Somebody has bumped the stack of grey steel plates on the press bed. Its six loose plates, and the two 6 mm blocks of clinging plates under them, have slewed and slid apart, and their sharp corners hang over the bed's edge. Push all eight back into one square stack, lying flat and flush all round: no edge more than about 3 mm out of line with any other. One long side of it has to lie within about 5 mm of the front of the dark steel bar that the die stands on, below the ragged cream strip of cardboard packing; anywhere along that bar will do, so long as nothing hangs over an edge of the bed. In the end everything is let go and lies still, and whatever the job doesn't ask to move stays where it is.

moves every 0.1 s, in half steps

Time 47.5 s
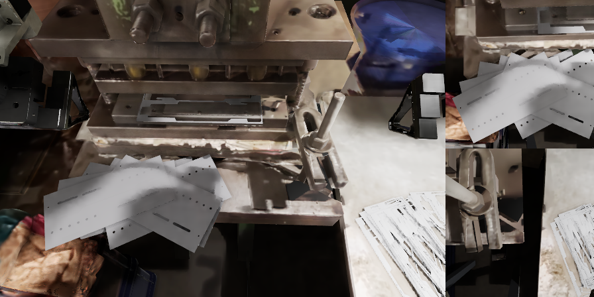C555 R564563303502590544600500494093 L442562307500588548600502496093

R476516489497494494500 L503518490497496490500
R455532477495488491500 L504534481496494480500
R437542465492484487500 L507548473495492472500
R459522475499492488500 L510524481501494478500
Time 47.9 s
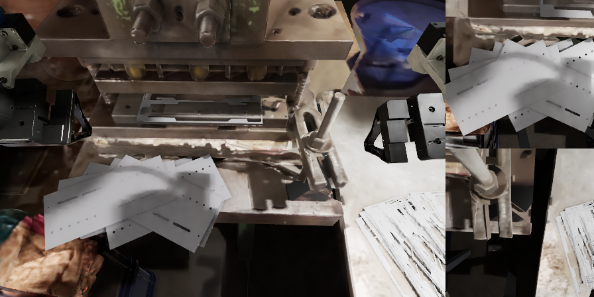C555 R556569299502592540600496504093 L441569304504591542600495500093

R463522478501496488500 L516516482505494475500
R459530479498496486500 L518520482505494471500
R444542473496492484500 L517534476502492468500
R442542473496492484500 L519538474500492464500
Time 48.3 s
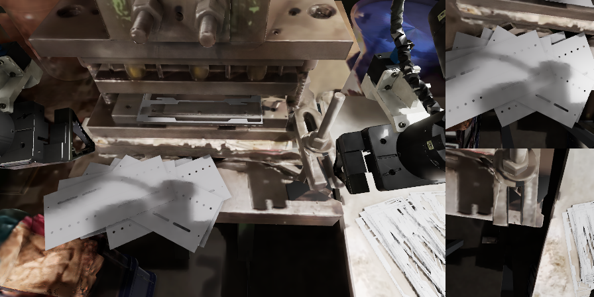C555 R547575294504593538599490514093 L442575299513590541598483506093

R446542474498494482500 L523536475502492464500
R451542478498496482500 L523534477502492464500
R449544480498496482500 L525534477502492464500
R449544482498496484500 L526534479502492464500
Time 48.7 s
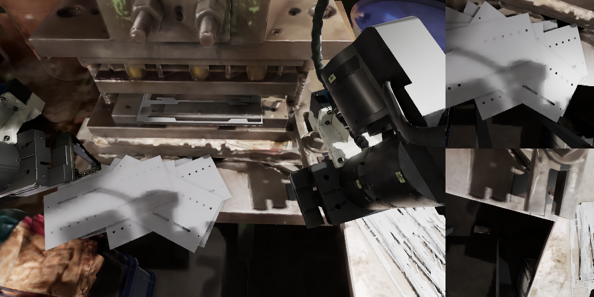C555 R536583289508594534595482524093 L443584295525589539594468513093

R452544484498496484500 L524532479502494466500
R450548486498496482500 L525532477504494465500
R448552488498496482500 L525532477504492465500
R446552488498494482500 L525532475504492465500
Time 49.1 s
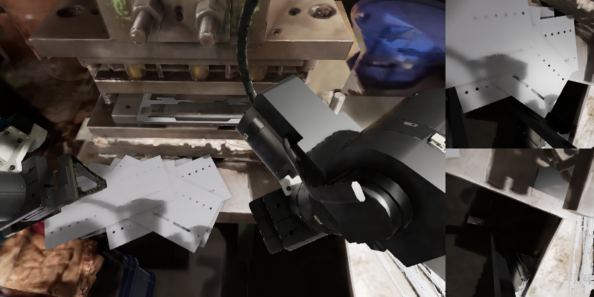C555 R525592285513594531591476534093 L445592290536585538586454522093

R446552490498494482500 L527530477504492463500
R444550491498492480500 L527528477502492464500
R442552489498490480500 L529530476502492464500
R463538494498494484500 L524514485505496473500
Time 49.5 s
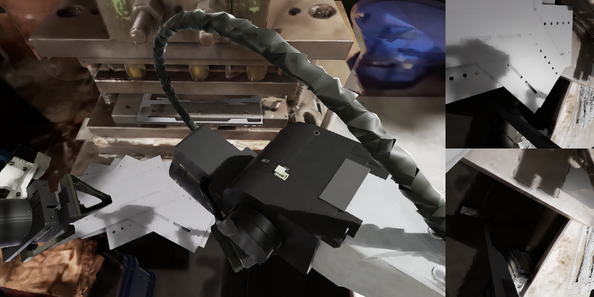C555 R515601283519594529585469543093 L446599286546580538576442530093

R465538494498494486500 L524516483505496471500
R459542493498492484500 L524518481504494469500
R446552488498488480500 L527530475502492466500
R442558489498488482500 L529534474500494464500
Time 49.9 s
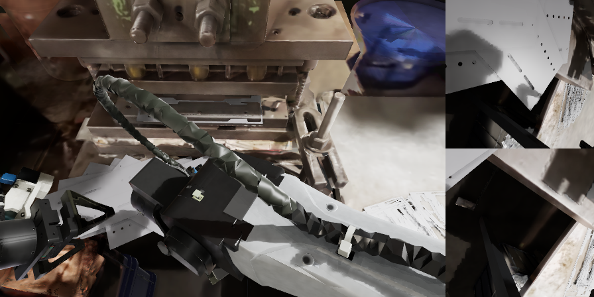C555 R507609281524593527579465550093 L448605282553575540567434535093

R443554495498490484500 L529534476502496464500
R453538498501492490500 L526526483504496467500
R454538502503496494500 L524528485507502471500
R454542502506498497500 L523532487511506474500
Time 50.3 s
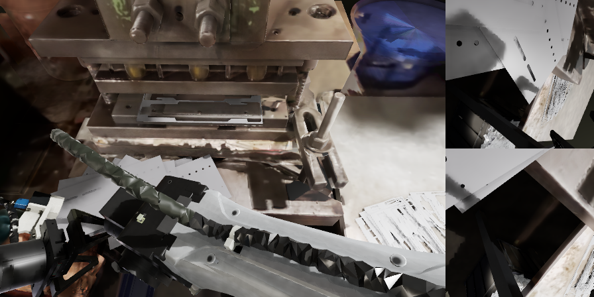C555 R499618279528593525574462556093 L450612278563568539556426538093

R464528502506500497500 L519520494510506481500
R466532502506502497500 L517522494512512482500
R470528504506502499500 L516520498516516486500
R472528503506502499500 L515522494514516484500
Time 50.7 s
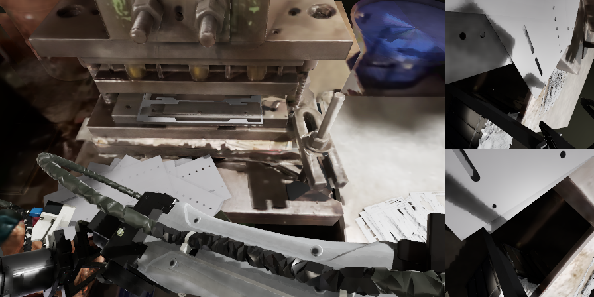C555 R494625279528592526573462556093 L452619276570562536553422533093

R478526503 L515518494512514486500
R482522502 L512512497513512488500
R488518501 L514508498511510489500
R495514507 L512502503509506489500
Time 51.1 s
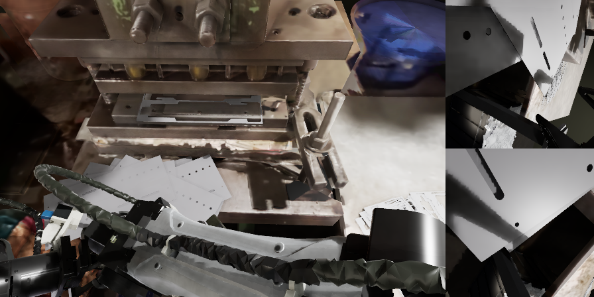C555 R491629279527592527574462556093 L452623276574559533553419527093

R499508510 L513496508507502491500
R504504516 L512492513505500491500
R506504519503502494500 L512490517503498490500
R509502521501500494500 L513488521501498488500
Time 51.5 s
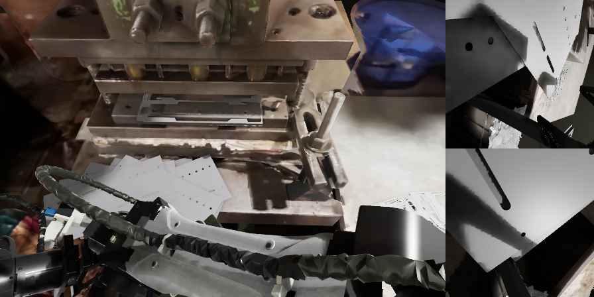C555 R490630280527593527575463555093 L452624277574559533554419523093

R509500523501500494500 L511486521499496488500
R506496519503500494500 L508484517501494488500
R504496514503498494500 L504482514501494490500
R505496509503498494500 L505482511501494490500
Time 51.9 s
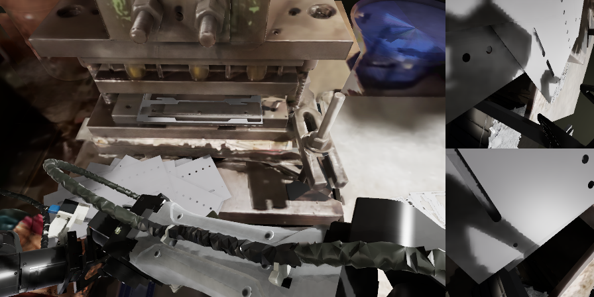C555 R490631281527593527575463555093 L452625279574559532554419523093

R505496507503498494500 L507480509501494488500
R507496507503500494500 L507480507501494488500
R507496507503500494500 L507480507501496488500
R507496505 L509484505499496490500
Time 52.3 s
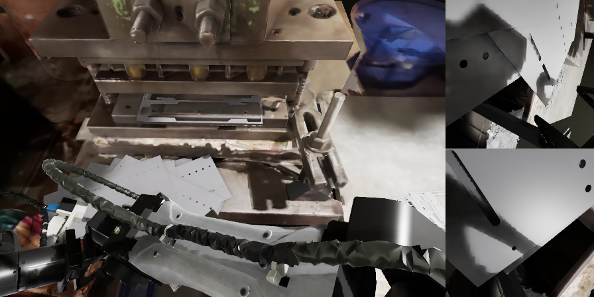C555 R490630282527592528574462555093 L452624280574557534553418523093

R506496503 L508488501497498492500
R506496501 L508492497497498494500
R506498499 L504494498
R504500500
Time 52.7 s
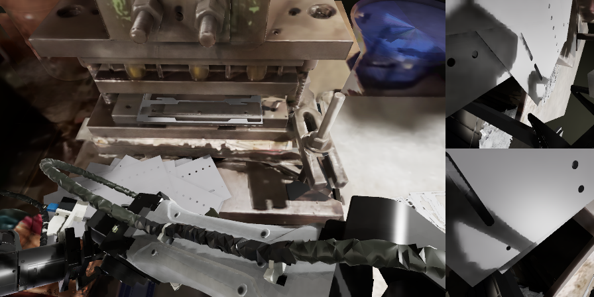C555 R491630283529591529573460555093 L453623280576555534549417525093

hold
hold
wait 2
R501504510 L497502512
R500506520 L495504527504500501500
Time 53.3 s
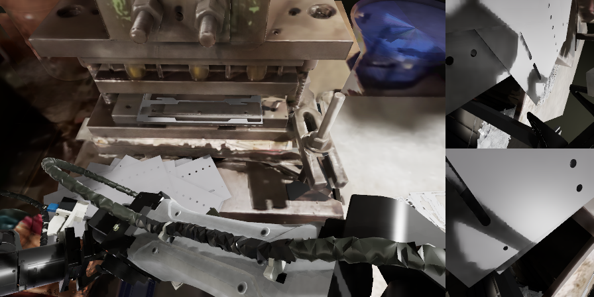C555 R492630283530591528573459554093 L453622280576555534549417525093

R500506532 L493504539506500503500
R495502541 L489504546508500503500
R486496550507500507500 L490504548508498501500
R481494555511500511500 L488504548510496501500
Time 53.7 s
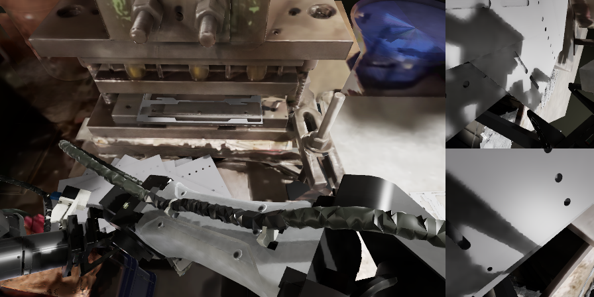C555 R492631289531591527574459554093 L453622286576555535550416523093

R474490564518500514500 L488502548510496501500
R470486570522502515500 L488498550512496501500
R471484576524502515500 L488498554510498499500
R471482590526506517500 L488498554510498499500
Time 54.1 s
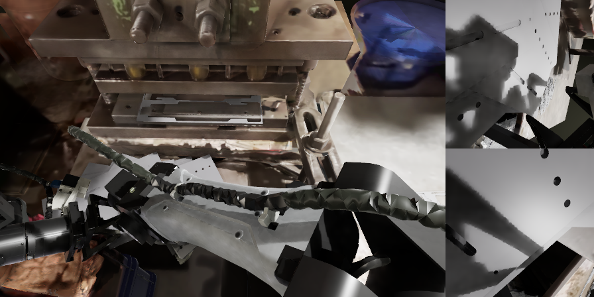C555 R492631293530591528574460554093 L452621292576553537550415520093

R469480596528506519500 L489500556510500499500
R468478603531506520500 L489500556510500501500
R467476609533508520500 L491502558508500501500
R464474615535508522500 L491502558508498501500
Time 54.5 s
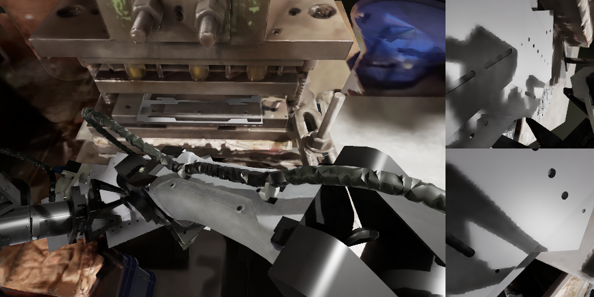C555 R493631300530592527574460554093 L451620299576552538550415517093

R464474615537508520500 L489502560508498501500
R464472615537506520500 L489502560510498501500
R467472613536506518500 L487500560512500503500
R471472612536506518500 L489500560512500503500
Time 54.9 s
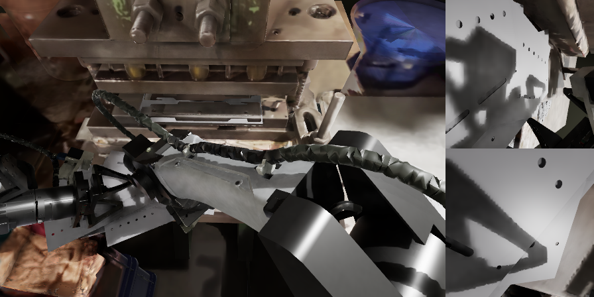C555 R493631306530592527574460555093 L450620307576551539550415515093

R475472610536508518500 L487498560515500504500
R476470620541512519500 L487498562517500506500
R482464631547516518500 L486492564525502507500
R485458643557520519500 L482486569531502508500
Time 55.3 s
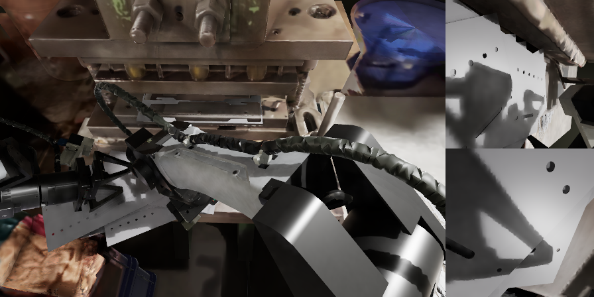C555 R493631307529593523571463559093 L448618315575550542552415509093

R483458641561520519500 L484490552527502507500
R483456639563522519500 L488496536519502504500
R483456639563522519500 L495502523512502503500
R483456639563524521500 L496504517508502503500
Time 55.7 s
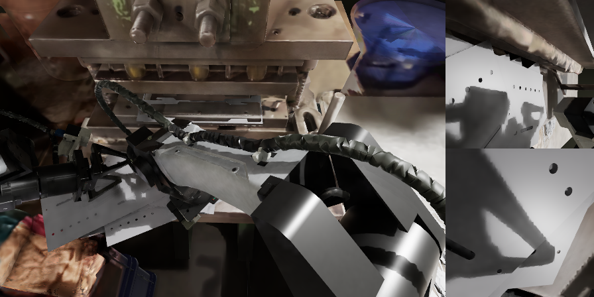C555 R493631307529593522571464561093 L447617318575549545553415504093

R485456639563524521500 L496504515508502503500
R485456639565524520500 L496504515508500503500
R485456639565524520500 L496504513508500501500
R485456639565524520500 L497502508506500501500
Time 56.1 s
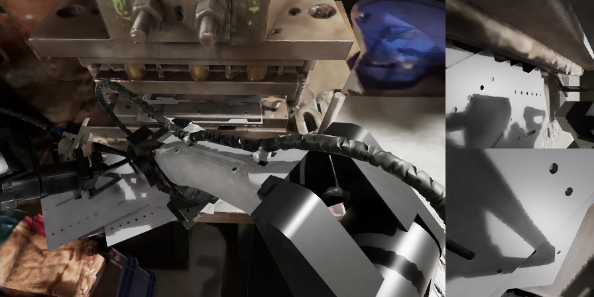C555 R493631307529593521571464561093 L447617320575548547554416500093

R485456639565524520500 L500502504
R485456639565524520500
R485456639565524520500
R485456639565524520500 L501502496
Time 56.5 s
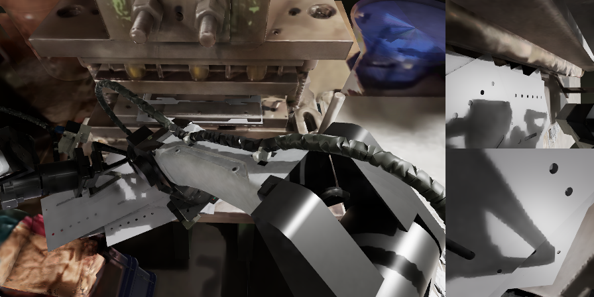C555 R493631307529593521571464561093 L447617321574547547554416499093

R483456639565524520500 L501502496
R500500500500500500500 L500500500500500500500
hold
R500500504
R499500508
R499498504506504503500 L506502499488492497500
R498498502510504503500 L512502499475482493500
R498498498513506504500 L516504496467476492500
R498496496517508504500 L511502495463474494500
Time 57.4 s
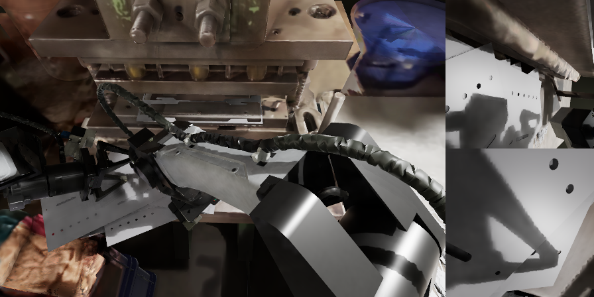C555 R494632307530593522571463560093 L450618320575548546548413513093

R496492497517508506500 L506502497468474498500
R492486497517506508500 L502506498472474501500
R489482495515504508500 L503510494476476503500
R487482492513504508500 L501510496482480504500
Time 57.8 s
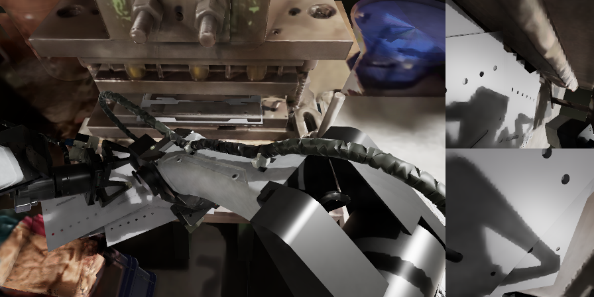C555 R495633306532592525572460556093 L452619319572552546543415530093

R487484490511504509500 L500510496489482507500
R486488488509502509500 L500514496495484509500
R489488489507502507500 L497514492497486508500
R489488491507502507500 L493514495499488510500
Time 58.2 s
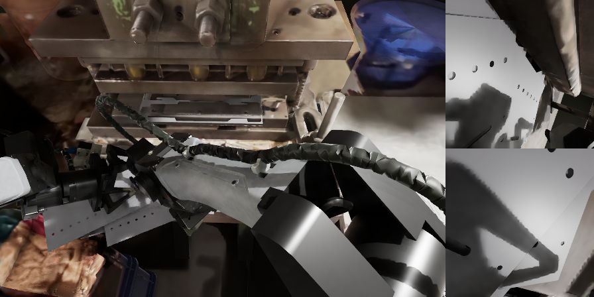C555 R495633305531591526573459555093 L454621317570554548540416536093

R489486493507502507500 L490508499499492510500
R489486493507500507500 L489514495495494511500
R491486493505500507500 L489520493493494511500
R491486495505500507500 L491520491494494513500
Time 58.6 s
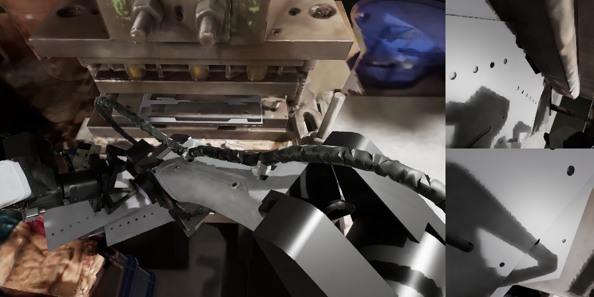C555 R494632305531591527573459555093 L454621317569553549539416537093

R492488497505500507500 L491526489490494513500
R492494499 L490530485486494514500
R496500499 L490532483486494514500
R498504498 L490530483486496514500
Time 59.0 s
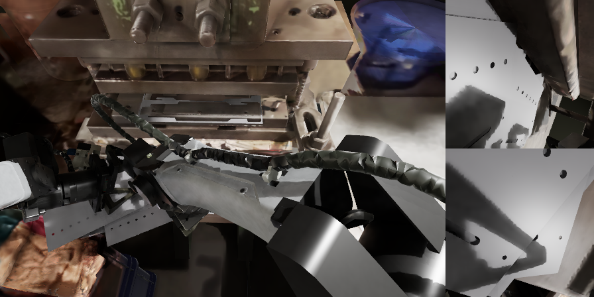C555 R493630305528591529574460553093 L454621317569553549539416537093

L490530483486496514500
L490530485486496514500
L490530485488496514500
L488530485488496514500
L490530485488496514500
L490530485488496514500
L488528485488496514500
L488502483494494513500
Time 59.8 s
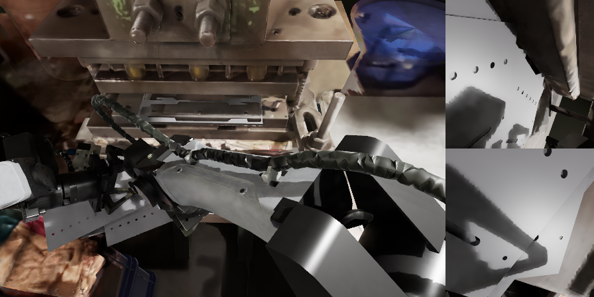C555 R493631305528591529574460553093 L454621317569554549539416537093

L485476480499494510500
L482468470503492510500
L482464468507492507500
L479476446507488507500
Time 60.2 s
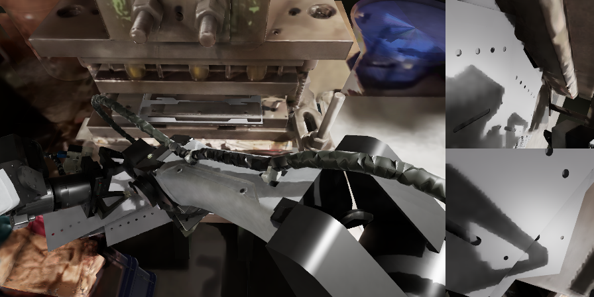C555 R493631305528592529575460554093 L452617313565555552540417539093

L479486428503484506500
L484492433502486504500
L486494431502488504500
L487496425502488504500
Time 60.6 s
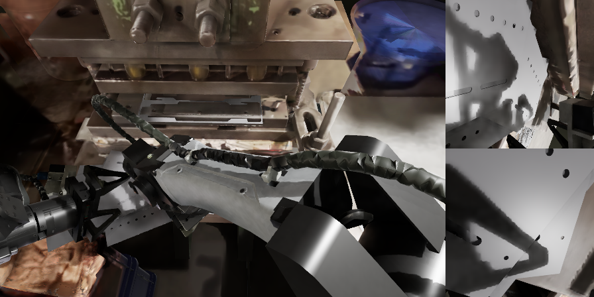C555 R493631305528592529575460554093 L449616302559556557537417543093

L491496425502488502500
L502496419504488501500
L512500416504490501500
L514500434504494500500
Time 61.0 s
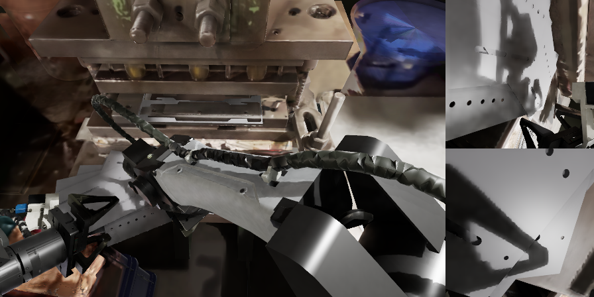C555 R493631305528592529575460554093 L447617290552557564534418546093

L521504443502496500500
L526508448504498500500
L523506459
L518514470504498500500
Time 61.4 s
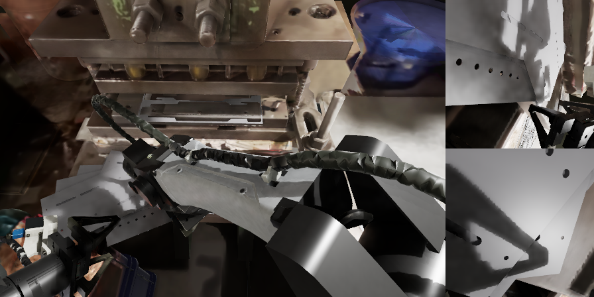C555 R493631305528592529575460554093 L449619283550557565532418547093

L516520482
L512518486
L507514493506500503500
L500510498507498505500
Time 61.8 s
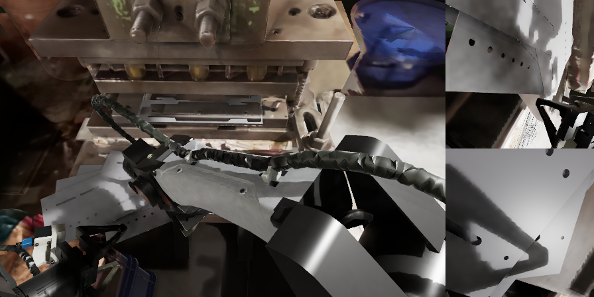C555 R493631305528592529575460554093 L452622280551557564530418548093

L500506500507498505500
L496500502507500505500
L495496505506500503500
L497496504506500503500
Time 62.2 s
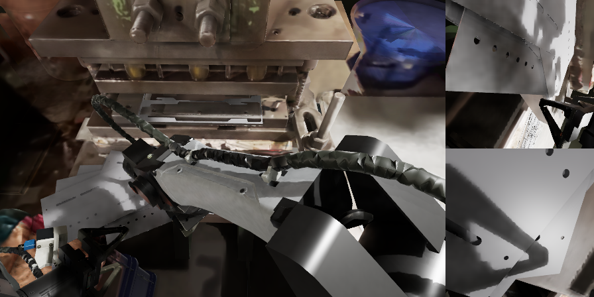C555 R493631305528592529575460554093 L452623280551557565531418548093

R500500502 L495498509504500503500
R502502502498500498500 L496498513
R502502504 L496500517
R503504506 L496500521
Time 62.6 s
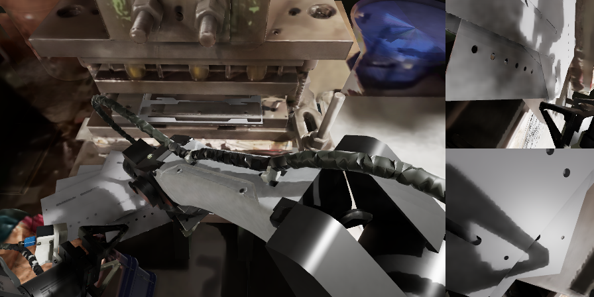C555 R493631304528592529574460554093 L452624282550557565533418547093

R501504508496500497500 L496502521
R501502510 L494502521
R499500508 L496500517
R499494508 L495498511
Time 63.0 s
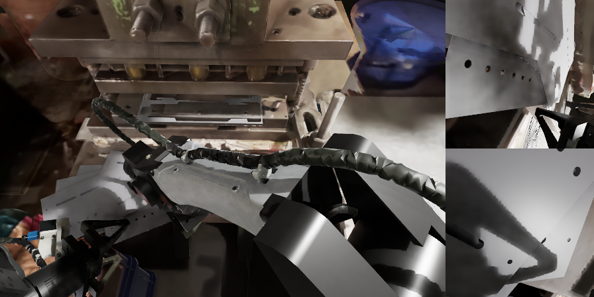C555 R494632304530592527573460555093 L451624284550557565533418547093

R497494508 L497498506
R497494508 L499498504
R497494508
R500498504
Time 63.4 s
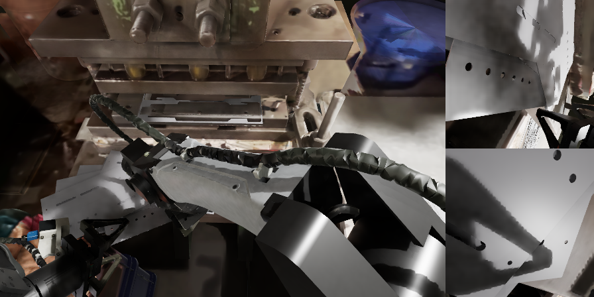C555 R493631305529592527573460555093 L451624284550557565532418547093

hold
hold
hold
hold
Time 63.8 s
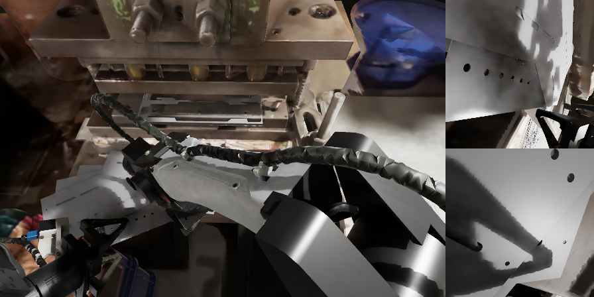C555 R493631305529592527573460555093 L451624284550557566532418547093

hold
L497500510
L497498523502500500500
L493496529504500501500
L490496531
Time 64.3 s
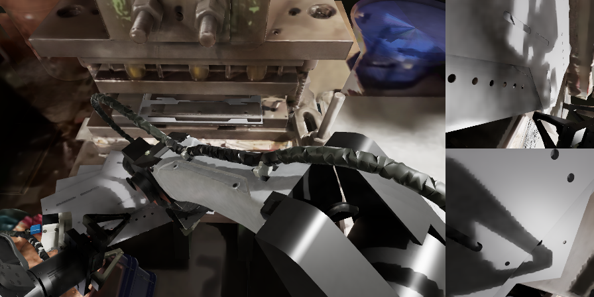C555 R493631305529592527573460555093 L452624287551556566533417545093

L488492530506498501500
L489488528508498501500
L487486528510500501500
L489484528512500501500
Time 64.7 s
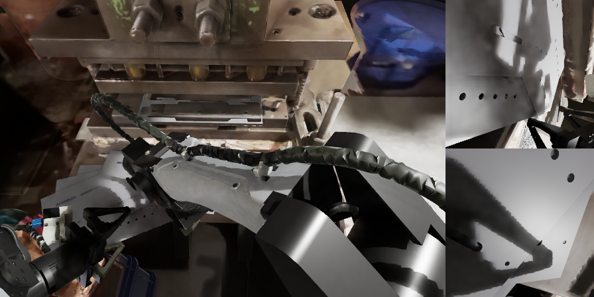C555 R493631305529592527573460555093 L452623289551554567531416544093

L486484536512502503500
L482480547515502506500
L479480557515504508500
L472476566518502512500
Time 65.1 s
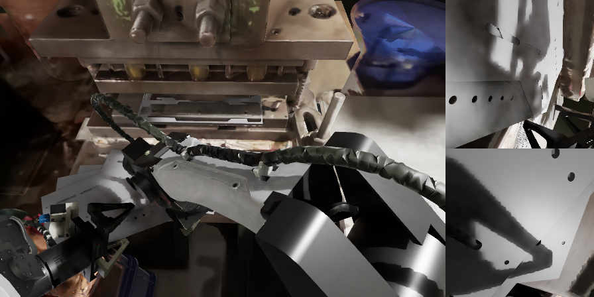C555 R493631305529592527573460555093 L453624292555553565529415545093

R499498506 L467472577520502514500
R497498510504500501500 L464468581522502515500
R495494523508502503500 L464466583522506517500
R494492531511502505500 L464466583525510519500
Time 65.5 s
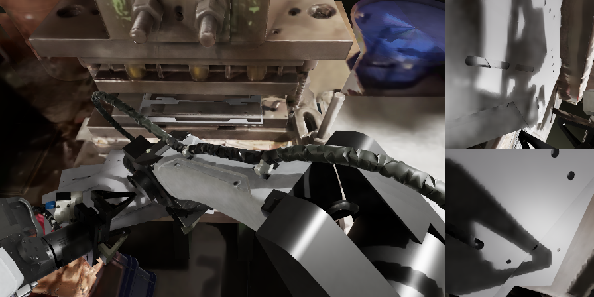C555 R493631306529592527574460554093 L452624298557553563529416545093

R491490541515504506500 L466466581526518519500
R488488550519504508500 L470466580526524517500
R487482560523506509500 L473466578530528518500
R483478573530508512500 L481466573532530518500
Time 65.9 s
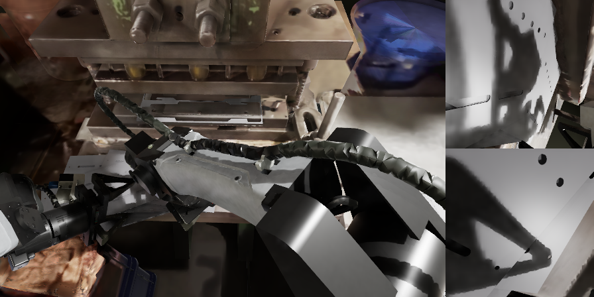C555 R493631308528592527574461555093 L450624305561554558534416543093

R482474583532508514500 L481460575541528519500
R479472591536510514500 L478454581547526522500
R486466602540512511500 L476444588553526524500
R491462608543512509500 L473434592559526525500
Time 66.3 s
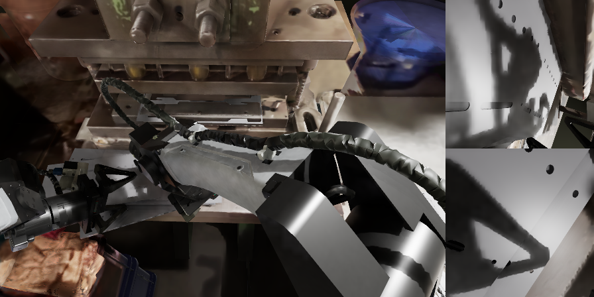C555 R493631312528592528575461554093 L449624310564555553540416538094

R497460607545514509500 L475432590561524523500
R503458610547516506500 L476428586561522523500
R503458608547518508500 L476430586563520522500
R505458608549518508500 L474428586565518522500
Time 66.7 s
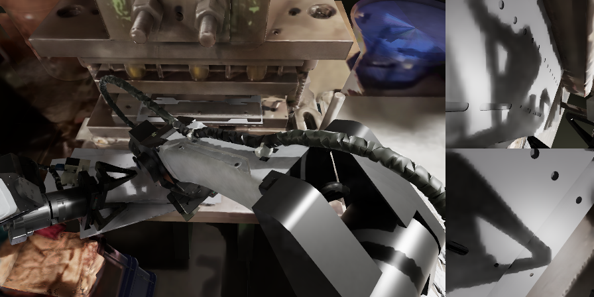C555 R493631312527592527574462556093 L449624310566555551541417538094

R505464590543516507500 L477440573555514519500
R505470574537514504500 L479450561546510516500
R508482547524510501500 L481468539530506512500
R508492519512506499500 L482484516515500508500
R511498505506504497500 L483490496507498505500
R513504490500502496500 L485498474500494504500
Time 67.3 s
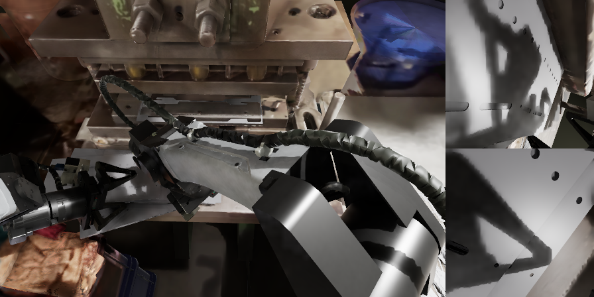C555 R493631312527592527574462556093 L449624310566555551541417537094

R513504490 L474496451498492502500
R511504491 L466498434496490502500
R509504493 L455496427498490502500
R507502493 L454496421500490502500
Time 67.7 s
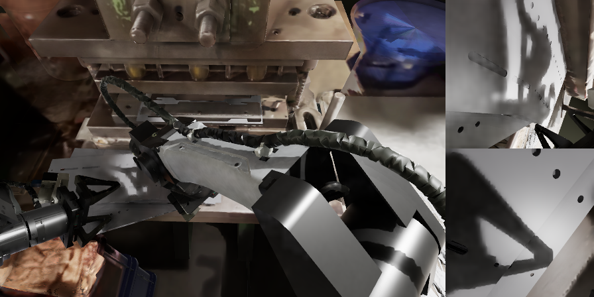C555 R493631312528592527573462556093 L441624302560556557538417541094

R509502493 L472498439
R509502491 L482498438500500500500
R505500493 L487498439500500500500
R502494500 L487498447
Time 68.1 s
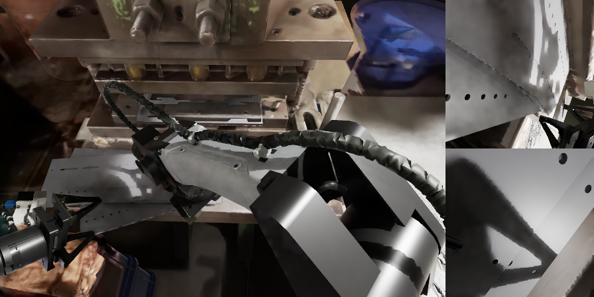C555 R494633311529592525573461556093 L435623293556555562536417542094

R500492502 L492502449498500500500
R500492502 L500506452
R498492502 L498508454496502499500
R498492502 L503514459494504499500
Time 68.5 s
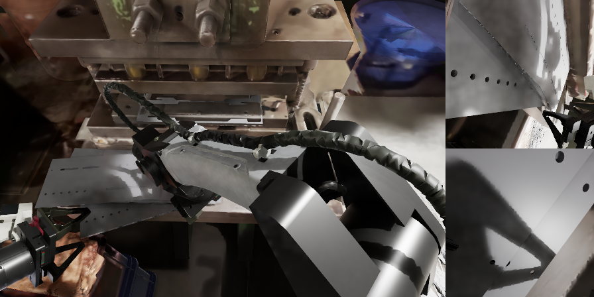C555 R495633311530592526574461555093 L432622288554554564536416540094

R498492502 L510518467492506497500
R498492500 L511520478492508497500
R498494500 L508520487491506495500
L505516495491504495500
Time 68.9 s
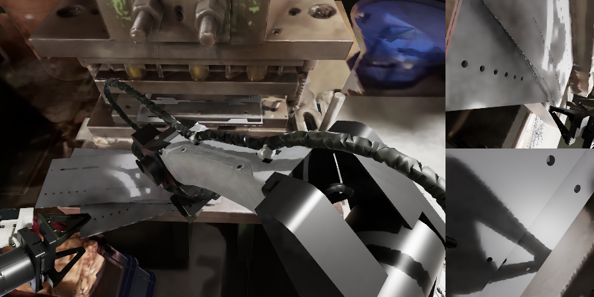C555 R495631311529592527574461554093 L433624287555554563536416540094

L504514501494504497500
L501512508494502499500
L501510510494502499500
L499510508494500497500
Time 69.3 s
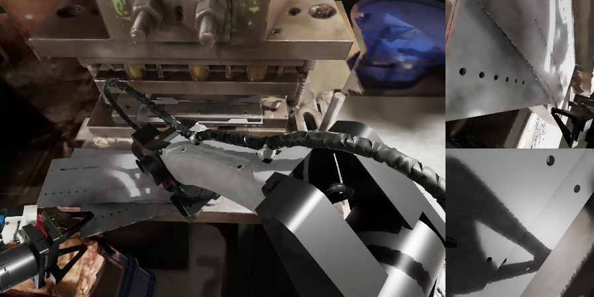C555 R495631311529592527574461554093 L433625288556555562537416540094

L498508502494500497500
L498506500494500497500
L500504498496500497500
L500504498
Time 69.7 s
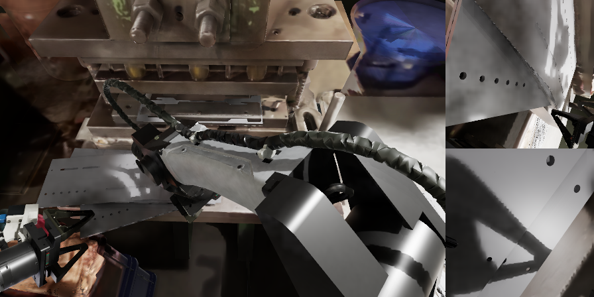C555 R495631311529592527574461554093 L433625289556555562537417541094

L498504498
L498504498
hold
hold
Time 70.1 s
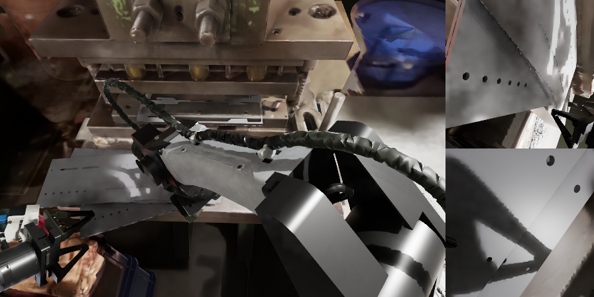C555 R495631311529592527574461554093 L433626289556555562536416541094

hold
hold
L501500496
hold
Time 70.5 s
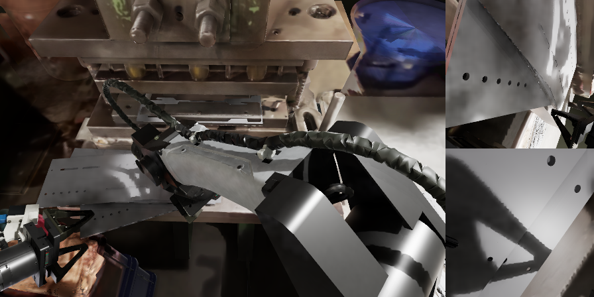C555 R494631311529592527574461555093 L433626289557555561536417542094

hold
hold
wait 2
L499500510
L501498522
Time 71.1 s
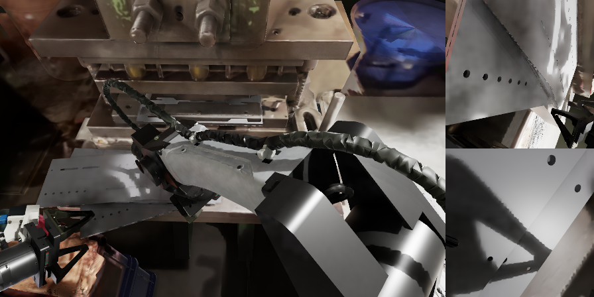C555 R495631311529592527574461555093 L433626289557556561536417542094

L498494531506500503500
L492492535511498505500
L485482538519496506500
L481472543527496507500
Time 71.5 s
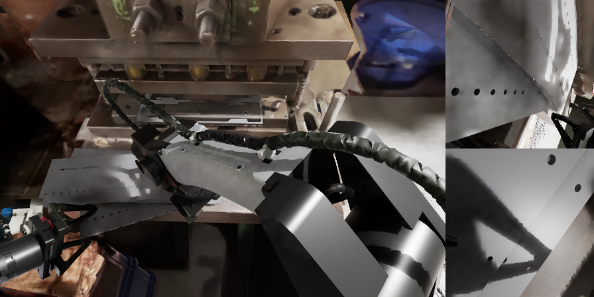C555 R495631311529592527574461555093 L433626292557556560537417541094

L481464543533498506500
L480458547539500507500
L478450553545502509500
L477444559549502508500
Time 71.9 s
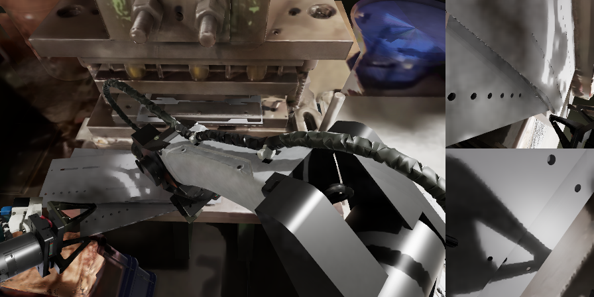C555 R495631311529592527574461555093 L433625293557555561537416540094

L478440565551504506500
L478440569553504506500
L487450556542506501500
L503466538528506495500
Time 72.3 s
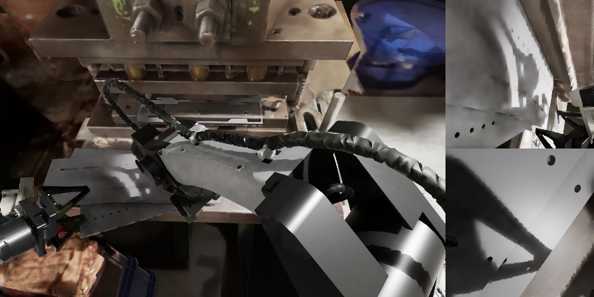C555 R495631311529592527574461555093 L431619301558544569540411524094

L506474534522506495500
L506478532518506496500
L502482534516506496500
L498486536512508497500
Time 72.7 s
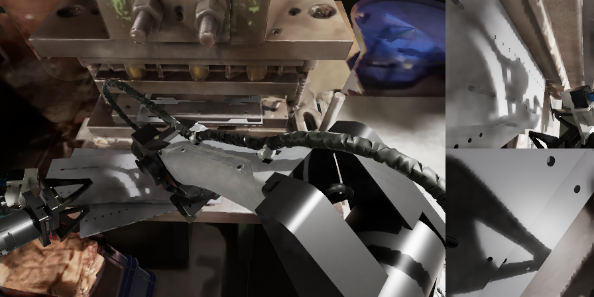C555 R494631311529592527574461555093 L432618304561540568539410518094

L499488538510508497500
L501490540510510497500
R498502500 L503490538508512497500
R498504502 L501492538506512497500
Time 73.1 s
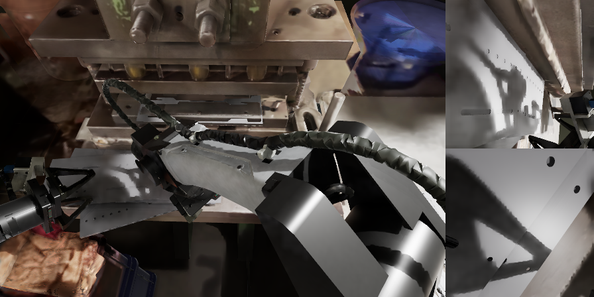C555 R494631311529592527574461554093 L431618310565540564540410515094

R499506504 L503492538506514499500
R501508506 L504494536506514499500
R501510510 L506496534506514499500
R502510514 L506498532504514501500
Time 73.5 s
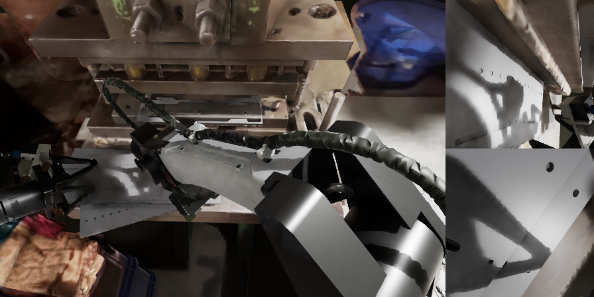C555 R494631312529592527574461554093 L431618316570540560542410511094

R499506526506502501500 L506498530506514503500
R498500534510504503500 L504500530506514503500
R492492551521506506500 L504500530509512505500
R489484572529508510500 L502500532511512505500
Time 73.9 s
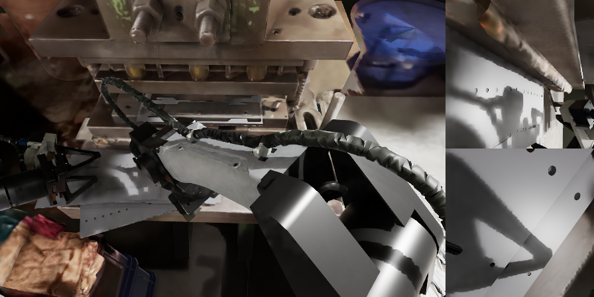C555 R494631312529592527574461555093 L431618321573540556544410506094

R484480585536512514500 L501498528513510506500
R482474597542514515500 L499496528515510506500
R482472597544514515500 L502496518513508504500
R480474597544514517500 L503496512508504501500
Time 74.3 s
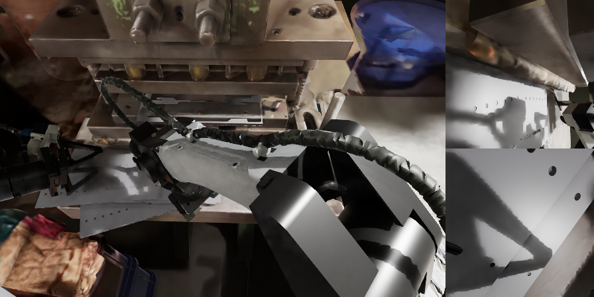C555 R494631312529592527573460555093 L431617324574540554547412500094

R482474597544514517500 L505498505506502499500
R482474597544514517500 L503498506
R482476585540512513500 L501504492498500498500
R485480572536512512500 L501512478490498497500
R488486550525510507500 L500524452473496497500
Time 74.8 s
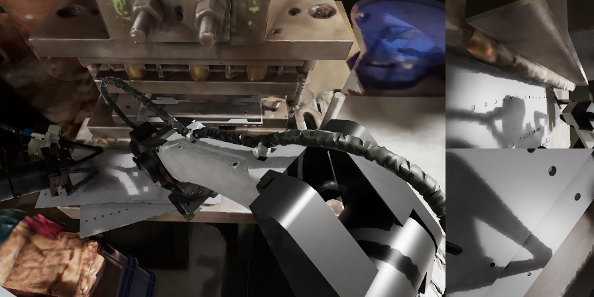C555 R494631312529592527573460555093 L431618323574540553547412502094

R493492525517506504500 L499538428459494497500
R497496508508504501500 L496542414452494500500
R501500492502502498500 L497538412450496502500
R509500493498500500500 L499530428457504509500
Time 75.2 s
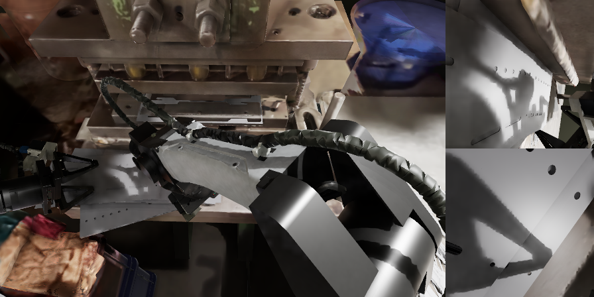C555 R494631312529592527574460555093 L430621315574546549543412518093

R513500492496496502500 L500530436460512515500
R517500494495492507500 L493526446468522520500
R522496495493490511500 L484522454475528525500
R520488500492488515500 L473516459485536528500
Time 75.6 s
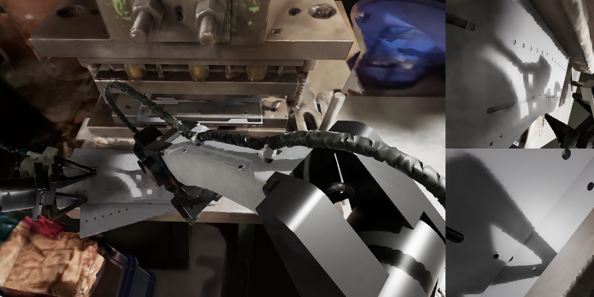C555 R495632310527593525572463558093 L428621311573557538552418523093

R519484504492488519500 L468512466493540529500
R518486502491488521500 L462506470501544528500
R516488498491486521500 L460500471505546528500
R514490498489486524500 L460496473507548527500
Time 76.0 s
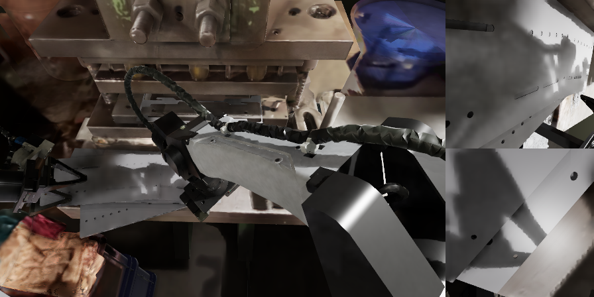C555 R498630310519596521573472563093 L421622309569567525568427508093

R512490499489486524500 L462494472507548525500
R510492499489488526500 L465496474505548526500
R508492497489488524500 L465500476505546524500
R504494498489490524500 L467504478503544524500
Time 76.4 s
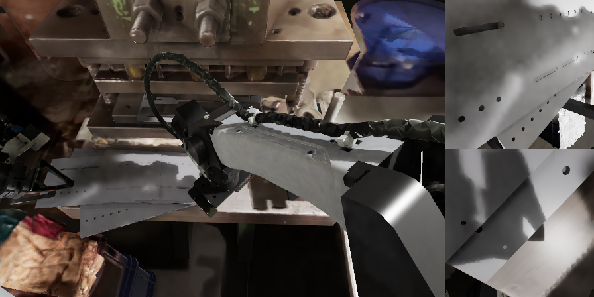C555 R501629311509598516572483567093 L414620309563576515578438488093

R501496496489490524500 L467506480503544524500
R501498496487492524500 L466508484503546524500
R501498496485494526500 L464508488503548526500
R500500496485494528500 L463510490503550528500
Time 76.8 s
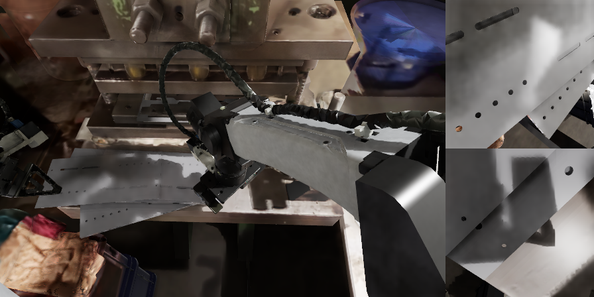C555 R502629311499600509572494569093 L408621309554584506581450468093

R498500496483496528500 L465510492503552528500
R496502497483496528500 L463512494503550528500
R496504497483496528500 L461512495503550528500
R494508497483496526500 L461514497501546528500
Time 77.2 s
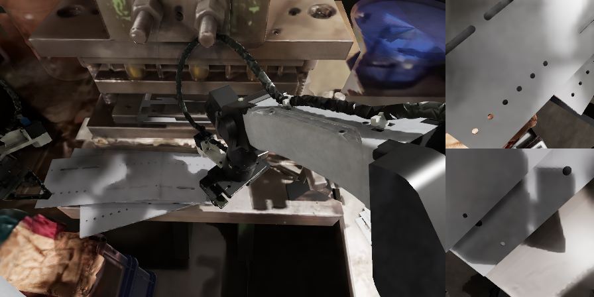C555 R502629312488599503573507569093 L402621309542591498577463447093

R494510497483496524500 L460516499503544528500
R492514497485498522500 L460518503503538526500
R492512499486498520500 L462520505505534522500
R492510499490498515500 L466520504502526518500
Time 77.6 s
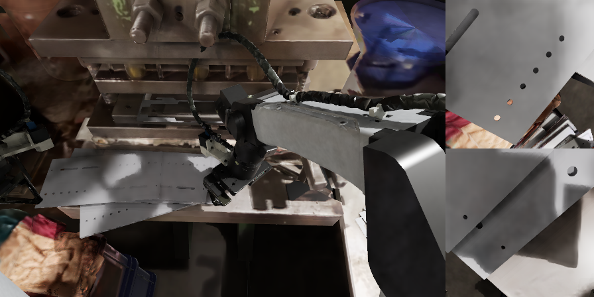C555 R502631312480598496572518567093 L397623310531595493568473432093

R492508499493498511500 L470520506502520514500
R492508499495498509500 L476528505501512510500
R492508499497498508500 L480532504501508508500
R492510499497498506500 L486534504501504506500
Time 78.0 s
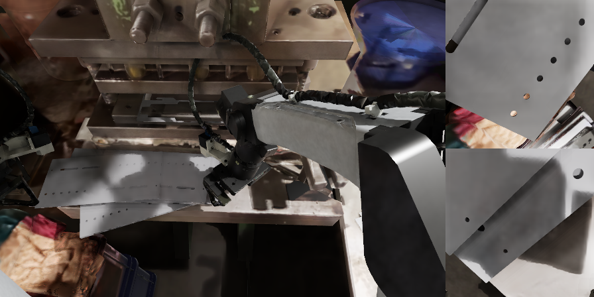C555 R501631312479598495571519567093 L394625311527596493566477429093

R492510501497498506500 L492534499
R492512499497498506500 L495536495
R492512501499498506500 L497536494
R490508501499498506500 L497532494
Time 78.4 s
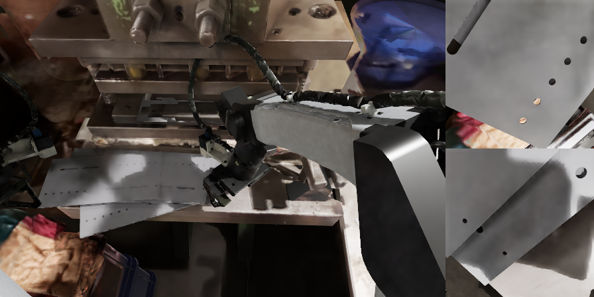C555 R501632312479598494571519567093 L394628311526596494566478428093

R488512501499500506500 L497530494
R488514499497500506500 L499530494
R488514499499500506500 L499526494
R490510499499500506500 L501522492
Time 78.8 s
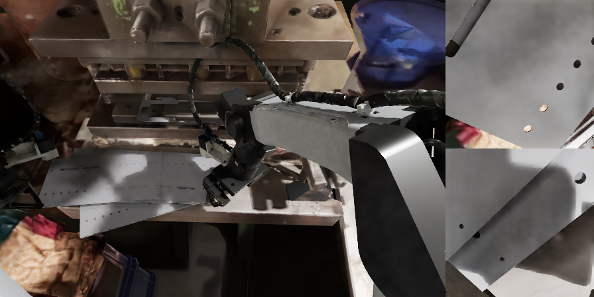C555 R501633312479598495571519567093 L394630311526596494566478428093

R490508497499500506500 L499518492
R491508495497500506500 L501516492
R491508495497500504500 L501514492
R493508493 L501514492
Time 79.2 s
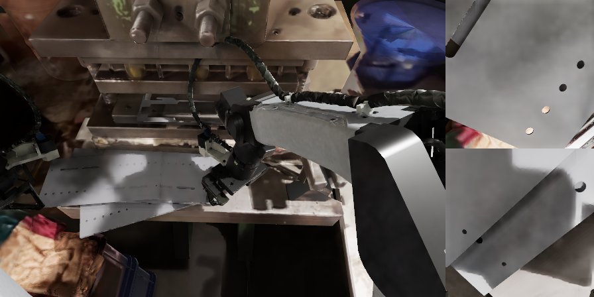C555 R500633313477597495571520567093 L394631311525596494566478428093

R497508492 L501512494
R499506494 L500508496
R501504496 L500504498
R502504498
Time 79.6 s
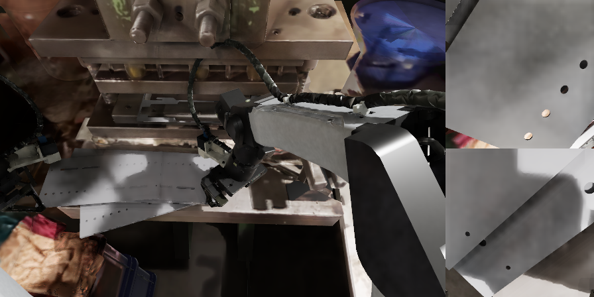C555 R500633312476597494571522567093 L394632310526596492566477428093

hold
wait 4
R502494500 L498484500
R502486500 L496470500
R502480500 L496458500
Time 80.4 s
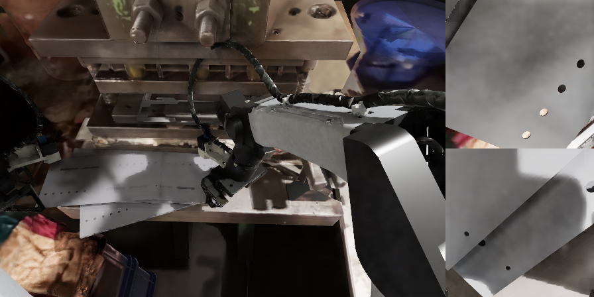C555 R500634312476597494571522567093 L394632310526596492565477428093

R502474502 L496450502
R502468504 L502452498500498498500
R501464508 L507456491500496496500
R499460512504500503500 L514456484499486492500
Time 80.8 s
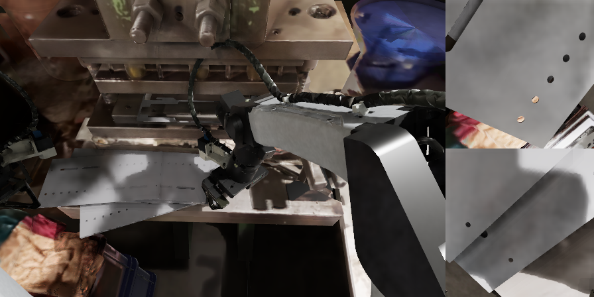C555 R500633311477597491571523567093 L394628310527596491565475429093

R498456514506500503500 L522454479501476488500
R497458512506500503500 L531450474502464482500
R497458510506500503500 L541448469501458478500
R499460512508500503500 L548446466501452476500
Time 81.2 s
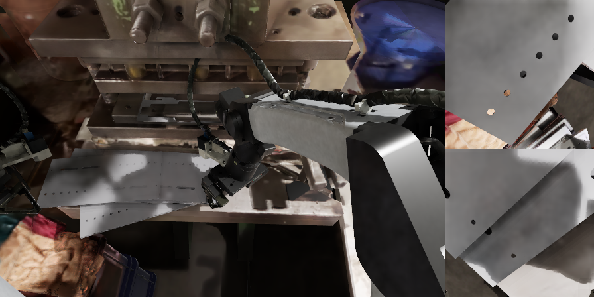C555 R500632311478597491571523566093 L397626305536593492573467440093

R497460512508500503500 L550448468503448473500
R496460513512500499500 L553454471503448473500
R496460513514500496500 L550458478503448475500
R493460511517500490500 L548462484505448475500
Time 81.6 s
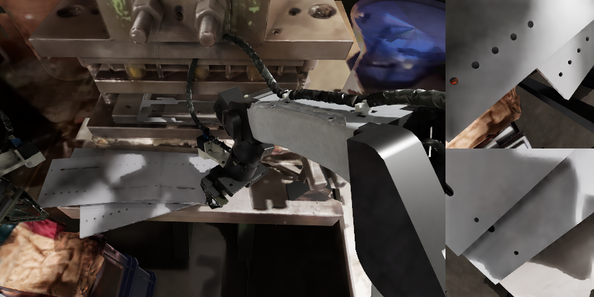C555 R500631310479597491571522567093 L405624298548587499580455461093

R493462509520500483500 L545466490505450477500
R493462509523502477500 L541468493505448477500
R493464509527504475500 L538470497507448479500
R495464511529504470500 L538472497507446479500
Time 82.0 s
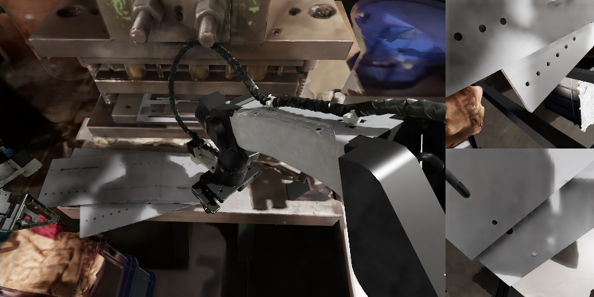C555 R498631308490599496572510569093 L412623293558581510581444482093

R497464512530506468500 L538472499507446479500
R497464512530506466500 L536472502507446479500
R498464514532508466500 L534474502507446479500
R498464514532508466500 L531476504507448479500
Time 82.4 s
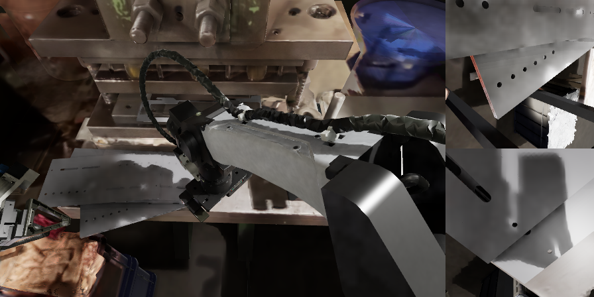C555 R495630306505600507572492569093 L420622289564574523575434504093

R500470514530508466500 L529476507507448479500
R502474514528508466500 L527478509508448481500
R502480514526508467500 L527478509506448481500
R503484512522508469500 L525478509506446479500
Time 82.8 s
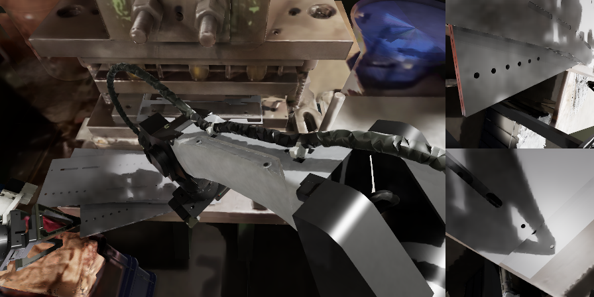C555 R493629306519597516570475567093 L426622286564567537564426523093

R503482512521508471500 L524480511506446479500
R502480514519506477500 L522484511506446479500
R502478514518506480500 L520486512507448479500
R500480514514504486500 L514488512508454483500
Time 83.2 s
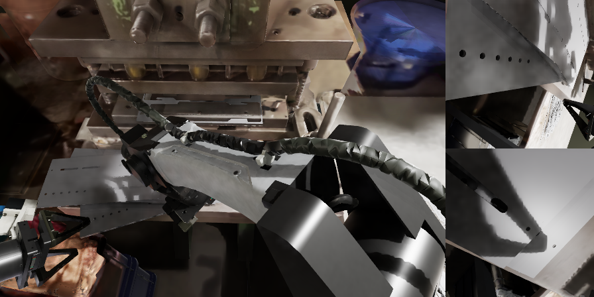C555 R491629306528594521568465564093 L433623285561561550547421539093

R498480514513502488500 L512488515508458485500
R496482515511502491500 L508492517509468491500
R494482515511502493500 L504494518509478495500
R492484513509502495500 L501506524510486499500
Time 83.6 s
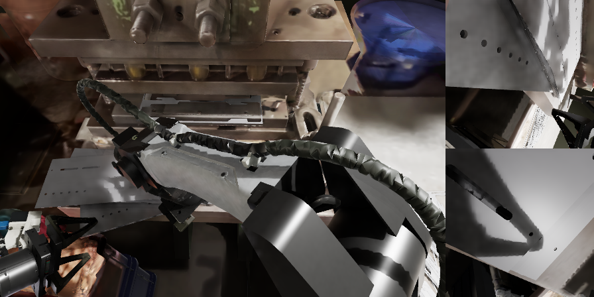C555 R490629306530593522568463563093 L436625285557558558535419546093

R492486513509500495500 L501516528510490503500
R490486513509500495500 L500520534510494503500
R488486514509500495500 L497518541511494505500
R488486514509500495500 L488506548513494504500
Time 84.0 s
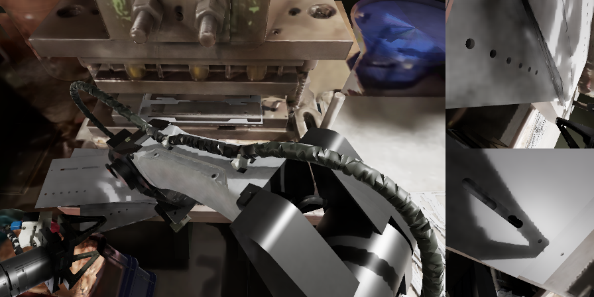C555 R487629306530593523568463563093 L438629287556558559535419547093

R490486513509500495500 L486498550513494504500
R490488513509500495500 L481488555515496504500
R490488513509500495500 L481484555517496504500
R490488515509500495500 L477470557527500505500
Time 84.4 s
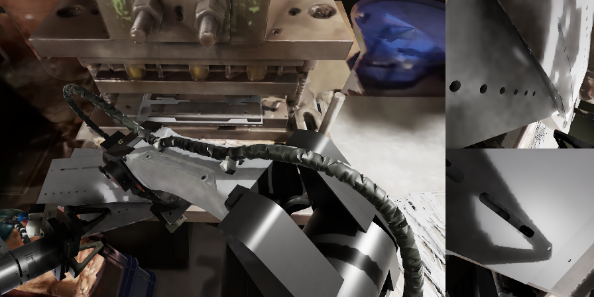C555 R485630306530593523568462563093 L438630292555558560536418545093

R490488515511500495500 L471458560535504510500
R492486515511500495500 L471446562544508511500
R492488513509500495500 L475440561548510512500
R494486515510500497500 L478436565552512510500
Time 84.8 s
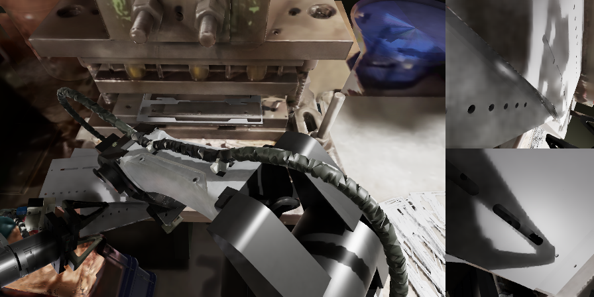C555 R483631306530592524567461563093 L437630295556556562535417543093

R494486515510500497500 L478432571556514509500
R496486515510500497500 L483428577557518507500
R494486515510500497500 L487426576557520505500
R494486515510500497500 L489426578555520503500
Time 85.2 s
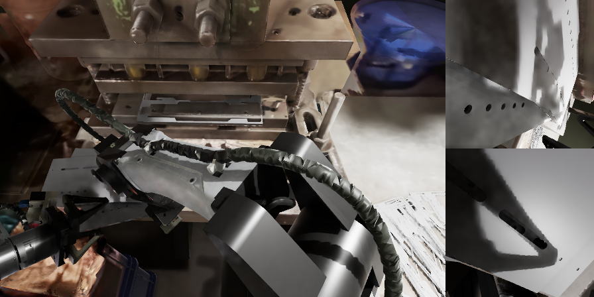C555 R483631306530592524567461563093 L436629297559554560536416540093

R496486517510500497500 L491426578555520503500
R496484517509500495500 L490428584555522505500
R498484516509500495500 L487430588558522509500
R498484514509500495500 L483432591558524509500
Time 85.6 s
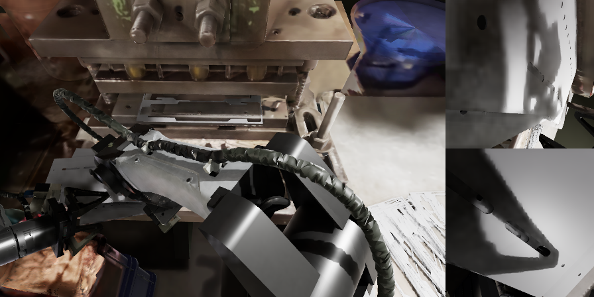C555 R482631307530592525568461563093 L436629301564553555537416538094

R499484512507500495500 L481434591558524511500
R499488512508500497500 L481436591558524511500
R501492508 L479438591558524513500
R502498504 L479442589558524513500
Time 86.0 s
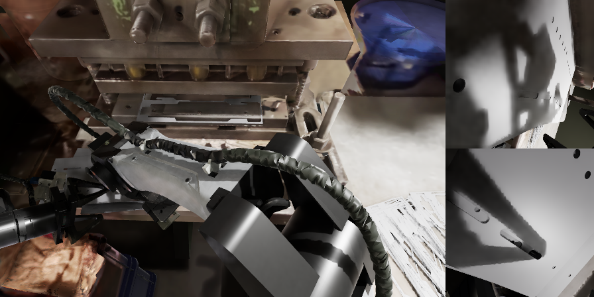C555 R482630308531591528567458561093 L435629305569552549541415533094

L477444589556524513500
R500500502 L476444588558522515500
L478446583558520515500
L476446586563516519500
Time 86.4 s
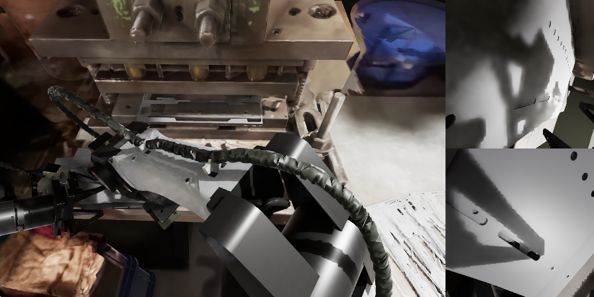C555 R482629308532591528567458561093 L435629307574552542542415532094

R498502500 L475444590567514520500
L473442596573512521500
L472438600577510521500
R498500502 L470434604581510520500
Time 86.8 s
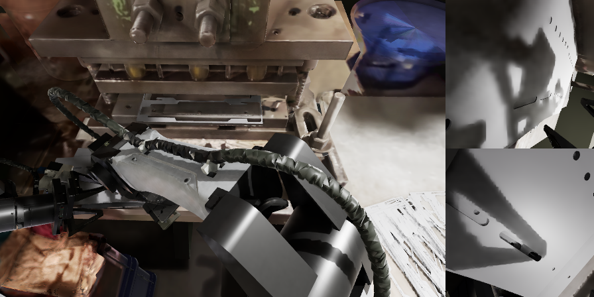C555 R482630308532591528567457561093 L435629307575553540543415531094

L470434604581508518500
L470434604581508518500
L470434604581506518500
L471434606581506518500
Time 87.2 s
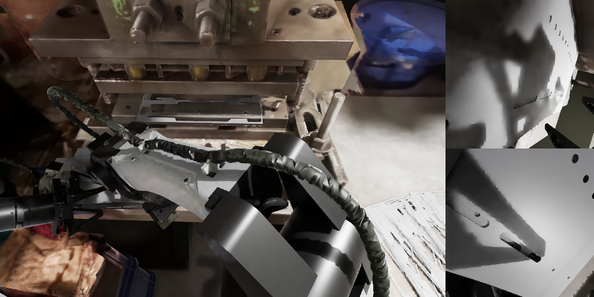C555 R481630309532591528567458561093 L435629307576553539544415530094

L471434606581506518500
L471434606581506518500
L469434607581506518500
L469434607581506518500
L476450582566506514500
L481466557550504512500
L485476538537502510500
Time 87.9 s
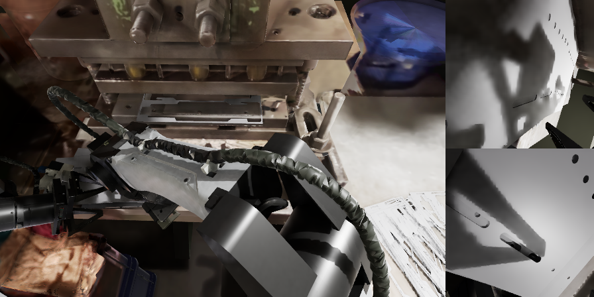C555 R481630309532591528567458561093 L435629307576553538544415529094

L488484520523502507500
R500500502 L491490509515500506500
R500500504 L492494499507500505500
R500502504 L492494497503498508500
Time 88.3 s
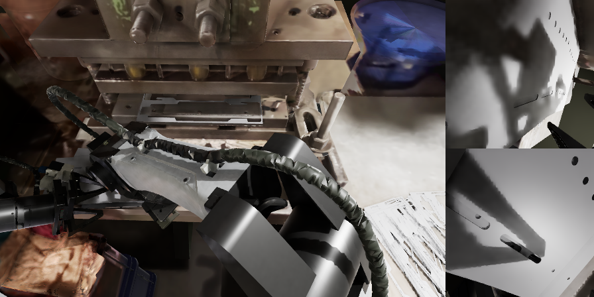C555 R481630309531591528567458561093 L435630306576553538545415528094

R500502504 L491492495497498510500
L487482496497498512500
R500500504 L482468500498496516500
R500500504 L478460503500496516500
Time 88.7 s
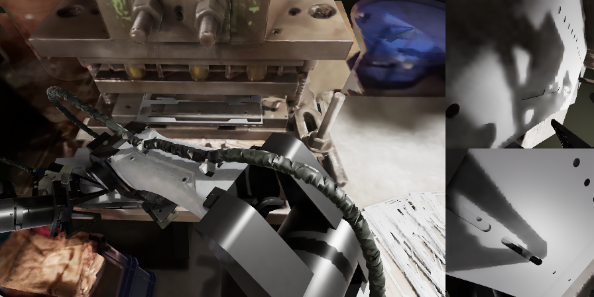C555 R481630309531591528567458561093 L434629305573557537548418531094

R501500506 L478456503500496514500
R501502508 L483462510499496512500
R503504512 L488468518499498510500
R504504514 L491472529501498508500
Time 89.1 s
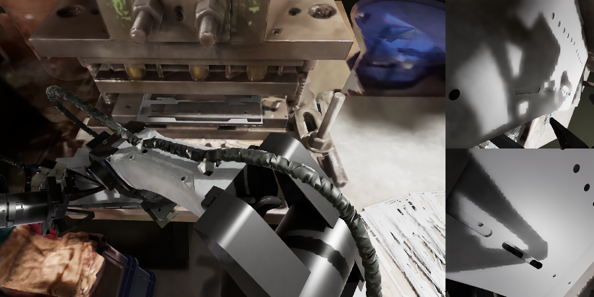C555 R481630310531591529567458561093 L433627305570561537551421534094

R504506516 L492474535503498508500
R504504514 L494476531505498507500
R501504512 L491482527505498507500
R501506512 L489484528509498507500
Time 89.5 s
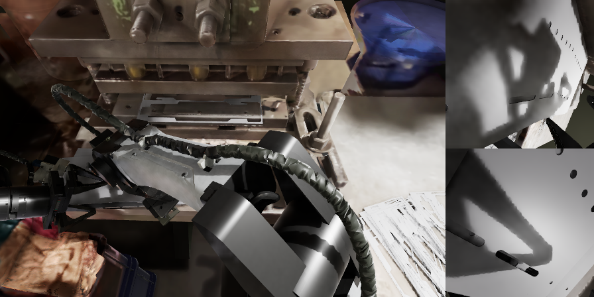C555 R481631311532591528567458561093 L433627307570562535551422537094

R501508512 L489488528509500507500
R501512510 L489492528511500507500
R501516508 L487496526513500506500
R501520506 L487502526513502506500
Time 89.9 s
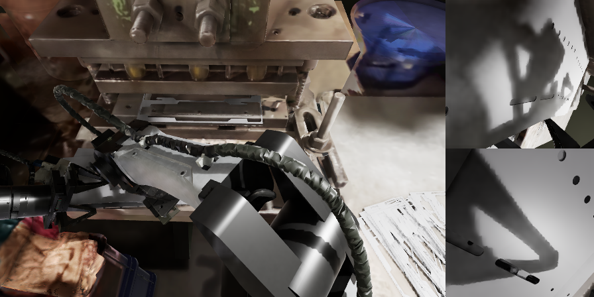C555 R481632312532591528567458561093 L433627307570563534551423538094

R503518506 L487502526513502506500
R504516503 L489500526515502506500
R508514501 L489494526515502508500
R508512501 L489492526515502508500
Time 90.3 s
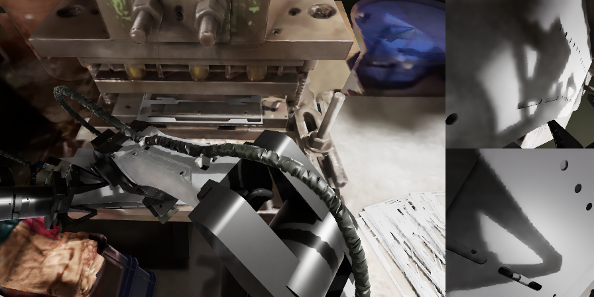C555 R480633312531591529567458561093 L433628307570563534551423538094

R508512501 L489492526515502508500
R508512501 L489492526515502508500
R508512499 L489490524515500506500
R510512499 L491490523515500506500
R510512499 L491490523515500506500
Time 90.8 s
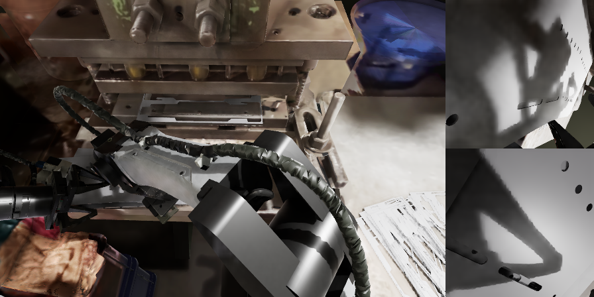C555 R480633312531591529566458562093 L433628307570563534551423539094

R509498495 L490490501515500506500
R507484491 L490488481515502506500
R506482485 L488486471515502506500
R506480479 L492482467511500505500
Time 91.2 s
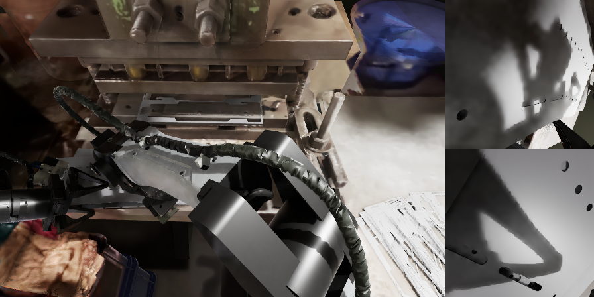C555 R480633312531591529567458562093 L431628307568563537554423533094

R504482467 L498474470
R507482459 L509470475
R507482457 L513468476495500493500
R504482463 L515466478493500491500
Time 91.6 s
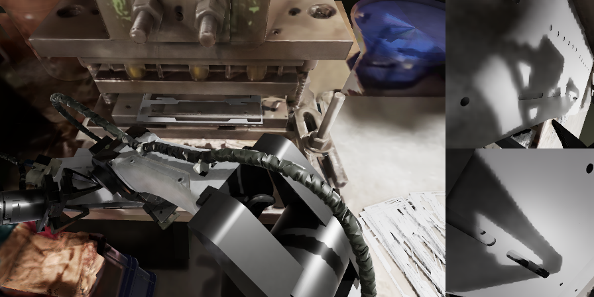C555 R481633309533590528566457562093 L430626306566564539557423530094

R501482476 L513470478493498491500
R498476486 L511472478493498491500
R497474488 L512476480493498491500
R497474488 L512478480491498491500
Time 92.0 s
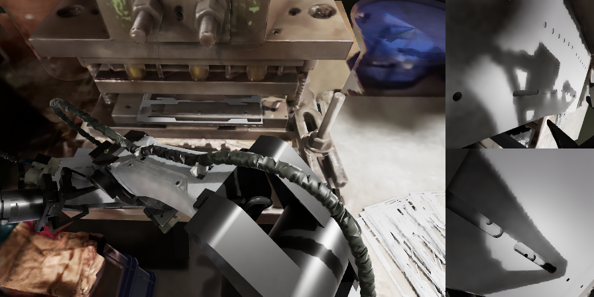C555 R481633308534590528566457562093 L431625306567564539557423529094

R497474488 L512480480491496491500
R497476490 L512480480491496491500
R495486495 L511484493493498493500
R498498496 L511490505493498493500
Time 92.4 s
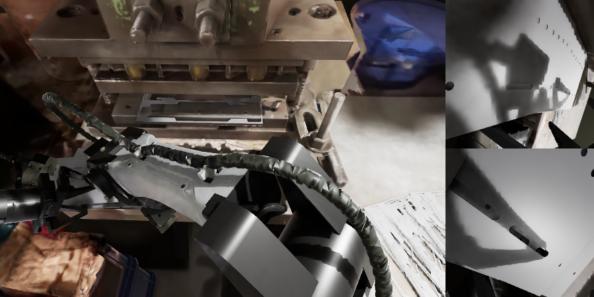C555 R481630307532590529567457561093 L431623305567563539556423530094

R500508498 L509496521493498493500
R500510500 L508498529493498495500
R500512500 L509504527493498495500
R499512504 L506514519493498493500
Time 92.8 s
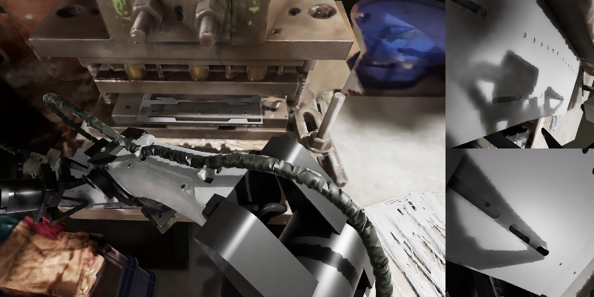C555 R481630307532590529567457561093 L431621309567563539556423530094

R497512506 L503522512493498493500
R497514510 L503528508493498495500
R498514514 L505530505493498495500
R498516518 L504536503494498497500
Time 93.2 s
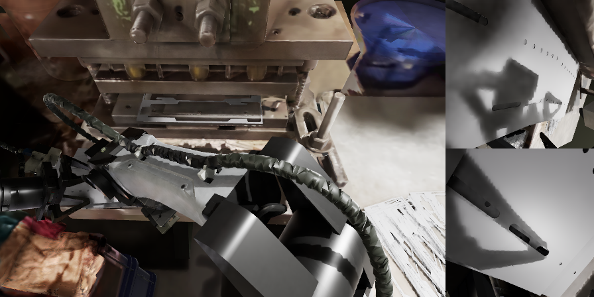C555 R481630307532590529567457561093 L431622311567562540554422530094

R494516521 L506542499494500497500
R494516521 L506542497492500497500
R494516519 L507542495492502497500
R494518519 L505542493492502499500
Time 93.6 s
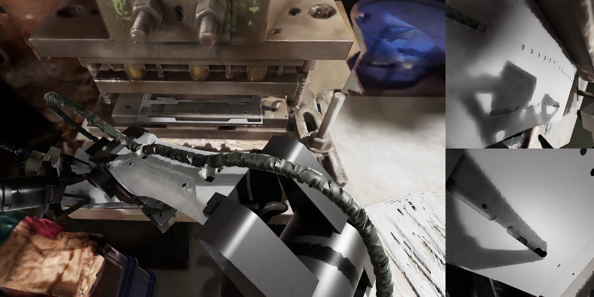C555 R481630307532590529567457561093 L431622312568561541553421530094

R492518517 L505542491490502499500
R492518517 L505542491490502501500
R494518517 L505542491490502501500
R496516513 L507540489490502501500
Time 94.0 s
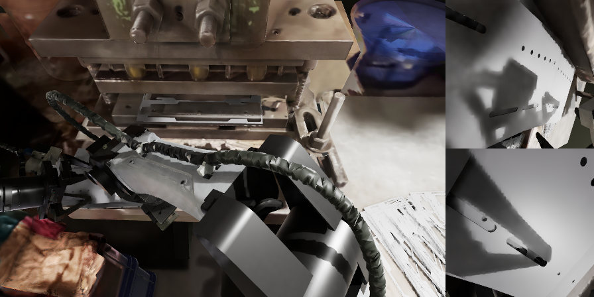C555 R481631309532590529567457561093 L431622312568560542552420530093

R499512506 L507540489488504501500
R496506502 L506540487488504501500
L506540487488504501500
L506540487488504501500
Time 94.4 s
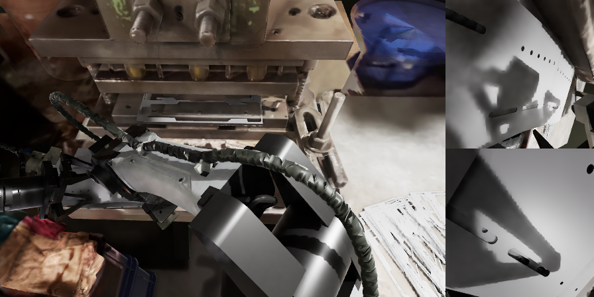C555 R480632309531591529566458562093 L431622312568560542552420530093

L504540487488504501500
L506540487488504501500
L504540487488504501500
L504516487488504503500
L502492486488504503500
L500486484488504503500
L500482480490504503500
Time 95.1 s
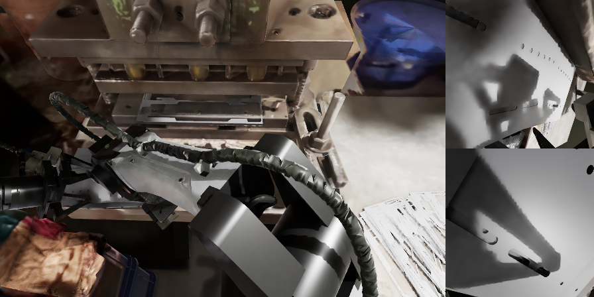C555 R480632309531591529566458562093 L431622311568561540552421531093

L497486462492504503500
L495492444494506503500
L495496440496506502500
L501498441496506500500
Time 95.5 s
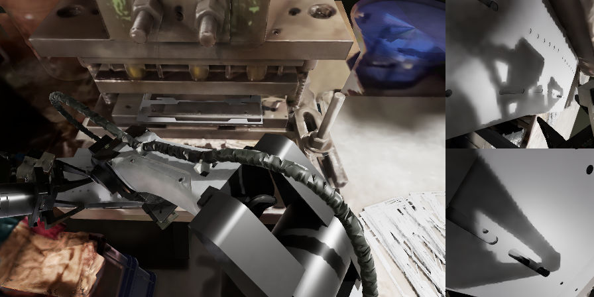C555 R480632309531591529566458562093 L429621306568562540553421531093

L511498456494506501500
L512496470496506500500
L510494481496504500500
L508494483
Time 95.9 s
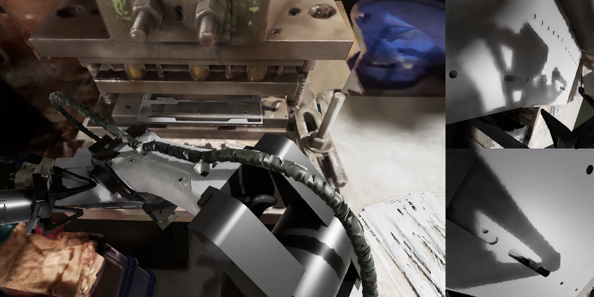C555 R480632309531591529566458562093 L430621304568562539554421530093

L508494483494502499500
L508494483494502499500
L506504487
L503514490
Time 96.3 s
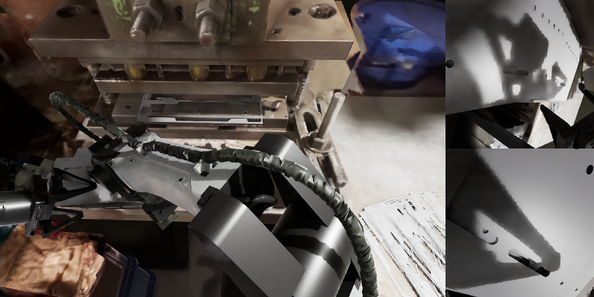C555 R480632309531591529566458562093 L430621302569562537554422531093

L499524494
L498532498
L496530502
L495530505
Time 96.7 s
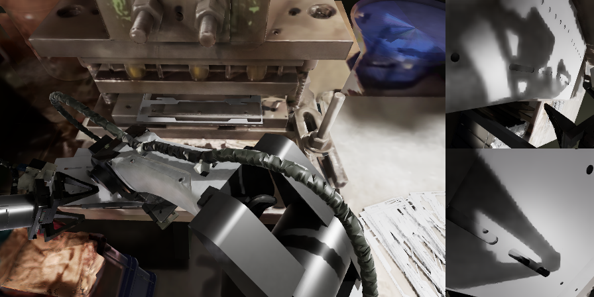C555 R480632309531591529566458562093 L431623301569563537554422531093

L495528507
L495526511
L498522516
L498520514
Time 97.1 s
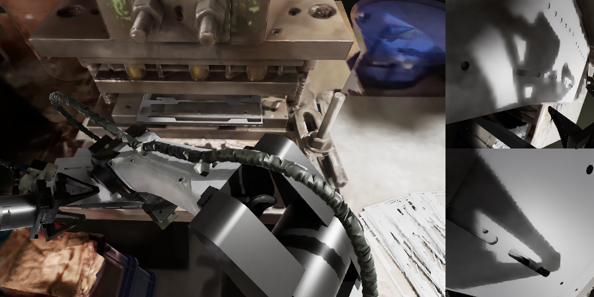C555 R480632309531591529566458562093 L430625302569563537555422531093

L498518518
L499516522
L497514529
L495512527
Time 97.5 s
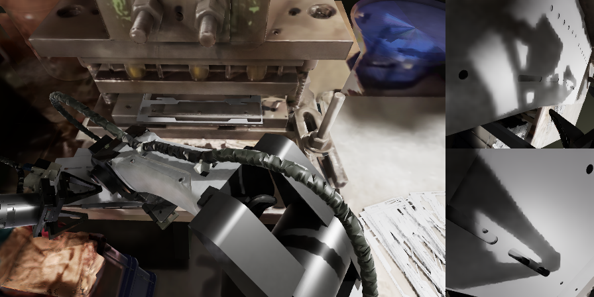C555 R480632309531591528566458561093 L431626304569563536555422531093

L493510523
L494508517
L496508515
L496508515
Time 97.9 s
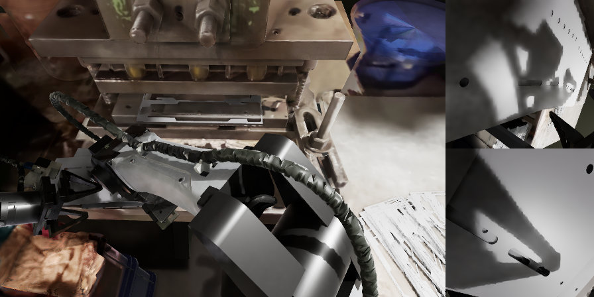C555 R480632309531591528566458561093 L431626304569563536555423532093

L496508515
L496506515
L497502510
L499500506
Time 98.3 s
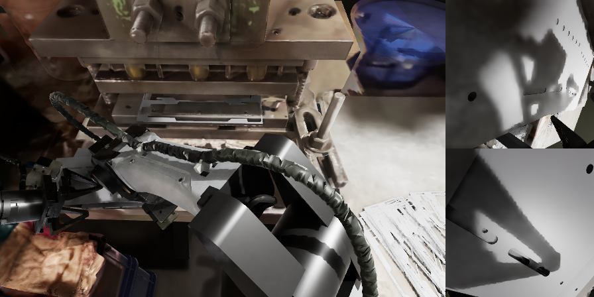C555 R480632309531591528566458561093 L430627305569563536555423532093

L500498504
hold
hold
hold
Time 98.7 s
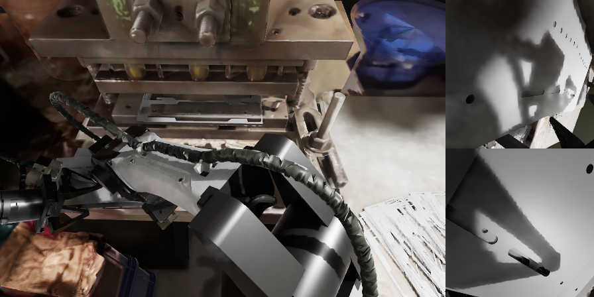C555 R480632309531591528566458561093 L430627306569563537554422532093

hold
R500500504 L500500502
R501500508 L501500506
R501500512 L499500510
R500500518 L500500514
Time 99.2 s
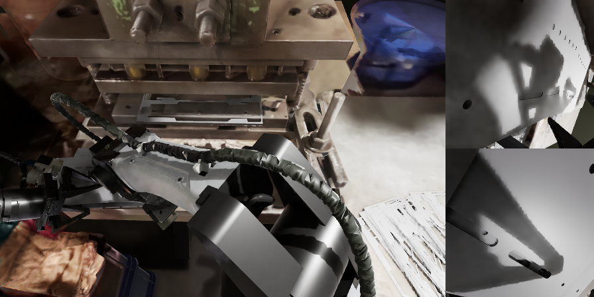C555 R481633310532591528566458561093 L430627307569563536554422533093

R501498524 L496498521506500501500
R499498526 L495494527510500503500
R500496532 L490488537521502506500
R499496540506500501500 L488482548531502508500
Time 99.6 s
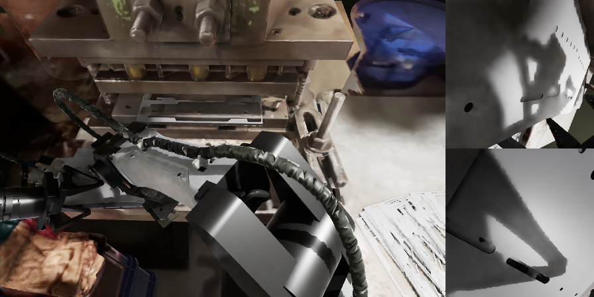C555 R481633310532591525566459563093 L430627307570562535552422535093

R500492552514502502500 L487476558539504509500
R500488564523506505500 L486470564545504509500
R499484577531508506500 L485466574550504510500
R499478589537510510500 L484462583556506511500
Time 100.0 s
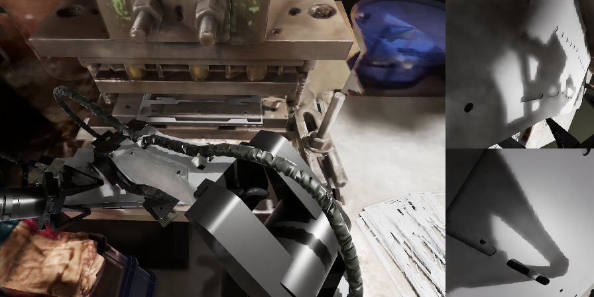C555 R481633310533591524565460564093 L430627307570562535552422535093

R498474601544512511500 L485460589558508511500
R497468611548514512500 L485460592560508511500
R496464619550516512500 L485460592560508511500
R497462625552518514500 L485462594560510511500
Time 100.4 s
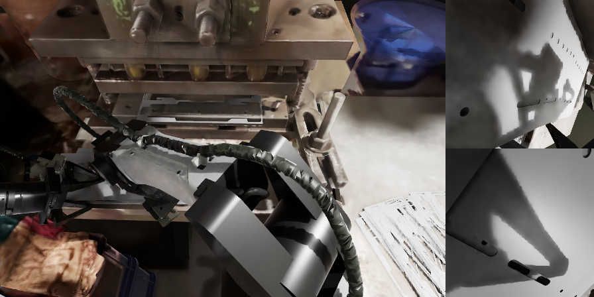C555 R480633311533591525565459564093 L430627310570562536554422532093

R496460629554518514500 L485462594560510511500
R497462627554518514500 L485462594558510511500
R495464611550516512500 L485462594560510511500
R496462613550516512500 L486462598562512513500
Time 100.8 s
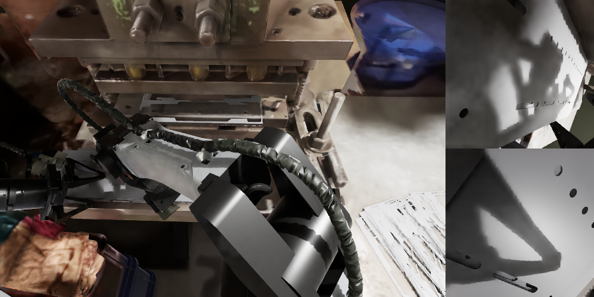C555 R481632314532591527567459562093 L430627312571562535553421531093

R496462615550516512500 L486458602566514514500
R494460616550516512500 L484456603570514514500
R494460614552516514500 L484456601570512514500
R494460614552516514500 L485452605576514515500
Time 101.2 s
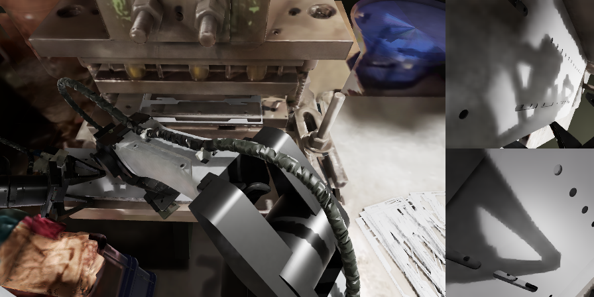C555 R481632314532591526567459562093 L430627312572561533553421532093

R494460616552516514500 L485448609581514516500
R494460616552516514500 L483446611583514516500
R494460616552516514500 L483446611583514516500
R494460616552516514500 L483446611583514516500
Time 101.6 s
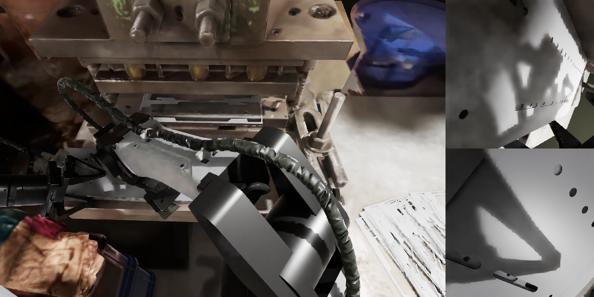C555 R481632314532591526567459562093 L430627312572561532552421532093

R494460616552516514500 L485446611583512518500
R494460616552516514500 L485446611583512518500
R494460616552516514500 L483446611583512518500
R494460616552516514500 L483446611583512518500
R494460616552516514500 L485446611583512518500
R494460616552516514500 L485446611583512518500
R493468590542514511500 L490460582566510516500
R494474565531510508500 L495472555552508512500
R494476565531510508500 L497472555550508512500
R495480543523508507500 L498480534538506512500
R495486523513504504500 L501488512525504509500
R497488506506502503500 L501490496515504508500
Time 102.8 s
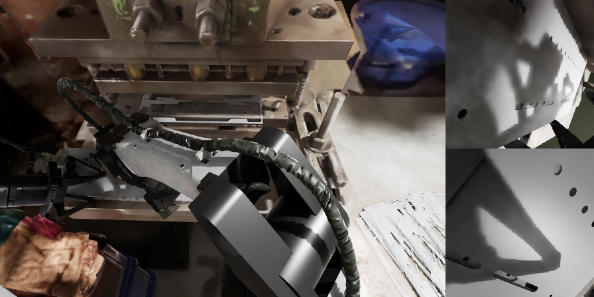C555 R481632314532591526567459562093 L430627312572561533553421530093

R497492492500500502500 L502494482507502505500
R500492484498500500500 L499492476503502506500
R501494478 L498492468499500504500
R507492477 L490480467499500506500
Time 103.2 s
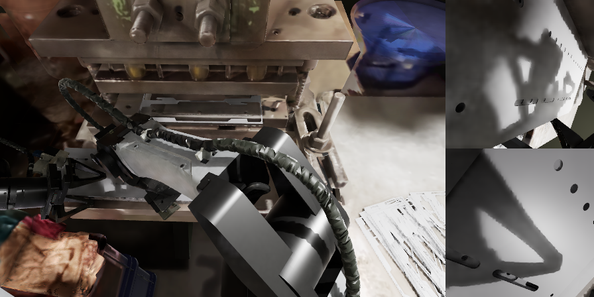C555 R481633313533591526567458561093 L430627311572561533554421529093

R511486474 L483470464497502508500
R517480476 L478464468497504510500
R522474479 L475462473496504513500
R522470483 L471466479498510516500
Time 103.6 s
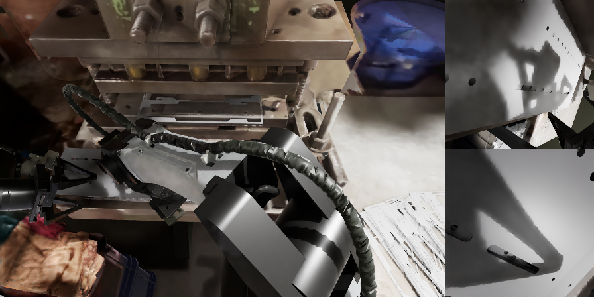C555 R485632310535591524567458561093 L427623309570563534555422530093

R521468489501498506500 L473474479498516518500
R522470497501496508500 L473478479500526520500
R518472500501496510500 L473484477503534522500
R521478506498496516500 L471492475503542524500
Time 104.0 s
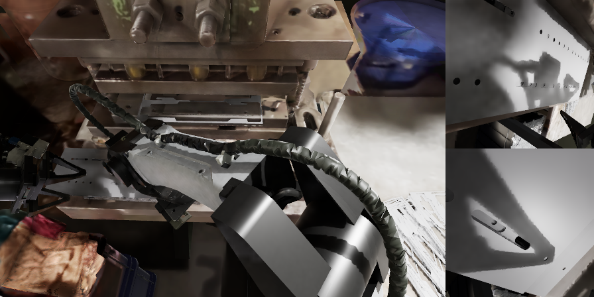C555 R488631308534591523567459562093 L422619310567568530565427520093

R519480508495496523500 L472502471503546524500
R517482510490494531500 L474506469501550524500
R513480510488492538500 L474506469501550524500
R509482511487490542500 L470506471501550524500
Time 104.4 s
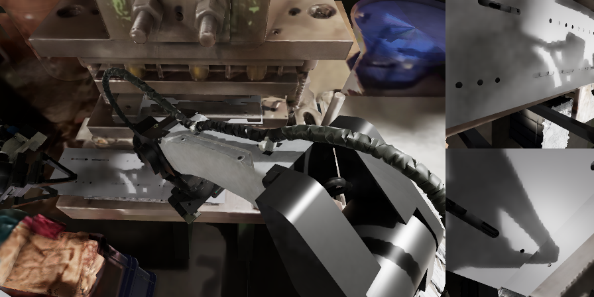C555 R494630309524596516572471564093 L416619310563575520576435502093

R505484509485490546500 L471506473501550524500
R499486510486488548500 L469508478501552524500
R497486508484488548500 L467508480501554526500
R493484507485486546500 L466510484501554526500
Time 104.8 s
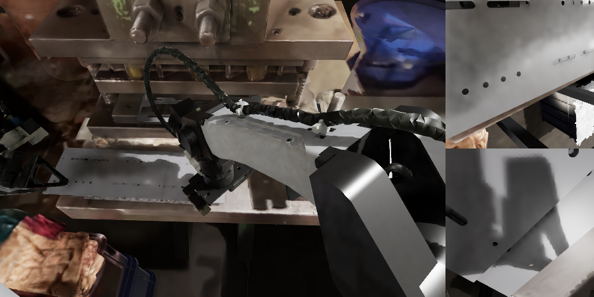C555 R498631310506600506575491565093 L410620311556582511582446481093

R491482505487486544500 L466510484501554526500
R490482501490488537500 L466510486501552526500
R490482501494488535500 L466512484501552524500
R490484501496490531500 L462512487501552526500
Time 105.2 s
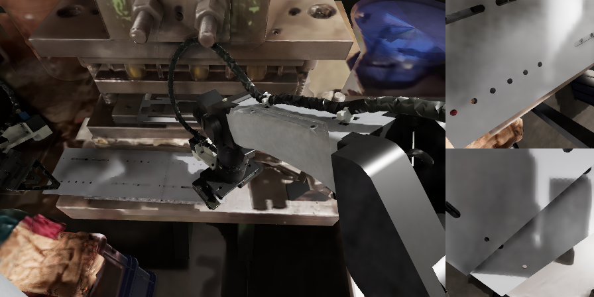C555 R500632311492600497574507566093 L405621313547588503582458460093

R490486501497492529500 L460514489499552526500
R490488503497492527500 L459516493499552528500
R492492503499494524500 L457518495501552528500
R492494503499494522500 L459522495501548526500
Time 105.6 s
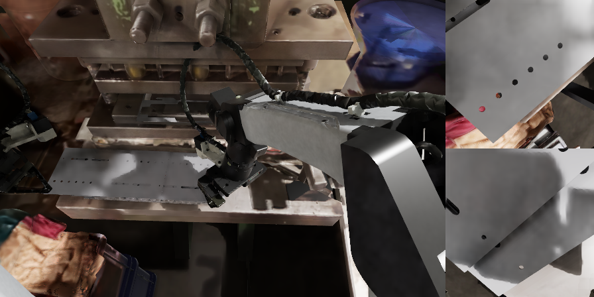C555 R500632311484598494573516566093 L400622314536593497574469441093

R492498503498494520500 L459524497501542524500
R490498501500494516500 L467526496500532518500
R490502499501494512500 L475528495498522514500
R488504497501496510500 L481532492497514510500
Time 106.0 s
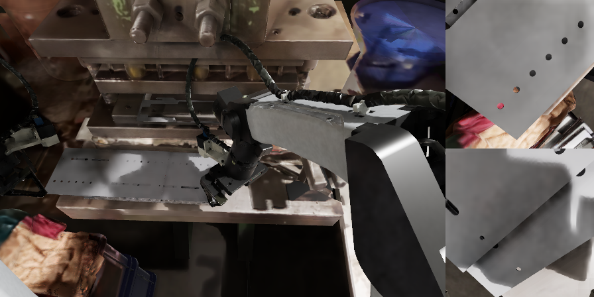C555 R500632312480598493572520566093 L396625315529596495568476430093

R486506500501496508500 L487534490497510508500
R484504500501496508500 L492534487495508505500
R482506500501496508500 L496534484493506505500
R480506500501496508500 L496532486492506503500
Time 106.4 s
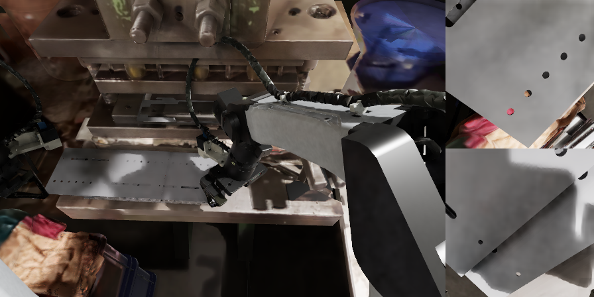C555 R500633312479598493572520566093 L396628316527596496567478429093

R480504500501496508500 L498528484492504503500
R476502499501496508500 L500524484492504503500
R470502500501496508500 L502524484492504503500
R470500500503498508500 L502520484492504503500
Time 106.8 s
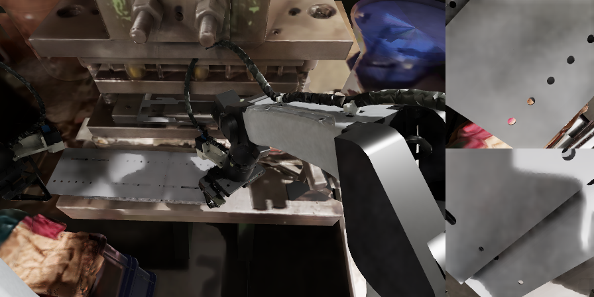C555 R499634312479598492572520566093 L396631316527596496567478429093

R472498501503498508500 L500516484492504503500
R478494505503498508500 L498514482492504503500
R480494504503498508500 L498512482492504503500
R482494504503498508500 L500512482492504503500
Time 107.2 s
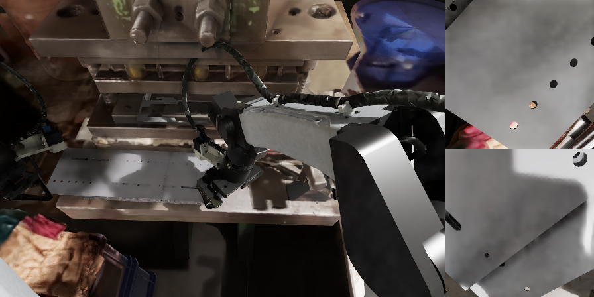C555 R498635311479598493572520566093 L396631316527596496566478428093

R482494504503498508500 L500512480492504503500
R482494504503496508500 L498508484494502503500
R482494504503496508500 L497502492
R488494503503498506500 L498498496
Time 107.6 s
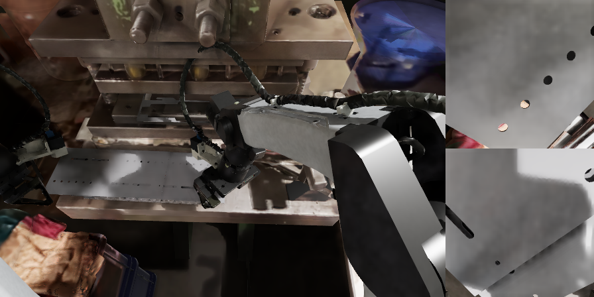C555 R496634312476597493571522567093 L396633314526596492566477428093

R498496502
R502498502
R504498501 L500496500
R504498500 L498494502
R504498500 L498494502
R506498499 L498494502
R504498500 L498494502
R504498500 L500494502
R504498500 L500494502
R504498500 L500494502
L500494502
L500496502
L500496502
L500496502
L500496502
L498496502
L498496500
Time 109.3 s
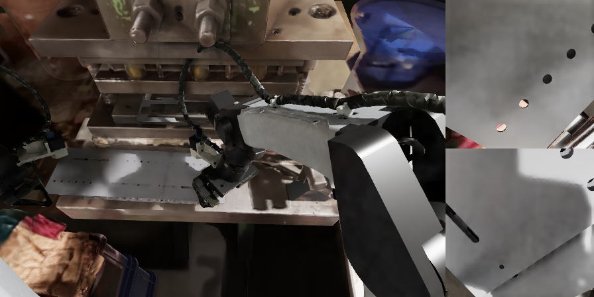C555 R495634312475597494571522567093 L396633314526596492566477428093

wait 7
R488500501
R476500503500498504500
R465498508503498506500
R453498510503496508500
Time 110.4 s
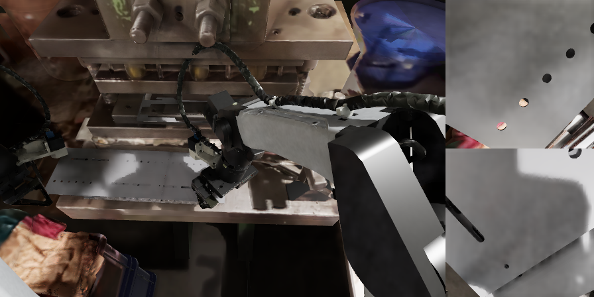C555 R494634311476597494570522568093 L396633314525596492566477428093

R441494515505496511500
R436494520506498513500
R430496521504496518500
R418494522506494519500
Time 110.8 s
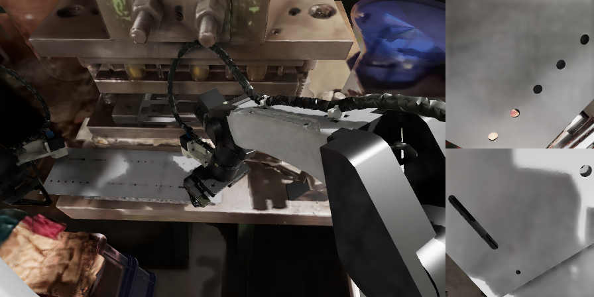C555 R490633312475597495569521569093 L396633314526596492566477428093

R410492523507494523500
R404492522507492525500
R400488522509492527500
R400486522510490529500
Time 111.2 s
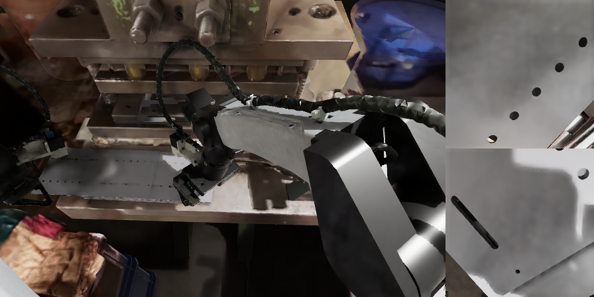C555 R485632313474596496569522569093 L396633314526596492566477428093

R396484523510490531500
R386482524512486535500
R378480523513484539500
R372478524515482540500
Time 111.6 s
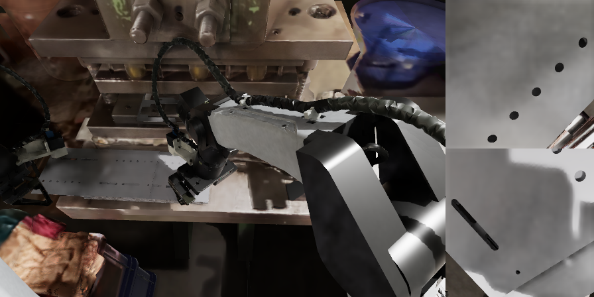C555 R483632313474596497569521569093 L396633314525596493566477428093

R368476522513482543500
R368476522513482543500
R393486515508486533500
R429500509500492520500
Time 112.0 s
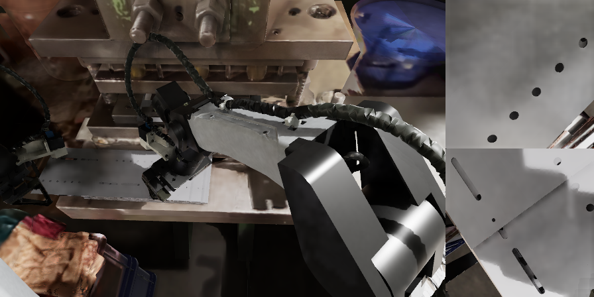C555 R468627315459591501560526576093 L396633314525596493566477428093

R455506510499496512500
R465506508499498508500
R472508505497498508500 L506500499498502498500
R474508505497498506500 L510500499498502496500
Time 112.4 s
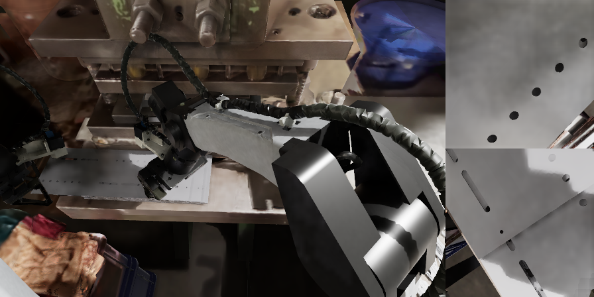C555 R466627315457590501558527577093 L396633314525596493566477428093

R474510505497500506500 L526498497497502490500
R476510505497500506500 L538498495496502486500
R484510502 L550498494496504484500
R490506501 L558498493496504484500
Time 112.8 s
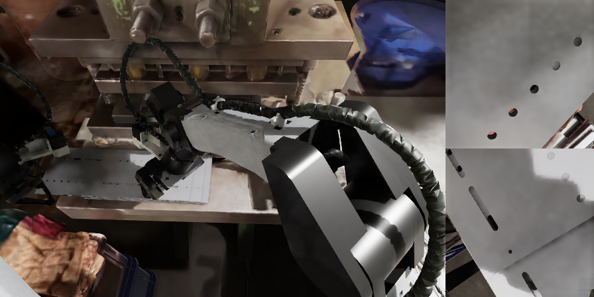C555 R463628316455589500557529576093 L399632314528596492565475428093

R496500502500500500500 L561500490496504486500
R500502502 L565500490496502486500
L564500492497500488500
R504504500 L562500494497500488500
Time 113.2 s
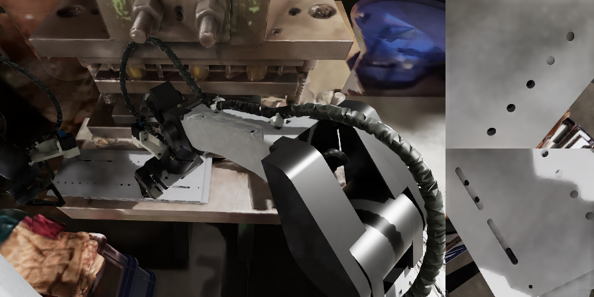C555 R463628316455589500557529577093 L406632313531594490562471427093

R504504500 L560500495498500486500
R504504500 L558498495498498484500
R504504500 L560498495498498482500
R504504500 L564496492495500478500
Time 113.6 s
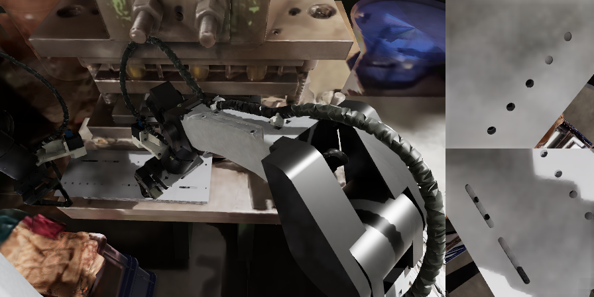C555 R463628316455589500557529577093 L409631312533594490562471427093

R504504500 L573492491495502474500
R504504500 L585490488492504469500
R504504500 L591490487494504468500
R502504500 L597490486494504468500
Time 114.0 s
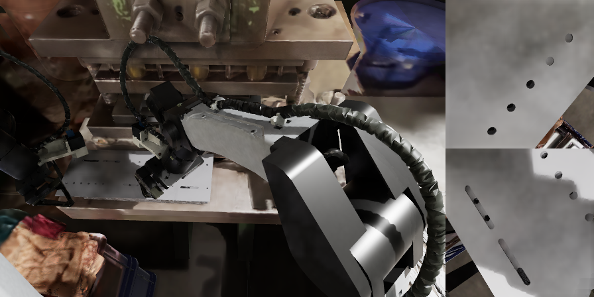C555 R464628316456590500558529576093 L410631312532594491563471428093

L601490486494504468500
L603490487492504469500
R502504498 L583490488493502473500
R502504498 L563494486494498481500
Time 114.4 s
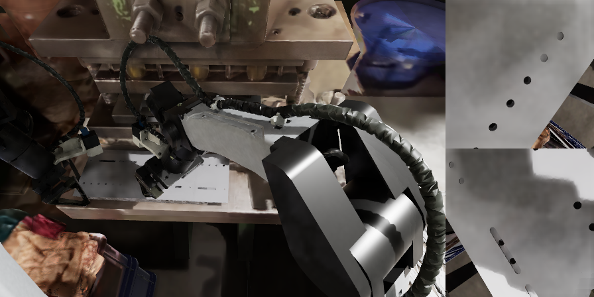C555 R463628316455589500558529576093 L420631312539591489558466426093

R502504498 L551496486496498484500
R502504498 L549496488496498486500
R502504498 L549496492496498486500
R502504498 L549498492496498486500
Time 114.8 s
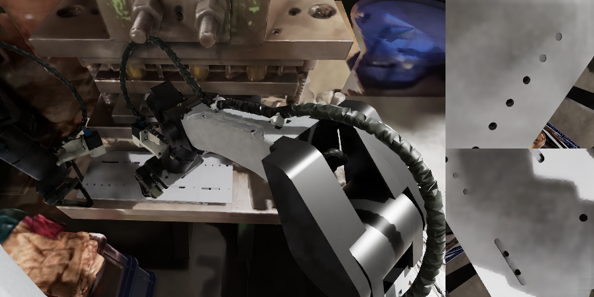C555 R463628316455589500558529576093 L422630312540591489559466427093

R502504498 L551498492496500486500
R502504498 L556498493496500486500
R502504498 L558498493496502486500
R502504498 L560496493496502484500
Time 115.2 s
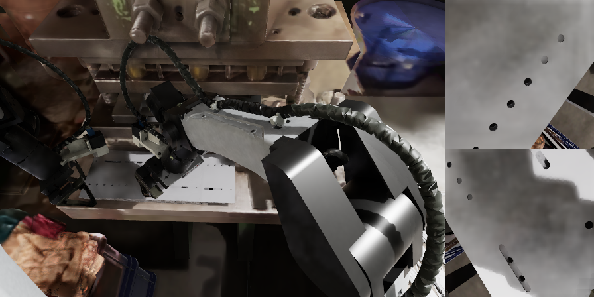C555 R463628317455589500558529576093 L424630312539592490560467427093

R502504498 L559496491496502484500
R504504498 L559496491496502484500
R503504496 L563496490496502482500
R501504496 L567496490496504482500
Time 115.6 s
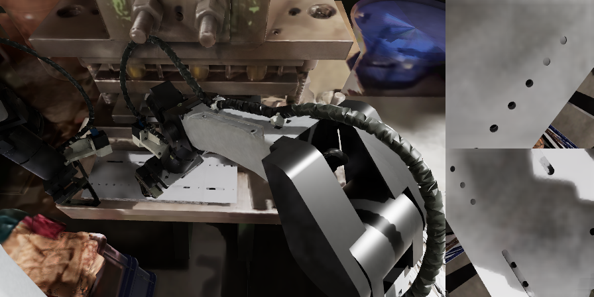C555 R463628317455589500558529576093 L425631312538592491561468427093

R501504496 L571496489496504480500
R502504498 L573496489498504480500
R502504498 L575494489497504478500
R502502498 L577494489497504476500
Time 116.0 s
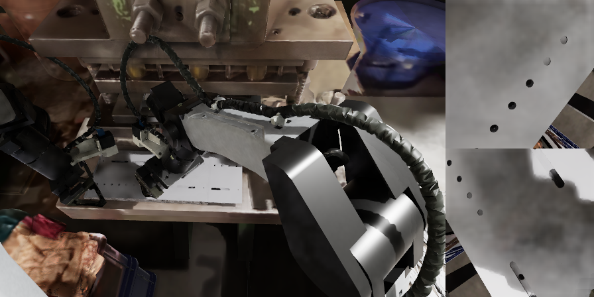C555 R463628317455589500558529576093 L428631312537593491561469427093

R501504496 L571494489497504476500
R502502498 L571494489497502474500
L577492491497504472500
R502502498 L579492490497504472500
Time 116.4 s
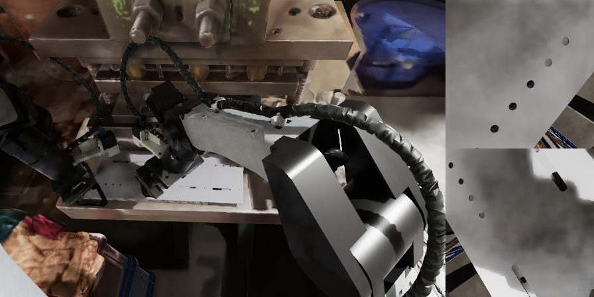C555 R463628317455589500558529576093 L429631312536593492562470427093

L581492488497506472500
L585492488496508470500
L585492488496508470500
L583492488496510468500
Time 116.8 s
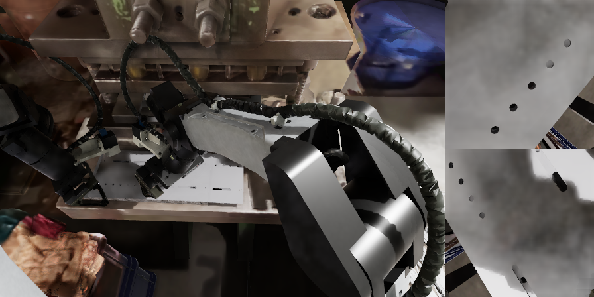C555 R463628317455589500558529576093 L429631312535593493563471428093

L583492488496510468500
L583490488496510468500
L583490488496510468500
L583490488496510468500
L583490488496510468500
L583490488496510468500
L559496491496506482500
L534500496497502494500
R503488494491510495500 L516502498499500504500
R505472489487516490500 L500506500499498510500
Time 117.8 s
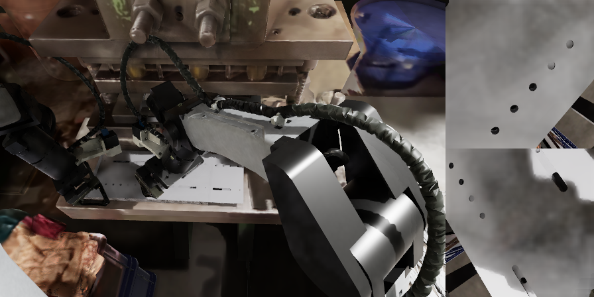C555 R464628316456590499559529576093 L429631313533594492564472429093

R510460487482522484500 L494506501499500512500
R514450486481524480500 L488506499499500512500
R537454493490518481500 L484508500499500512500
R561464501496512482500 L480508498500500514500
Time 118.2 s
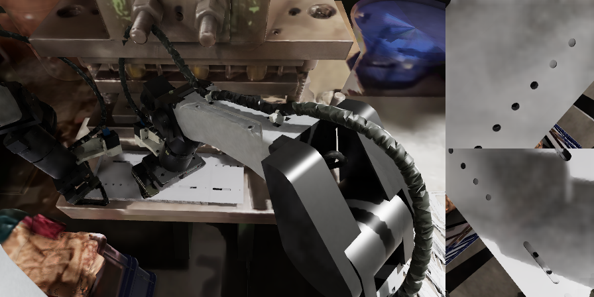C555 R466625312464593491566532568093 L428630313530595492564473428093

R585474504502508484500 L482510500499500512500
R598470508506504487500 L484508500499500510500
R600460514513502490500 L486508500501498510500
R597452518515500494500 L488508499501498508500
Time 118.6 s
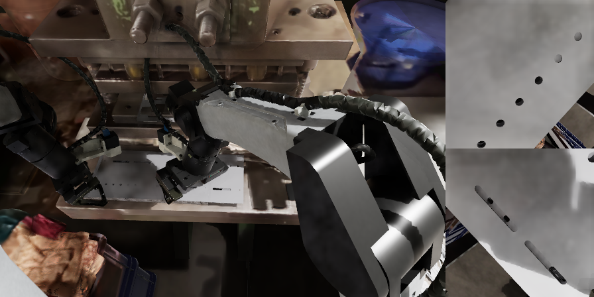C555 R481627310471595488571530564093 L427630313528596492565475428093

R594456515515496494500 L488508501501498508500
R580460514516496496500 L490510499499498506500
R580468514516496496500 L492510497
R584476514516496496500 L496508497
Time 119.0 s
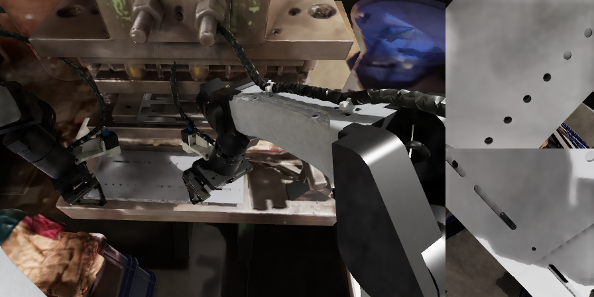C555 R493627310473596487571528565093 L427631313526596493565477428093

R578478515516496496500 L498506498
R579482519518496496500
R571482520518496498500
R555480519518496498500
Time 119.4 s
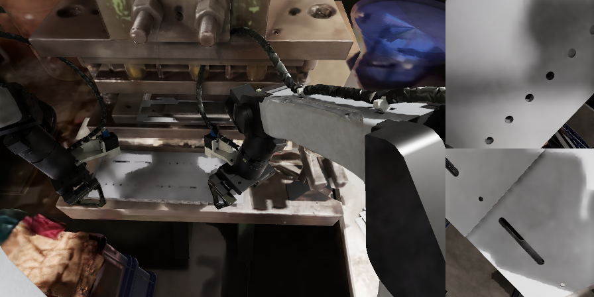C555 R505630309475596486571528564093 L426631313525597492566477428093

R535476522518496500500
R517470524520496500500
R511468525518498500500
R507466523518498500500
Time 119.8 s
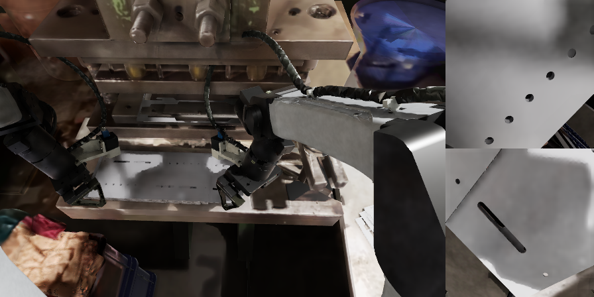C555 R507631309476596486570527566093 L426631313525597492566477428093

R507466523518500500500
R507466523518500500500
R507474521516500500500 L502502500
R506486519514500500500
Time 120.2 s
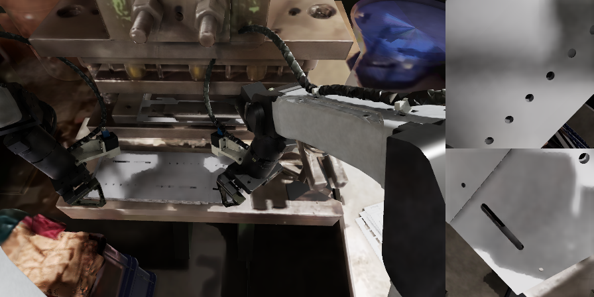C555 R507628310475596491570524568093 L426631313525597492566477428093

R506510513508502499500
R505528507 L504502500
R505524507
R501520510 L504502500
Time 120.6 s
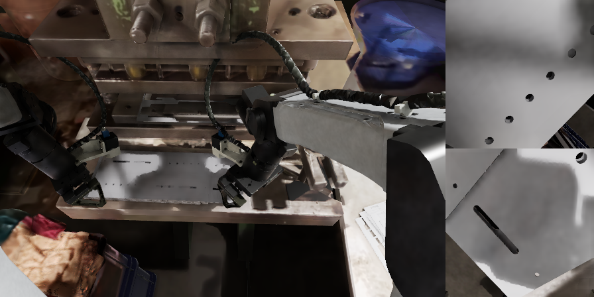C555 R508630310475597493570523568093 L426631313525597492566477429093

R499520510 L506502499
R495520507 L506502499
R490522503 L508502499
R490522503 L508502499
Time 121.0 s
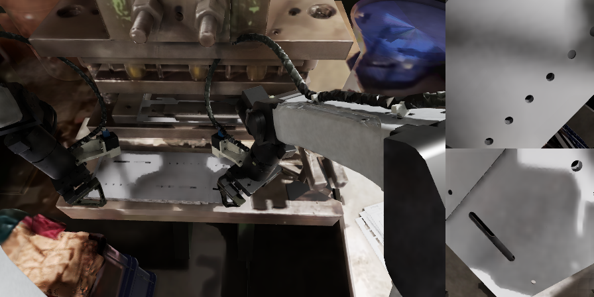C555 R507631311475597494570522568093 L426631313525596492566477429093

R488520503 L508502499
R484518502 L508502499
R480514500 L508502499
R484512502 L508502499
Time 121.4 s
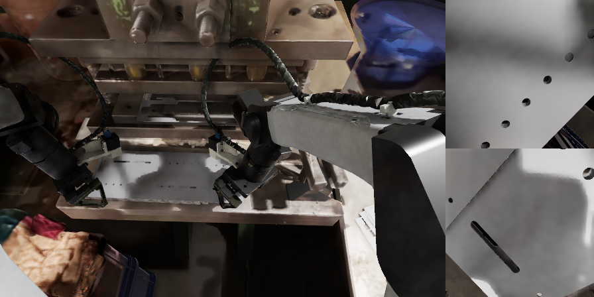C555 R506633311475597494570522568093 L427631312525596492566477429093

R489510505 L506500499
R493508507 L504500501
R495508507 L504500501
R495506507 L504500501
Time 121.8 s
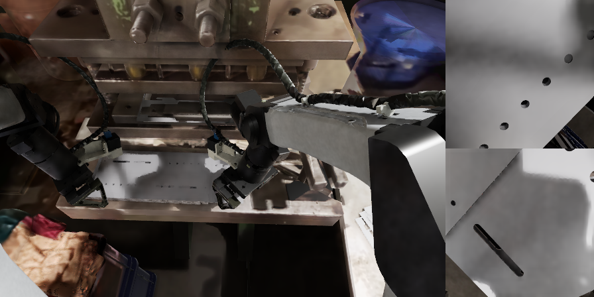C555 R505633311475597493570523568093 L427632312525596492566477429093

R495506507 L504500500
R495504507
R495500507 L504500500
R495498507
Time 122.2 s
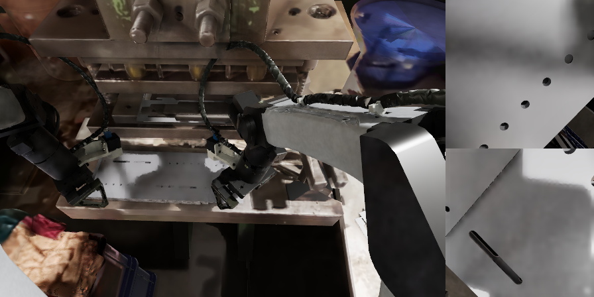C555 R505634311476597493571522567093 L427632312525597492566477429093

R499498504
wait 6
R492500501 L504498500
R486500502500498502500 L506498499
R478500503 L508498499
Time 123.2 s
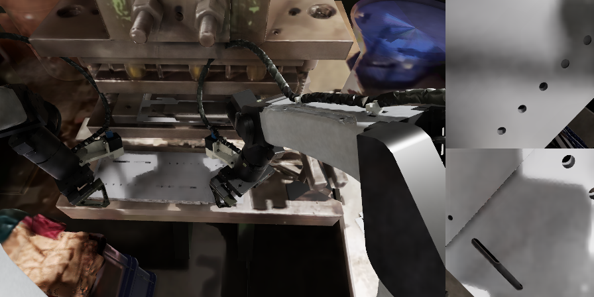C555 R504634312476597494571522567093 L428632313525596492566477428093

R474498501503498506500 L506498497
R468494506503498512500 L508496497500500498500
R461490507506496519500 L510496497500500496500
R451486510507492525500 L518494496499502492500
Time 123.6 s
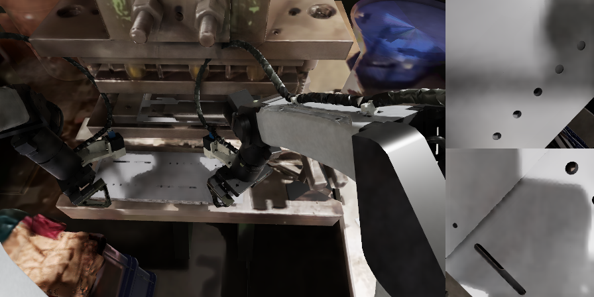C555 R502634312476597494571522567093 L429632313525596492566477428093

R439480513510490533500 L524494497499502490500
R433480514510490533500 L530492496498502486500
R431480512510490531500 L536492496500502484500
R433482510509490527500 L536492496500502484500
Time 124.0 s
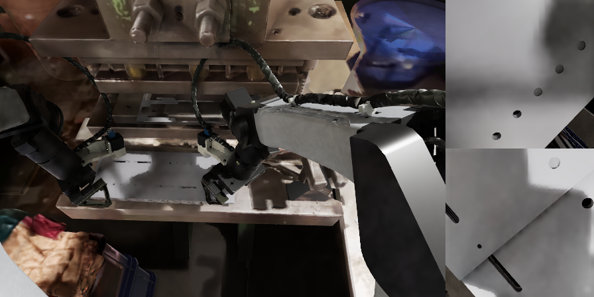C555 R498633314469595496569525568093 L429632313525596493566477428093

R434482508507492523500 L538492495500504484500
R427482509507492523500 L538490495498504482500
R419482510507490525500 L538490495498504482500
R410480509509488527500 L540490495498504482500
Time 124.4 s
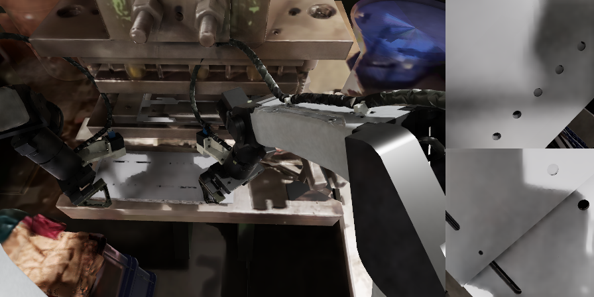C555 R497633314470595496571525566093 L429632313525596493566477428093

R404478510510486529500 L540490495498504482500
R400478510510486531500 L540490495498504482500
R398476508510486533500 L540490495498504482500
R396476509510484533500 L540490495498504482500
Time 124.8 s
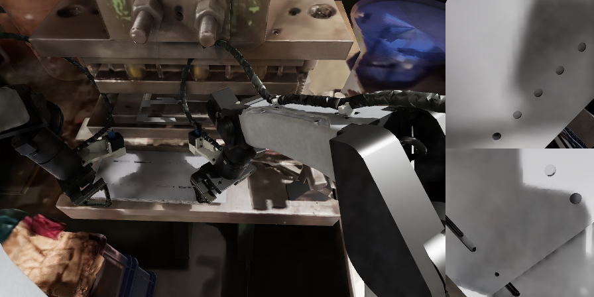C555 R493633314471596497571524566093 L429632313525597493566478429093

R398474508510486533500 L540490495498504482500
R398472508508484533500 L542490495498506480500
R396472507510484533500 L542490495498506480500
R396472507510484533500 L544490495498506480500
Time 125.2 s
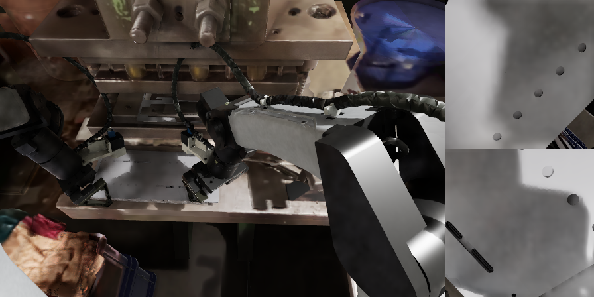C555 R488634315470595497571524567093 L429632313525597493566478429093

R394470507510484533500 L546490494498506480500
R396468507510482533500 L547490492497506478500
R400468506510482531500 L547490492497506478500
R404466506510482531500 L549490492497506476500
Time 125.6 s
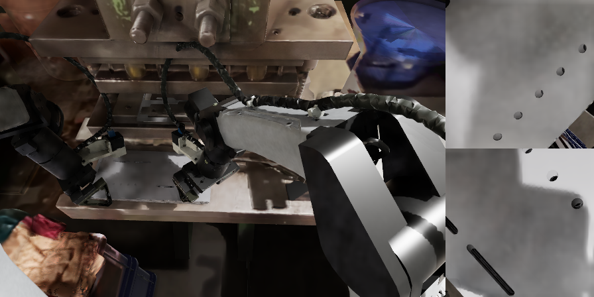C555 R484634315470595497570524567093 L429632313525597494567478429093

R406466505510482531500 L549488492497506476500
R404466506512482533500 L551488492497508476500
R398466504514480535500 L553488491497508474500
R396464505514478535500 L553488491497508474500
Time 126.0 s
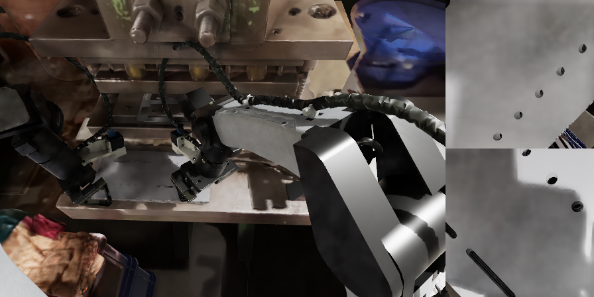C555 R484634315472596497571523566093 L429632313525597494567478429093

R398464504513478537500 L553488491499508474500
R398464504513478539500 L553488491499508474500
R398464504513476541500 L555488491497508474500
R398464504513476541500 L554488493497508474500
R398464504515476540500 L554488493497508474500
R398464504515476540500 L553488491499508474500
R398462504513476541500 L553488491497508474500
R398464504513476541500 L553488491497508474500
R392460505515476542500 L555486491497508474500
R388458504516474544500 L557486491497508472500
R384456504516474544500 L559486491497508472500
R380456505516474546500 L559484491497508472500
R380454505516474546500 L557484491497508472500
R378454505516472546500 L557484491497508472500
R377456503516472546500 L537486491498506480500
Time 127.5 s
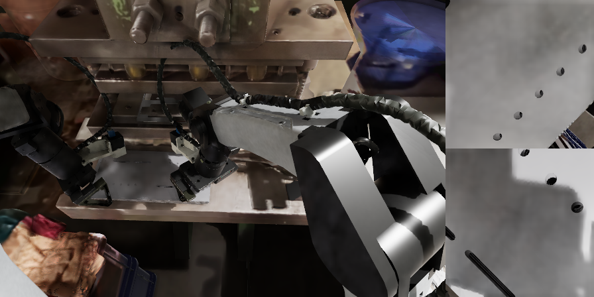C555 R484634315474596497572522566093 L429632313525597494567478429093

R377456503516474546500 L517486494496504486500
R377456503516474546500 L495488495497502494500
R377458503516474546500 L479488494498502498500
R382458504514474545500 L475488497498502500500
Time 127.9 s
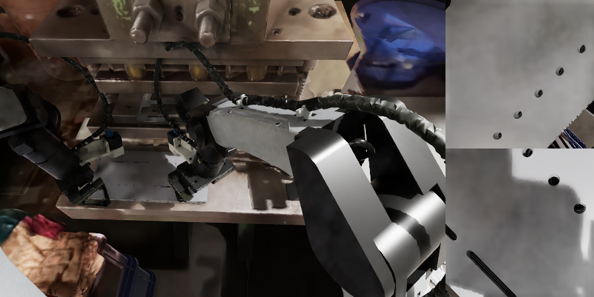C555 R482634315473596497571522567093 L428631313525597494567478429093

R386458504514476545500 L469490498
R392458503512476545500 L468492498
R400458504511478543500 L474496499
R402460504511478541500 L476500499
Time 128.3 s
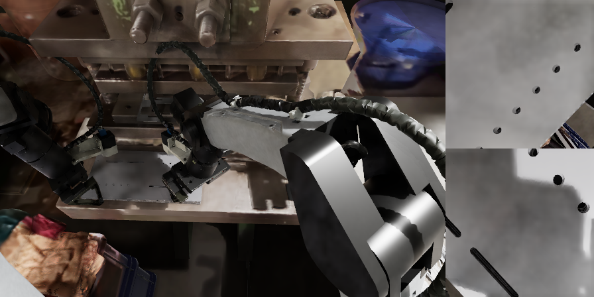C555 R479634315471596498569523568093 L425630313525597494567479428093

R406460503511480539500 L476502499
R404460506511480539500 L480502498
R402460506511482539500 L484502500
R398460504511482539500 L486504500
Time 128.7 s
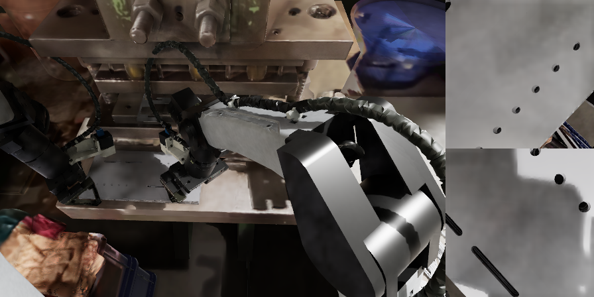C555 R478633315471596497569523569093 L424630313525597494566478428093

R396462505511482539500 L488504499
R392460503511480541500 L488506499
R390460503511480541500 L492506499
R394462503511480541500 L498506496
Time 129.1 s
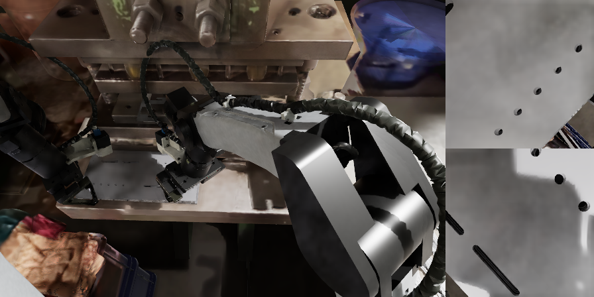C555 R476633315471596498569523569093 L422630313525597494567479429093

R398464504511480541500 L500504496
R402464504511480541500 L503506496
R402464504511480541500 L503504496
R402464504511480541500 L503504496
R402464504511480541500 L503504496
R402464504511480541500 L503504496
R402464504511480541500 L503504496
R402464504511480541500 L503504496
R402464504511480541500 L503504496
R430474501501484528500 L490500497
R460484499494490517500 L475494497
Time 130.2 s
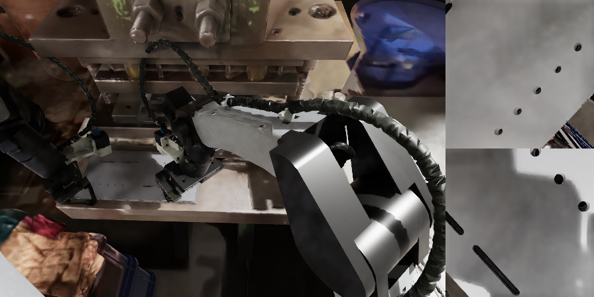C555 R476633315472596496569523569093 L421631313525597493566478428093

R461486497494490517500 L475494497
R485492494493494509500 L468490500496500500500
R511498489492498501500 L458484505
R526500485494500497500 L453482510491500505500
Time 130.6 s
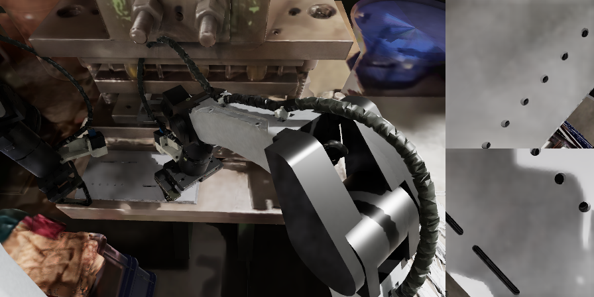C555 R476633315473596495569523569093 L419631313528595489564473428093

R542502481497504492500 L454484506483502506500
R549498472505506491500 L466488500483502506500
R556492463515508490500 L477490491489500507500
R553478457530510494500 L484486486493500507500
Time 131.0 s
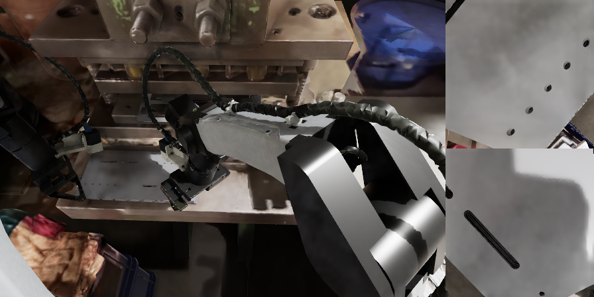C555 R482634308476597497569519570093 L416631314529594481562467429093

R540460463544510501500 L483486492497498508500
R530450468553512508500 L481488496499498510500
R525450477558514509500 L480488500501498510500
R528458482558516509500 L482494502503498510500
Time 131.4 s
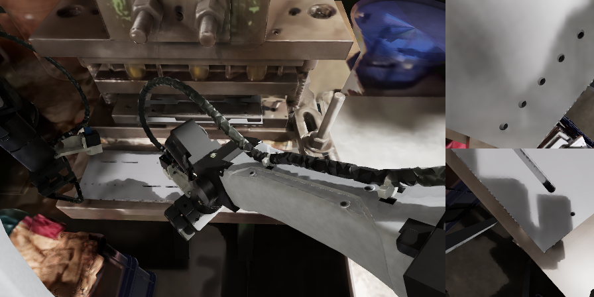C555 R484628299472594518568506573093 L415630313528594480562467429093

R533462486557518507500 L488498503503498508500
R535462486557518507500 L494502503503498506500
R537460487556520509500 L499506504504496503500
R531468502543520507500 L499504504504496503500
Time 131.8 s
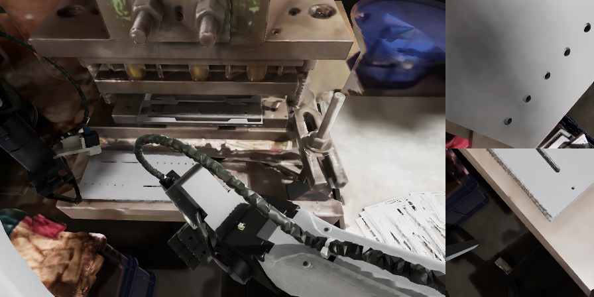C555 R487624291469586540568491573093 L414631313526594480563467429093

R529470507539520507500 L504506503
R529474507537520506500 L506504503
R534480496533518504500 L508504503
R534478500529518505500 L508502503
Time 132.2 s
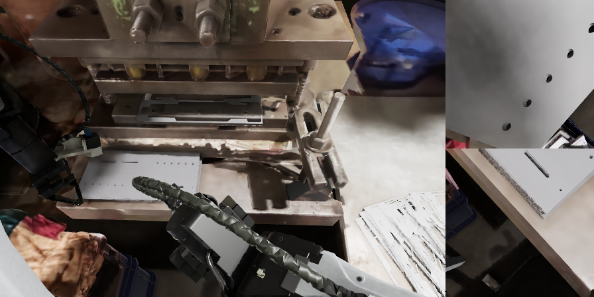C555 R488620289467579553570483570093 L415632313526594479563467430093

R531478506527518505500 L511500505504498503500
R531484506525518505500 L515500506506498503500
R529488505521516504500 L513496508506498503500
R531488504519516504500 L515494508506498503500
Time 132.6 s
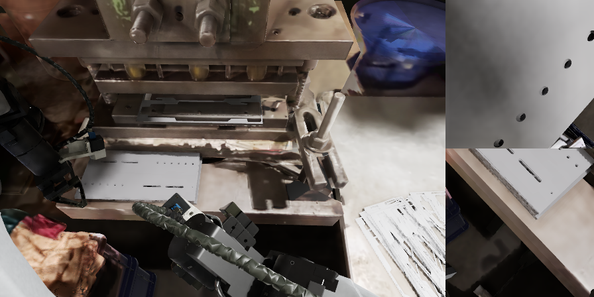C555 R489618287467573560571477567093 L416633312527594478563466430093

R529486507519516504500 L517490508508498503500
R531488504519516504500 L519490508508498503500
R527492507515516504500 L515490508508498503500
R528496511512516503500 L509488511508496503500
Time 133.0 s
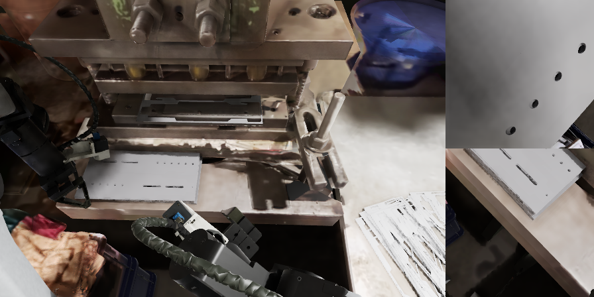C555 R490617285467569564572474565093 L418634312526594478563466430093

R524496515508516503500 L505488511508496503500
R524498513508514503500 L505488509508498503500
R524498513506512503500 L505488509508498503500
R524500511506512501500 L505488509508498503500
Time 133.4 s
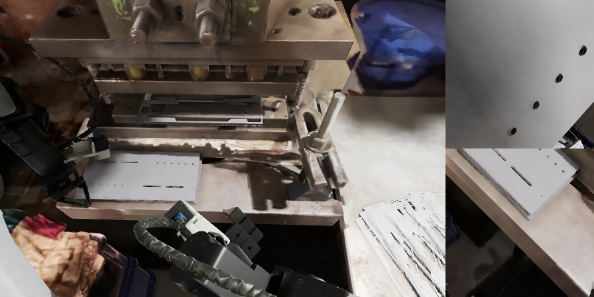C555 R491617286468568566573473563093 L418633312525594479564467430093

R519498510504510501500 L505490507508498501500
R511498509504508501500 L505494505
R509500507 L502500504
R504502503
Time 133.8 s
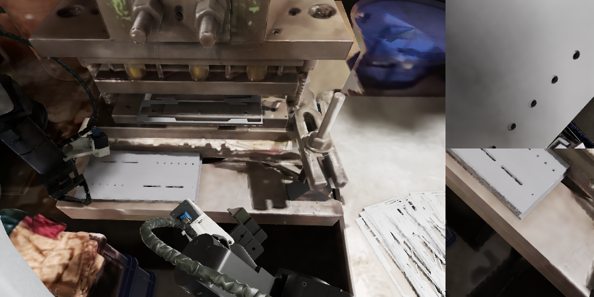C555 R492617287470566569575472560093 L419632313525595482564470430093

hold
hold
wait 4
L500506498
L502510498
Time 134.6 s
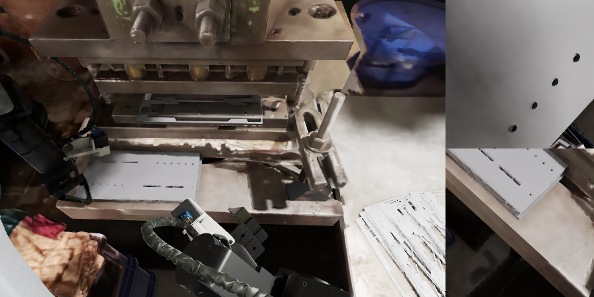C555 R492617287470566569576473559093 L419632313525595482564470430093

L504510498
L506510497
L512506501
L520504502500500496500
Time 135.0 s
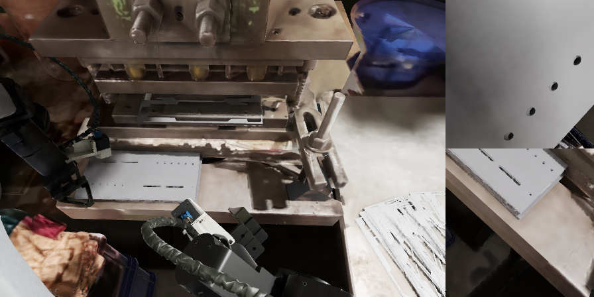C555 R492617287470566569576473559093 L420633313526595482564469430093

L529500503499502494500
L534498502499502492500
L538496499499502490500
L548496498500504486500
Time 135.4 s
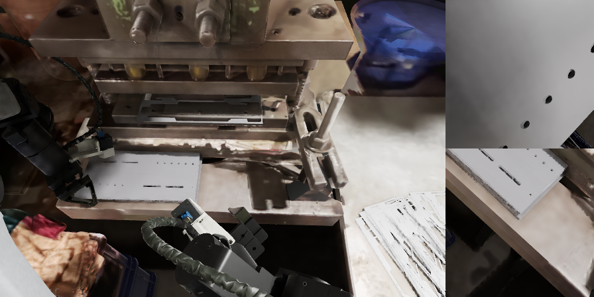C555 R492617287470566569576473559093 L421633313526595482565469431093

L556494497500504480500
L568490496499506476500
L576488495496508470500
L586488494498508468500
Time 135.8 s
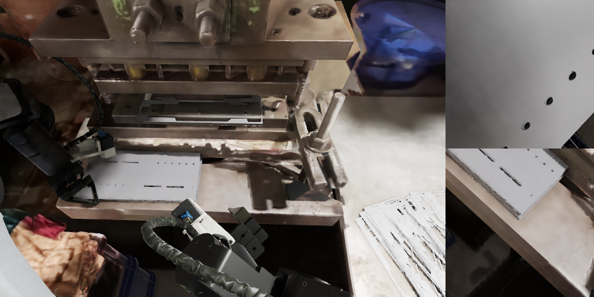C555 R492617287470566569576473559093 L422634313526595482565469431093

L590486491498508464500
L592484491495508462500
L589484489495508462500
L596482490495508460500
L601482490495508458500
L603480489495508458500
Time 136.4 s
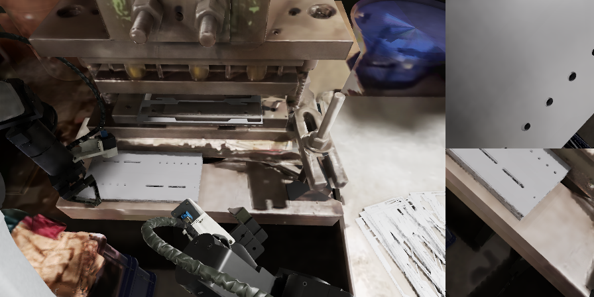C555 R492617287470566569576473560093 L423634314526595483565469430093

L609480489497508456500
L611478486496508454500
L611478486496508454500
L609478487494508454500
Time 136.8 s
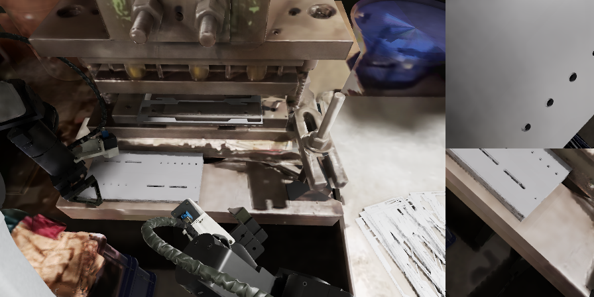C555 R492617287470566569576473560093 L423634314526595483565470430094

L609478487494508454500
L609478487494508454500
L609476487494508454500
L609478487494508454500
L609478487494508454500
L609478487494508454500
L609478487494508454500
L579478488491508463500
L549480490487508473500
L545480490487506475500
L519482494490506483500
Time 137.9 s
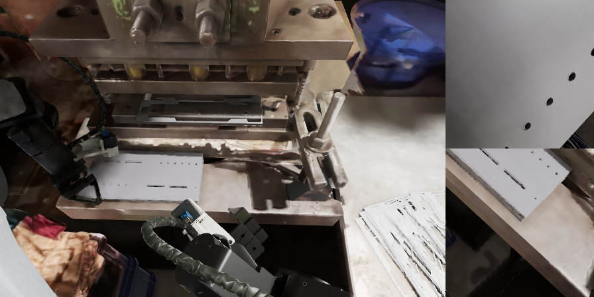C555 R492617287470566569576473560093 L423633314527594481565468431094

L493484495493506493500
L477484495498504498500
L461492495500502504500
L460498487507498507500
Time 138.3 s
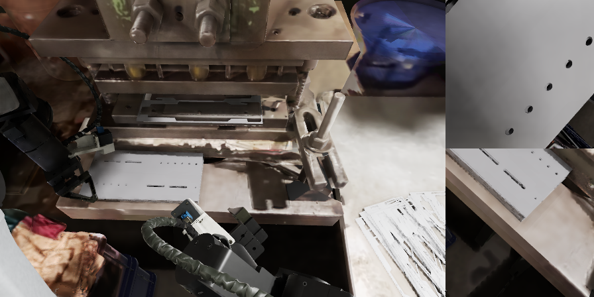C555 R492617287470566569576473560093 L421631314528594482564468430094

L460496485515498508500
L465488476529500505500
L469474474540500501500
L471464473552500498500
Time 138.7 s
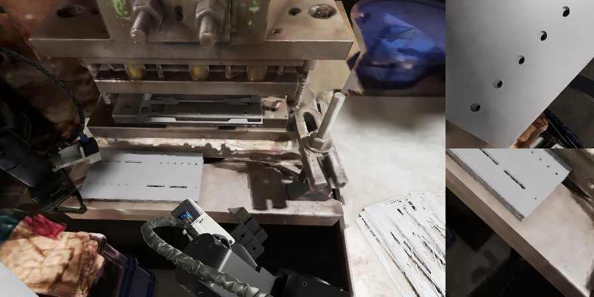C555 R492617287470566569576473560093 L417630307528596493567475430094

L473462477560500493500
L475464481562502492500
L476468485562504492500
L478468485562504494500
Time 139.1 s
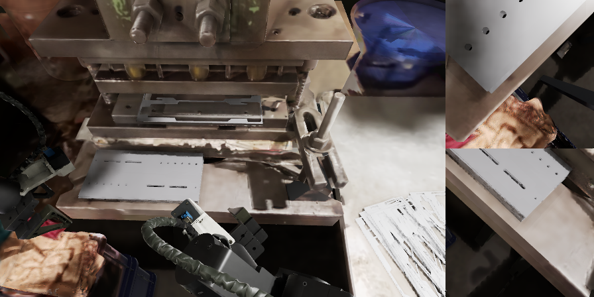C555 R492617287470566569576473560093 L413625300533592520570490429094

L478466485562504494500
L478462483562504496500
L480464486558506497500
L487470494548506498500
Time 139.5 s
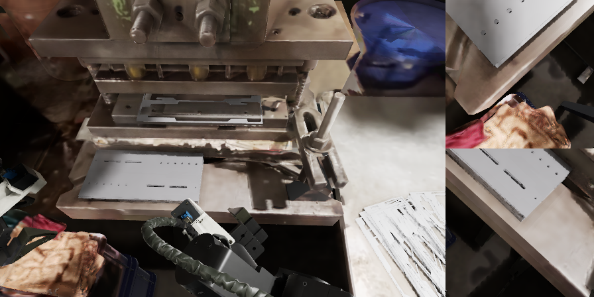C555 R492617287470566569576473560093 L409621294535583544573505432094

L492474499542508499500
L494474499536506502500
L494476497532504502500
L493478495528504501500
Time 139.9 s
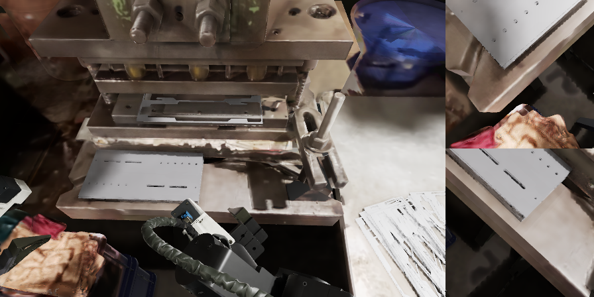C555 R492617287470566569576473560093 L408619292536575556573515433094

L494480497526504501500
L497482494524504499500
L499484492524502495500
L503486492520502496500
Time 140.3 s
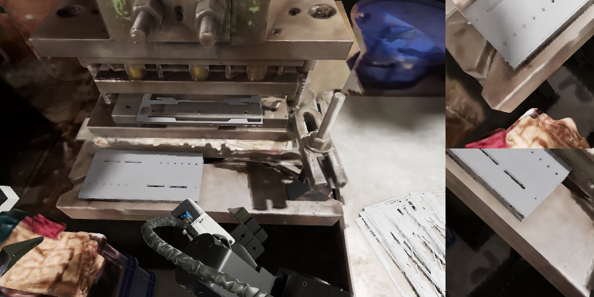C555 R492617287470566569576473560093 L406617291535569563573523435094

L505490495513502494500
L508494499509504495500
L506494501505504495500
L506496499505502495500
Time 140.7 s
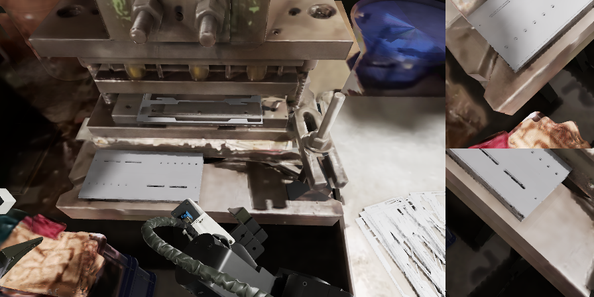C555 R492617287470566569576473560093 L406616291535567565573524436094

L504496500503502496500
L504498500
hold
hold
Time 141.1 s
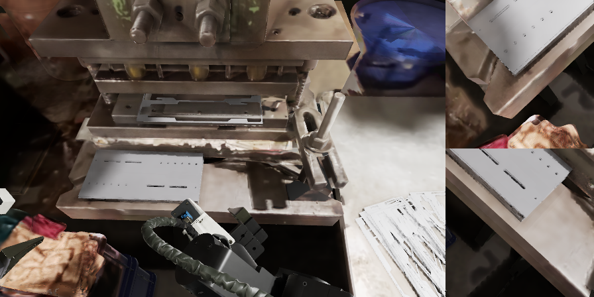C555 R492617287470566569576473560093 L407615291536566566573524436094

hold
hold
hold
hold
hold
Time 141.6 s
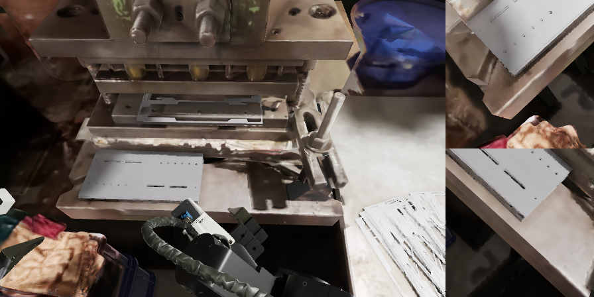C555 R492617287470566569576473560093 L407616291537565566573524436094

hold
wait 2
L503504510490500513500
L508508517481500526500
L511512523472500538500
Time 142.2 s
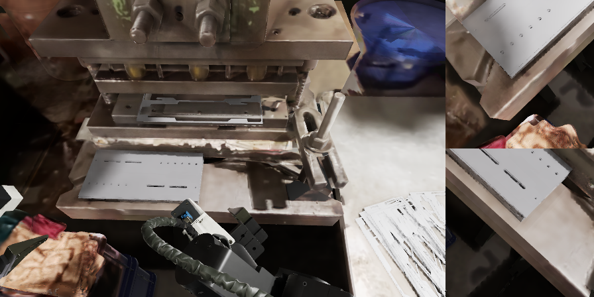C555 R492617287470566569576473560093 L409616293535569563571524433094

L507512523467498546500
L494516521467492546500
L488522518467490546500
L484522518469488546500
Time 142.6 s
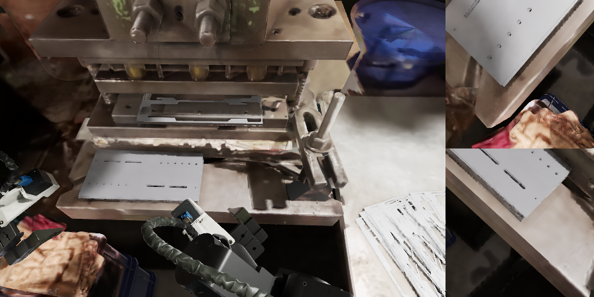C555 R492617287470566569576473560093 L414618297524583550563526427094

L480518519471488546500
L478514521475486545500
L476512521477486543500
L476510521481486543500
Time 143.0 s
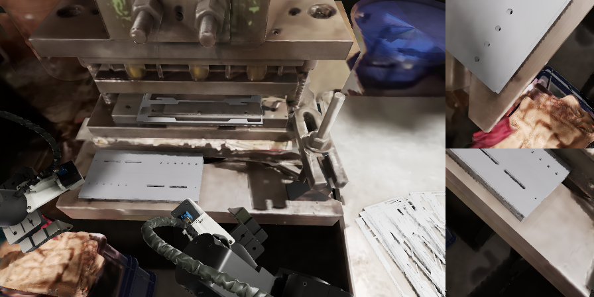C555 R492617287470566569576473560093 L416622300510592537558525423094

L477508523483488540500
L475508525487488538500
L475510527488488536500
L473510529490488531500
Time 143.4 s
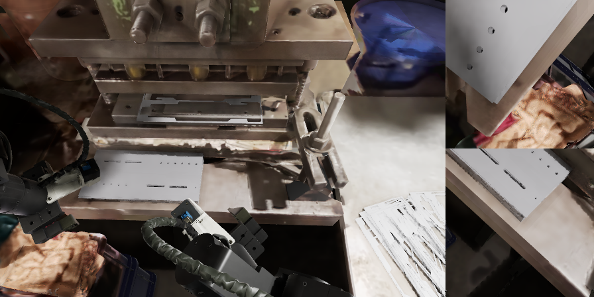C555 R492617287470566569576473560093 L417624302498596528555524420094

L474506533494490531500
L472500538497490529500
L471496544501490526500
L471494546505492522500
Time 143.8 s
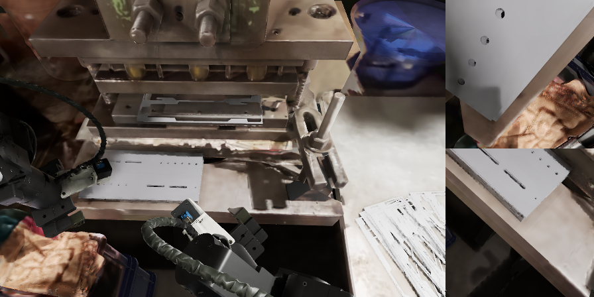C555 R492617287470566569576473560093 L418628305491597521554523419094

L471496546506492519500
L474498548508492517500
L476498549510494517500
L476500549510494515500
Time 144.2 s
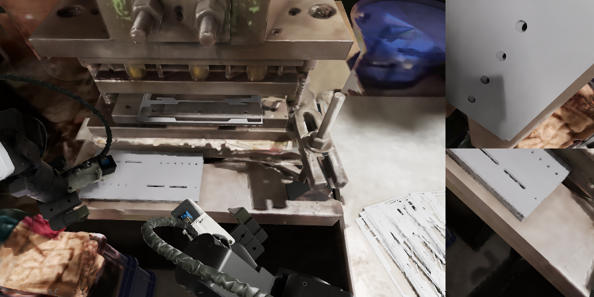C555 R492617287470566569576473560093 L417630308489597520554522419094

L478498547512494515500
L477492543512494513500
L479490541512496513500
L479490541510496513500
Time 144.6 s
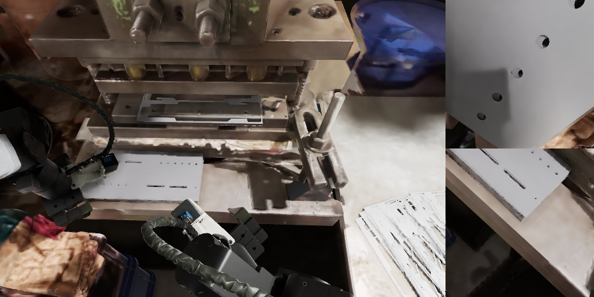C555 R492617287470566569576473560093 L417632311489597520554523419094

L480490537510496513500
L482490536510496513500
L480490535510496513500
L480490537510496513500
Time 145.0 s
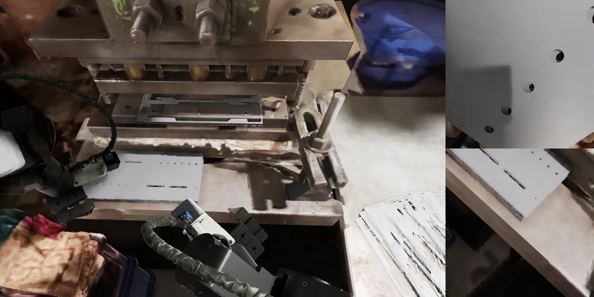C555 R492617287470566569576473560093 L417633312489597520554523419094

L480492535510496513500
L482488532510496513500
L481486528510496513500
L481484528510496513500
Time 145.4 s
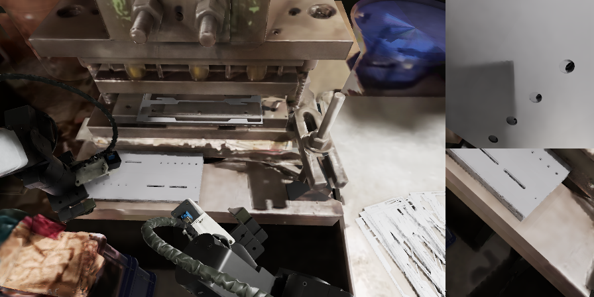C555 R492617287470566569576473560093 L417634313488597520554523419094

L479484527510496513500
L481484526510496513500
L483488522509496511500
L488492516507496507500
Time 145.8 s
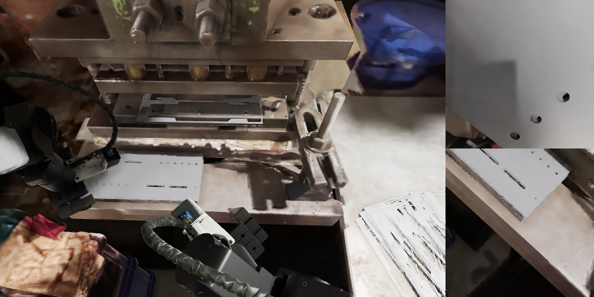C555 R492617287470566569576473560093 L415633316484596523554528421094

L493494509504498503500
L497496504
hold
hold
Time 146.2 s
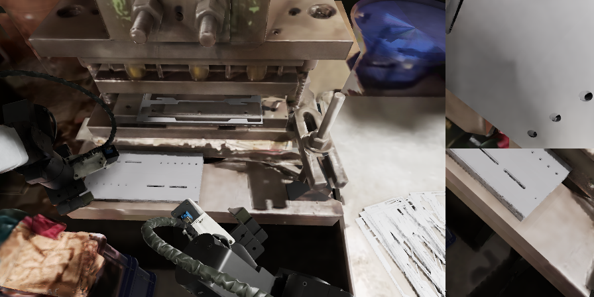C555 R492617287470566569576473560093 L414632317482595524554530422094

L501502496
L501502496
L501502496
L501502496
L501502496
L504502498
L504502498
L504502498
L502502498
L502502498
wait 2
L503502506
L501502512
L501500522
L500498530502500502500
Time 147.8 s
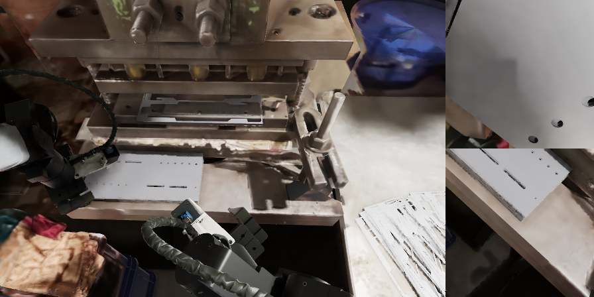C555 R492617287470566569576473560093 L414633318483596523554529421094

L499492540508500501500
L497486545512498503500
L494480553518498502500
L494474565525498503500
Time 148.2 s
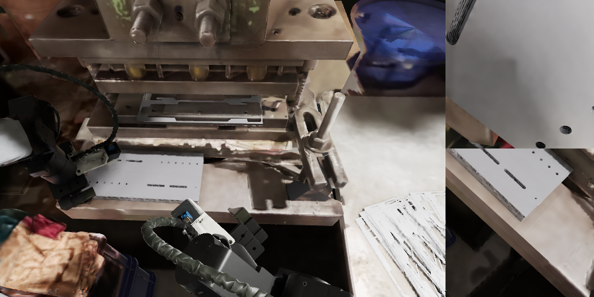C555 R492617287470566569576473560093 L414633319483596522554528420094

L493470571529498505500
L492464582533498504500
L491460592537498506500
L490456600539498505500
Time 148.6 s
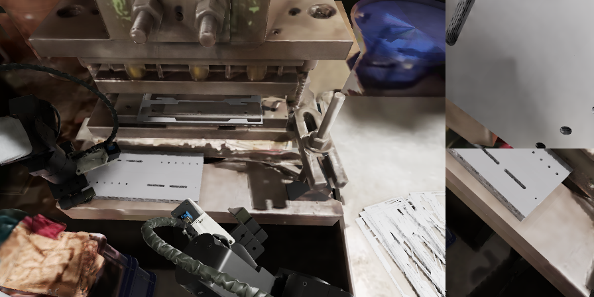C555 R492617287470566569576473560093 L414633319483596521554527420094

L490454602541498505500
L488452602543498507500
L488452602543498507500
L488452602543498507500
L491458588539498505500
L493464571533498504500
L495472545523498503500
L496482519512496503500
L499486494506496503500
L500492470502496502500
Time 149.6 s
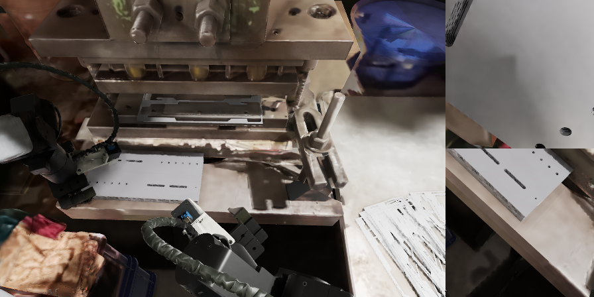C555 R492617287470566569576473560093 L414633319483596520554526420094

L498488454506496497500
L495484446507498493500
L488474451518498482500
L487466459527502473500
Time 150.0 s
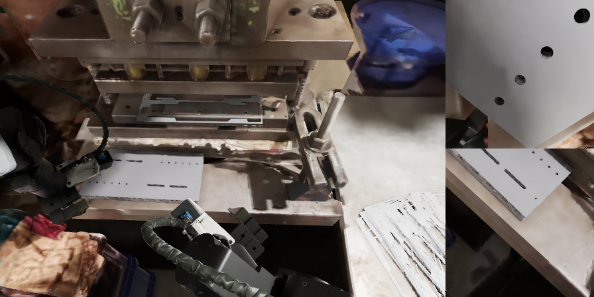C555 R492617287470566569576473560093 L412631310489596525559526424094

L491462463534504466500
L500460466538506461500
L508464467537510459500
L512464466535512459500
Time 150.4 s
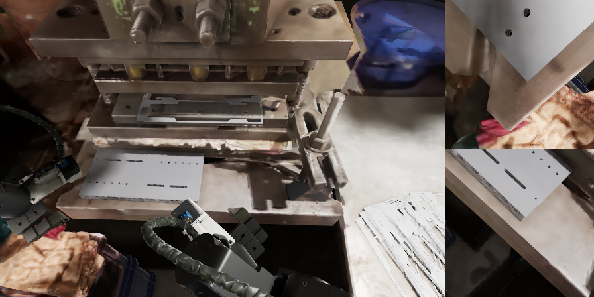C555 R492617287470566569576473560093 L408626304503592539566527430094

L516464464535512459500
L517462462536512461500
L518460466536512463500
L521460471534512468500
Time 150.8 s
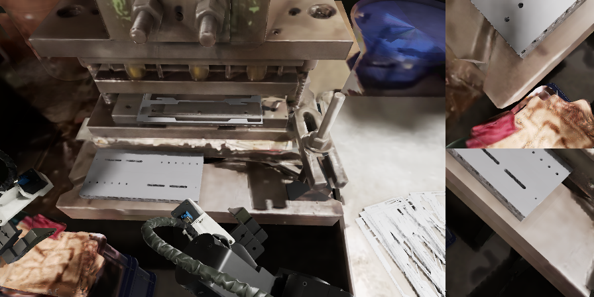C555 R492617287470566569576473560093 L406623296518583552571526434094

L520464481529512474500
L517468488525510477500
L513474490522508479500
L513478490518506480500
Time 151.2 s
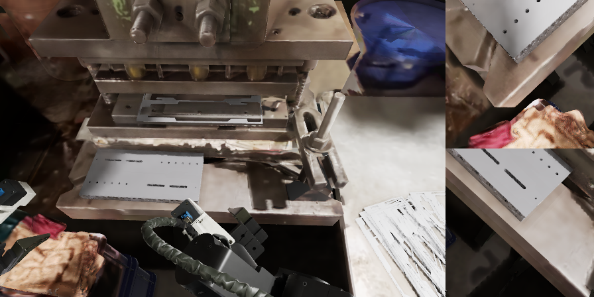C555 R492617287470566569576473560093 L406620293527575560572525435094

L511480493516506484500
L511478493514506484500
L509478491514504484500
L507478489514502484500
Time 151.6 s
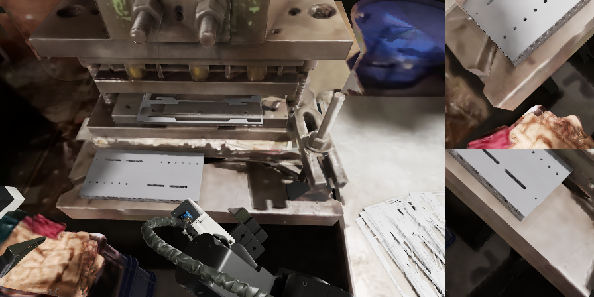C555 R492617287470566569576473560093 L406618291532570563572525435094

L509482493512502486500
L512486497509502489500
L512488501507502491500
L510488503505502493500
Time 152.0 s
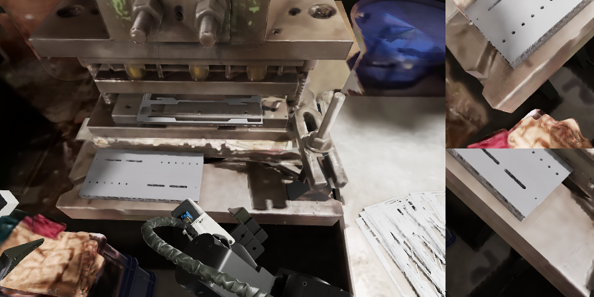C555 R492617287470566569576473560093 L406618291534568565572525436094

L508490501505502493500
L508490501505500493500
L506492501503500494500
L504494501
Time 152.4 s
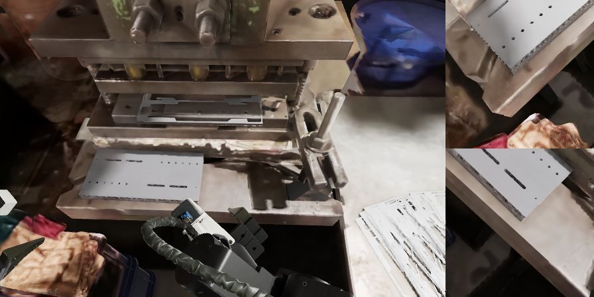C555 R492617287470566569576473560093 L407617291536566566573524436094

hold
hold
hold
hold
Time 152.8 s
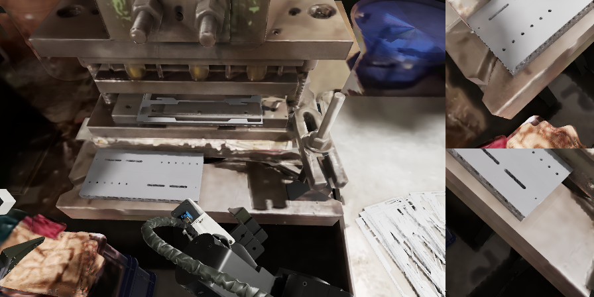C555 R492617287470566569576473560093 L407616291537565566573524436094

hold
hold
hold
hold
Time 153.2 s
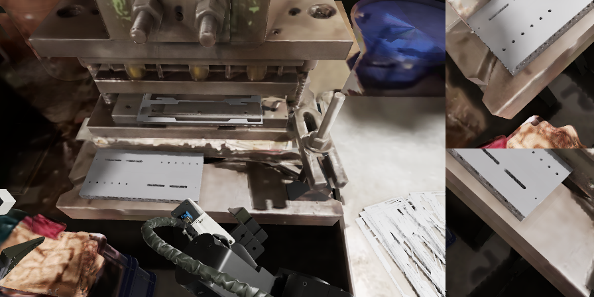C555 R492617287470566569576473560093 L407616291537565566573524436094

hold
hold
hold
hold
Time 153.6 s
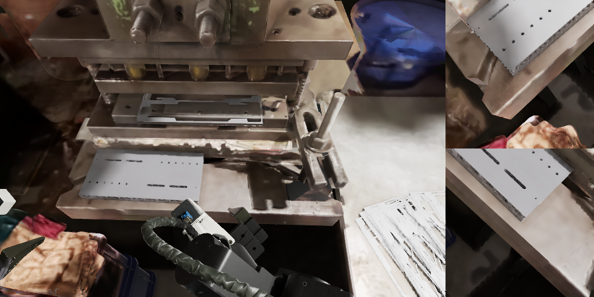C555 R492617287470566569576473560093 L407616291537565566573524436094

hold
hold
hold
hold
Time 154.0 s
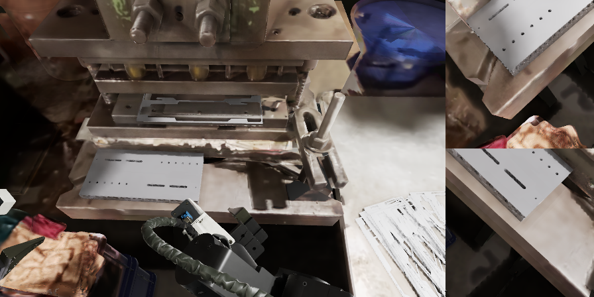C555 R492617287470566569576473560093 L407616291537565566573524436094

done
